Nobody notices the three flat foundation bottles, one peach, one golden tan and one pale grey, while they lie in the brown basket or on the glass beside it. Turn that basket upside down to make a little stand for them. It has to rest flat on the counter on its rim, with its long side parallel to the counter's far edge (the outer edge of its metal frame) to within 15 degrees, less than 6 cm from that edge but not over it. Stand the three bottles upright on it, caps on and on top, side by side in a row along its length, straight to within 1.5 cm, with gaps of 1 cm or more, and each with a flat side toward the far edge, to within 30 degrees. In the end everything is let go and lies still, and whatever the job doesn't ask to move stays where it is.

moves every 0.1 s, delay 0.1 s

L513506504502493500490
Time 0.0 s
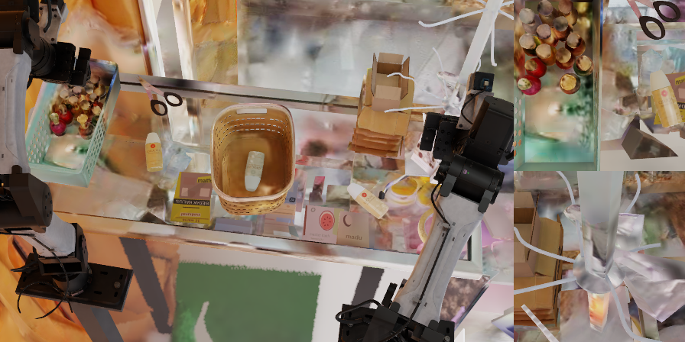C559 R584749424515555582598501482095 L410750453508589544599499485095

L526512509505487499490
L525512509505487499495
L523509506506487498489
L523507505506489498490
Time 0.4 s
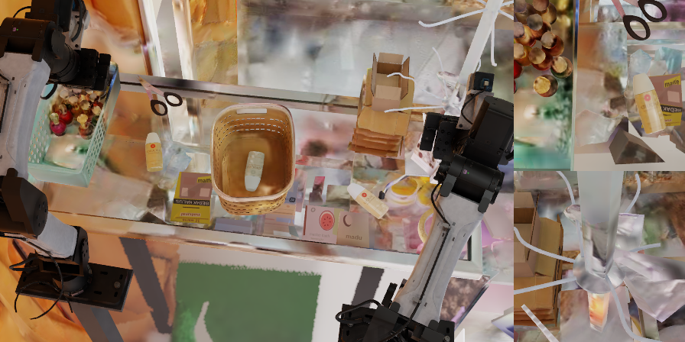C559 R584749424515555582598501482095 L418755454507589544599499488083

L531512501505492498494
L535514500504494498489
L534515501503494498489
L534514501503494498494
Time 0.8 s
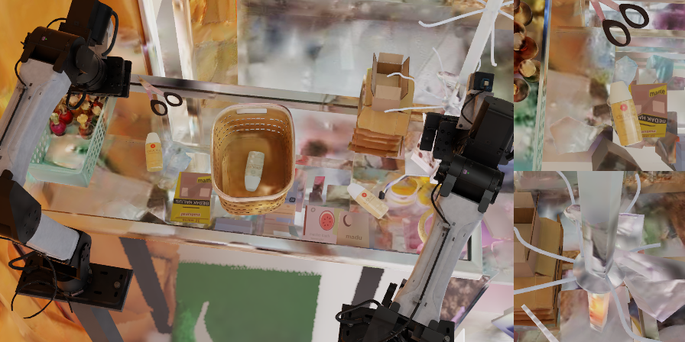C559 R584749424515555582598501482095 L430760453506589546600498491068

L522509503503494499500
L522512503502495499490
L526516502501495499490
L533521500500497500494
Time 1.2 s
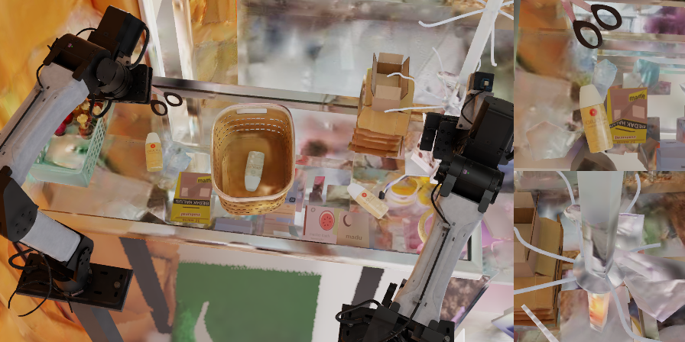C559 R584749424515555582598501482095 L440764453507588547600497492058

L525516501500497500500
L524515502501496500494
L526515501501496500494
L534520499
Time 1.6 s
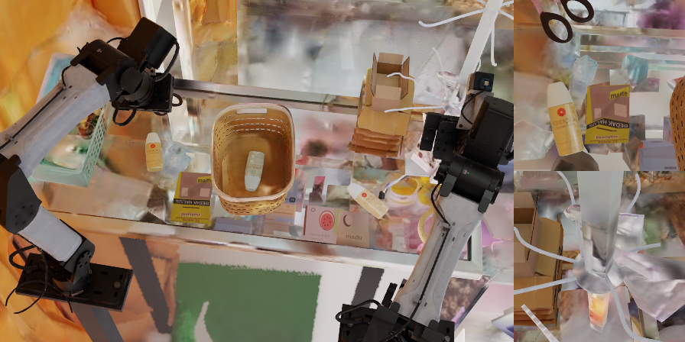C559 R584749424515555582598501482095 L450769452508588546600496491051

L537524498500498501500
L536524498500497501500
L534522499500497500500
L535522499500497500500
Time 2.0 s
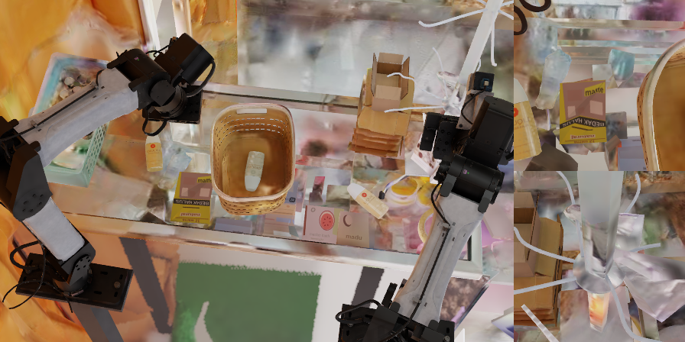C559 R584749424515555582598501482095 L463776450508589544599497489049

L535521499501497500500
L536519499501497500500
L537517500502497500500
L538514502502497500500
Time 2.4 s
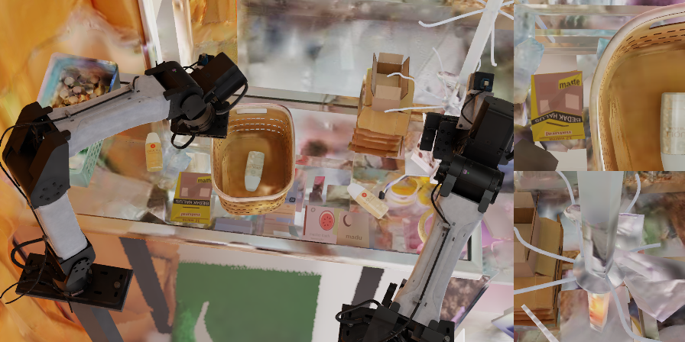C559 R584749424515555582598501482095 L473784448507591542599498488049

L535512502502497500500
L524507503502497500500
L519506502502497500500
L516505502502498501500
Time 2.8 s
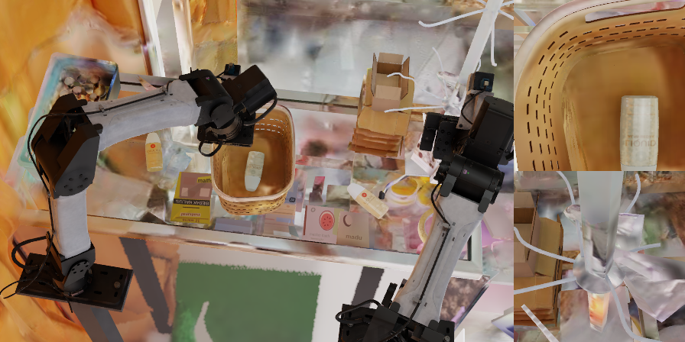C559 R584749424515555582598501482095 L484790447506591541599499488049

L517505501
L515506500501500502500
L511505500
L509503501
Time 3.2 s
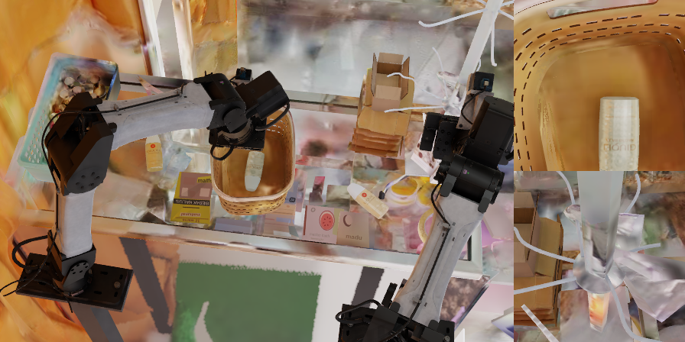C559 R584749424515555582598501482095 L490793447506591540599499488049

L508503501502500502500
L508503501
L509503502
L508502502501500502500
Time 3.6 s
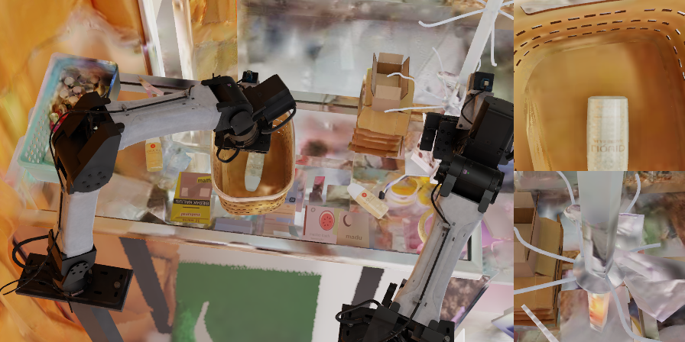C559 R584749424515555582598501482095 L492795446506591540599499487049

L505500502
L502499502
hold
hold
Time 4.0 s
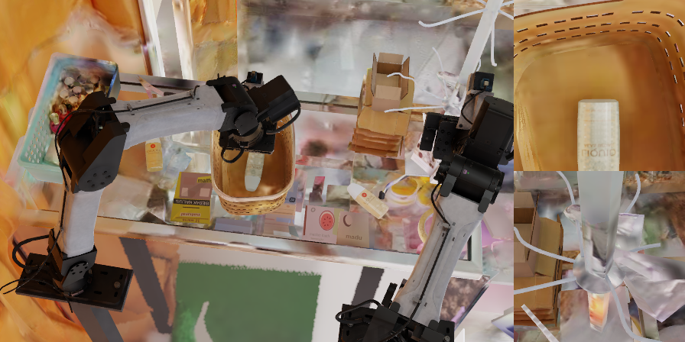C559 R584749424515555582598501482095 L494795447506591540599499486049

L506512504503500499500
L512526508504500496500
L513529508504500496500
L508539505503500498500
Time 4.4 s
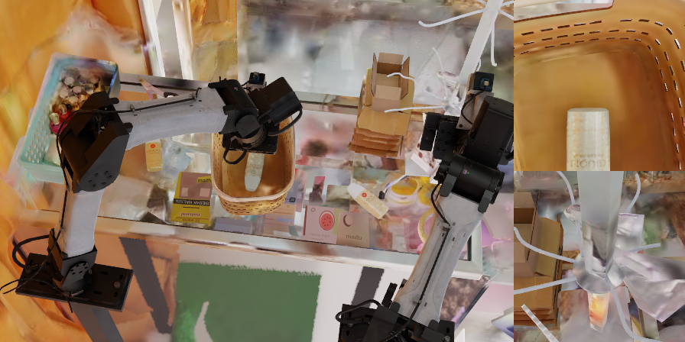C559 R584749424515555582598501482095 L496798448508590542599497486049

L505541504
L502532502
L499534501501500500500
L499536501501500500500
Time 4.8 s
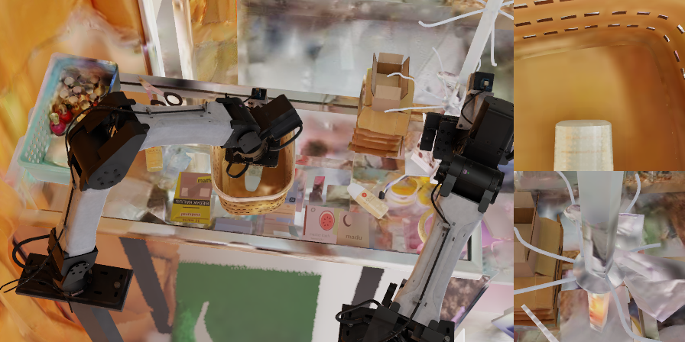C559 R584749424515555582598501482095 L497810448509590543599497486049

L497531500
L494530499499500503500
L494524498499500503500
L494520498
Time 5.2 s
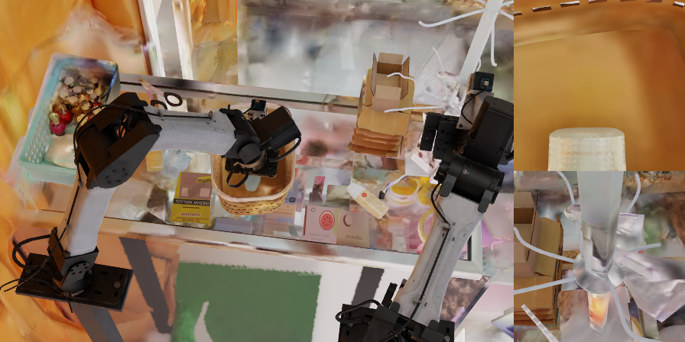C559 R584749424515555582598501482095 L496818448508590542599498486049

L492519497499500503500
L492516497499500503500
L493513498
L493513498499500503500
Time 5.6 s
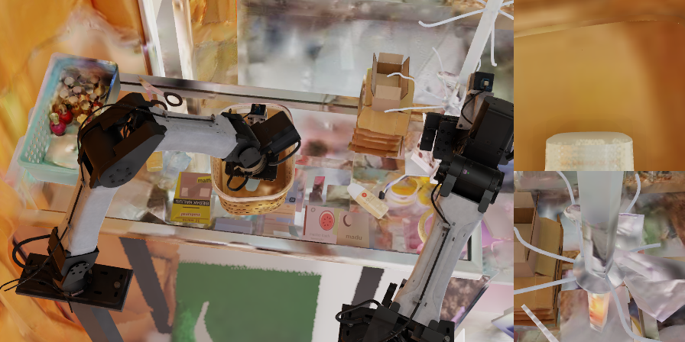C559 R584749424515555582598501482095 L496821448508590542599498486049

L491515497499500504500
L491515496499500504495
L491515496498500504495
L491515495498500504490
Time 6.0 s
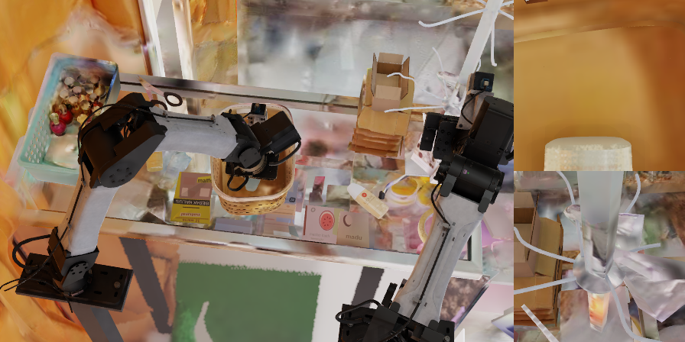C559 R584749424515555582598501482095 L496821448507590543599498486046

L492515495498500503490
L492515495497500503490
L493515494497500503490
L493514493496500503490
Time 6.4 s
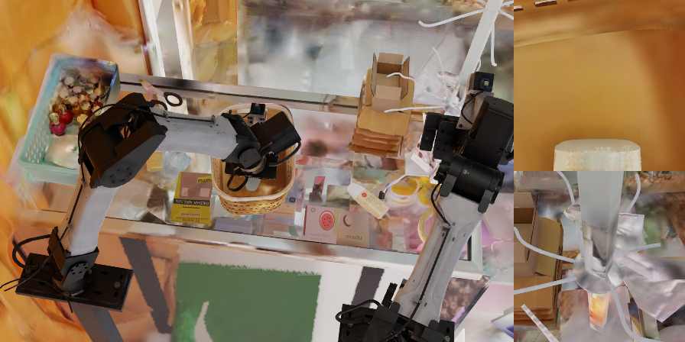C559 R584749424515555582598501482095 L496821449507589545599499487033

L493514493496501503490
L493514494496500503495
L493514494496500503495
L483496489494497507495
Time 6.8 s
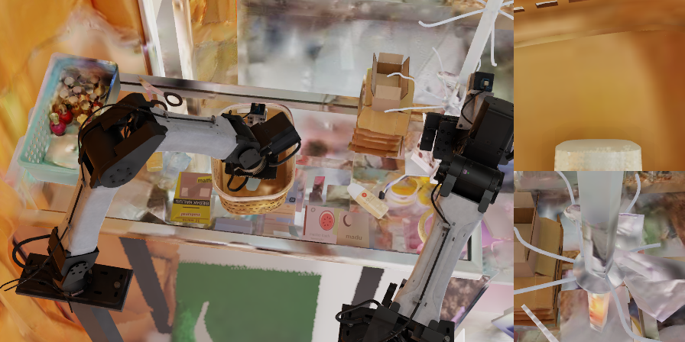C559 R584749424515555582598501482095 L496821449507589545599499487032

L473479485492494511505
L474460486493492510500
L480441489495492508500
L491425496499492502500
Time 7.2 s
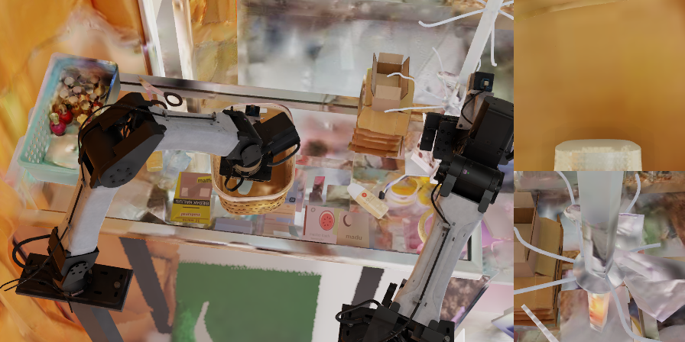C559 R584749424515555582598501482095 L490820445496592538599508491032

L496415499502492499500
L503412503505494494500
L509414506506495491500
L505436505506496493500
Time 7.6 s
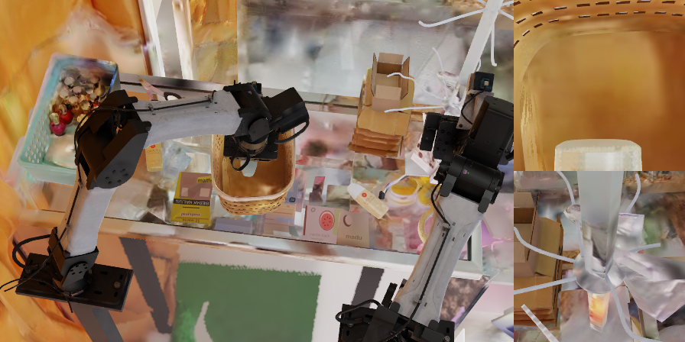C559 R584749424515555582598501482095 L493801446496593538600506497032

L499455502505497495500
L493472499503498499500
L492476500503499499500
L495475501504499498500
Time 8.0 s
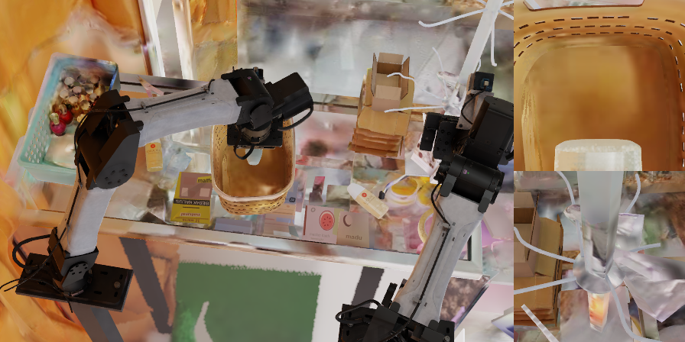C559 R584749424515555582598501482095 L495794447497592538600504499032

L497475503505499497500
L499475503505499496500
L500478503504500496500
L500486503503500497500
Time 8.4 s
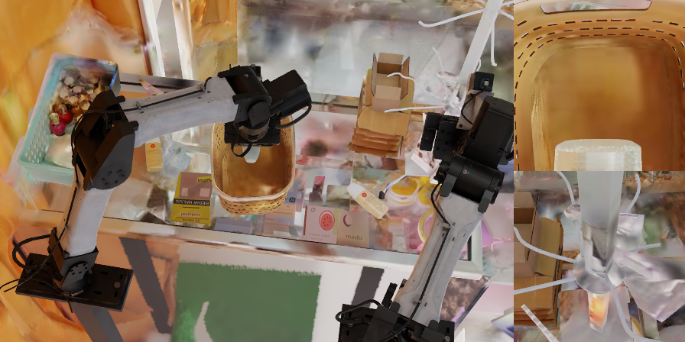C559 R584749424515555582598501482095 L494790447497592540600503500032

L500496502
L500503501
L500505500
L500505500
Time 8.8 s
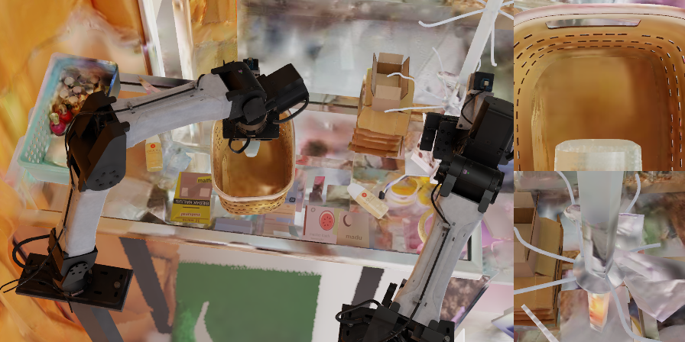C559 R584749424515555582598501482095 L494786447500591542600500500032

L500505500
L500505500
L500505500
L500505500
L500504500
L500505500
L482490495499492501500
L463476490499483501500
L450476487500477501500
L444475485501475499500
L450482487501478499500
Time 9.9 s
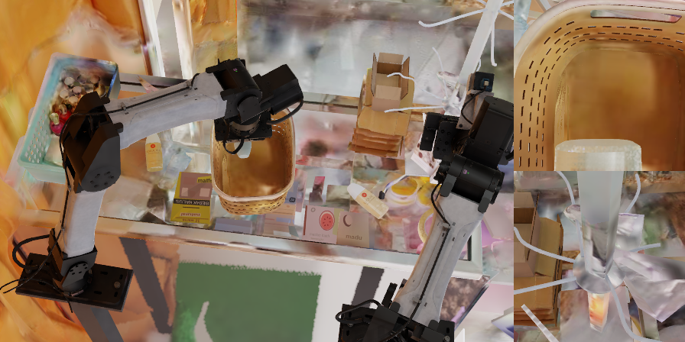C559 R584749424515555582598501482095 L487783444494591541599501512032

L453496489501478499500
L455509491501478499500
L455516491501478499500
L460517493502478497500
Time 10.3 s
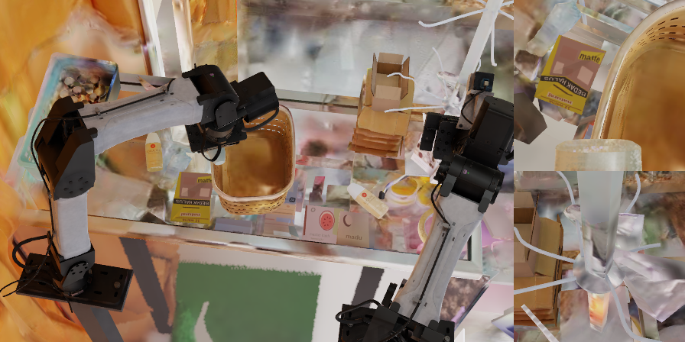C559 R584749424515555582598501482095 L473784439485591538595503531032

L465517496504478495500
L466519496504478495500
L467522496504478494500
L468524497505478493500
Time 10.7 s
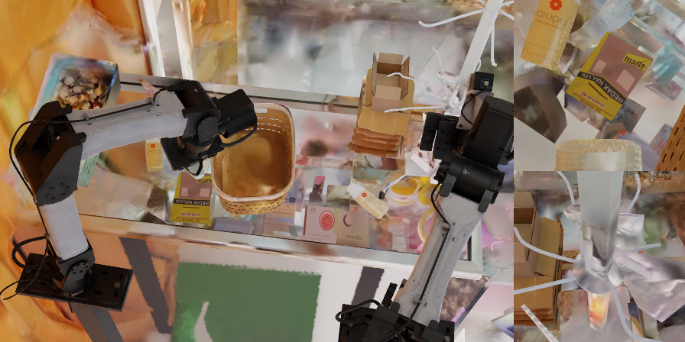C559 R584749424515555582598501482095 L461793436478591535587502549032

L471524498505479493500
L473525499505480493500
L475526500505480493500
L474526499505481493500
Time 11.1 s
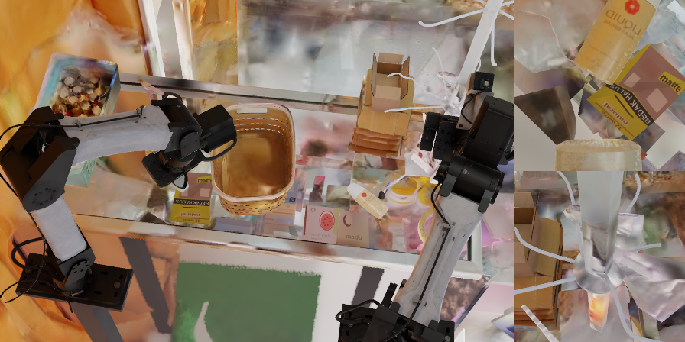C559 R584749424515555582598501482095 L450803434474591533576499565032

L480527499504484495500
L487525500503488496500
L492523501502491497500
L493521501501493499500
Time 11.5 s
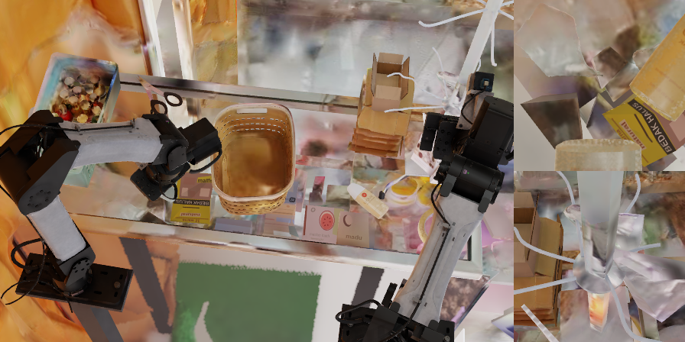C559 R584749424515555582598501482095 L444812432473591531567495574032

L494515500500495500500
L493512498499497502500
L492510497498498503500
L490511495497499504500
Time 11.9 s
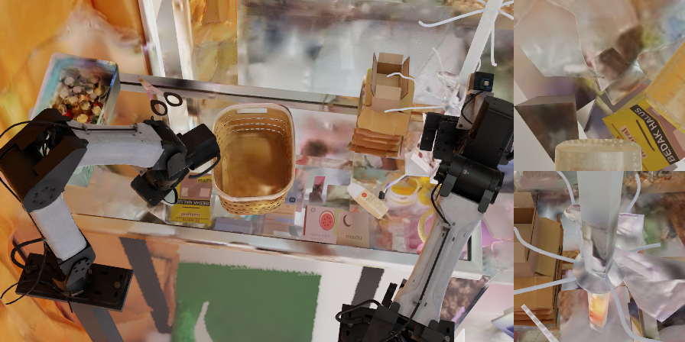C559 R584749424515555582598501482095 L443817433473591531565493576032

L489510495497499504500
L489509495497499504500
L490508495497499504500
L491507496497499504500
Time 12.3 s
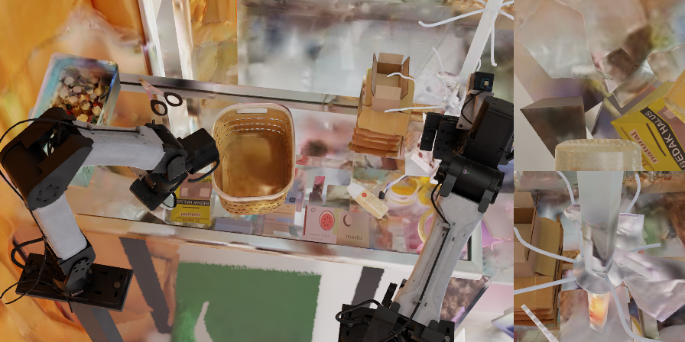C559 R584749424515555582598501482095 L442820432471591530565495576032

L490506495497499504500
L490504495497499504500
L490503495497499504528
L491502496497499504528
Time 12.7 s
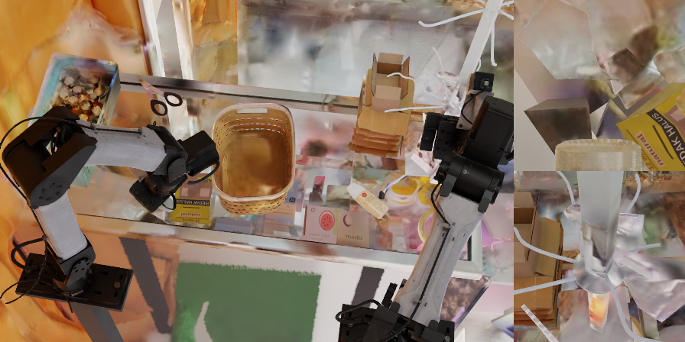C559 R584749424515555582598501482095 L442821431470591529565497576037

L491502496497499504517
L491502496497499503500
L491502496497499503500
L492501496498499503500
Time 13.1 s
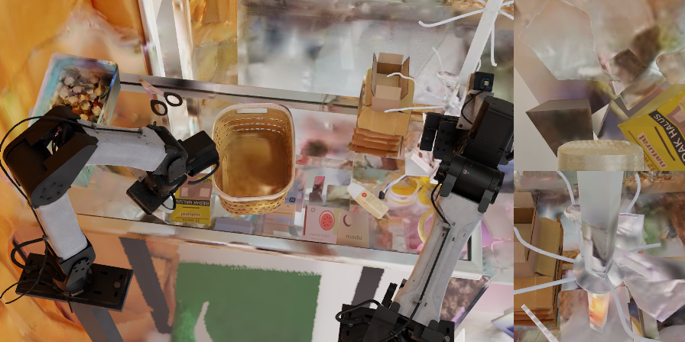C559 R584749424515555582598501482095 L441821431469591529564497577059

L494501495498500503500
L495501496
L497501497
hold
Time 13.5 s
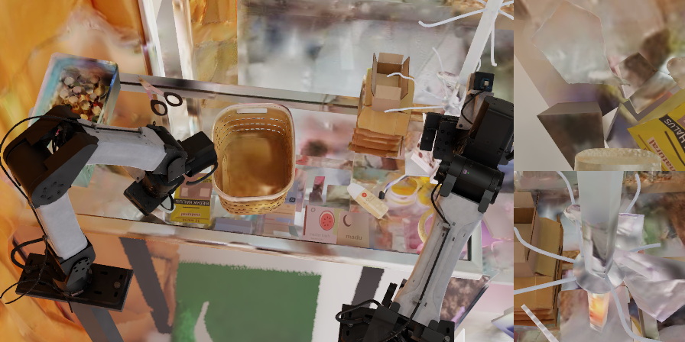C559 R584749424515555582598501482095 L439822431467591527564500577059

hold
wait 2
L500479497497506499500
L498459493494513498500
L510445492494519494500
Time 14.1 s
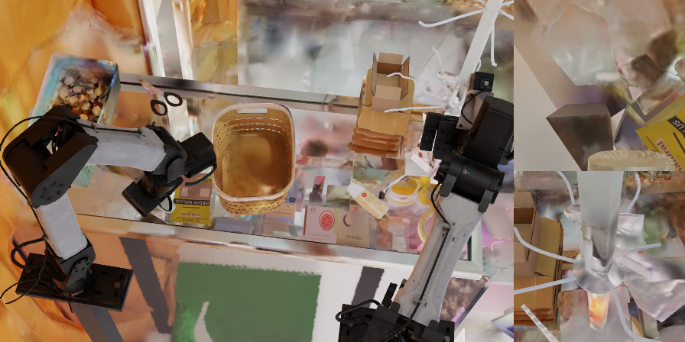C559 R584749424515555582598501482095 L438820429466590526566503575059

L523441492494523489500
L532450491494525488495
L536458489494526488495
L540462494495525486490
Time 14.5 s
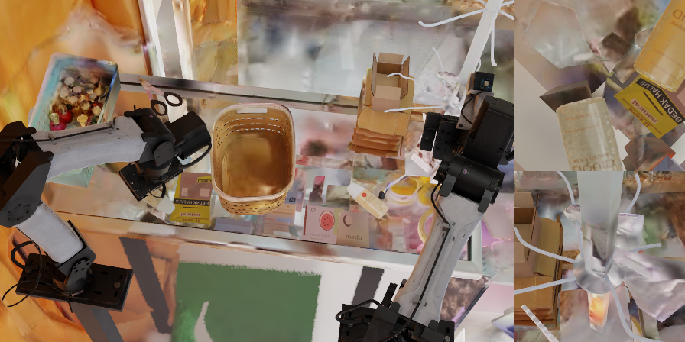C559 R584749424515555582598501482095 L444804429480594529579498561056

L542463500497524484491
L541465506498524483494
L541468509498525483500
L540471514498525483500
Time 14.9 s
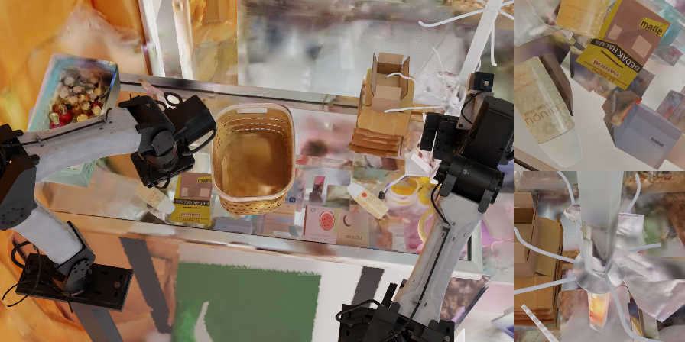C559 R584749424515555582598501482095 L453795429496596528590492542046

L540472520499524482500
L539477522499524483500
L538481521500523484500
L536482519500522484500
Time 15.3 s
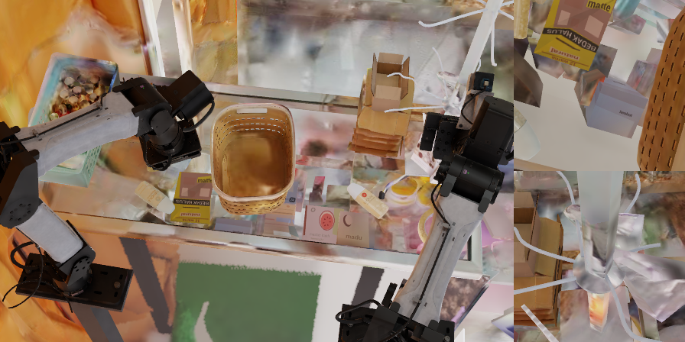C559 R584749424515555582598501482095 L460791433509597523595484526046

L530483514501517486500
L527482515502513487500
L525482514503510488500
L523482516503508488500
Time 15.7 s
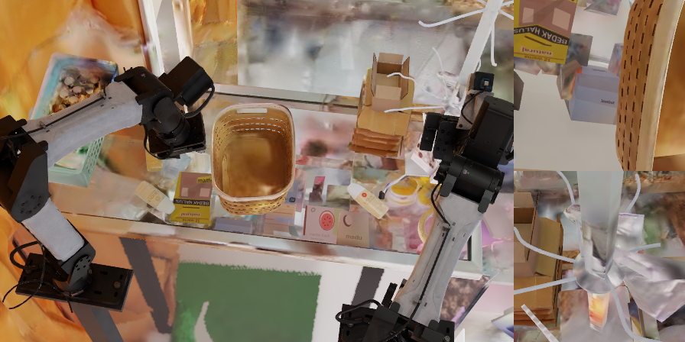C559 R584749424515555582598501482095 L465790436519597517597479511046

L522483516504507489500
L521483517504506489500
L521483517504506489500
L520482517504505489500
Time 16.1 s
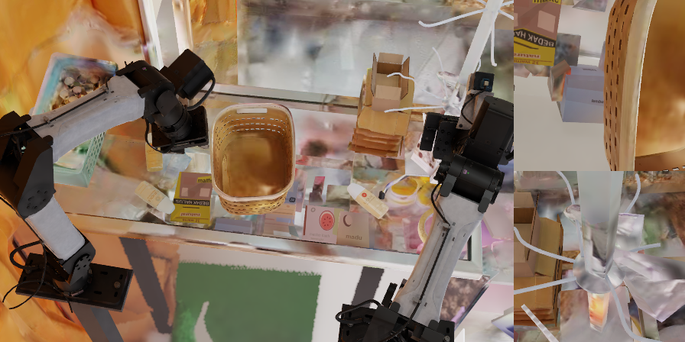C559 R584749424515555582598501482095 L467789439523596515597476507046

L519483515504504490500
L517483512504504491500
L516484511504503491500
L515485510504502491500
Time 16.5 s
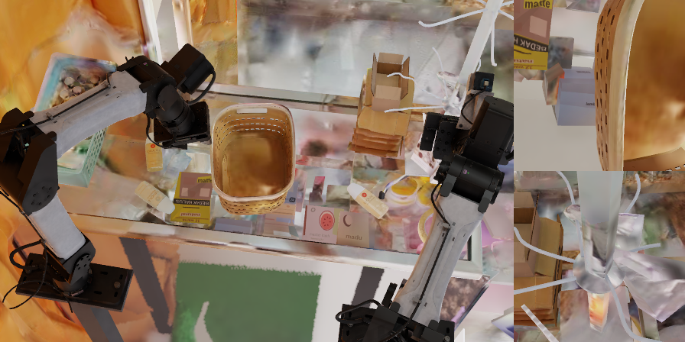C559 R584749424515555582598501482095 L468788440525596514597474504046

L514485510504502492500
L514485510504501492500
L512487509504501493500
L509492506503501495500
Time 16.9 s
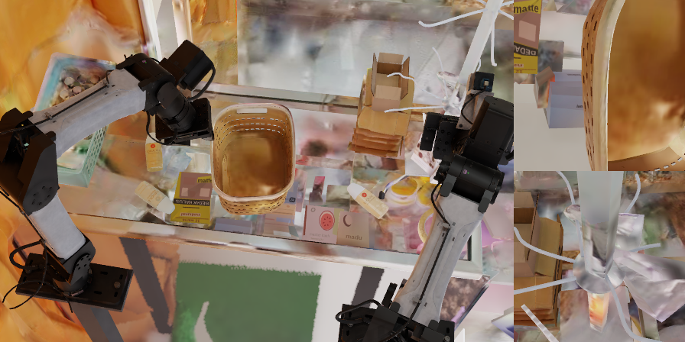C559 R584749424515555582598501482095 L470786442529595516596471503046

L504497503502501497500
L502498501
hold
hold
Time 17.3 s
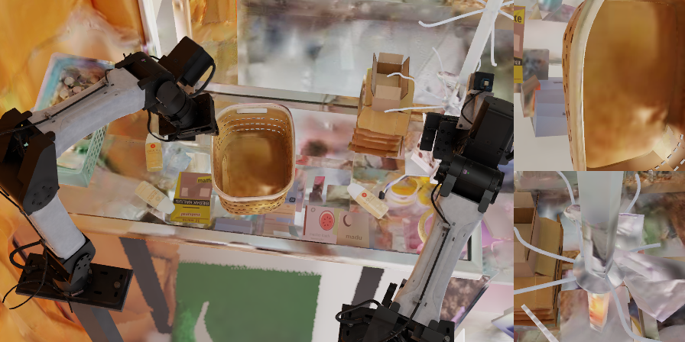C559 R584749424515555582598501482095 L472785443532593517594467501046

hold
L498500499
L498500499
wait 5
L499501499
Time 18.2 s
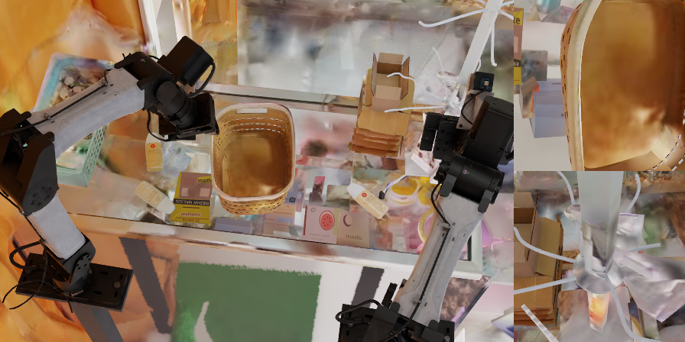C559 R584749424515555582598501482095 L472785443533593518594467501046

L499502499
L499502499
L498515501501498509500
L498527503503496517500
L503538503502497518500
L508542502501498516500
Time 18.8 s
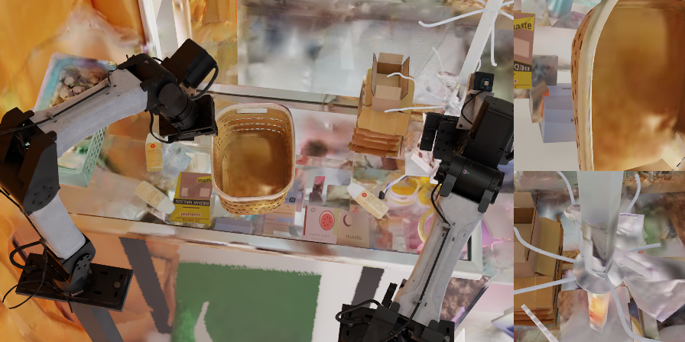C559 R584749424515555582598501482095 L472788443526595519596473501046

L507535503501498512500
L507528504502498507500
L507523505501498503500
L506522504
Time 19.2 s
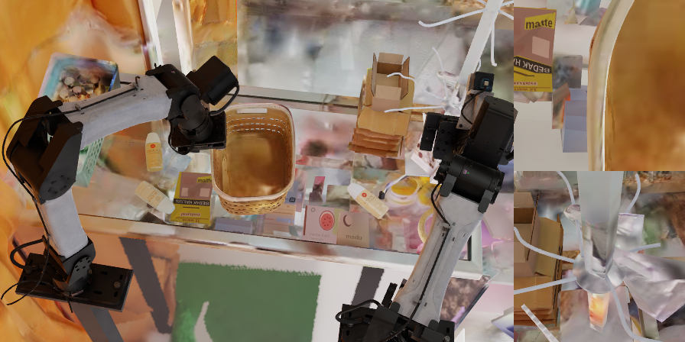C559 R584749424515555582598501482095 L473797443516597519599483500046

L506521503
L505519503500499502500
L503517501499499503500
L501516499498499503500
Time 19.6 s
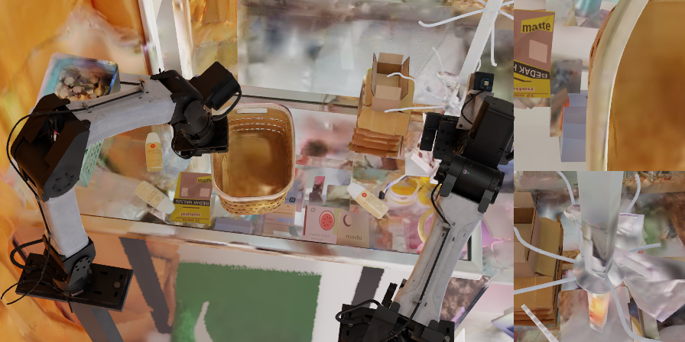C559 R584749424515555582598501482095 L474801444516597519599483501046

L499516497498499504500
L498516496497499504500
L499514497498499504492
L500512498498499503492
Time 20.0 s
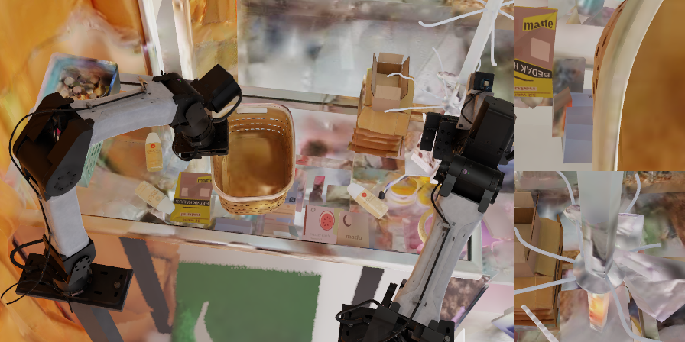C559 R584749424515555582598501482095 L474803444515597518599485501044

L500510499499499503484
L500509499499499503484
L500509498499499503484
L500509498499499503484
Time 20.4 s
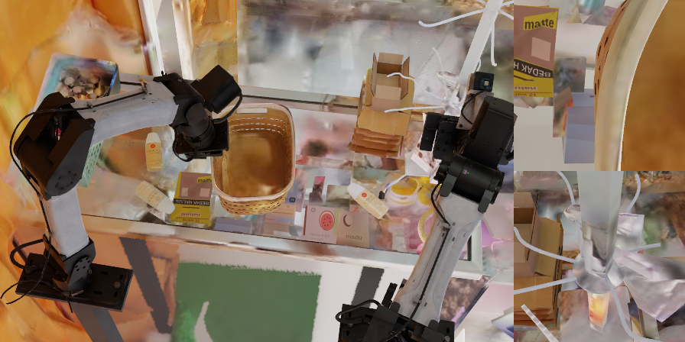C559 R584749424515555582598501482095 L474804444515597518599485501025

L500508499499499503487
L499505499499500502490
L499503499500500501493
L498501499
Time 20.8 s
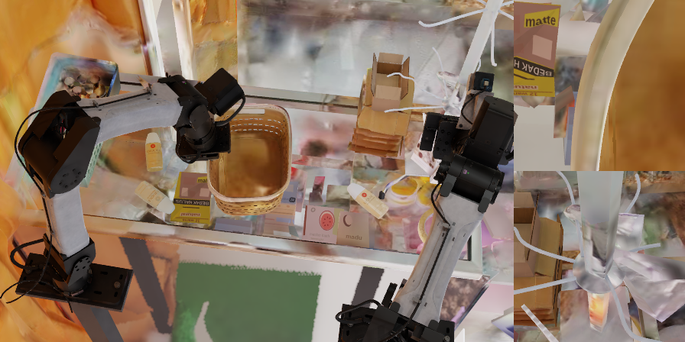C559 R584749424515555582598501482095 L474806444513598517599486502003

L498501499
L498501499
L498501499
L498501499
L498501499
L498501499
L498501499
L498501499
L498501499
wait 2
L499478500504503504498
L499457501508506508498
L499448504513509512498
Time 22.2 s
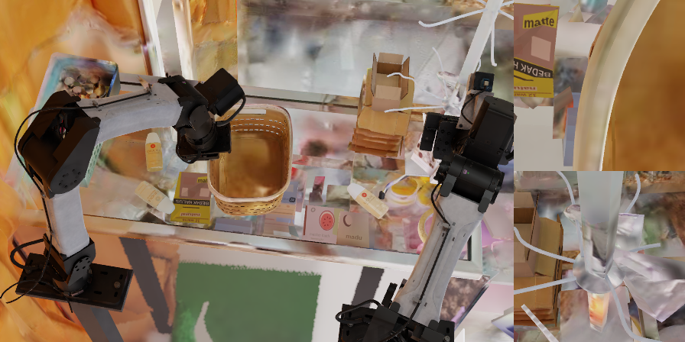C559 R584749424515555582598501482095 L474805443512598518599488501003

L501446509517511512498
L505450515520512511498
L506454518521512511498
L509455522521513510498
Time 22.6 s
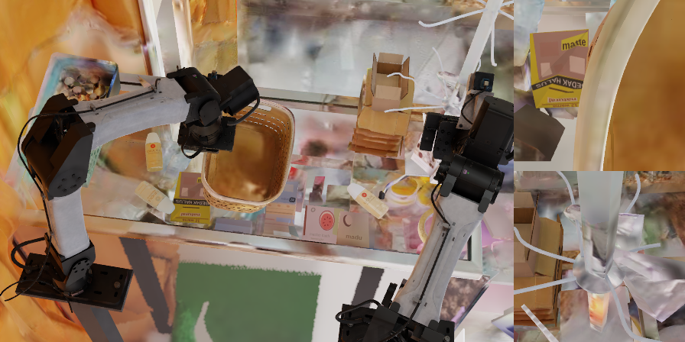C559 R584749424515555582598501482095 L474793443498595531599507487003

L511458526521513510498
L513461528522513511498
L515463529522513511498
L516464531522513511498
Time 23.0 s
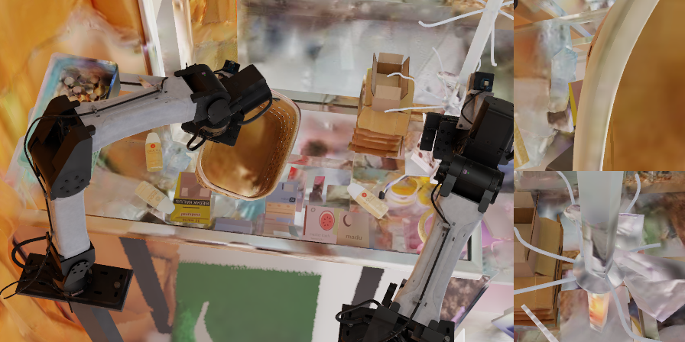C559 R584749424515555582598501482095 L475785448490587548593525474003

L517464533523513510498
L519464535523513509498
L522465536524513508498
L524467537524513507498
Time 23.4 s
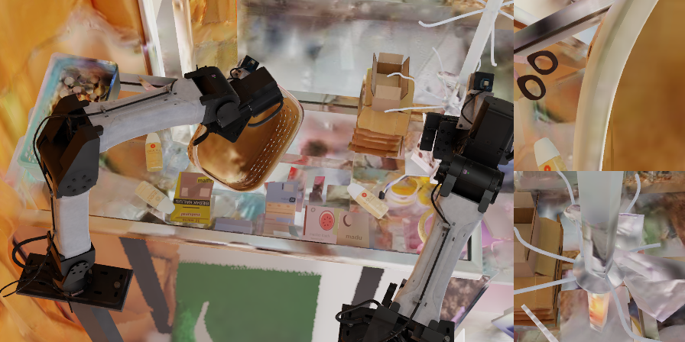C559 R584749424515555582598501482095 L477780455484575564582547466003

L526468537525514506498
L524472535524513506498
L522477532522512505498
L522476529520510503498
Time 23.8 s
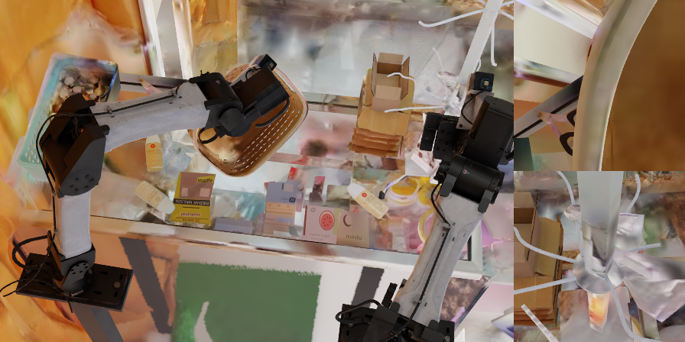C559 R584749424515555582598501482095 L480777462485562577570562464003

L522474529520509501498
L521473528519508499498
L520474526518508498498
L519474525518508498498
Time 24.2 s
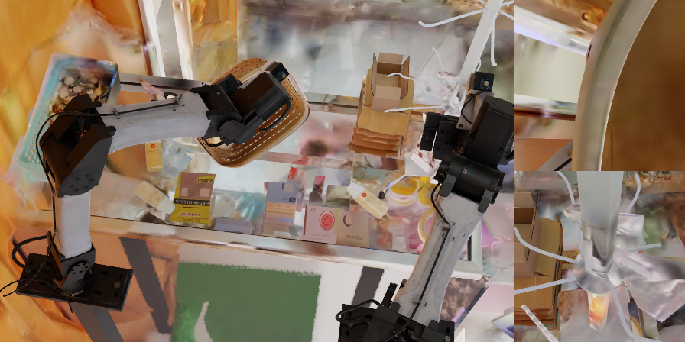C559 R584749424515555582598501482095 L484777467488549586554576464003

L518472525517507497498
L516470526517506496498
L516468526517506494498
L515470525517506494498
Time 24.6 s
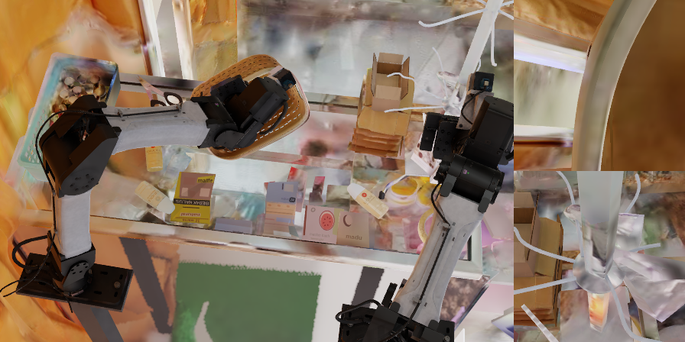C559 R584749424515555582598501482095 L486778471493540591543584467003

L515471524517507495498
L516470523517507495498
L516470523517507495498
L516470523517508495498
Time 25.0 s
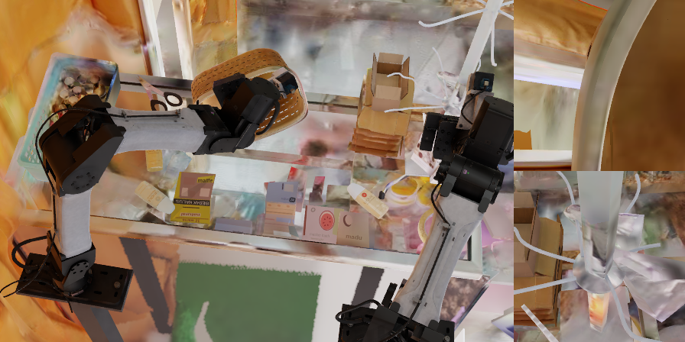C559 R584749424515555582598501482095 L488778475497531595534590472003

L516470522517509495498
L517469522518510495498
L518468521518511495498
L519467520519513495498
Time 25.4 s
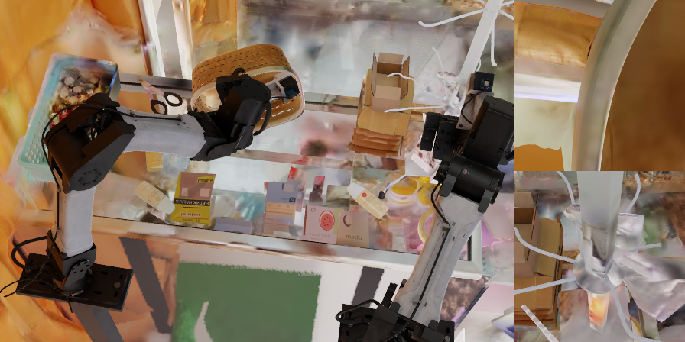C559 R584749424515555582598501482095 L489779478501522598523595478003

L518465519520514496498
L517464518521515497498
L517463516522515497498
L517465514524516498498
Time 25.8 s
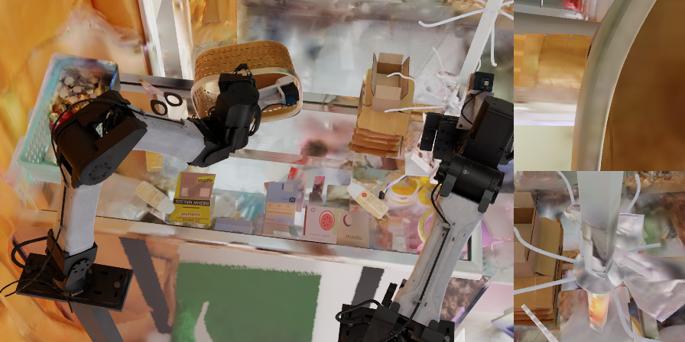C559 R584749424515555582598501482095 L491780482510513599512598486003

L516466512525517498498
L514473509524517498498
L513477507524517497498
L512480504520514494498
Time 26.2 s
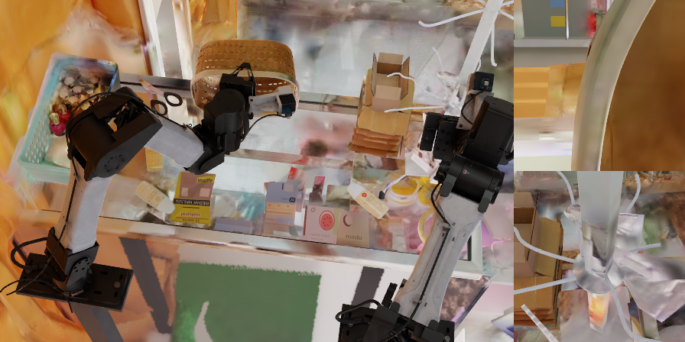C559 R584749424515555582598501482095 L492782485521503598501600497003

L510486502515511493498
L508491501511508494498
L507495502508507494498
L506498503506506495498
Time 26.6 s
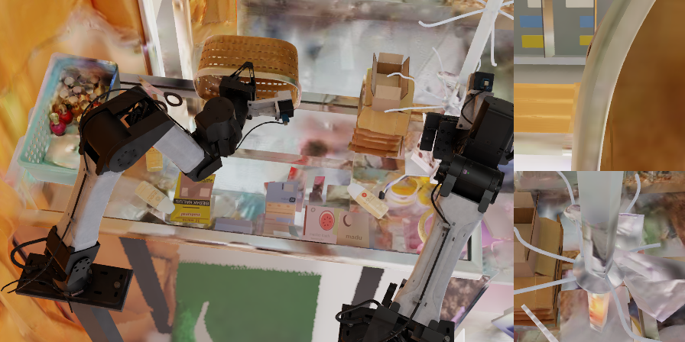C559 R584749424515555582598501482095 L493782485527492596502600508003

L506501503504505495498
L505502503503505496498
L505505503503505497498
L506507503502505498498
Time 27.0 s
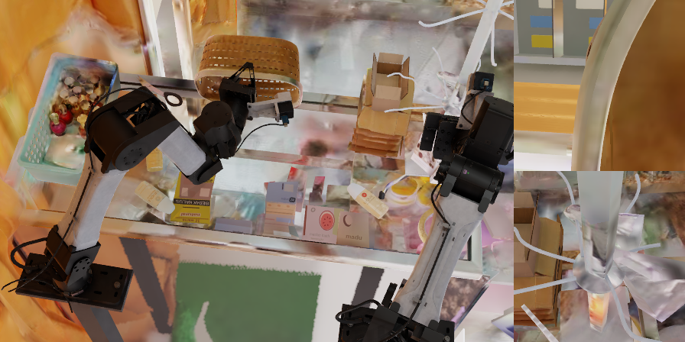C559 R584749424515555582598501482095 L493783485527488595505599511003

L506509503501505499498
L506509504500505500498
L506509504500505500498
L506509504500505500498
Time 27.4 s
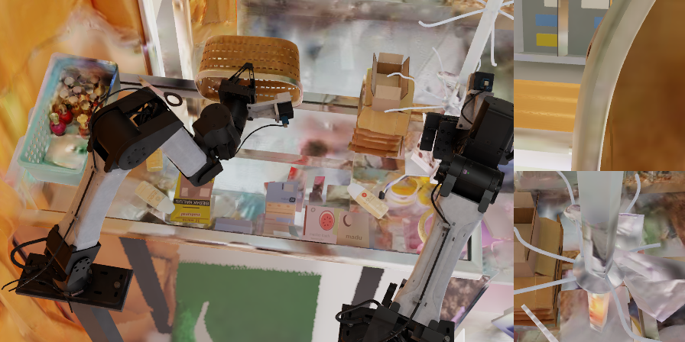C559 R584749424515555582598501482095 L493783485527486595506599513003

L506508504500505500498
L506508504499505501498
L506508504499505501498
L506508503499504501498
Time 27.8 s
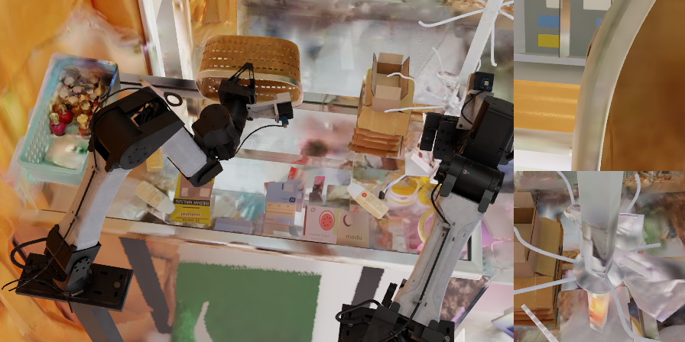C559 R584749424515555582598501482095 L493783485528485595507599514003

L506508503499503501498
L505508502
L503507501
L502507500
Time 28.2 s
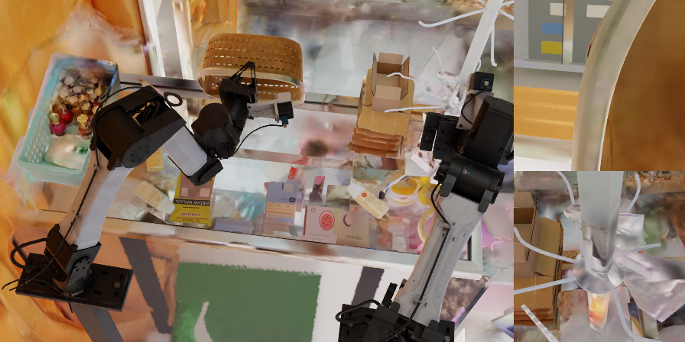C559 R584749424515555582598501482095 L494783486530483594508599515003

L501506500
L501506500
L501506500
L501506500
L501506499
L501506499
L501506499
L501506499
L500506500
L500505500
L499505496498500501508
L498504492497500501500
L496505486496499501509
L493507480496499502500
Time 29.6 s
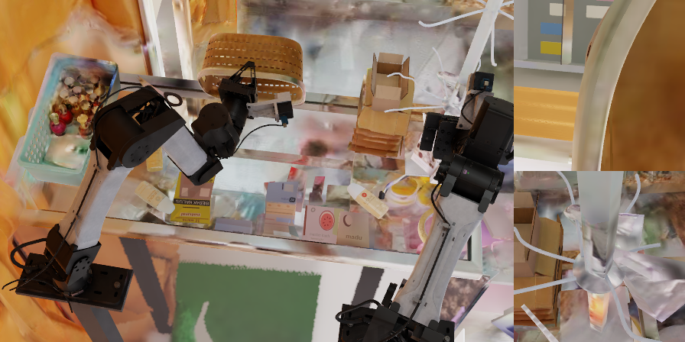C559 R584749424515555582598501482095 L494783486531484594509599514003

L494509474495499502514
L494511472495499502500
L493511473496499502500
L492507475497498501495
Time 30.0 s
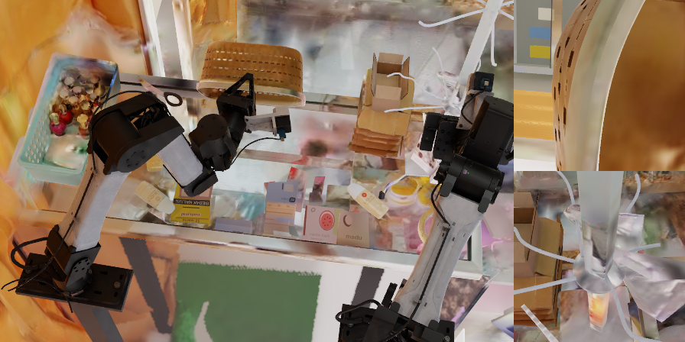C559 R584749424515555582598501482095 L494788478533490594506599508018

L490497480500498499500
L490496483500497499500
L491498486499497501514
L493500488498497502500
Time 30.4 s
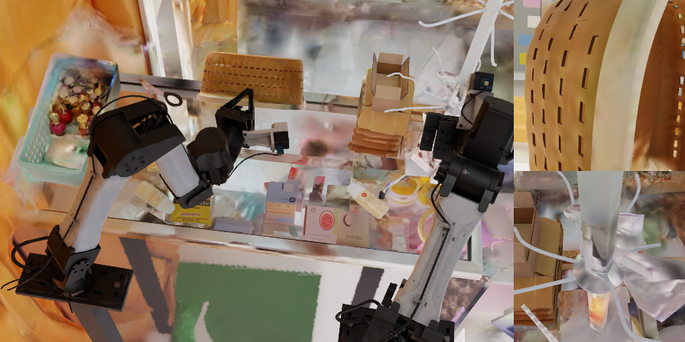C559 R584749424515555582598501482095 L494791472535493593505600505020

L494494491498497501514
L496468496504497491506
L495457497506496488521
L496446497509496484518
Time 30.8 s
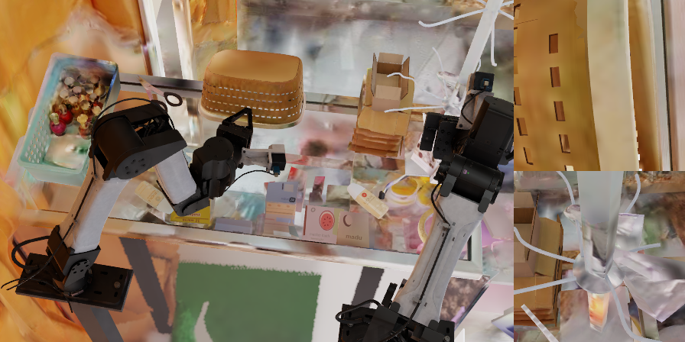C559 R584749424515555582598501482095 L492805468535512593487599492041

L498439494511495481523
L499435493513495478514
L500435495513495477507
L500438497513496478508
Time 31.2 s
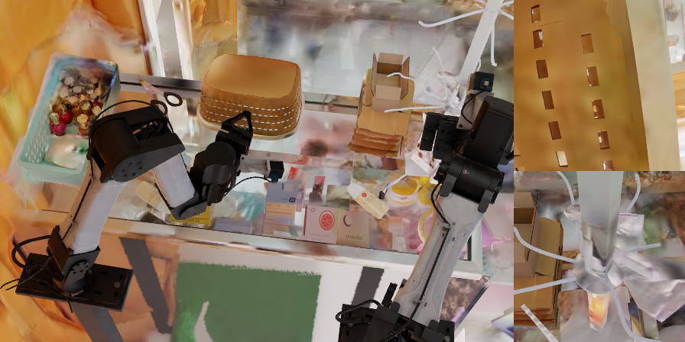C559 R584749424515555582598501482095 L491807465533517593482598488067

L501438499513496478508
L501439499513497478505
L503440498513498478500
L503441499513498478500
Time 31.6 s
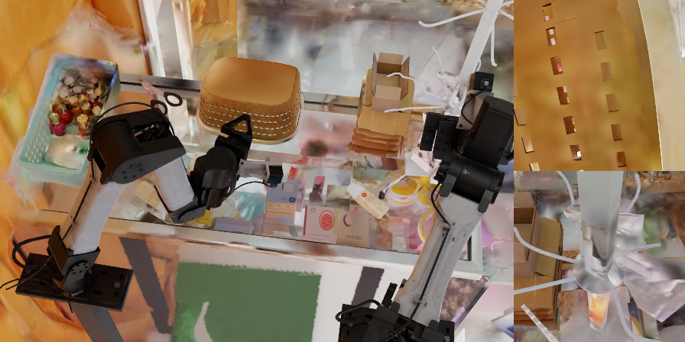C559 R584749424515555582598501482095 L490809463533518593481597488075

L504441499513498477500
L504440501513497477500
L504439502513497477500
L504440503513497477500
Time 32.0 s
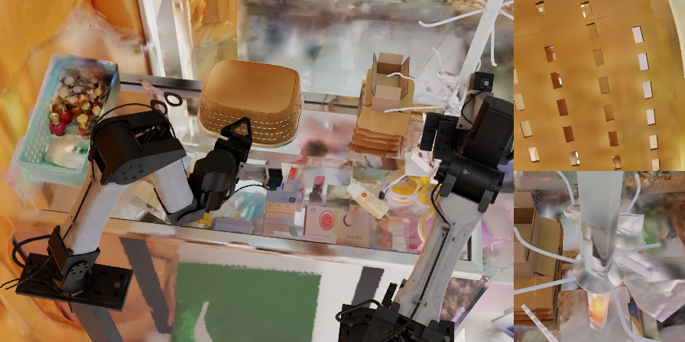C559 R584749424515555582598501482095 L490809462533518592481597488075

L504440504513497478500
L504440504513497478500
L504440504513497478500
L504442503513498478500
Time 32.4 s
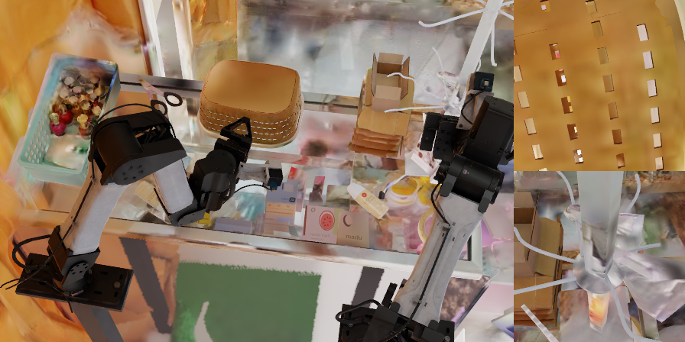C559 R584749424515555582598501482095 L490808462533517593482598488075

L504447503512499480500
L503459503510499484500
L503471502507500488500
L503479501505500491500
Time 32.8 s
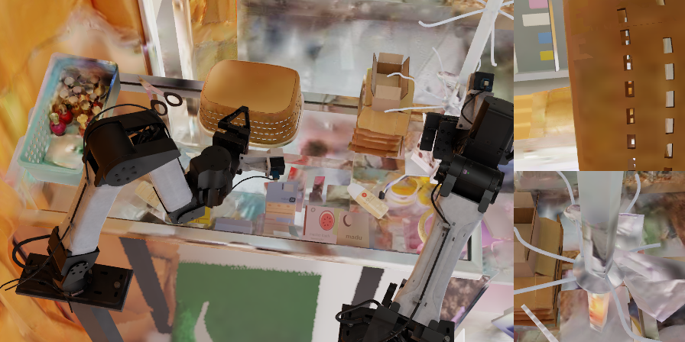C559 R584749424515555582598501482095 L490799462532507594493600495075

L503484501504500493500
L502487501503500494500
L501491500502500496500
L501496500
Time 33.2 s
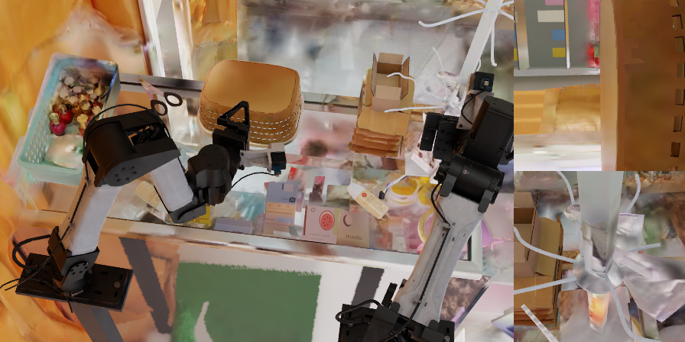C559 R584749424515555582598501482095 L491795463532502595499600498075

hold
hold
hold
hold
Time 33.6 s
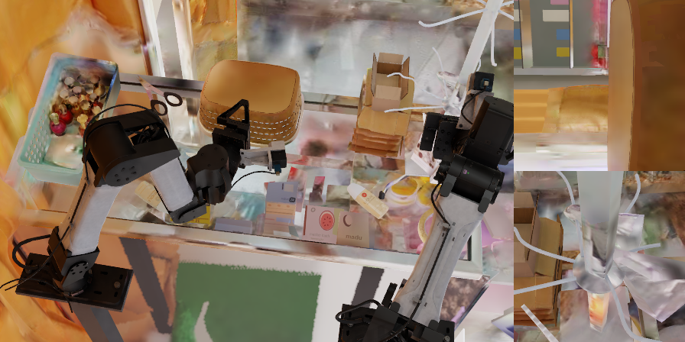C559 R584749424515555582598501482095 L491794463532500595501600499075

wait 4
L499502500
hold
L496502498494496497500
L493503496489491494500
L492500493486489491500
L491500493485488489500
L491502495485488490496
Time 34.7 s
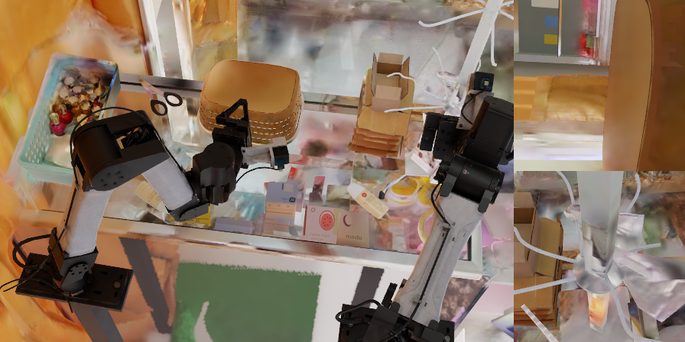C559 R584749424515555582598501482095 L491791461527505596508599492075

L491504497486489491500
L492505499487490492500
L493505500488490492500
L493504501488491492500
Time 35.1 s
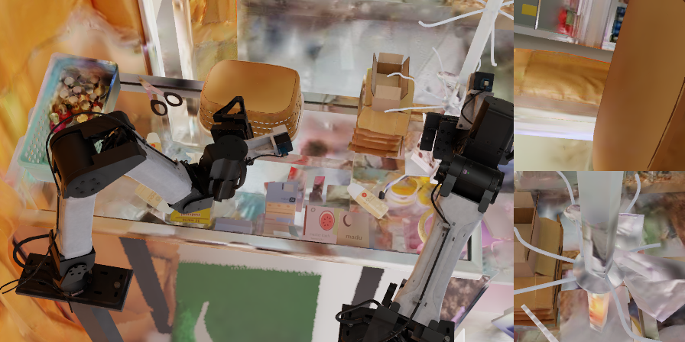C559 R584749424515555582598501482095 L490788460520513597520597483072

L494503501488491491500
L494502503488491490500
L494502504488490490500
L493504506487490490500
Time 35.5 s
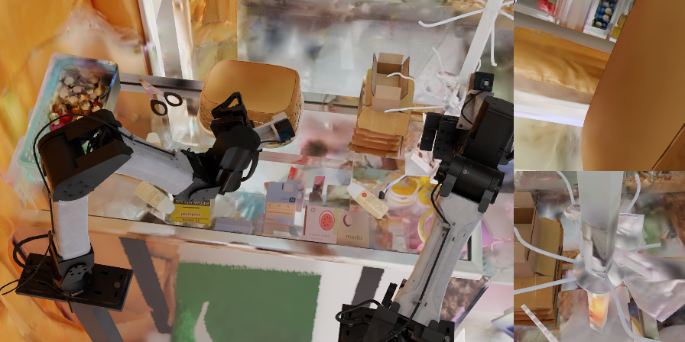C559 R584749424515555582598501482095 L490786461514522597534591475072

L492505508487490490500
L491505509487489490500
L490504511486489490500
L491504512485489489500
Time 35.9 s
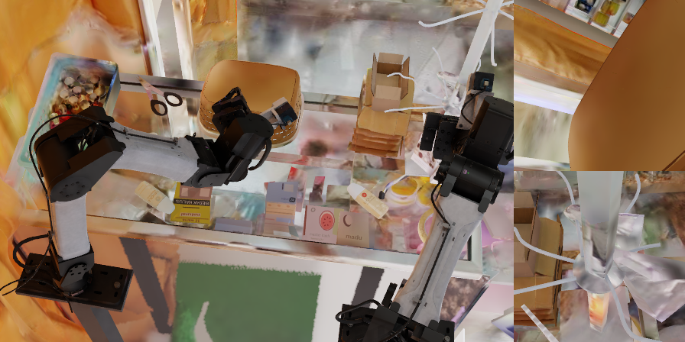C559 R584749424515555582598501482095 L491784463509530595546583469072

L492506512484489488500
L492508512483488487500
L493512513481488487500
L494516515480487487500
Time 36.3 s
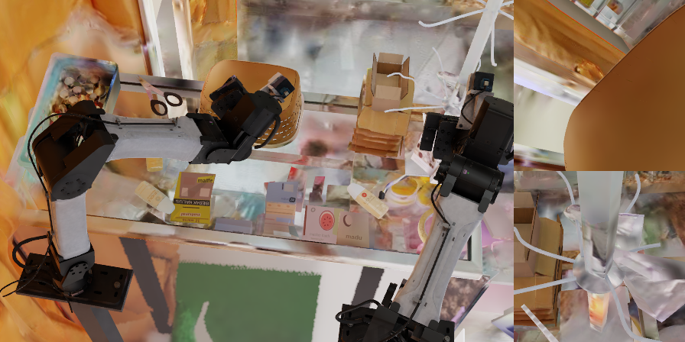C559 R584749424515555582598501482095 L490780467505540592563570466072

L495522518478487487500
L496526520477487487500
L497527522476486487500
L499528525476486487500
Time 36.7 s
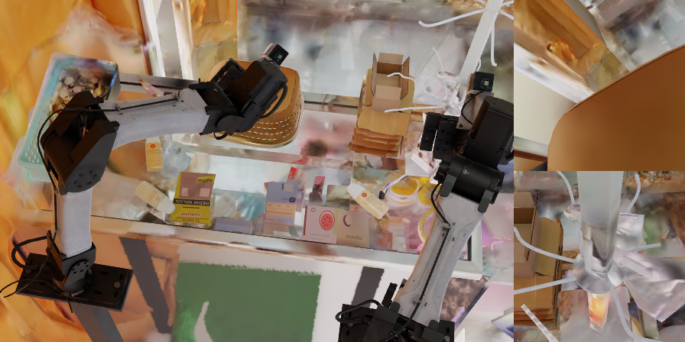C559 R584749424515555582598501482095 L491778474503553585579551465072

L500529527476486486500
L500533528475487487500
L499535529475487487500
L501536532476487487500
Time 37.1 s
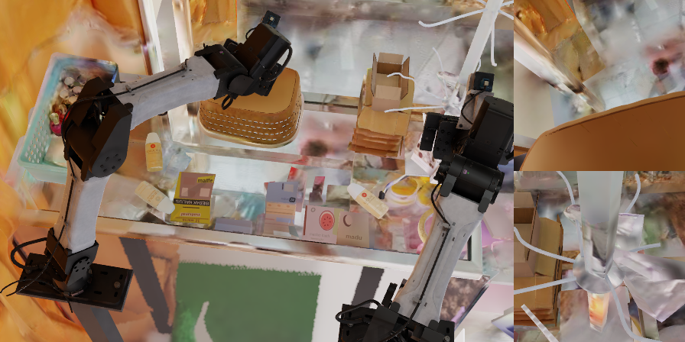C559 R584749424515555582598501482095 L493779486504566575591529470072

L501538532477487488500
L499536520481491493500
L498539519483493495500
L499540521484493495500
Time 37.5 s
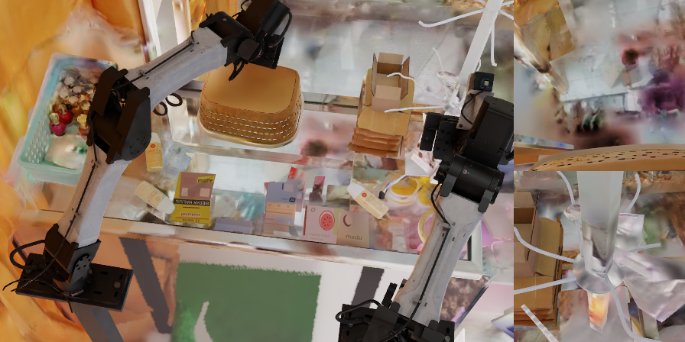C559 R584749424515555582598501482095 L495783498507575566597511478072

L500534519488495496500
L498538523490495497500
L498542524491495497500
L500535522494496498500
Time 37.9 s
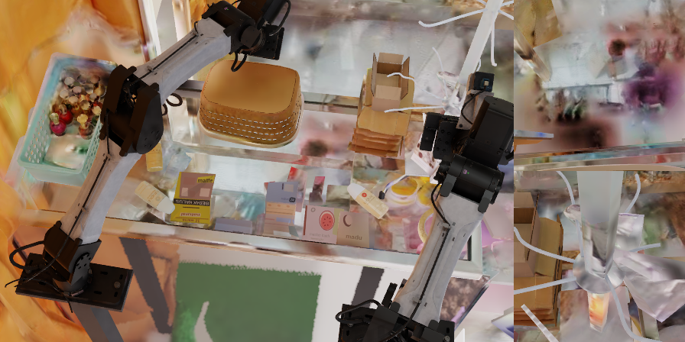C559 R584749424515555582598501482095 L497787505510579561598502482072

L498537517496497499500
L496537511497498501500
L496535505498498501500
L495536499497498501500
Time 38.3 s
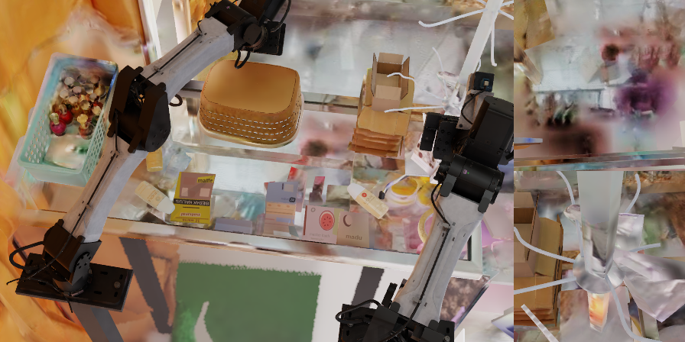C559 R584749424515555582598501482095 L498792510511578561599498484072

L492532491497498502500
L492514487498498501500
L494496485
L494494484
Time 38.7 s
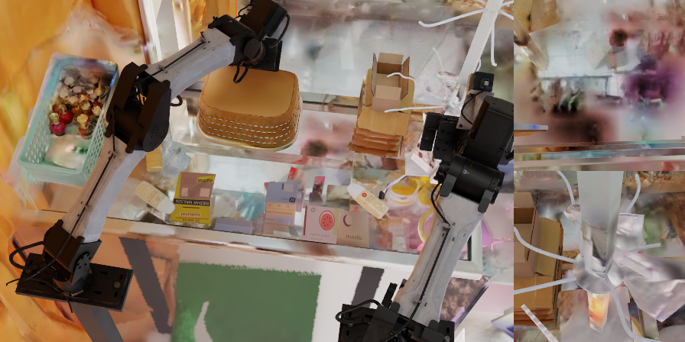C559 R584749424515555582598501482095 L495803508508581558599501486072

L495498480500500500500
L494502479499500501500
L495504485
L495505491
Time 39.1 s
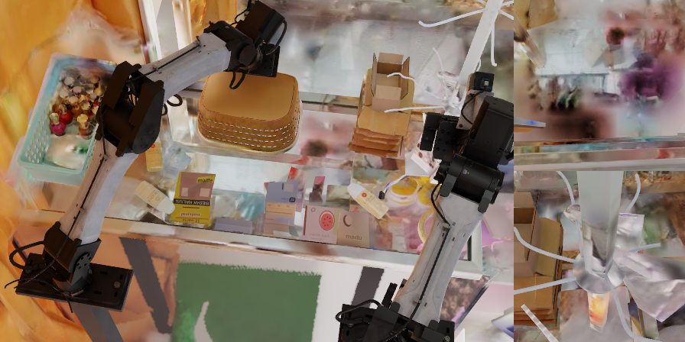C559 R584749424515555582598501482095 L495801502509581558599499485072

L495497497
L495488499
L495480500
L496472501
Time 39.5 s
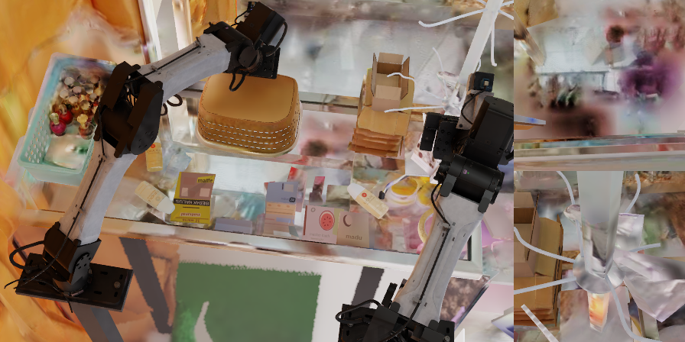C559 R584749424515555582598501482095 L495799501509581558599499485072

L494483500498499503500
L492499497497499504500
L490512495495499505500
L490516496495499505500
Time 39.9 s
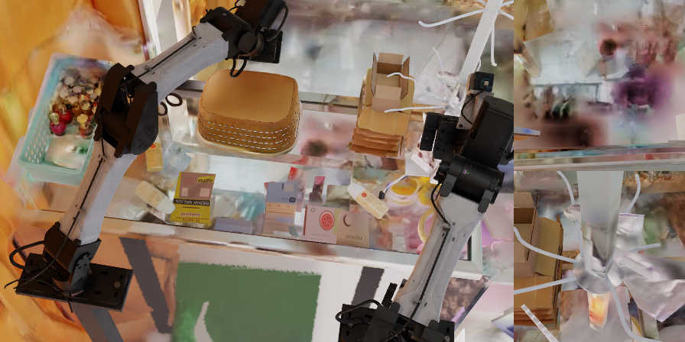C559 R584749424515555582598501482095 L496789503512579561599497485072

L491515497496499505500
L493514498497499504500
L495513498497499504500
L496512499498499503500
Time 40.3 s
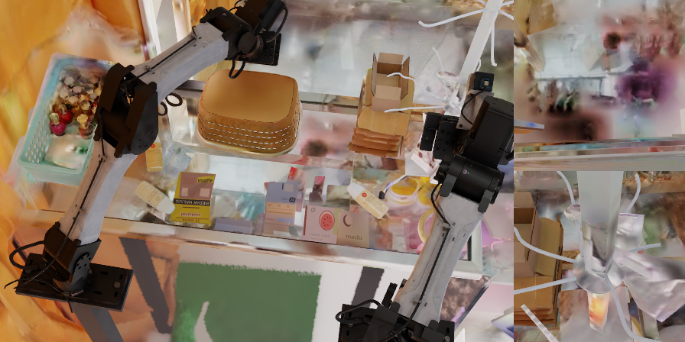C559 R584749424515555582598501482095 L495790501510580559599499485072

L496511499498499503500
L498510500
L499509500
L500506500
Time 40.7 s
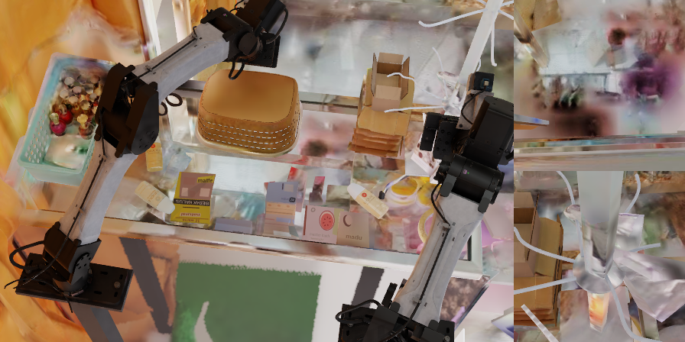C559 R584749424515555582598501482095 L494791501508581558599500485072

L500502500
hold
L500497501
L500497501
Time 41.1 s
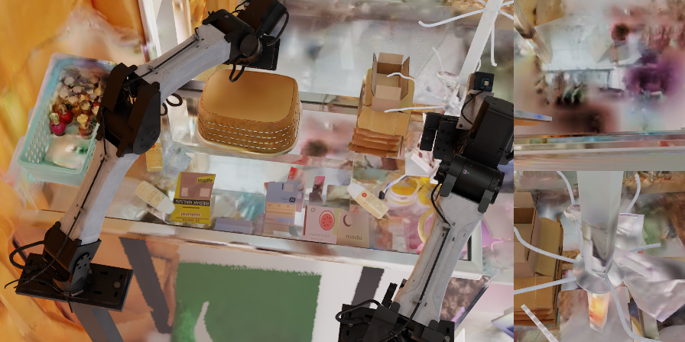C559 R584749424515555582598501482095 L494794501507582557599502486072

L501497501
L501498500
L501498500
L500498501
L500498501
L501498501
L501498500
L501504505502498498500
L501510510503496497500
L499518510503495498500
L498525509501495499500
L496523502500496500500
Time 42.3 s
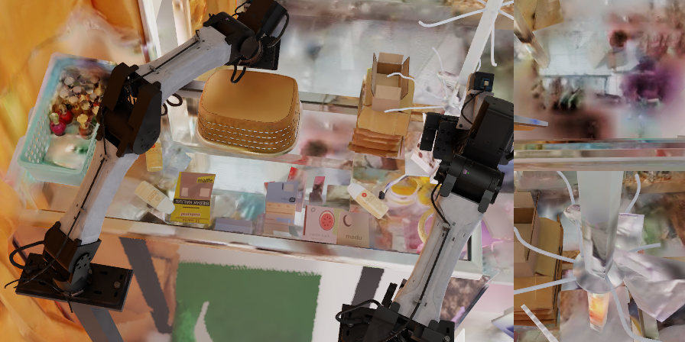C559 R584749424515555582598501482095 L494795502507581559599500488072

L495519495
L494513490
L496502487
L496495483500500499500
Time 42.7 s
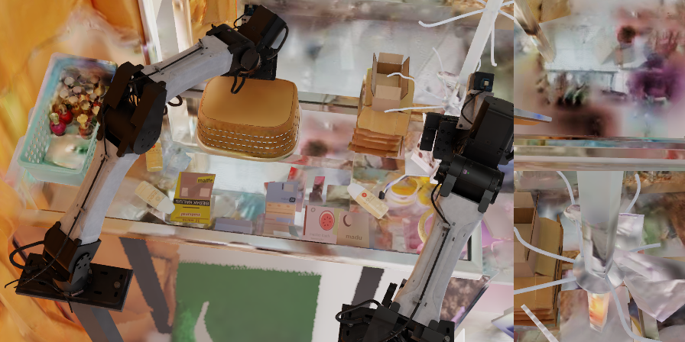C559 R584749424515555582598501482095 L492804501504581558600501492072

L497490481500501500500
L500488485
L500488490
L500471496
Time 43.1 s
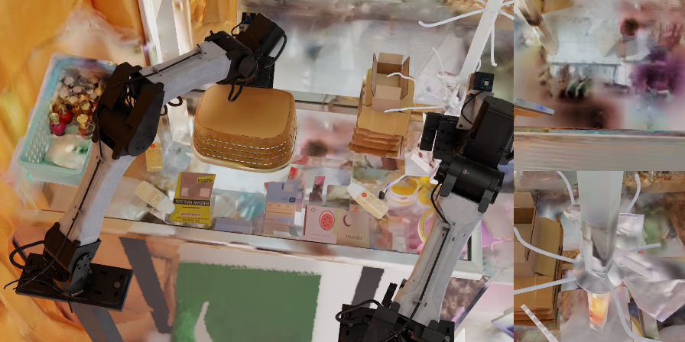C559 R584749424515555582598501482095 L491805497503582557600502491072

L500453500
L500454500
L500463500
L495486495
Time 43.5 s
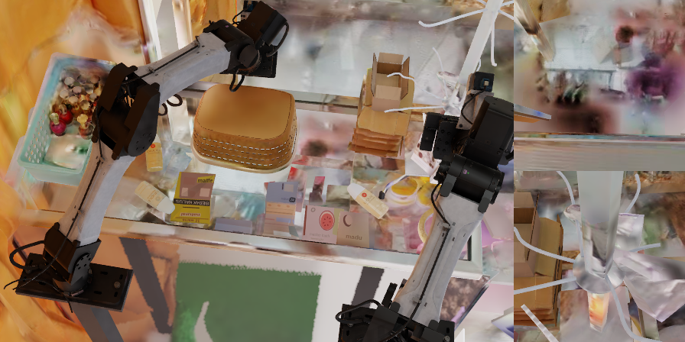C559 R584749424515555582598501482095 L493796498505581558600500491072

L495493494
L497491496
L498490497
L499489498
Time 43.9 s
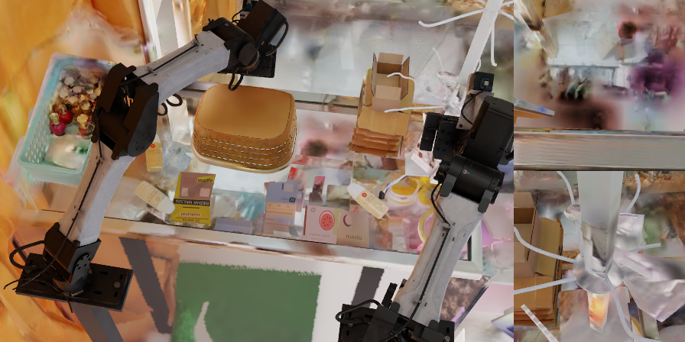C559 R584749424515555582598501482095 L492796497503582557600502491072

L499489499
L500489500
L501492500
L501498500
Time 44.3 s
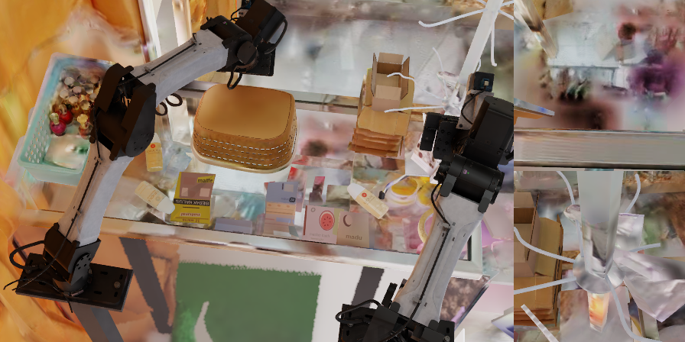C559 R584749424515555582598501482095 L491793497504582558600501491072

hold
L500502500
L500502500
L500502500
L501502500
L501502500
hold
L500502501
L500502500
L499487493505499498500
L498473485510498496500
L495471471510497496500
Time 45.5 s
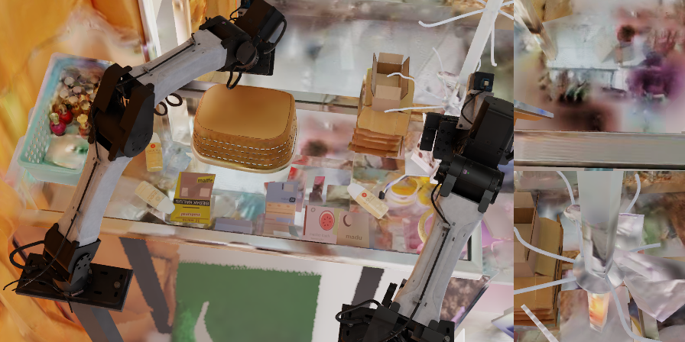C559 R584749424515555582598501482095 L491793495504581558600502491072

L496469465510497495500
L495477466509497495500
L491489466506496497500
L488496466505495498500
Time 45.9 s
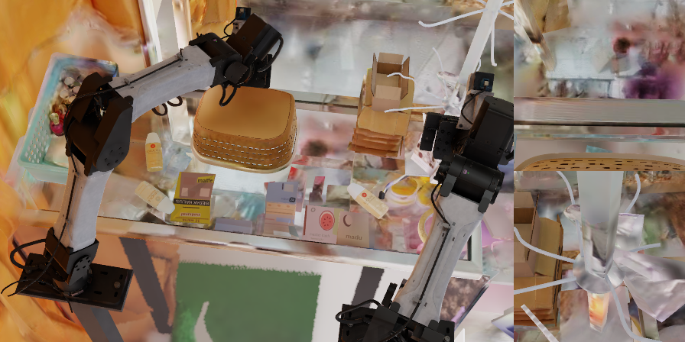C559 R584749424515555582598501482095 L489785483506576564600500490072

L488497464504495498500
L491496475504496498500
L492493475505496497500
L491494472505496497500
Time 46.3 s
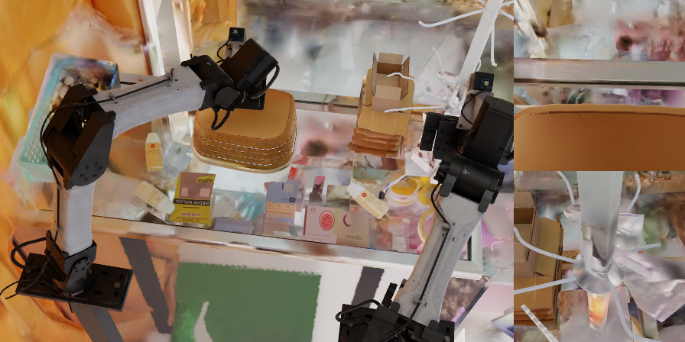C559 R584749424515555582598501482095 L487784471506575566600500491072

L488496464505496498500
L492496460507497497500
L493496460509496495500
L494498466509496495500
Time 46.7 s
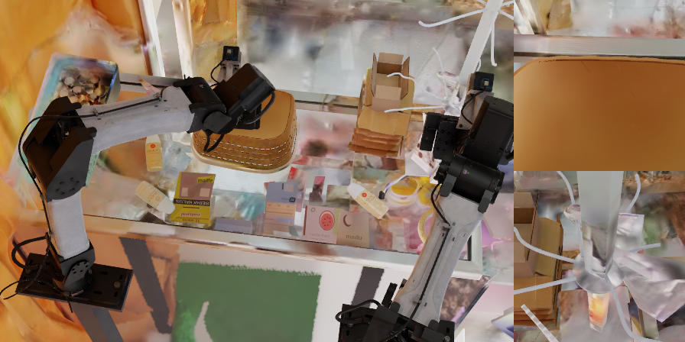C559 R584749424515555582598501482095 L485782458507571570600499490072

L499507470510498494500
L503515474511499493500
L504517480510499494500
L507521491509500495500
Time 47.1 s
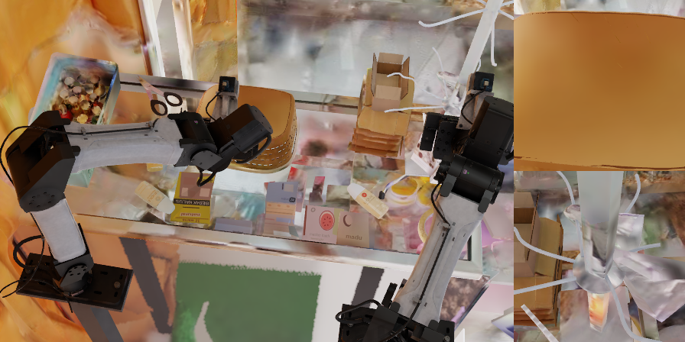C559 R584749424515555582598501482095 L485786446511565575599497487072

L510521501509500494500
L509527505509500495500
L509531506508501497500
L504538503506501503500
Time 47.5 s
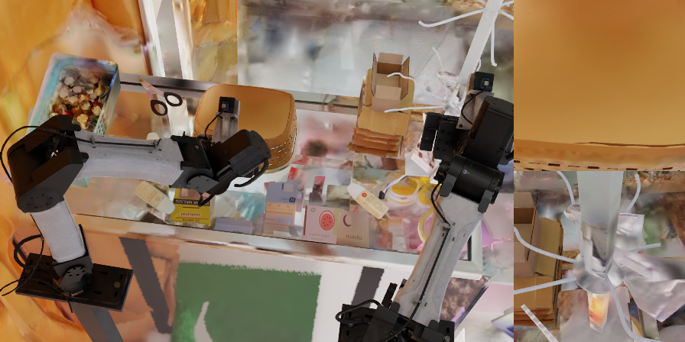C559 R584749424515555582598501482095 L486793444515559579599494485072

L498542501503501507500
L496535499502500507500
L497531502502500505500
L499528505502500503500
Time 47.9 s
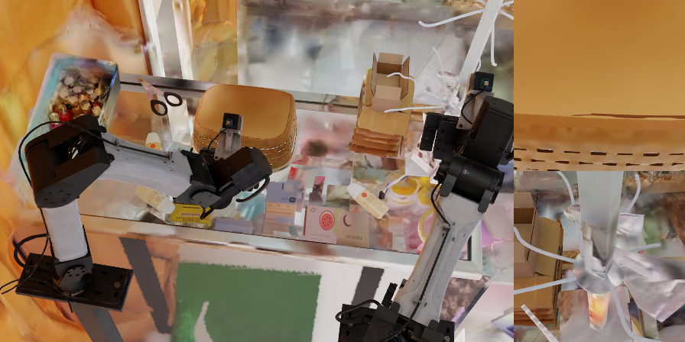C559 R584749424515555582598501482095 L486804444514559580599498484072

L500524510502499502500
L500520514501498503500
L501513517501497502500
L501509520501496502500
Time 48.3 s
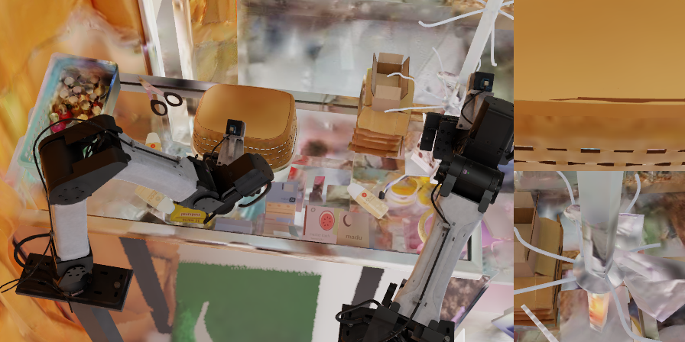C559 R584749424515555582598501482095 L487809445514558580599500484072

L504505519501497501500
L506503517
L504504515500498501500
L503506511
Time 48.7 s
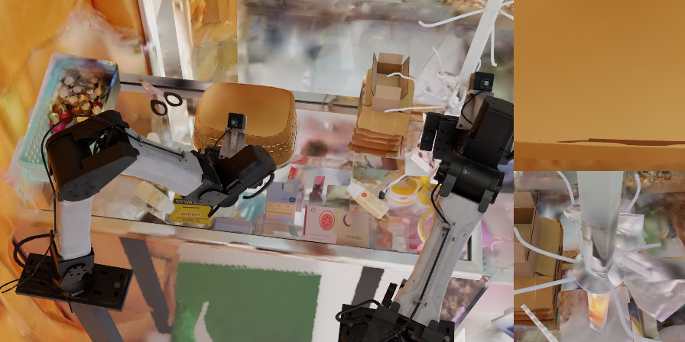C559 R584749424515555582598501482095 L487810449512557581599500486072

L502507511
L502508510499498502500
L502508512
L502508512
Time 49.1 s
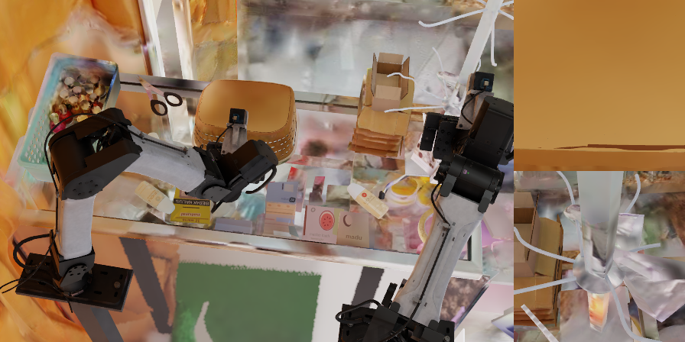C559 R584749424515555582598501482095 L489809452510557582599499488072

L500509509
L500509506
L500509504
L501509504
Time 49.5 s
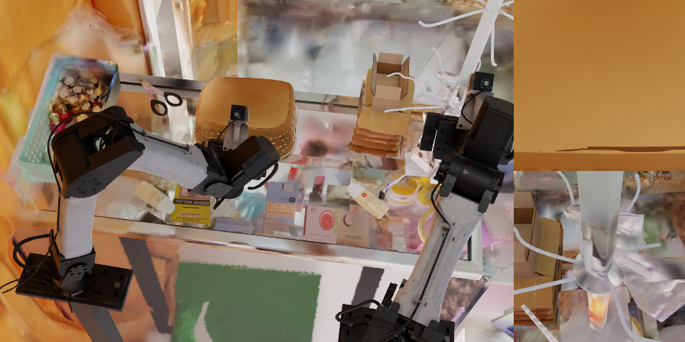C559 R584749424515555582598501482095 L489809454510556582599500489072

L500509504
L500509504
L500507503
L500504502
hold
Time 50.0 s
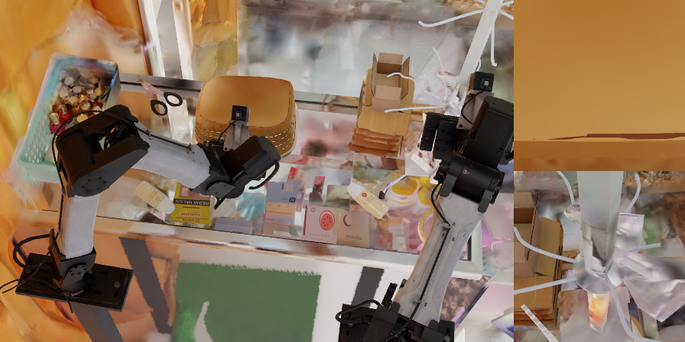C559 R584749424515555582598501482095 L489811455508558581599501489072

hold
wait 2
L497493487498505504500
L493486474497511509500
L491484472496512509500
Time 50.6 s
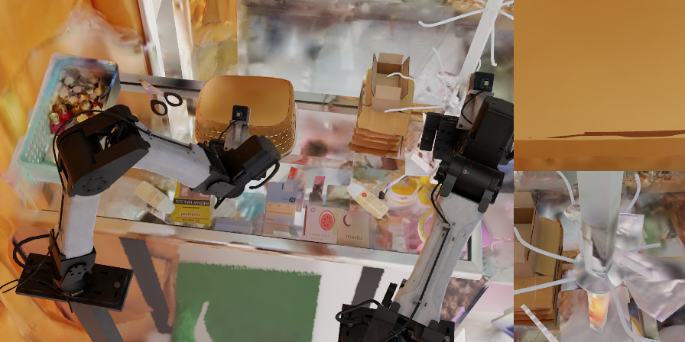C559 R584749424515555582598501482095 L488811454509558581599503487072

L486484472495516511500
L481492476494518515500
L476501477493521519500
L476503479492523520500
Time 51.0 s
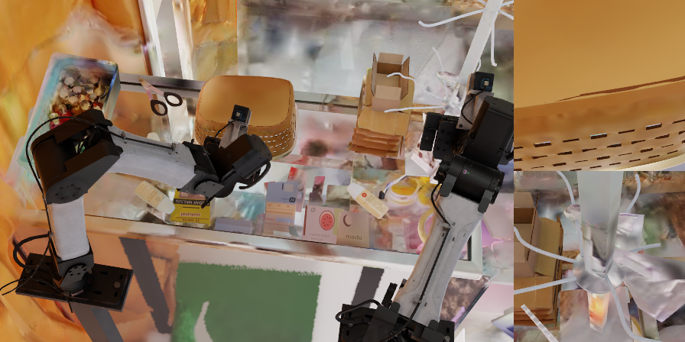C559 R584749424515555582598501482095 L487805448515562577596510473072

L475503482492524520495
L475503484492524520495
L475504483492525520495
L475506482491526520500
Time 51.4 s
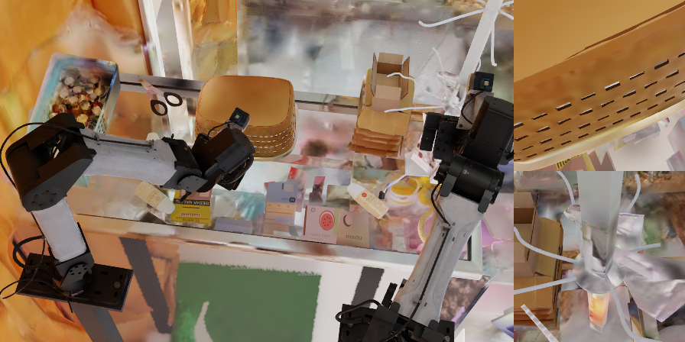C559 R584749424515555582598501482095 L481804445519570569585523453067

L474507481491526520500
L474507481491526520500
L474506480491526520500
L474506480491526520500
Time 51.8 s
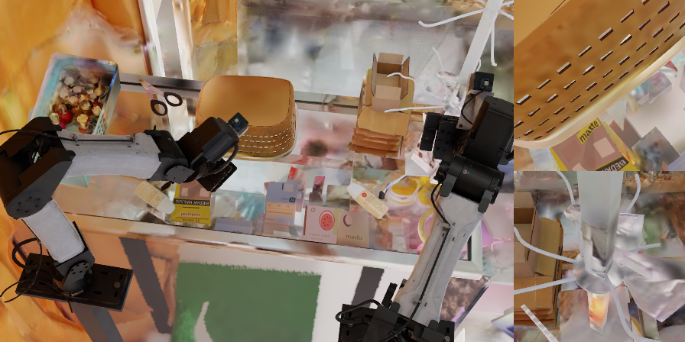C559 R584749424515555582598501482095 L475804443521578559568532434065

L474505480491526520500
L476503481491526519500
L478501482491526518500
L480497484492526517500
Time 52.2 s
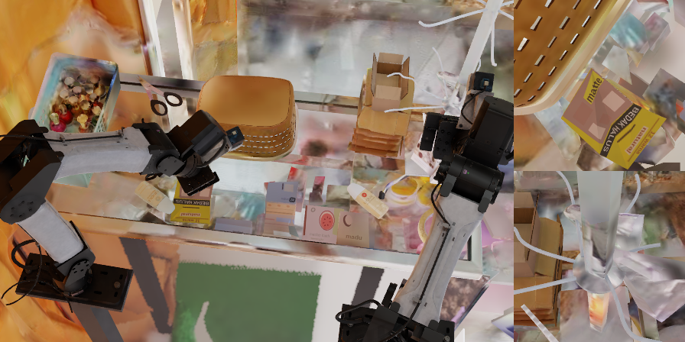C559 R584749424515555582598501482095 L468807439517586547544536418065

L480495484492526516500
L480495484492525516500
L479495483492525516500
L478496483492525516500
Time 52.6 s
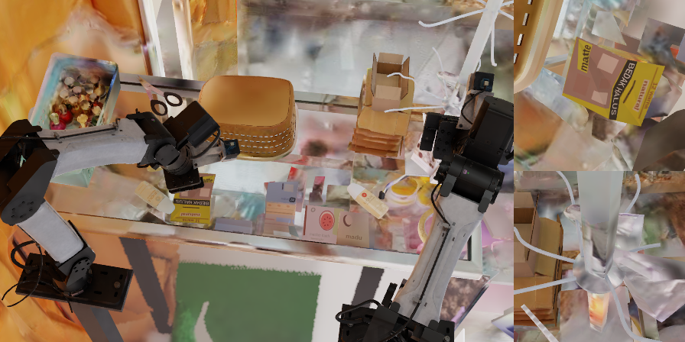C559 R584749424515555582598501482095 L463806437512592538518535408065

L478497483491525516500
L477497483491525517500
L478497483491525517500
L477498483490525518500
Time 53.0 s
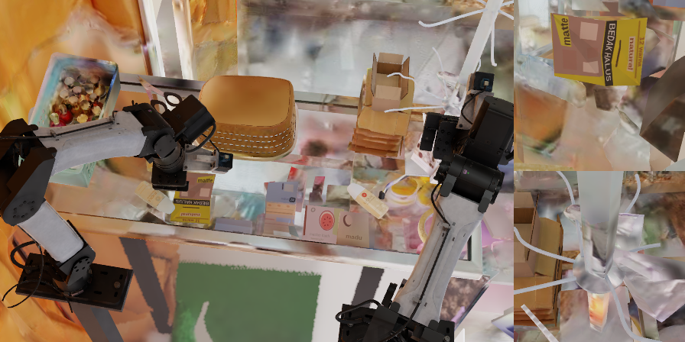C559 R584749424515555582598501482095 L458805435505595530491531405065

L476500483490524518500
L476501483490523518500
L476500484490522517500
L477500485491519516500
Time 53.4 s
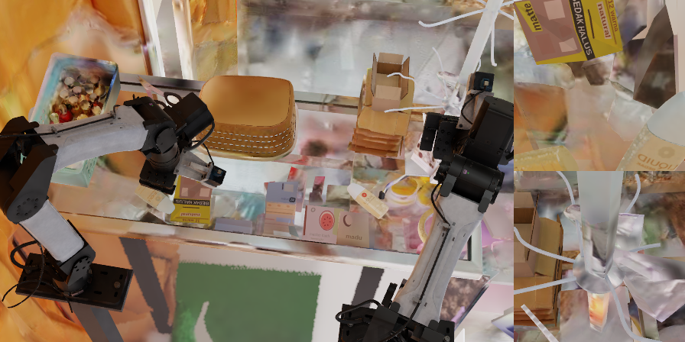C559 R584749424515555582598501482095 L454805433498597524469522408065

L479499487492517514500
L483499488494512512500
L484499489494511511500
L484499490495511511500
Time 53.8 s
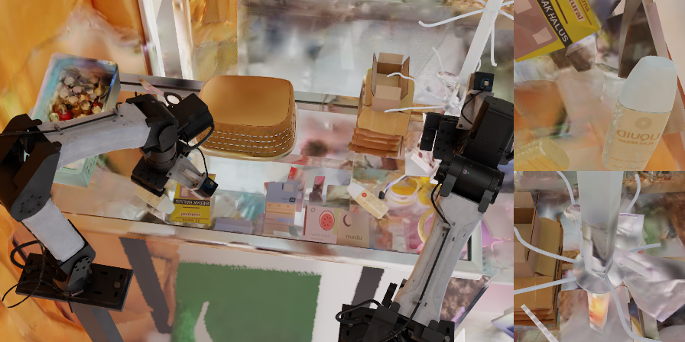C559 R584749424515555582598501482095 L450805431489598519451512414065

L483498489494512511500
L483498488494511511500
L486498489495508509500
L489499490496505506500
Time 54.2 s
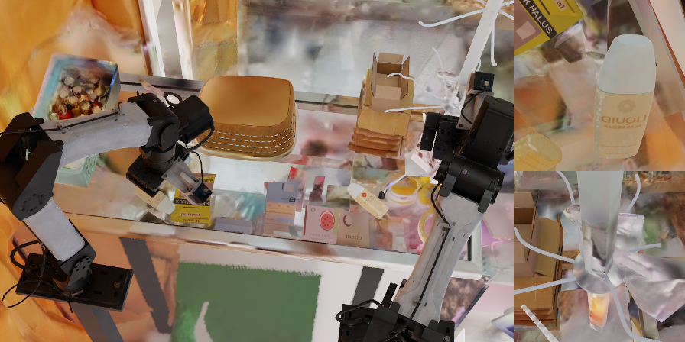C559 R584749424515555582598501482095 L447805430484597518442506419065

L491499491497503505500
L492499491497502504500
L493499491497501504500
L493499491497501504500
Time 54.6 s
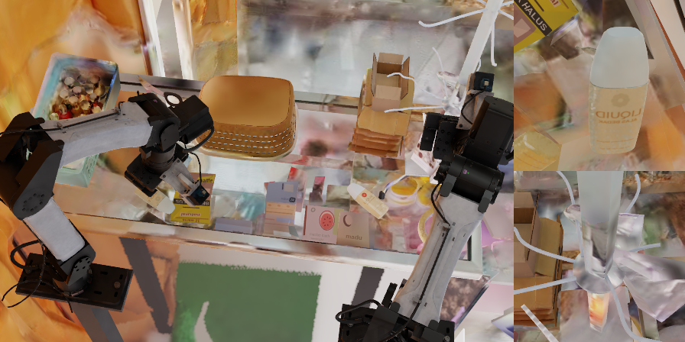C559 R584749424515555582598501482095 L446805430483597518440504420065

L493499492497500503500
L495499494
L498499496
L500499498
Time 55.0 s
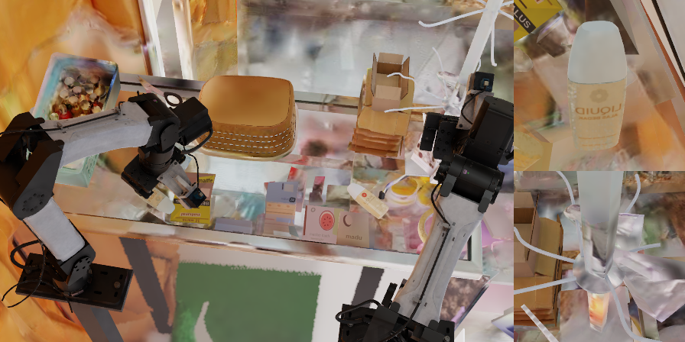C559 R584749424515555582598501482095 L444805428480597515439500420065

hold
hold
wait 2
L506512507503502497500
L511525514505503494500
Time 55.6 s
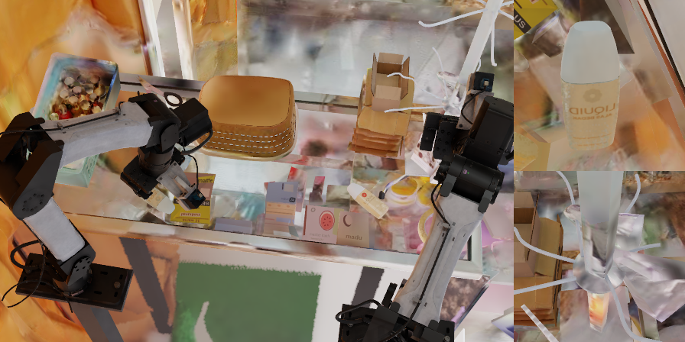C559 R584749424515555582598501482095 L444805428479597515439499421065

L511528515505503494500
L505537510503503497500
L500541508501503499500
L494540504499502501500
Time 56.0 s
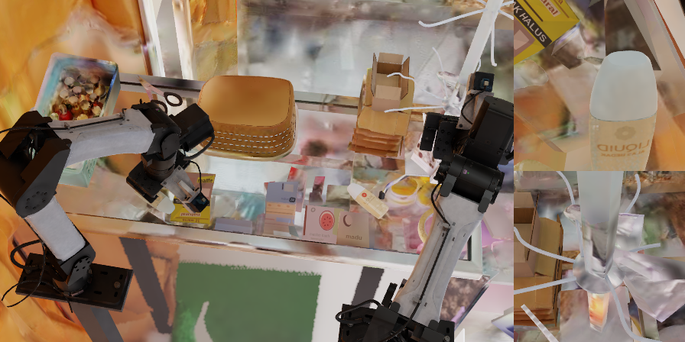C559 R584749424515555582598501482095 L447812430484597519437505422065

L492533502498500502500
L494522502
L494518501499500501500
L494514500
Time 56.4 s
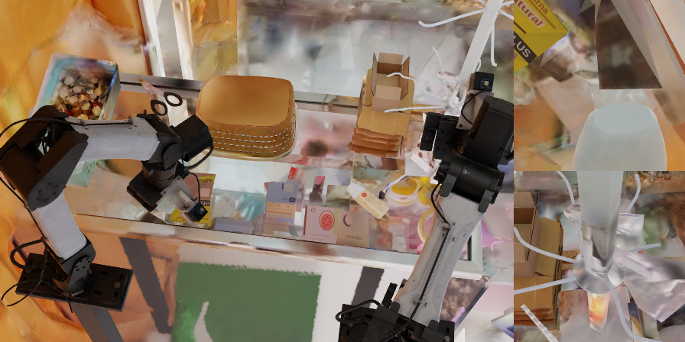C559 R584749424515555582598501482095 L445820430482597518437503423065

L493513500
L493512499499500502495
L492512498498499503495
L492511497498499503490
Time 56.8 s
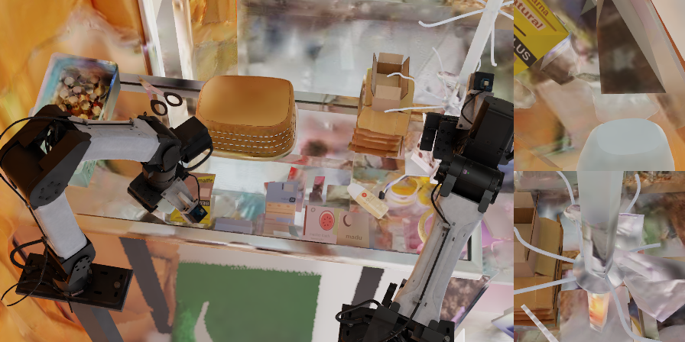C559 R584749424515555582598501482095 L445822430483597518436503423062

L493511498498499502490
L494511498498500502490
L494510499499500501490
L495510500499499501490
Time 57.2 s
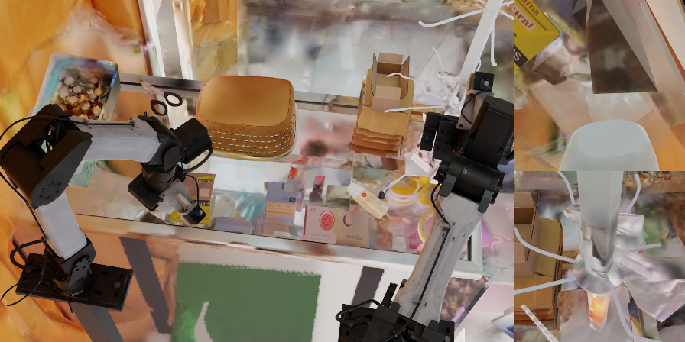C559 R584749424515555582598501482095 L444822430481597516436501423048

L496510500500499501490
L496510500500499501490
L496510500500499501490
L497510500499500500490
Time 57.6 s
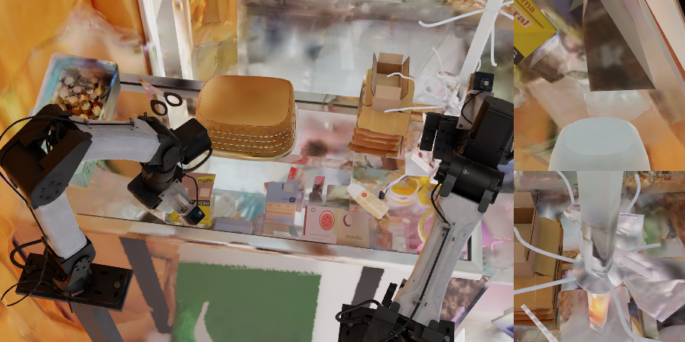C559 R584749424515555582598501482095 L444822430480597517436500423034

L497510500499500500490
L498510500499499500490
L498510500499499500495
L498510500499499500495
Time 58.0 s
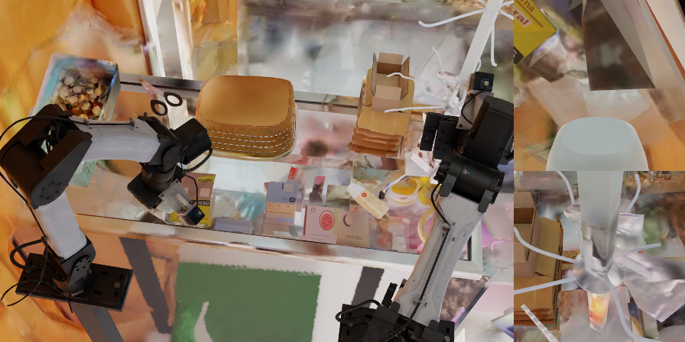C559 R584749424515555582598501482095 L443822430480597517436500423032

L497488490499492497495
L496467481498485495505
L507446484502485488500
L518431492507487483500
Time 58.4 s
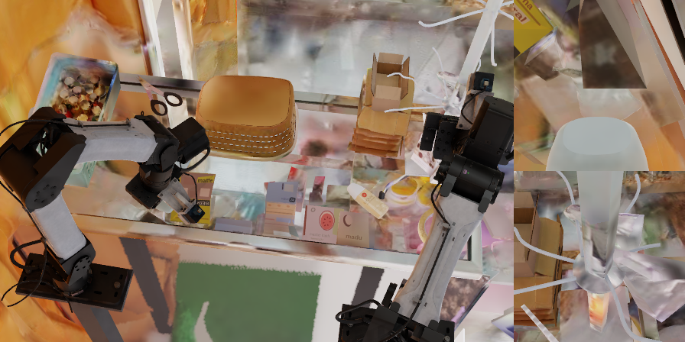C559 R584749424515555582598501482095 L443818428482597516441502419032

L517450496505492487500
L506475494501494494500
L496496492497496500500
L496501493497497501500
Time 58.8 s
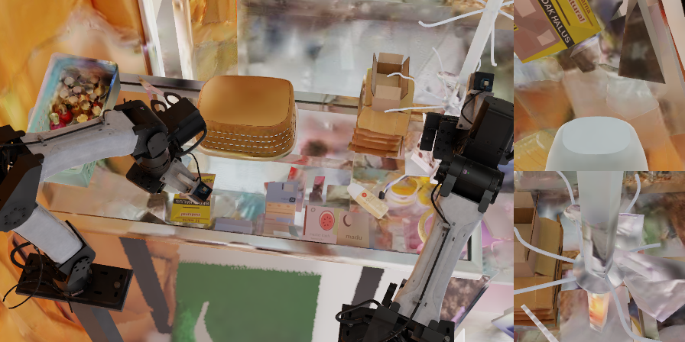C559 R584749424515555582598501482095 L448803428494597522449516416032

L499500496
L500500497
L500500498
hold
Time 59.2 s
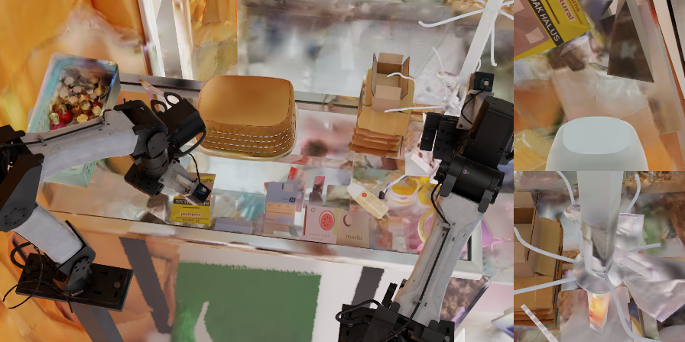C559 R584749424515555582598501482095 L448803427493598520450514414032

hold
hold
hold
L507494506502495494500
L513488513505489488500
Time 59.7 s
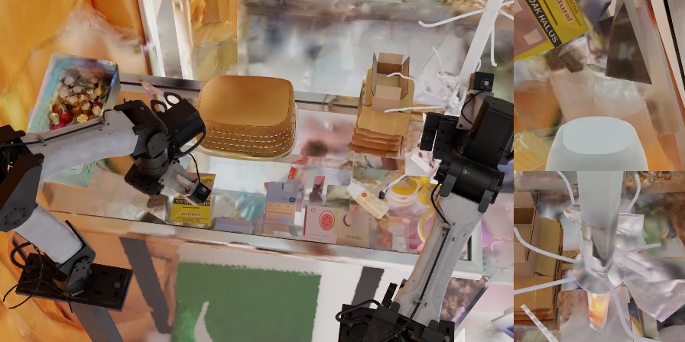C559 R584749424515555582598501482095 L448803427493598520451514414032

L519483519507485482500
L524478525509482478500
L525475528510480476500
L526474529510480476500
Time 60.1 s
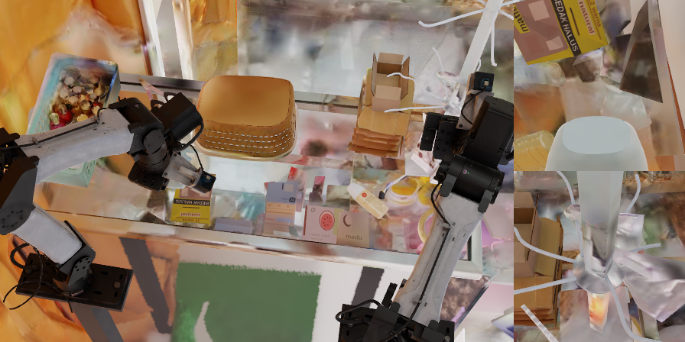C559 R584749424515555582598501482095 L451801430502597523464522409032

L526474529510480476500
L527472530511480475500
L527471531511480475500
L527470532512479475500
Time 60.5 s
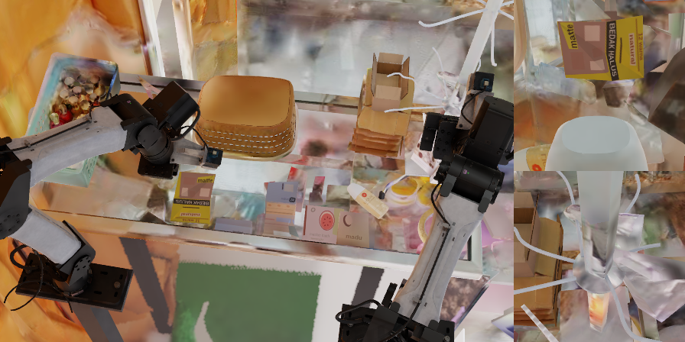C559 R584749424515555582598501482095 L456796435514594531487533407032

L527470533512479475500
L526469533513479474500
L526469534513479474500
L525469534513479474500
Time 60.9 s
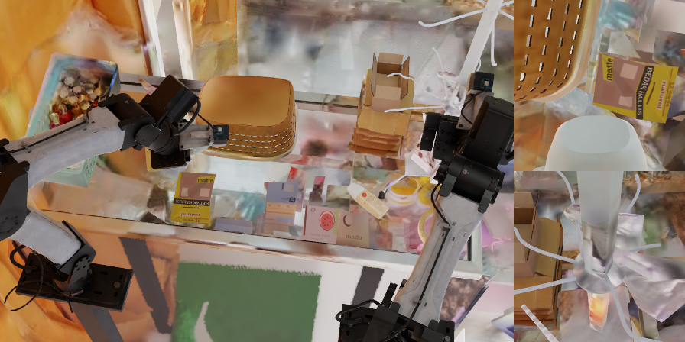C559 R584749424515555582598501482095 L463792441525588541511539409032

L524472533513479475500
L523474533513479475500
L522476533513478476500
L523477533513478476500
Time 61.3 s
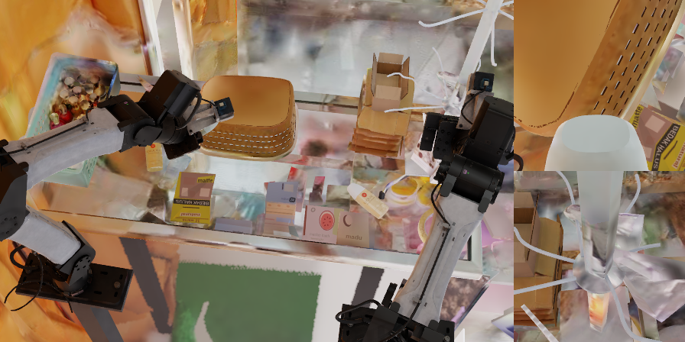C559 R584749424515555582598501482095 L468786448533578553536542417032

L524477534513478475500
L522478534513477475500
L521477534513477474500
L521476534514476474500
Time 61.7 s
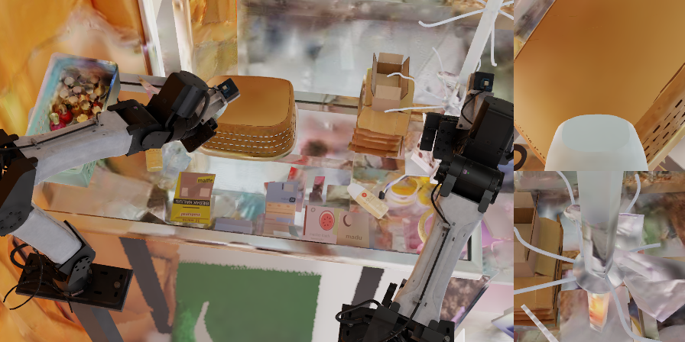C559 R584749424515555582598501482095 L474783455535567565558539429032

L520476534514477474500
L520477534514477474500
L518476533514477474500
L518474533514476474500
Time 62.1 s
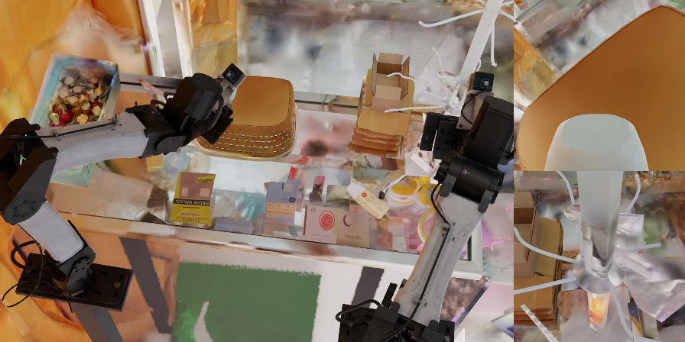C559 R584749424515555582598501482095 L480782462533555576577531444032

L518473532514476473500
L518470533515476472500
L518472533516476471500
L516476532517476470500
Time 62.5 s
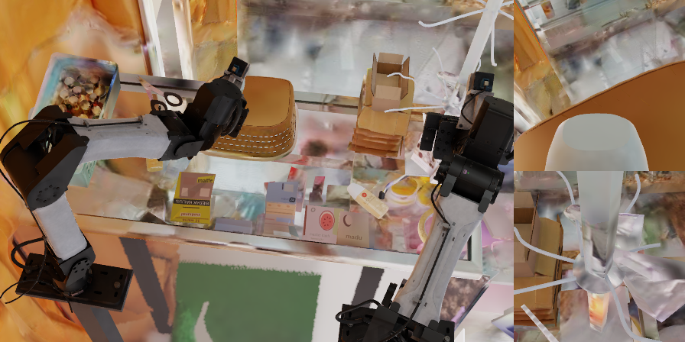C559 R584749424515555582598501482095 L486783468526545585590520462032

L511488525517479471500
L506494519516483473500
L501491514514488478500
L497494509510491485500
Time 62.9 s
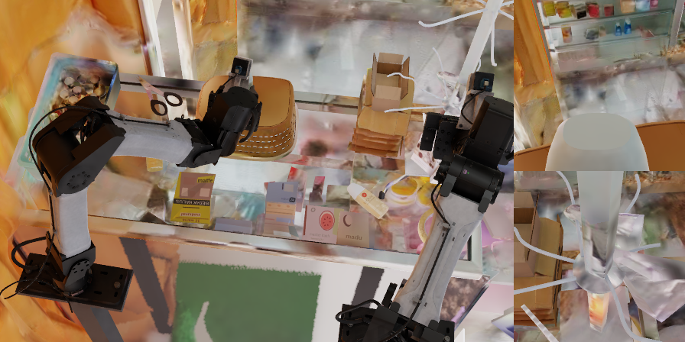C559 R584749424515555582598501482095 L490786474519532593597506478032

L497495506507494491500
L497499504505496495500
L496504503504497498500
L496503502503497498500
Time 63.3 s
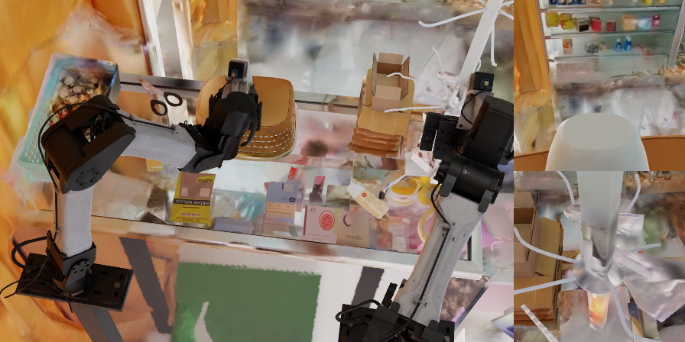C559 R584749424515555582598501482095 L490787475518528594598500481032

L496503502503497498500
L496502503503497498500
L496504502503497498500
L496505502503497499500
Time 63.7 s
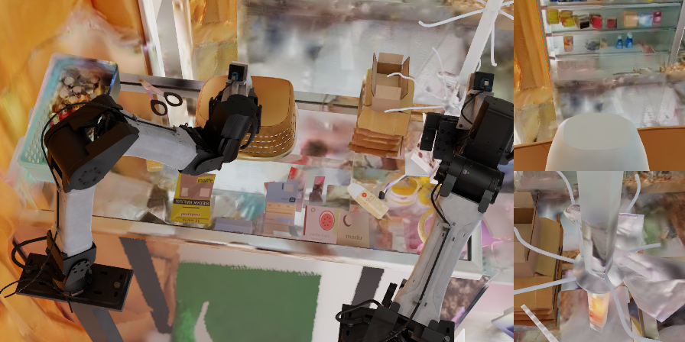C559 R584749424515555582598501482095 L490789475518528594598500481032

L495507502502497500500
L495507501502497501500
L495507501
L494508501
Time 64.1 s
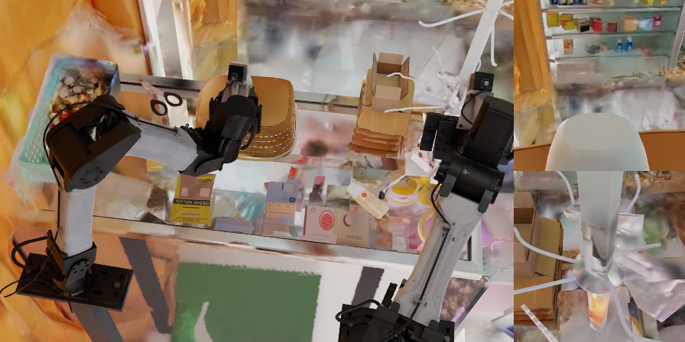C559 R584749424515555582598501482095 L490789475517527595598500482032

L495508501
L495508501501498501520
L495508501500498502520
L495505500500499502512
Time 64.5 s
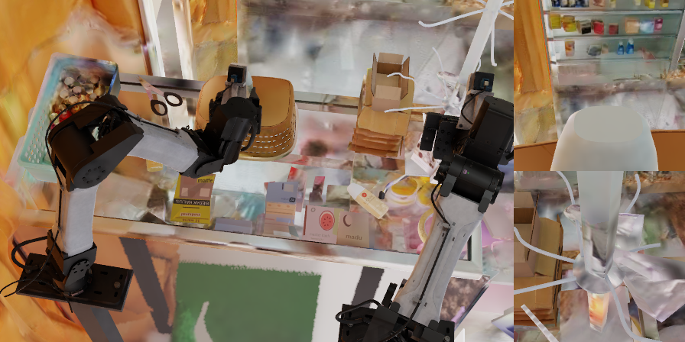C559 R584749424515555582598501482095 L490791475516527595599500483044

L498496502
L499493502
L500493502
L501493501
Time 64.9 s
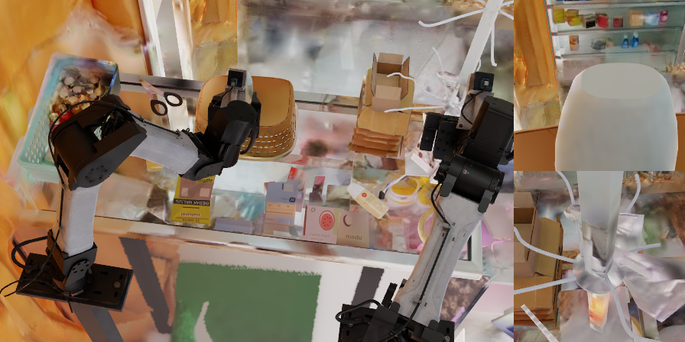C559 R584749424515555582598501482095 L489793475515528595599502483050

L501494501
L501494500
L501495500
L501495500
L500495501
L500495501
L501496500
L501496500
L501496500
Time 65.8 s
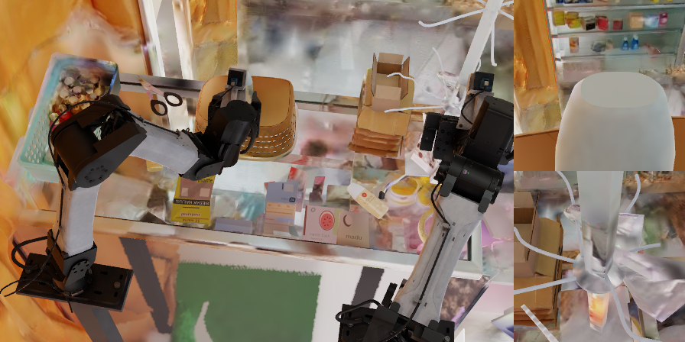C559 R584749424515555582598501482095 L489792475516527595599502483050

L500497500
hold
hold
hold
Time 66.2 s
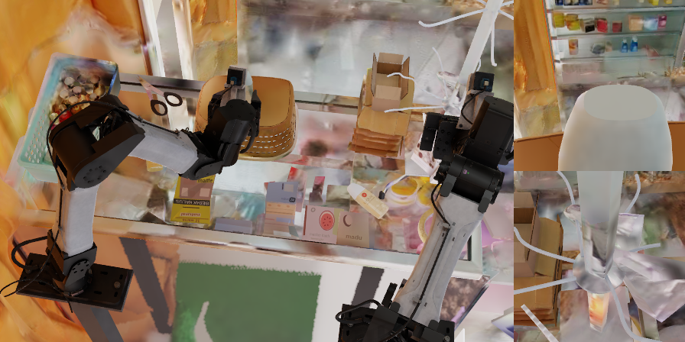C559 R584749424515555582598501482095 L489791475516527595599501483050

hold
L493505488495498502500
L486510475489495504500
L484512474488495505500
L484513470487496505500
L483517471487497506500
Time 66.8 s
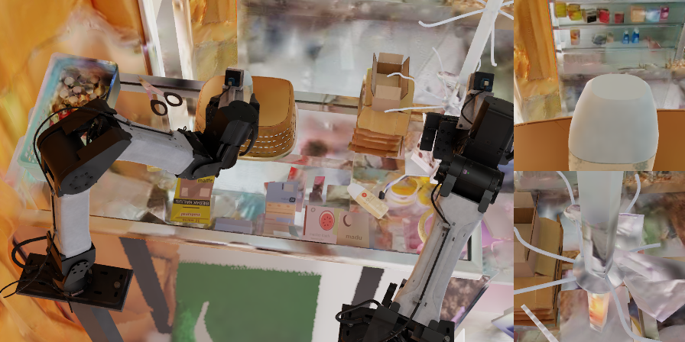C559 R584749424515555582598501482095 L488789471515531594599500485050

L482518471485497506500
L482516471484497505500
L481517474482496505500
L482517476481497504500
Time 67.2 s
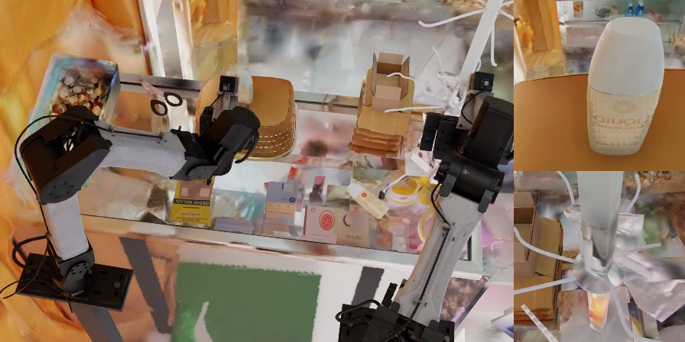C559 R584749424515555582598501482095 L484790462512542590599500487050

L483516477480497503500
L482516476479497503500
L481516474476497503500
L480517473474497503500
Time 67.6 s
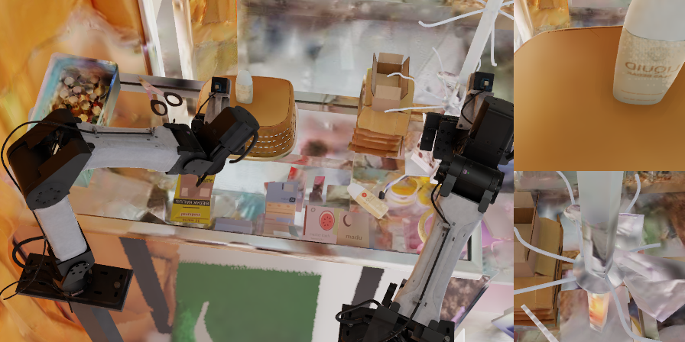C559 R584749424515555582598501482095 L480791457510556582599499489050

L477518472472497504505
L474519470470497504505
L471518470468496505505
L470517469467495504500
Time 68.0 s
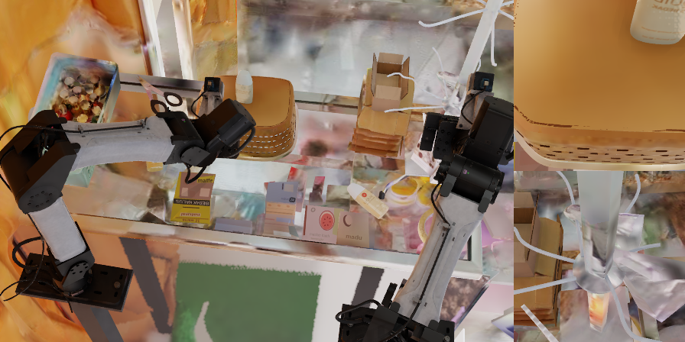C559 R584749424515555582598501482095 L477793450509573568600496491055

L471515470466496504500
L470514471466496504500
L470513473466497504500
L470513475466498504500
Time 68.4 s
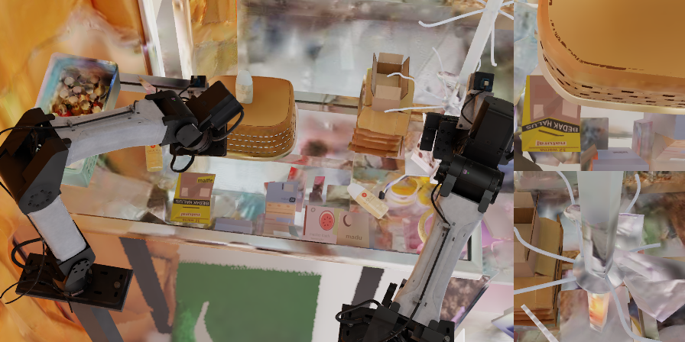C559 R584749424515555582598501482095 L470795445507589545600494496057

L469514479466499504505
L467516482466500505505
L465520489466501506500
L463520495466501506500
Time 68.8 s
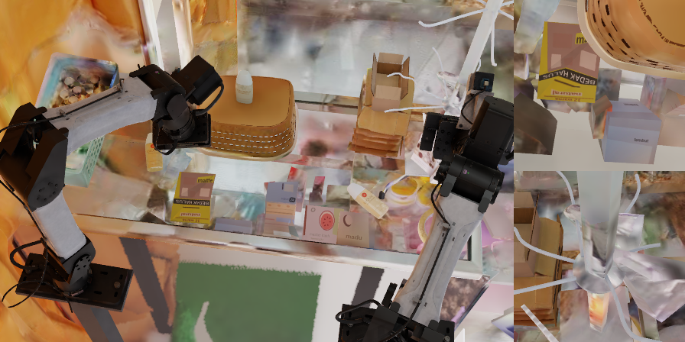C559 R584749424515555582598501482095 L461796445507597521600493503061

L463519502467500505500
L465517506469500505500
L470515503473500504500
L476513500477500503500
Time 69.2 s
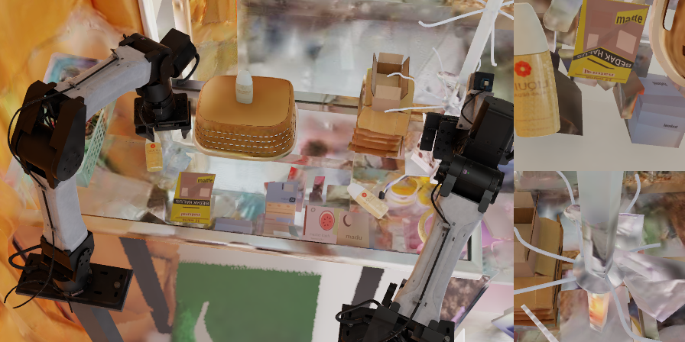C559 R584749424515555582598501482095 L451800453504600499600496509061

L480511497480500503500
L484510497483499502500
L486510497485499502500
L488510494485498502500
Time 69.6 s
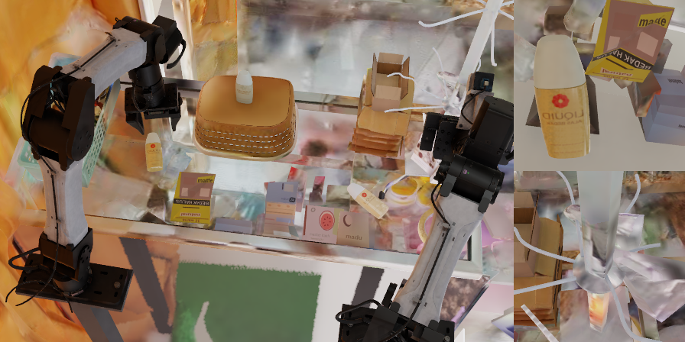C559 R584749424515555582598501482095 L446802458503599489599498510061

L489509493486498502500
L491508492487498502500
L491508491487498502500
L491508492487498502500
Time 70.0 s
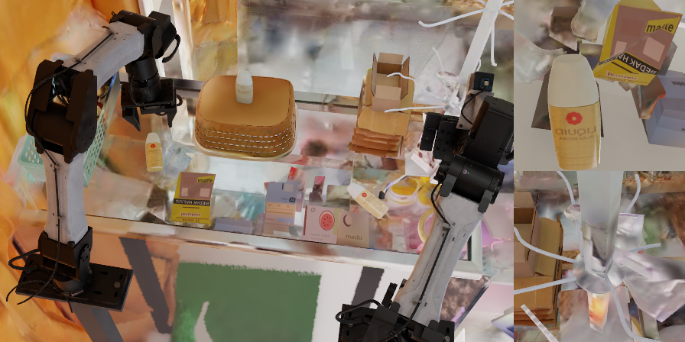C559 R584749424515555582598501482095 L444803461504599486599498511061

L491509492487498502500
L491508490488498502500
L493507487488498502500
L495506485489499502500
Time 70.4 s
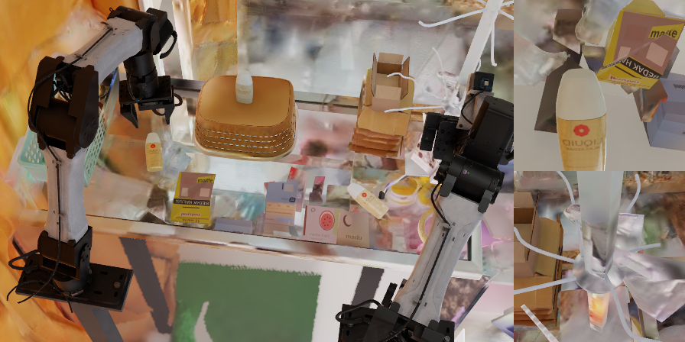C559 R584749424515555582598501482095 L442804463504599484599498513061

L496506485489499502500
L496507485489499502500
L495507485489499502500
L496506487490499502500
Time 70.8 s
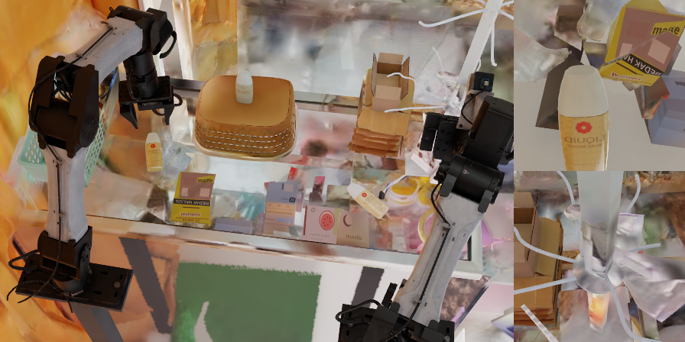C559 R584749424515555582598501482095 L442804462503598481599499513061

L497503490493499501500
L498500494496499501500
L499498497
hold
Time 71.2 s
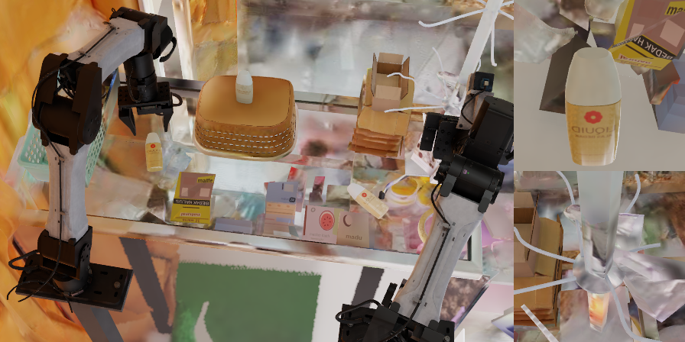C559 R584749424515555582598501482095 L441806459502597474599501513061

hold
hold
hold
L502516504504500499500
L505530507507500497500
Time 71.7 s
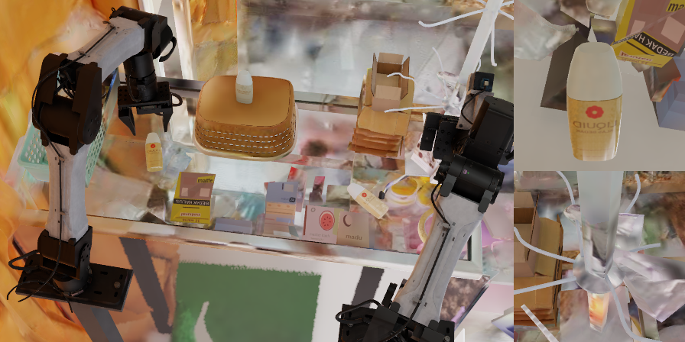C559 R584749424515555582598501482095 L441805459502597474599501513061

L505531507507500497500
L504534501506500498500
L504535498505500499500
L503528495
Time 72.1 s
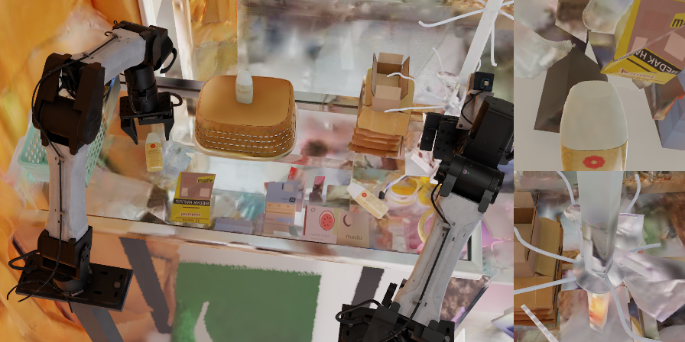C559 R584749424515555582598501482095 L441815458503597476599500514061

L502521495502500500500
L502516496501500500500
L501516492
L501515490
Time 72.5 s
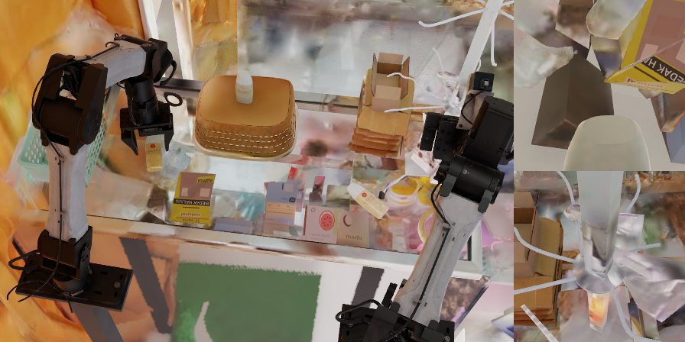C559 R584749424515555582598501482095 L440820457503597476599500514061

L501512492499500501500
L502509495
L502510495
L502511495
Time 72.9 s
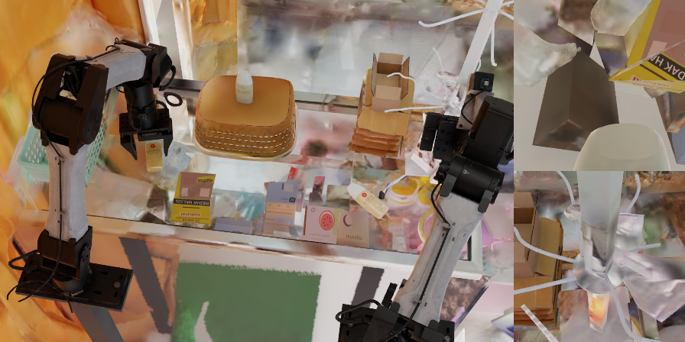C559 R584749424515555582598501482095 L440822455503597475599501514061

L502511495499501501495
L502511495499501501495
L502511495499501501490
L502511495499501501490
L502511495499501501490
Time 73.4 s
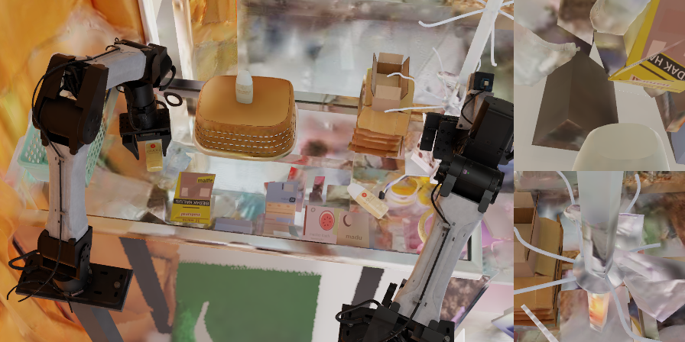C559 R584749424515555582598501482095 L440822455503597475599501514052

L502511495499500501490
L501511495499500501490
L501511495499500501490
L501511495499501501490
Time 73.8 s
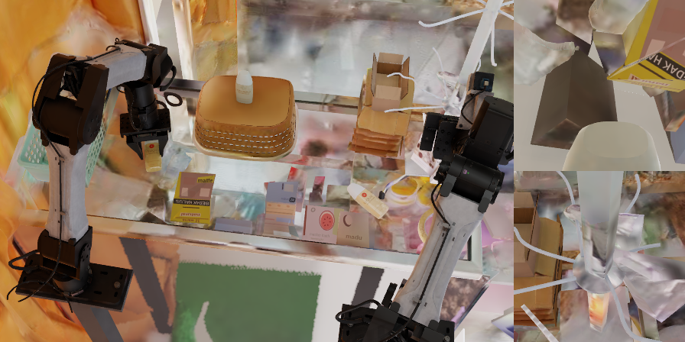C559 R584749424515555582598501482095 L440822455503597475599500514037

L501511496499501501490
L500510495499501501490
L500509495499501501495
L500509495499501501495
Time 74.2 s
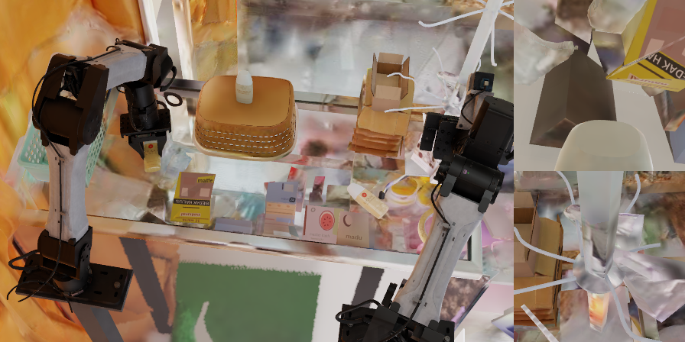C559 R584749424515555582598501482095 L440822455503597475599500514032

L497487499504503502495
L493465502509505503505
L496445512516505501500
L499425523523504497500
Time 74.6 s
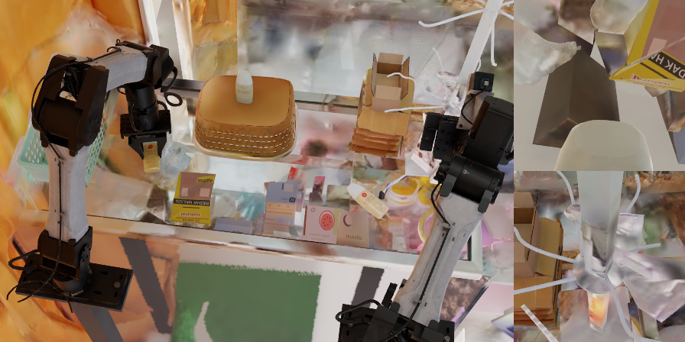C559 R584749424515555582598501482095 L440821454501597477599502513032

L500434521520503497500
L500452515514503498500
L498473506507502500500
L497483501503502500500
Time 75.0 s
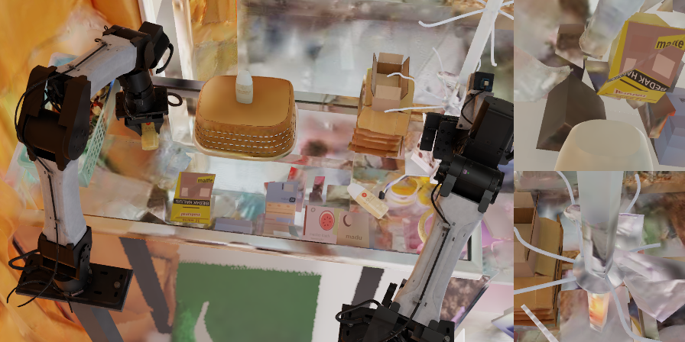C559 R584749424515555582598501482095 L441808460504600493599497511032

L498483502503502500500
L498483502504502500500
L499483504504502500500
L500485505504501499500
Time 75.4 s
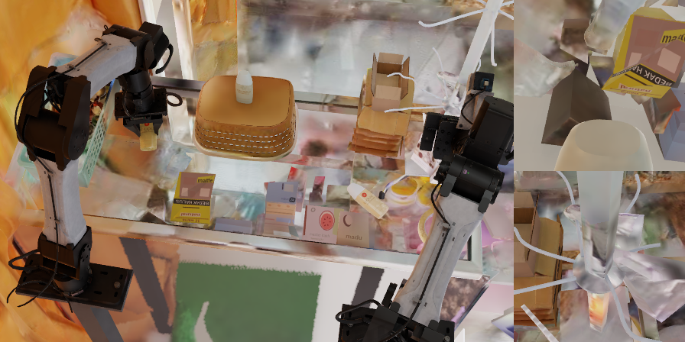C559 R584749424515555582598501482095 L440807459502600492599498510032

L500489504504501499500
L500495501
hold
L499502499
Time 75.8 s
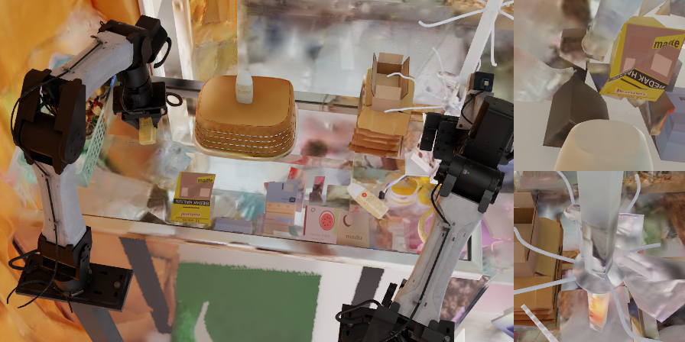C559 R584749424515555582598501482095 L440803460503600496600497509032

L500503499
L500503499
L500503499
L500503499
L500503499
L500503499
L500502500
hold
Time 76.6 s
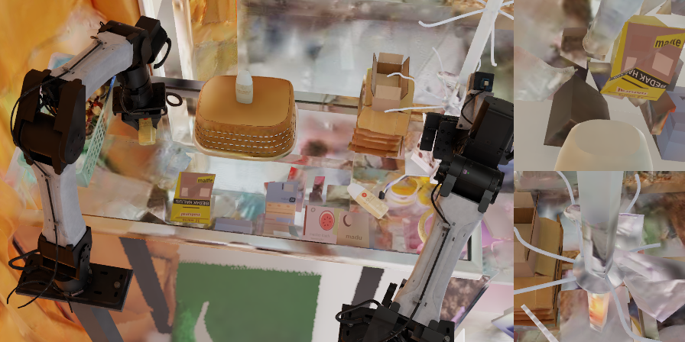C559 R584749424515555582598501482095 L440803460503600496600497509032

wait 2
L506494504508501499500
L511487508516502499500
L516478511523504498500
L519471516528504497500
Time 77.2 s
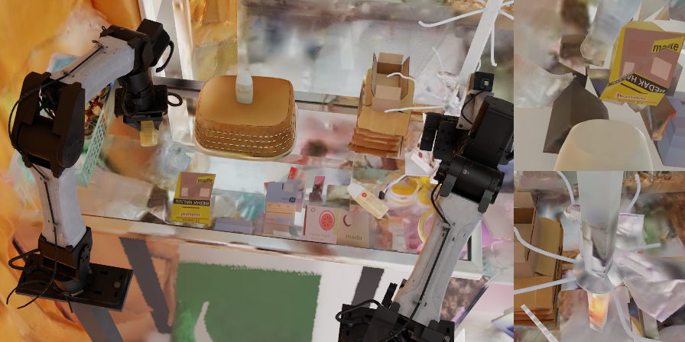C559 R584749424515555582598501482095 L441803460503600502600497506032

L518470520530503496500
L517472520530502497500
L518473521530502497500
L519471522530502496500
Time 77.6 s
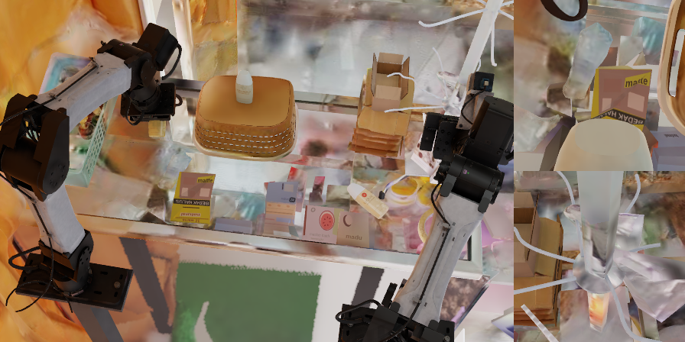C559 R584749424515555582598501482095 L447795461506596527600495498032

L519468524531502495500
L519466524532502495500
L520464524533502495500
L522463524533502495500
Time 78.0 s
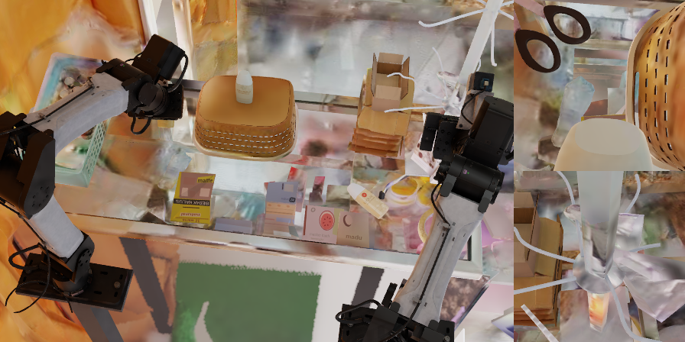C559 R584749424515555582598501482095 L452789464509586550599494491032

L522460525533503495500
L523458526534503495500
L523454526535503494500
L524451526535503493500
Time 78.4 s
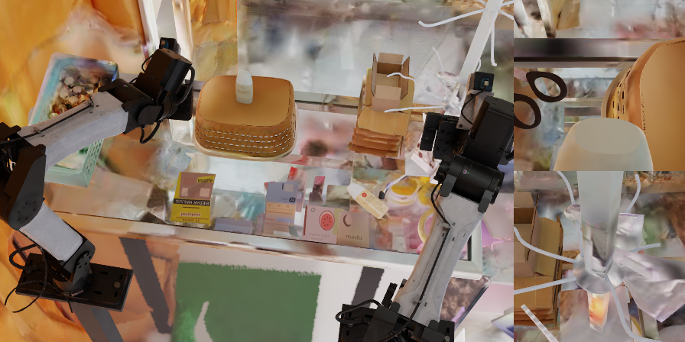C559 R584749424515555582598501482095 L458784467514570570599496485032

L524446526535502492500
L524441526536501492500
L530442526534501491500
L536445525532501490500
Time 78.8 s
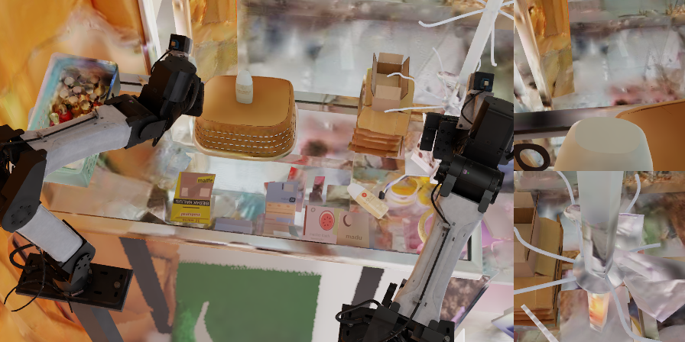C559 R584749424515555582598501482095 L464775472519549585598499479032

L529457521524500491500
L523479516518500492500
L519491513515500491500
L515505509513501492500
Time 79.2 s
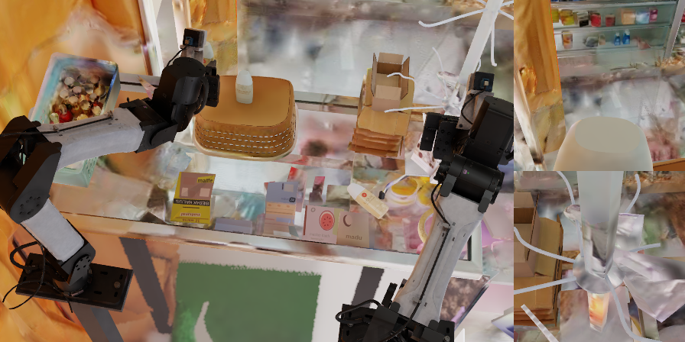C559 R584749424515555582598501482095 L472769476522532592597499477032

L511517506511501494500
L506519505509501495500
L505514505509501494500
L506506505509500494500
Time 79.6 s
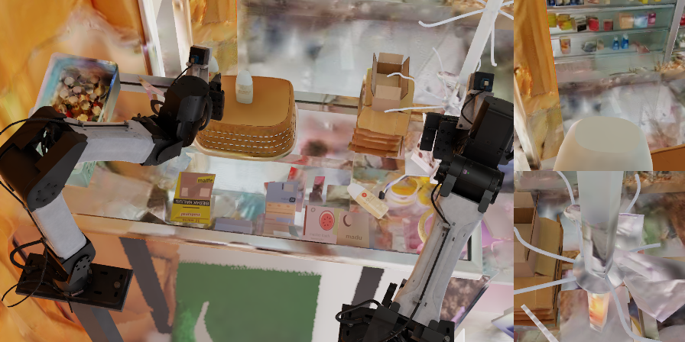C559 R584749424515555582598501482095 L474781476523529593597500476032

L505502504507500495500
L505500504506500496500
L504500503504500496500
L504501502503500497500
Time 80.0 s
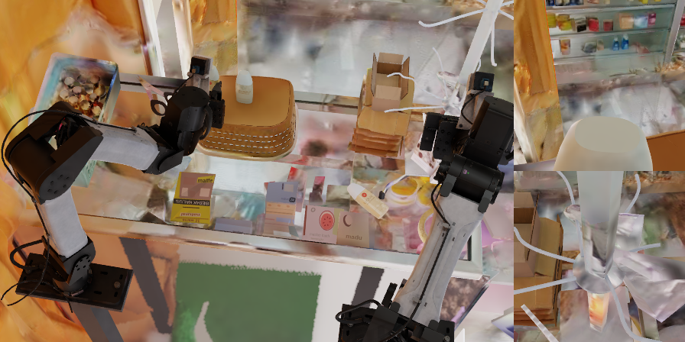C559 R584749424515555582598501482095 L474787477523528593597500476032

L503501502503500498500
L503501502503500497500
L503503502503500498500
L503503502
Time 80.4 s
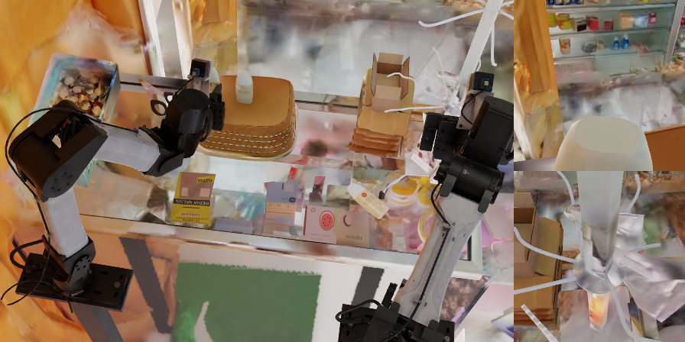C559 R584749424515555582598501482095 L474788477523528593597500476032

L502505501501500500500
L502508500
L502508500
L501508500
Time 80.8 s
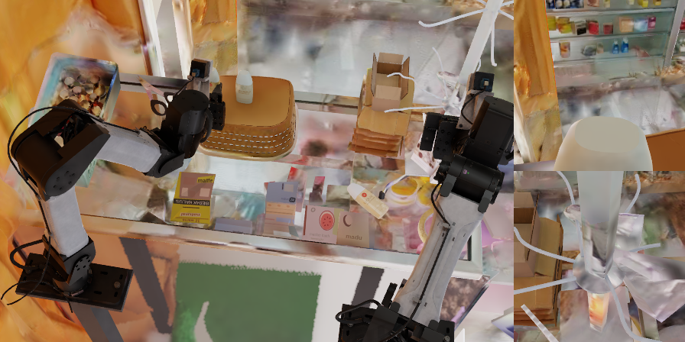C559 R584749424515555582598501482095 L474788477523526594597499476032

L501508500
L501509499
L501509500499501501519
L501509500499501501519
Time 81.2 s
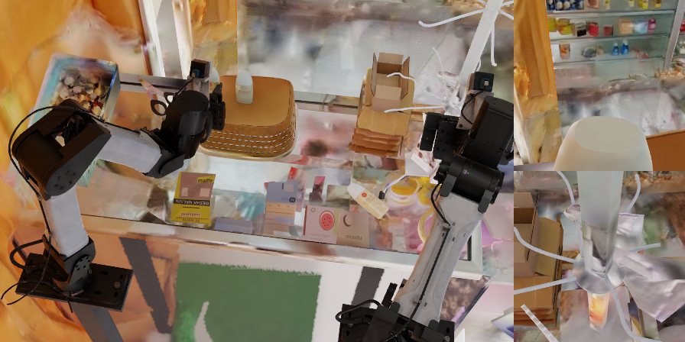C559 R584749424515555582598501482095 L474788477523526594597499476035

L502508500499501501513
L502505500
L502503500
L502499500
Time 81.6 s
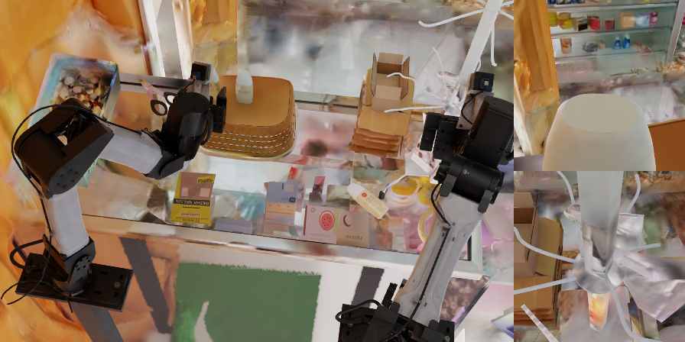C559 R584749424515555582598501482095 L473791477523528593597501476051

L503497501
L502497501
L502497501
L501497501
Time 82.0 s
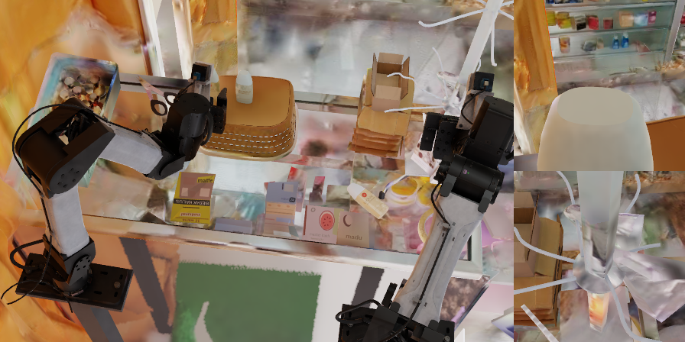C559 R584749424515555582598501482095 L474791477524528593597500475051

L501498501
hold
hold
R494504491496499499500 L493499487499499502500
R488507483491497497500 L487498473498498503500
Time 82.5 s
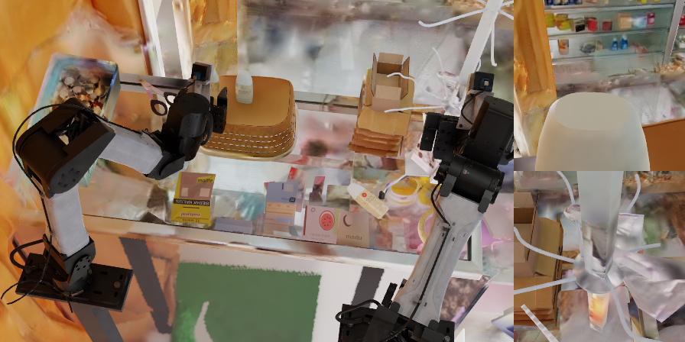C559 R584749424515556582598501482095 L474791477524527593597500475051

R484511475487496496500 L480498461497497505500
R486508477489496496500 L481493469498495503500
R486514477486498494493 L475490473498496503500
R485521477483499492493 L469492473496497505500
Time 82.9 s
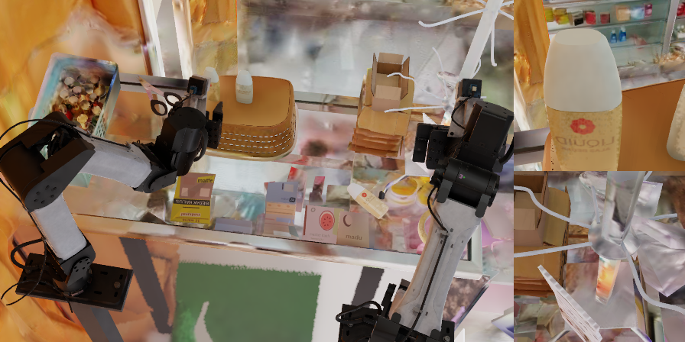C559 R580751419513562577599496486093 L472789467524529593596503474051

R485522478483499492495 L468494471495498506500
R484524481483499492492 L467488474496499504500
R481526484483499492492 L466488477495499504500
R486522488487499494495 L471496483495499505500
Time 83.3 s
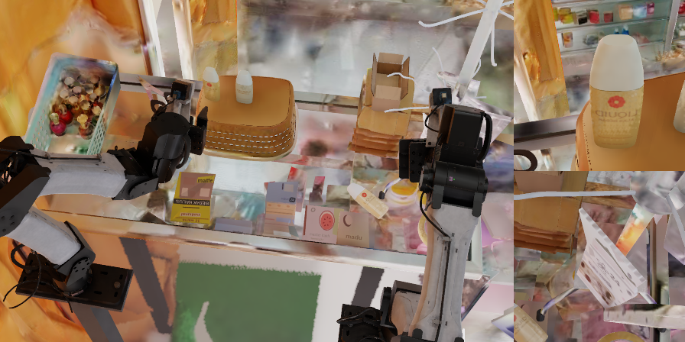C559 R573757415512571569599488494085 L465784460524530592596504473051

R487523489487499495491 L476489487498499501500
R485525491487498495492 L478485490500498498500
R476527493486493496500 L477479492502498495500
R476533494483492495492 L482484494502498496500
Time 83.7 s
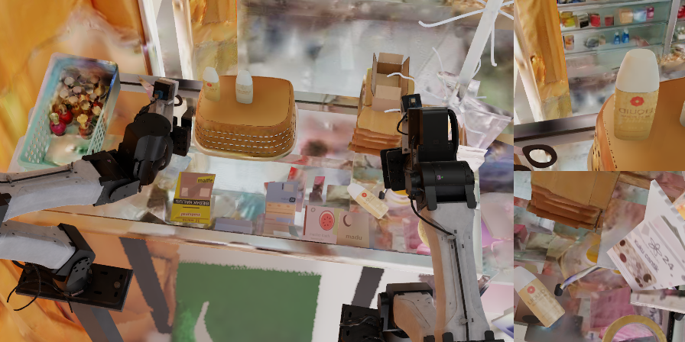C559 R563762413509578562598482507073 L458775455525528593596502473051

R478536494480493493491 L488496497
R485529494484495493495 L493508498497499502500
R488531496483495492493 L494510499497499503500
R489533498481494491494 L495508499497499502500
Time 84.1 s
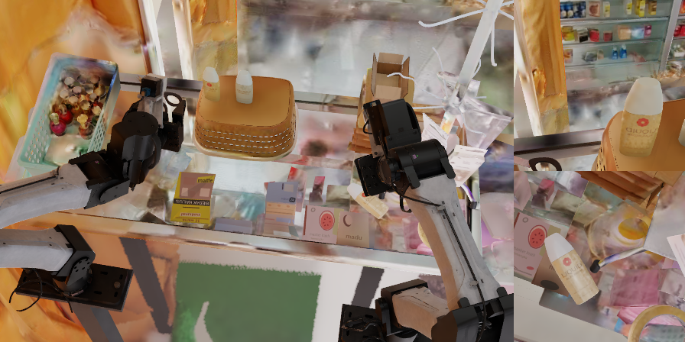C559 R554771414507587549595480523063 L456771454526524594596499474051

R488535502479491490500 L495507499498499502500
R488538505477489489500 L495505499
R492534509478488489500 L496503500
R493529513479486489500 L498499500
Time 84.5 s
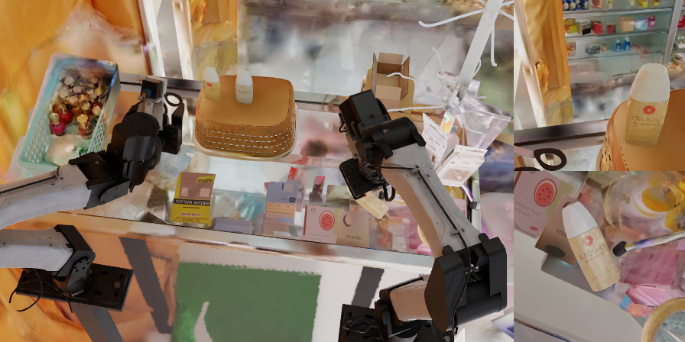C559 R549784416512595529591478536059 L455773453525527593597501474051

R495526517479485490500 L500497500
R497527518479485490500 L501497500
R499526517479486491500 L501498500
R501522513480487491500 L501498500
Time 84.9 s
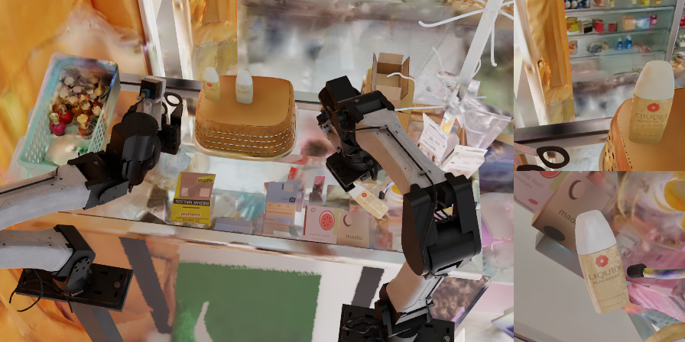C559 R546794423518598511583478552059 L454773453524527593597501475051

R503517508482489492500 L501498500
R505512504484491493500 L501498500
R507509500486493493500 L501498500
R508507498488494493500 L501498500
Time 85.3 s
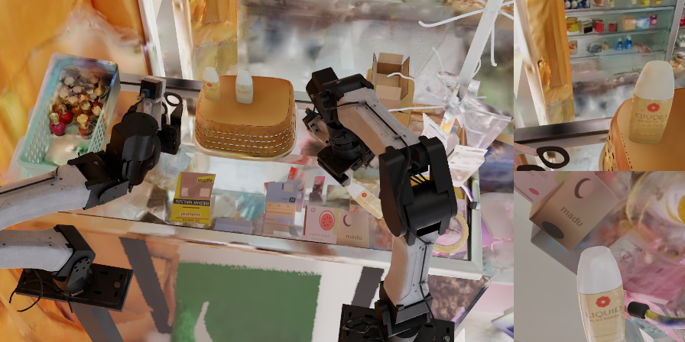C559 R544801430523597500576482563059 L454773453524527593597501475051

R508506496489495494500 L500498500
R508505495490496494500 L500498500
R507505496490497494500 L501498500
R507505496490497494500
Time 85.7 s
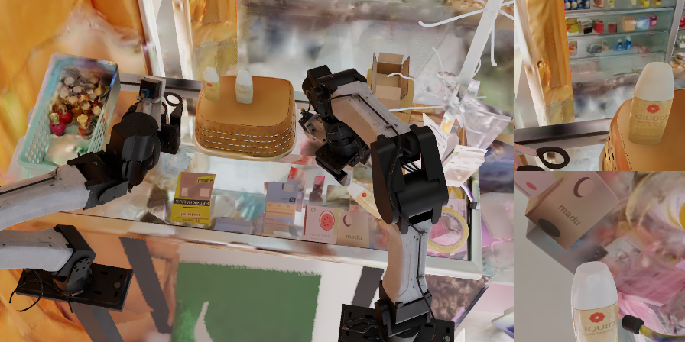C559 R544803432525597496573484567059 L454773453524527593597501475051

R507505496490497494500
R508503493491498495500
R508500491492498496500
R508499489493499496500
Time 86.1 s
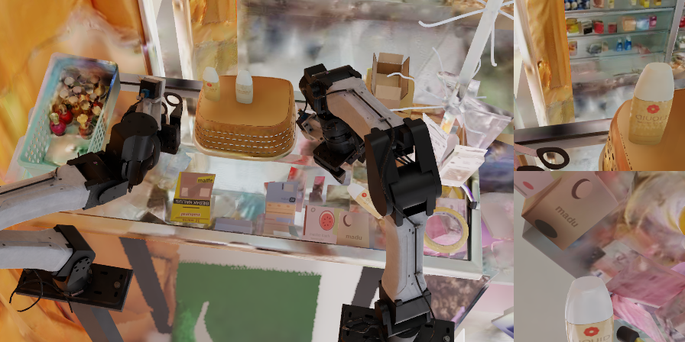C559 R544805434527596494571484568059 L454773453524527593597501475051

R508498490493499496500
R508499490493499496500
R508499490493499496500
R507500490494500496500
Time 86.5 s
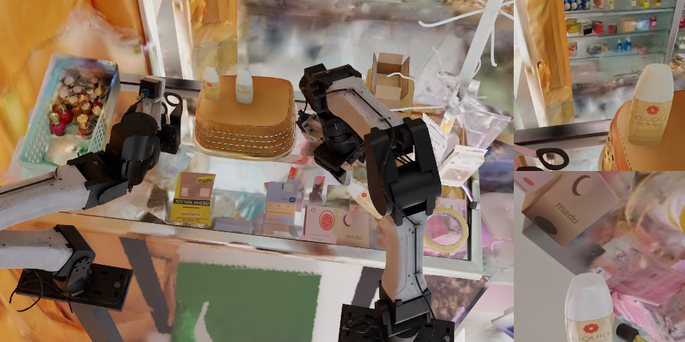C559 R544805433528596492571485569059 L454773453524526593597501475051

R505499492495500497500
R503499496497500499500
R501499498
hold
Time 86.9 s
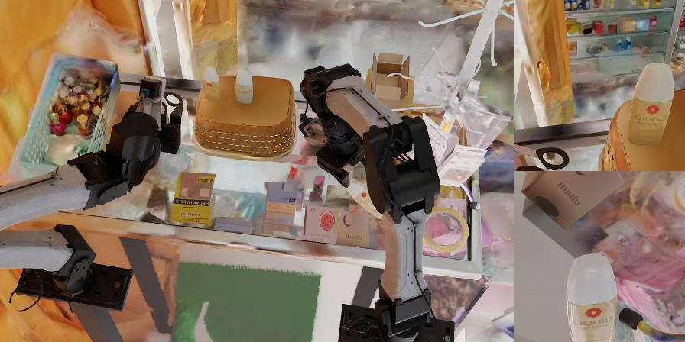C559 R546805431531594488570486570059 L454773454524526593597501475051

hold
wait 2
R502515505504500501500
R504529509507499502500
R504528508507499502500
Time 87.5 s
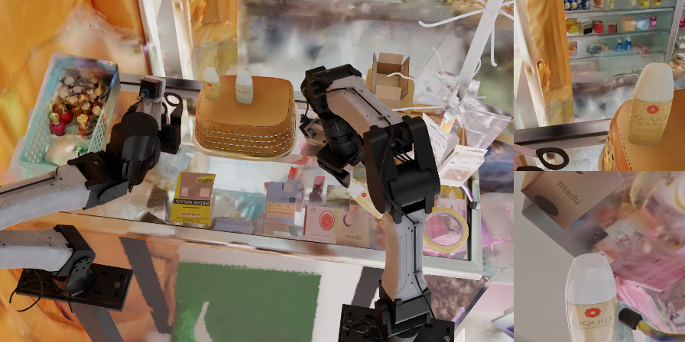C559 R546806431530594488570486570059 L454773454524527593597501475051

R507530504506500502500
R508531501505500501500
R510530495502501500500
R509523494501500500500
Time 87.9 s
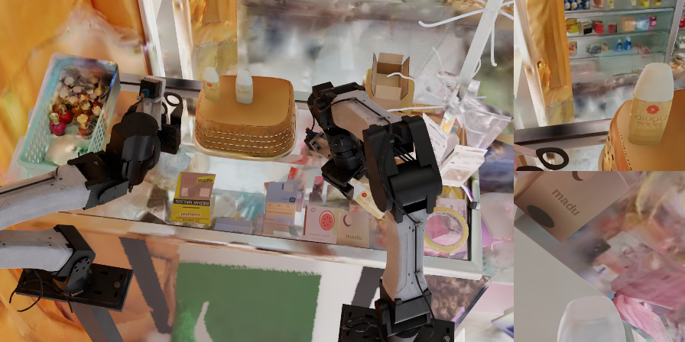C559 R549816429530595488571487570059 L454773454524527593597501475051

R506516498
R505514497501500500500
R503510498
R501508499501500501500
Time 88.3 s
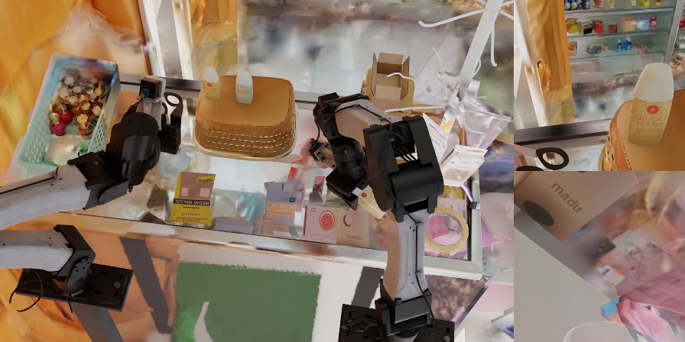C559 R552821427530595487571487569059 L454773454524527593597501475051

R502510499499500502500
R503511498497500503500
R502510498497500503460
R500509498498500502460
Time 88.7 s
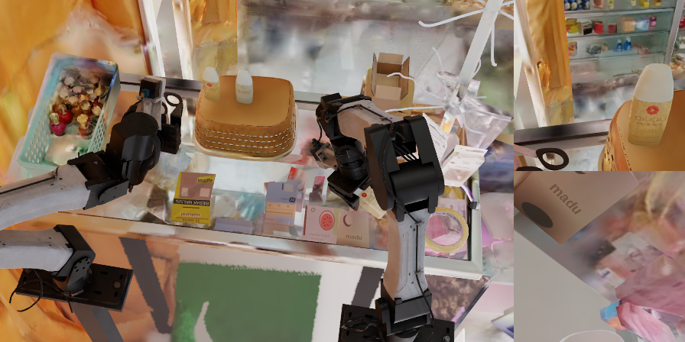C559 R552822427529595486571489570049 L454773454524526593597501475051

R499508499499500501460
R499508500500500501470
R499507500500500501470
R499507500500500501470
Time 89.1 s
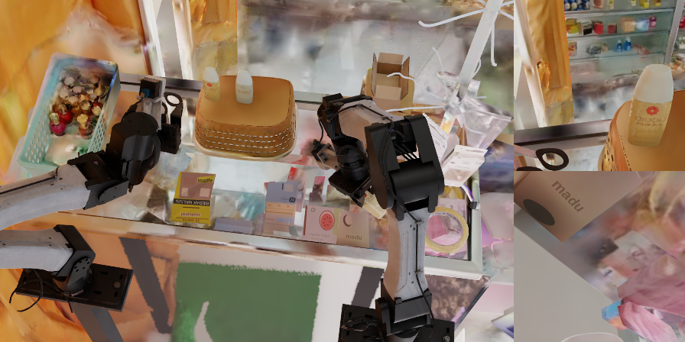C559 R553822427529595485571490570031 L454773454524526593597501475051

R492485492497502499490
R486462485494504496490
R476444494499502497490
R468434506504500499490
R478449502504501500490
R491465495
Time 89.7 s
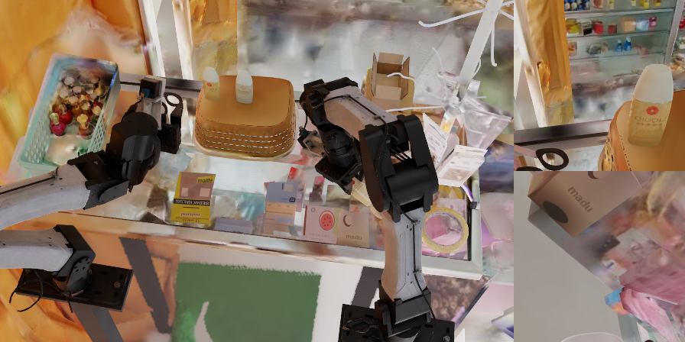C559 R544811430529595487570488571031 L454773454524526593597501475051

R501480487499503499490
R502483489
R501484493
R500484494
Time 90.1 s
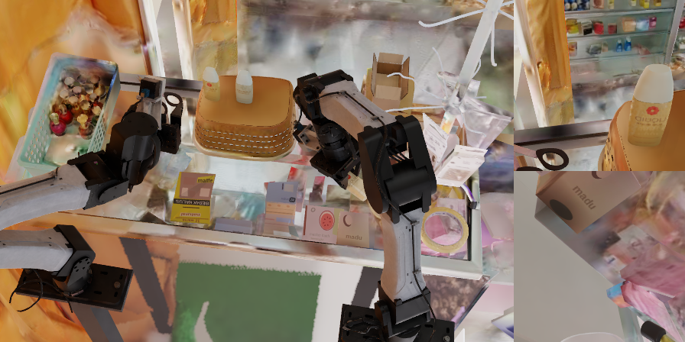C559 R543807429530594486570488571031 L454773454524526593597501475051

R500486496
R500489498
R499495500
R499498501
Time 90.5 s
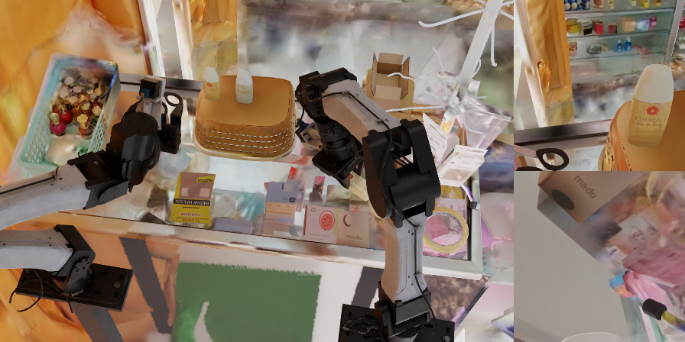C559 R544804427530594486571487569031 L454773454524526593597501475051

R499500502
R499500502
R499501502
hold
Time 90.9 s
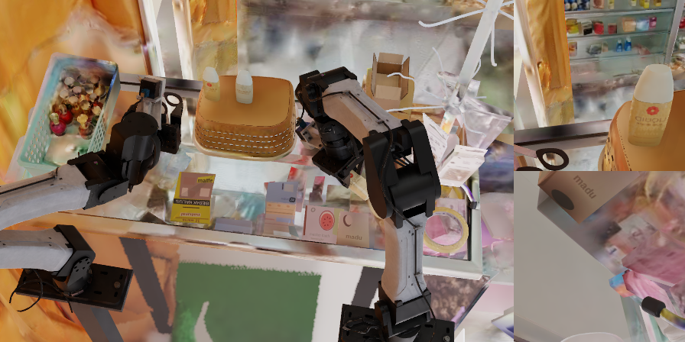C559 R544803427530595486571487569031 L454773454524526593597501475051

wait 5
R492494509508503503490
R486486517515506506490
R480479525522509508490
R478473529526510510490
R478472531527511510490
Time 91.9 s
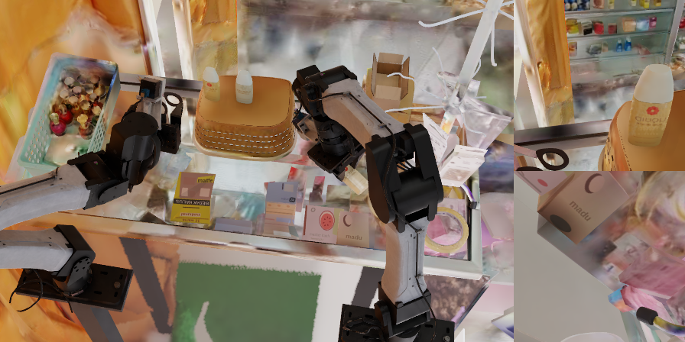C559 R540800431525597497575483564031 L454773454524526593597501475051

R478474531526512510490
R478474532526512511490
R478474533527512511490
R479472534528512511490
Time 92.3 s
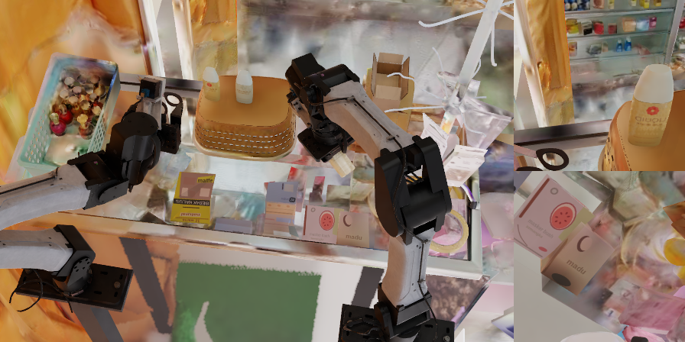C559 R533793438516597517582477552031 L454773454524526593597501475051

R480472535528513510490
R481474535528513510490
R482476535528513510490
R483476534529513510490
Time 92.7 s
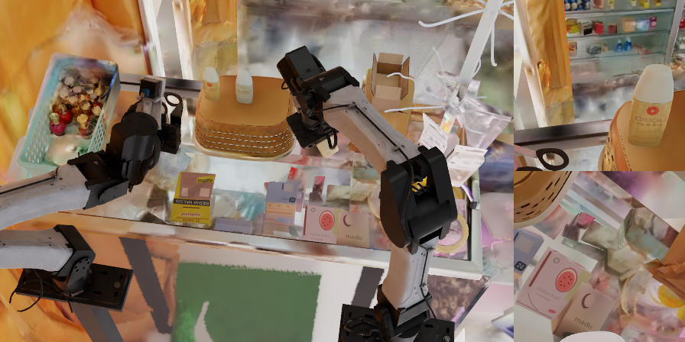C559 R526785445509592538589475539031 L454773454524526593597501475051

R483475535530514510490
R482474536530514511490
R482472537531514512490
R483472537531514512490
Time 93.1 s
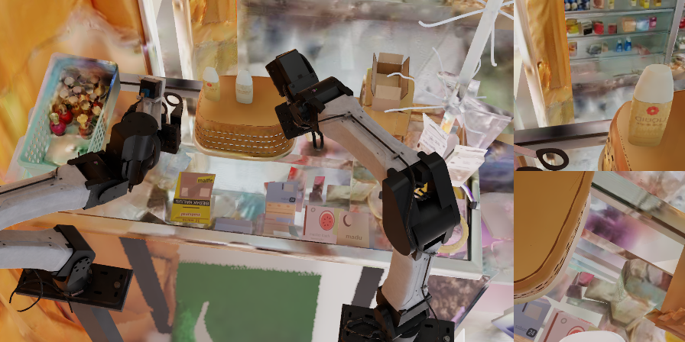C559 R520781452506582557594476525031 L454773454524526593597501475051

R484472536532514512490
R483471535532514512490
R484471534532514513490
R485470535531514513490
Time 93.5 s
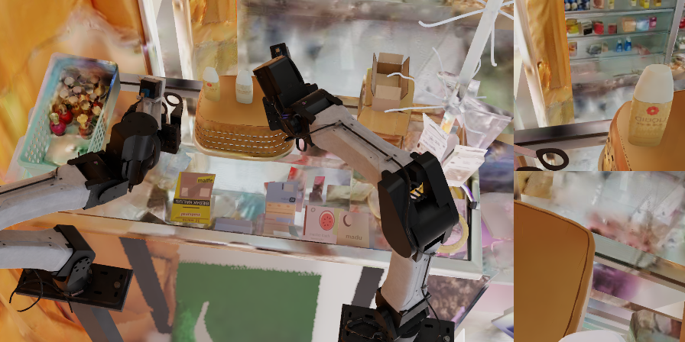C559 R514777459505567574597480511031 L454773454524526593597501475051

R486473535531514514490
R488476534531514514490
R489480532531514514490
R491488527527512513490
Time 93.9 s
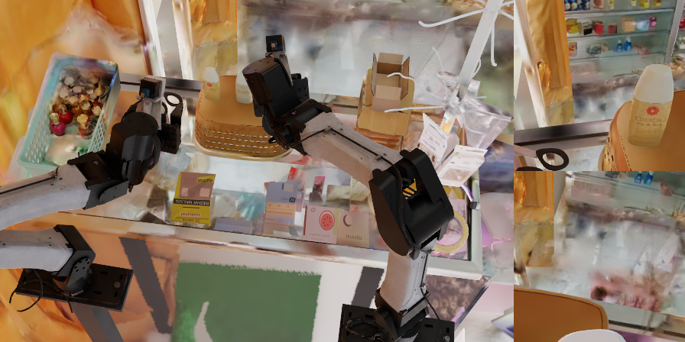C559 R509771467507548588599489499031 L454773454524526593597501475051

R493494523525511513490
R497507517519509510490
R498516512514507508490
R499520508509505506490
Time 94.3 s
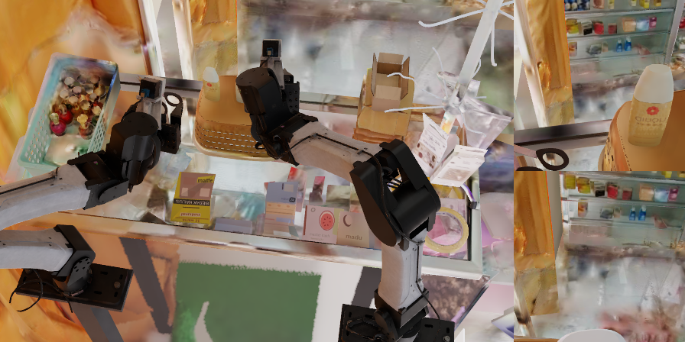C559 R506774472510534594600496491031 L454773454524526593597501475051

R499519506507504505490
R499513504506503504490
R500512503505503503490
R502511502505503503490
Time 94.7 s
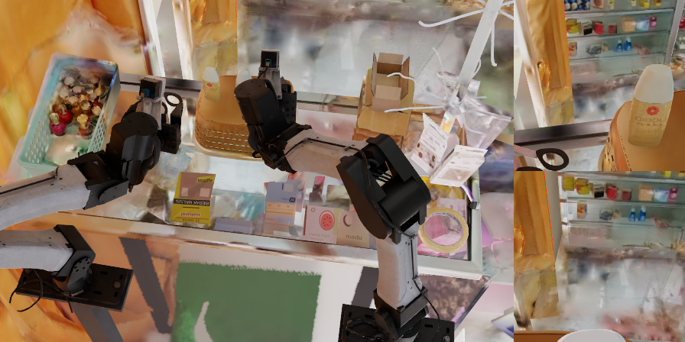C559 R505780473510533594599497490031 L454773454524526593597501475051

R503512502504503503490
R503509502504503502490
R503508503504503502490
R503508502504503502490
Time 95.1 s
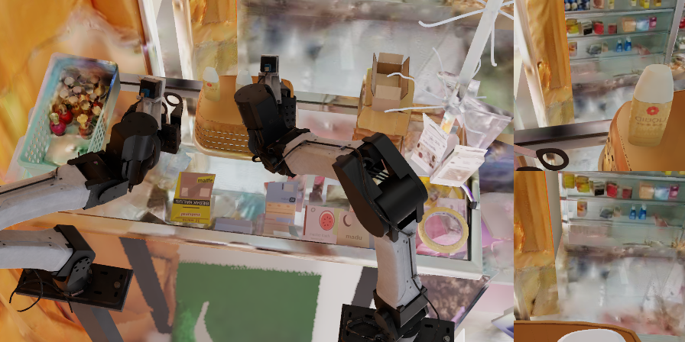C559 R505783473510533594599497490031 L454773454524526593597501475051

R503509502504503502490
R504510501503503501490
R504509501503503501490
R504507502503503502490
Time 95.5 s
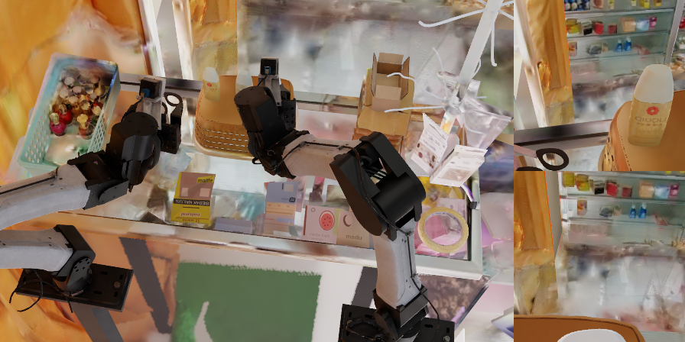C559 R505785472510533594599496490031 L454773454524526593597501475051

R503506502503503502490
R503506502503503502520
R503505502503503502520
R503505502503503502518
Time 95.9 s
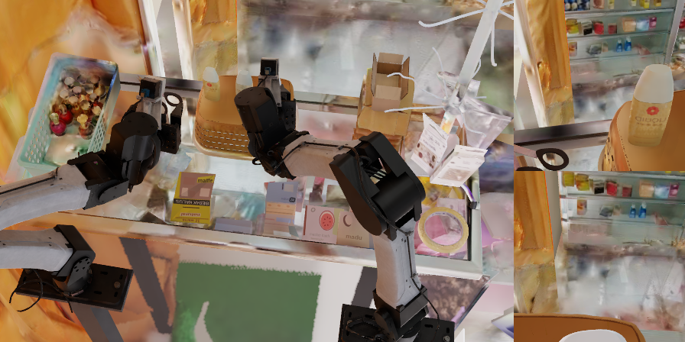C559 R505786472510533594599497490041 L454773454524526593597501475051

R503506502503503501500
R503506502503503501500
R503505501502503501500
R503502500502502501500
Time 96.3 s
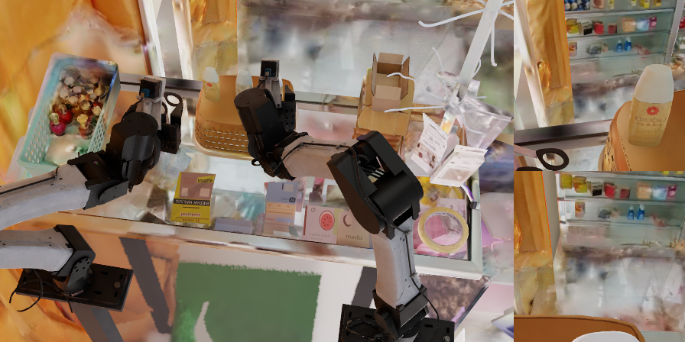C559 R506787473511532594599497489050 L454773454524526593597501475051

R501498500
hold
hold
hold
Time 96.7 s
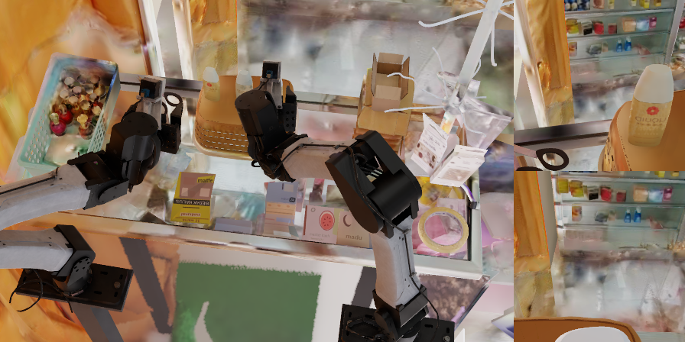C559 R506787473513530594599498487050 L454773454524526593597501475051

hold
hold
R502499485498501499500
R503497470498503498500
R505492458497504497500
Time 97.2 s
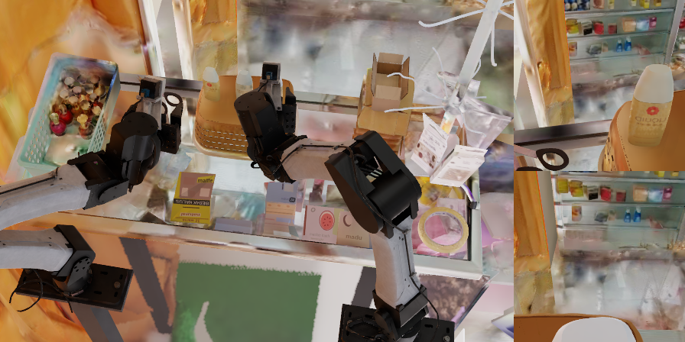C559 R506788471513531594599497487050 L454773454524526593597501475051

R506484465499505499500
R511476467500505499500
R515478465499505498500
R516481461497503496500
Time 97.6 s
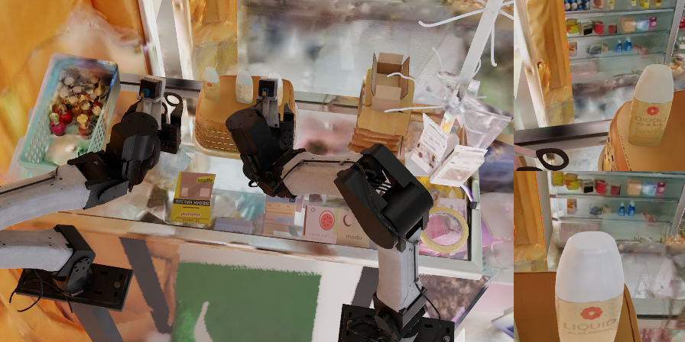C559 R506785460515532594599496485050 L454773454524526593597501475051

R512483468498503497500
R508472468501500500500
R503462465503497503500
R503467472503497503500
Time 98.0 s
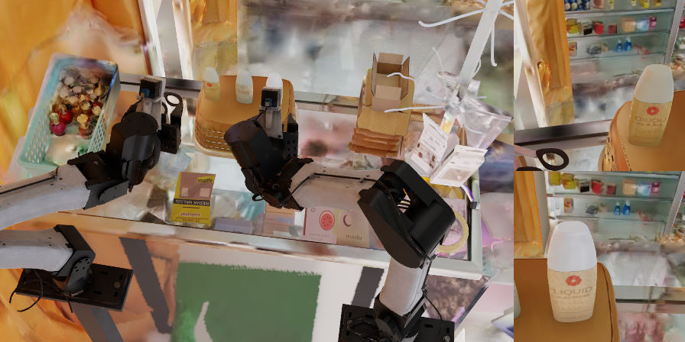C559 R507780451515532593599495485050 L454773454524526593597501475051

R504476484502500502500
R507494495
R507502498498502497500
R506500500
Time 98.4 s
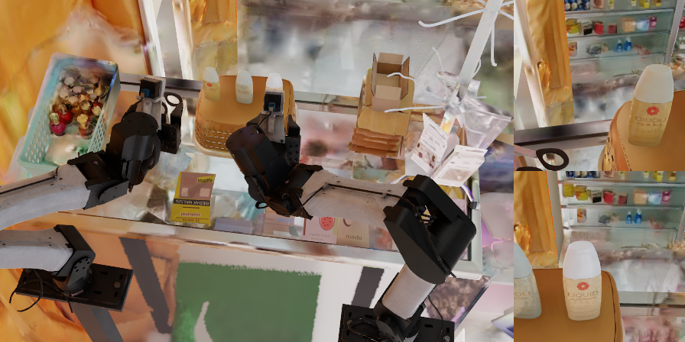C559 R506771444511529595599500489050 L454773454524526593597501475051

R505500500
R504499500
R502498500
R502497500
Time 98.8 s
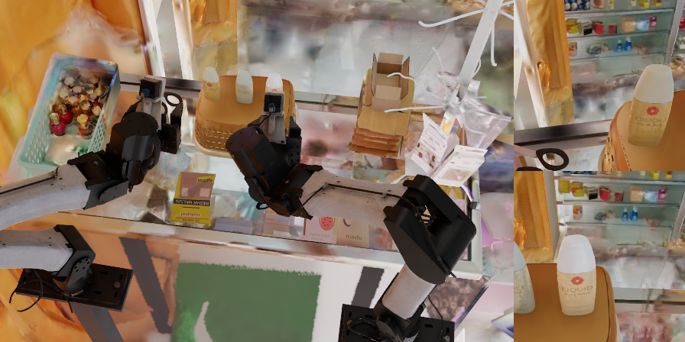C559 R507772443512530595599498488050 L454773454524526593597501475051

R501496501
R500496501
R500495501
R500496501
R500496501
R500496501
R500496501
R500496500
R500496500
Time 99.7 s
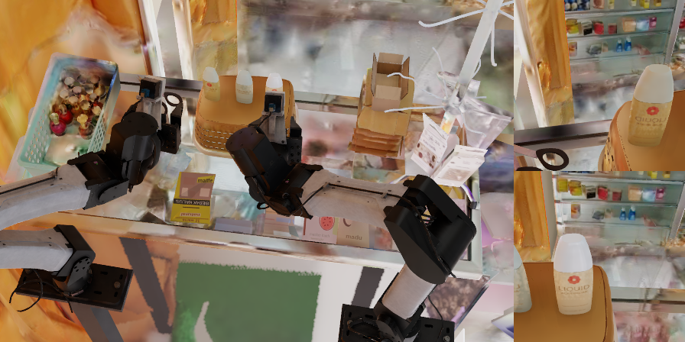C559 R507772443513531594599497488050 L454773454524526593597501475051

R500498500
hold
hold
hold
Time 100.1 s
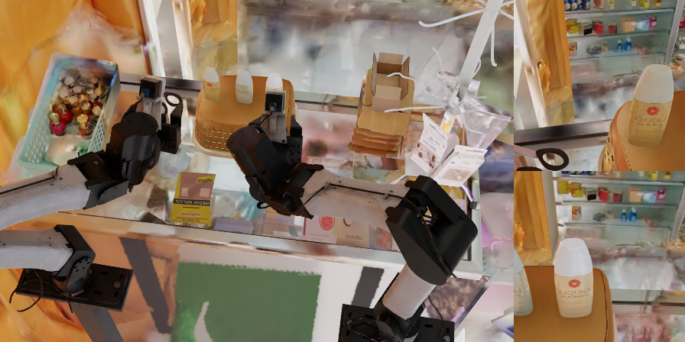C559 R507772443512530595599498488050 L454773454524526593597501475051

hold
hold
hold
hold
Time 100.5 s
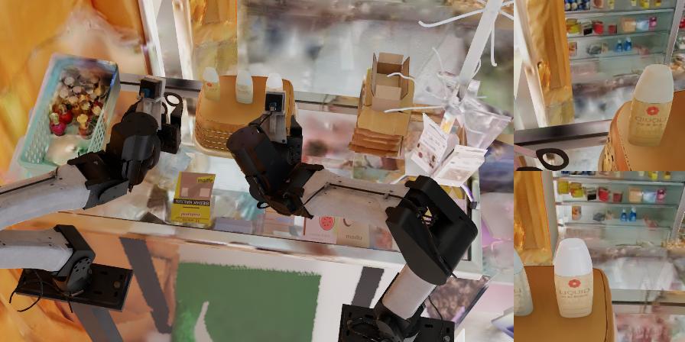C559 R507771443512530595599498488050 L454773454524526593597501475051

done
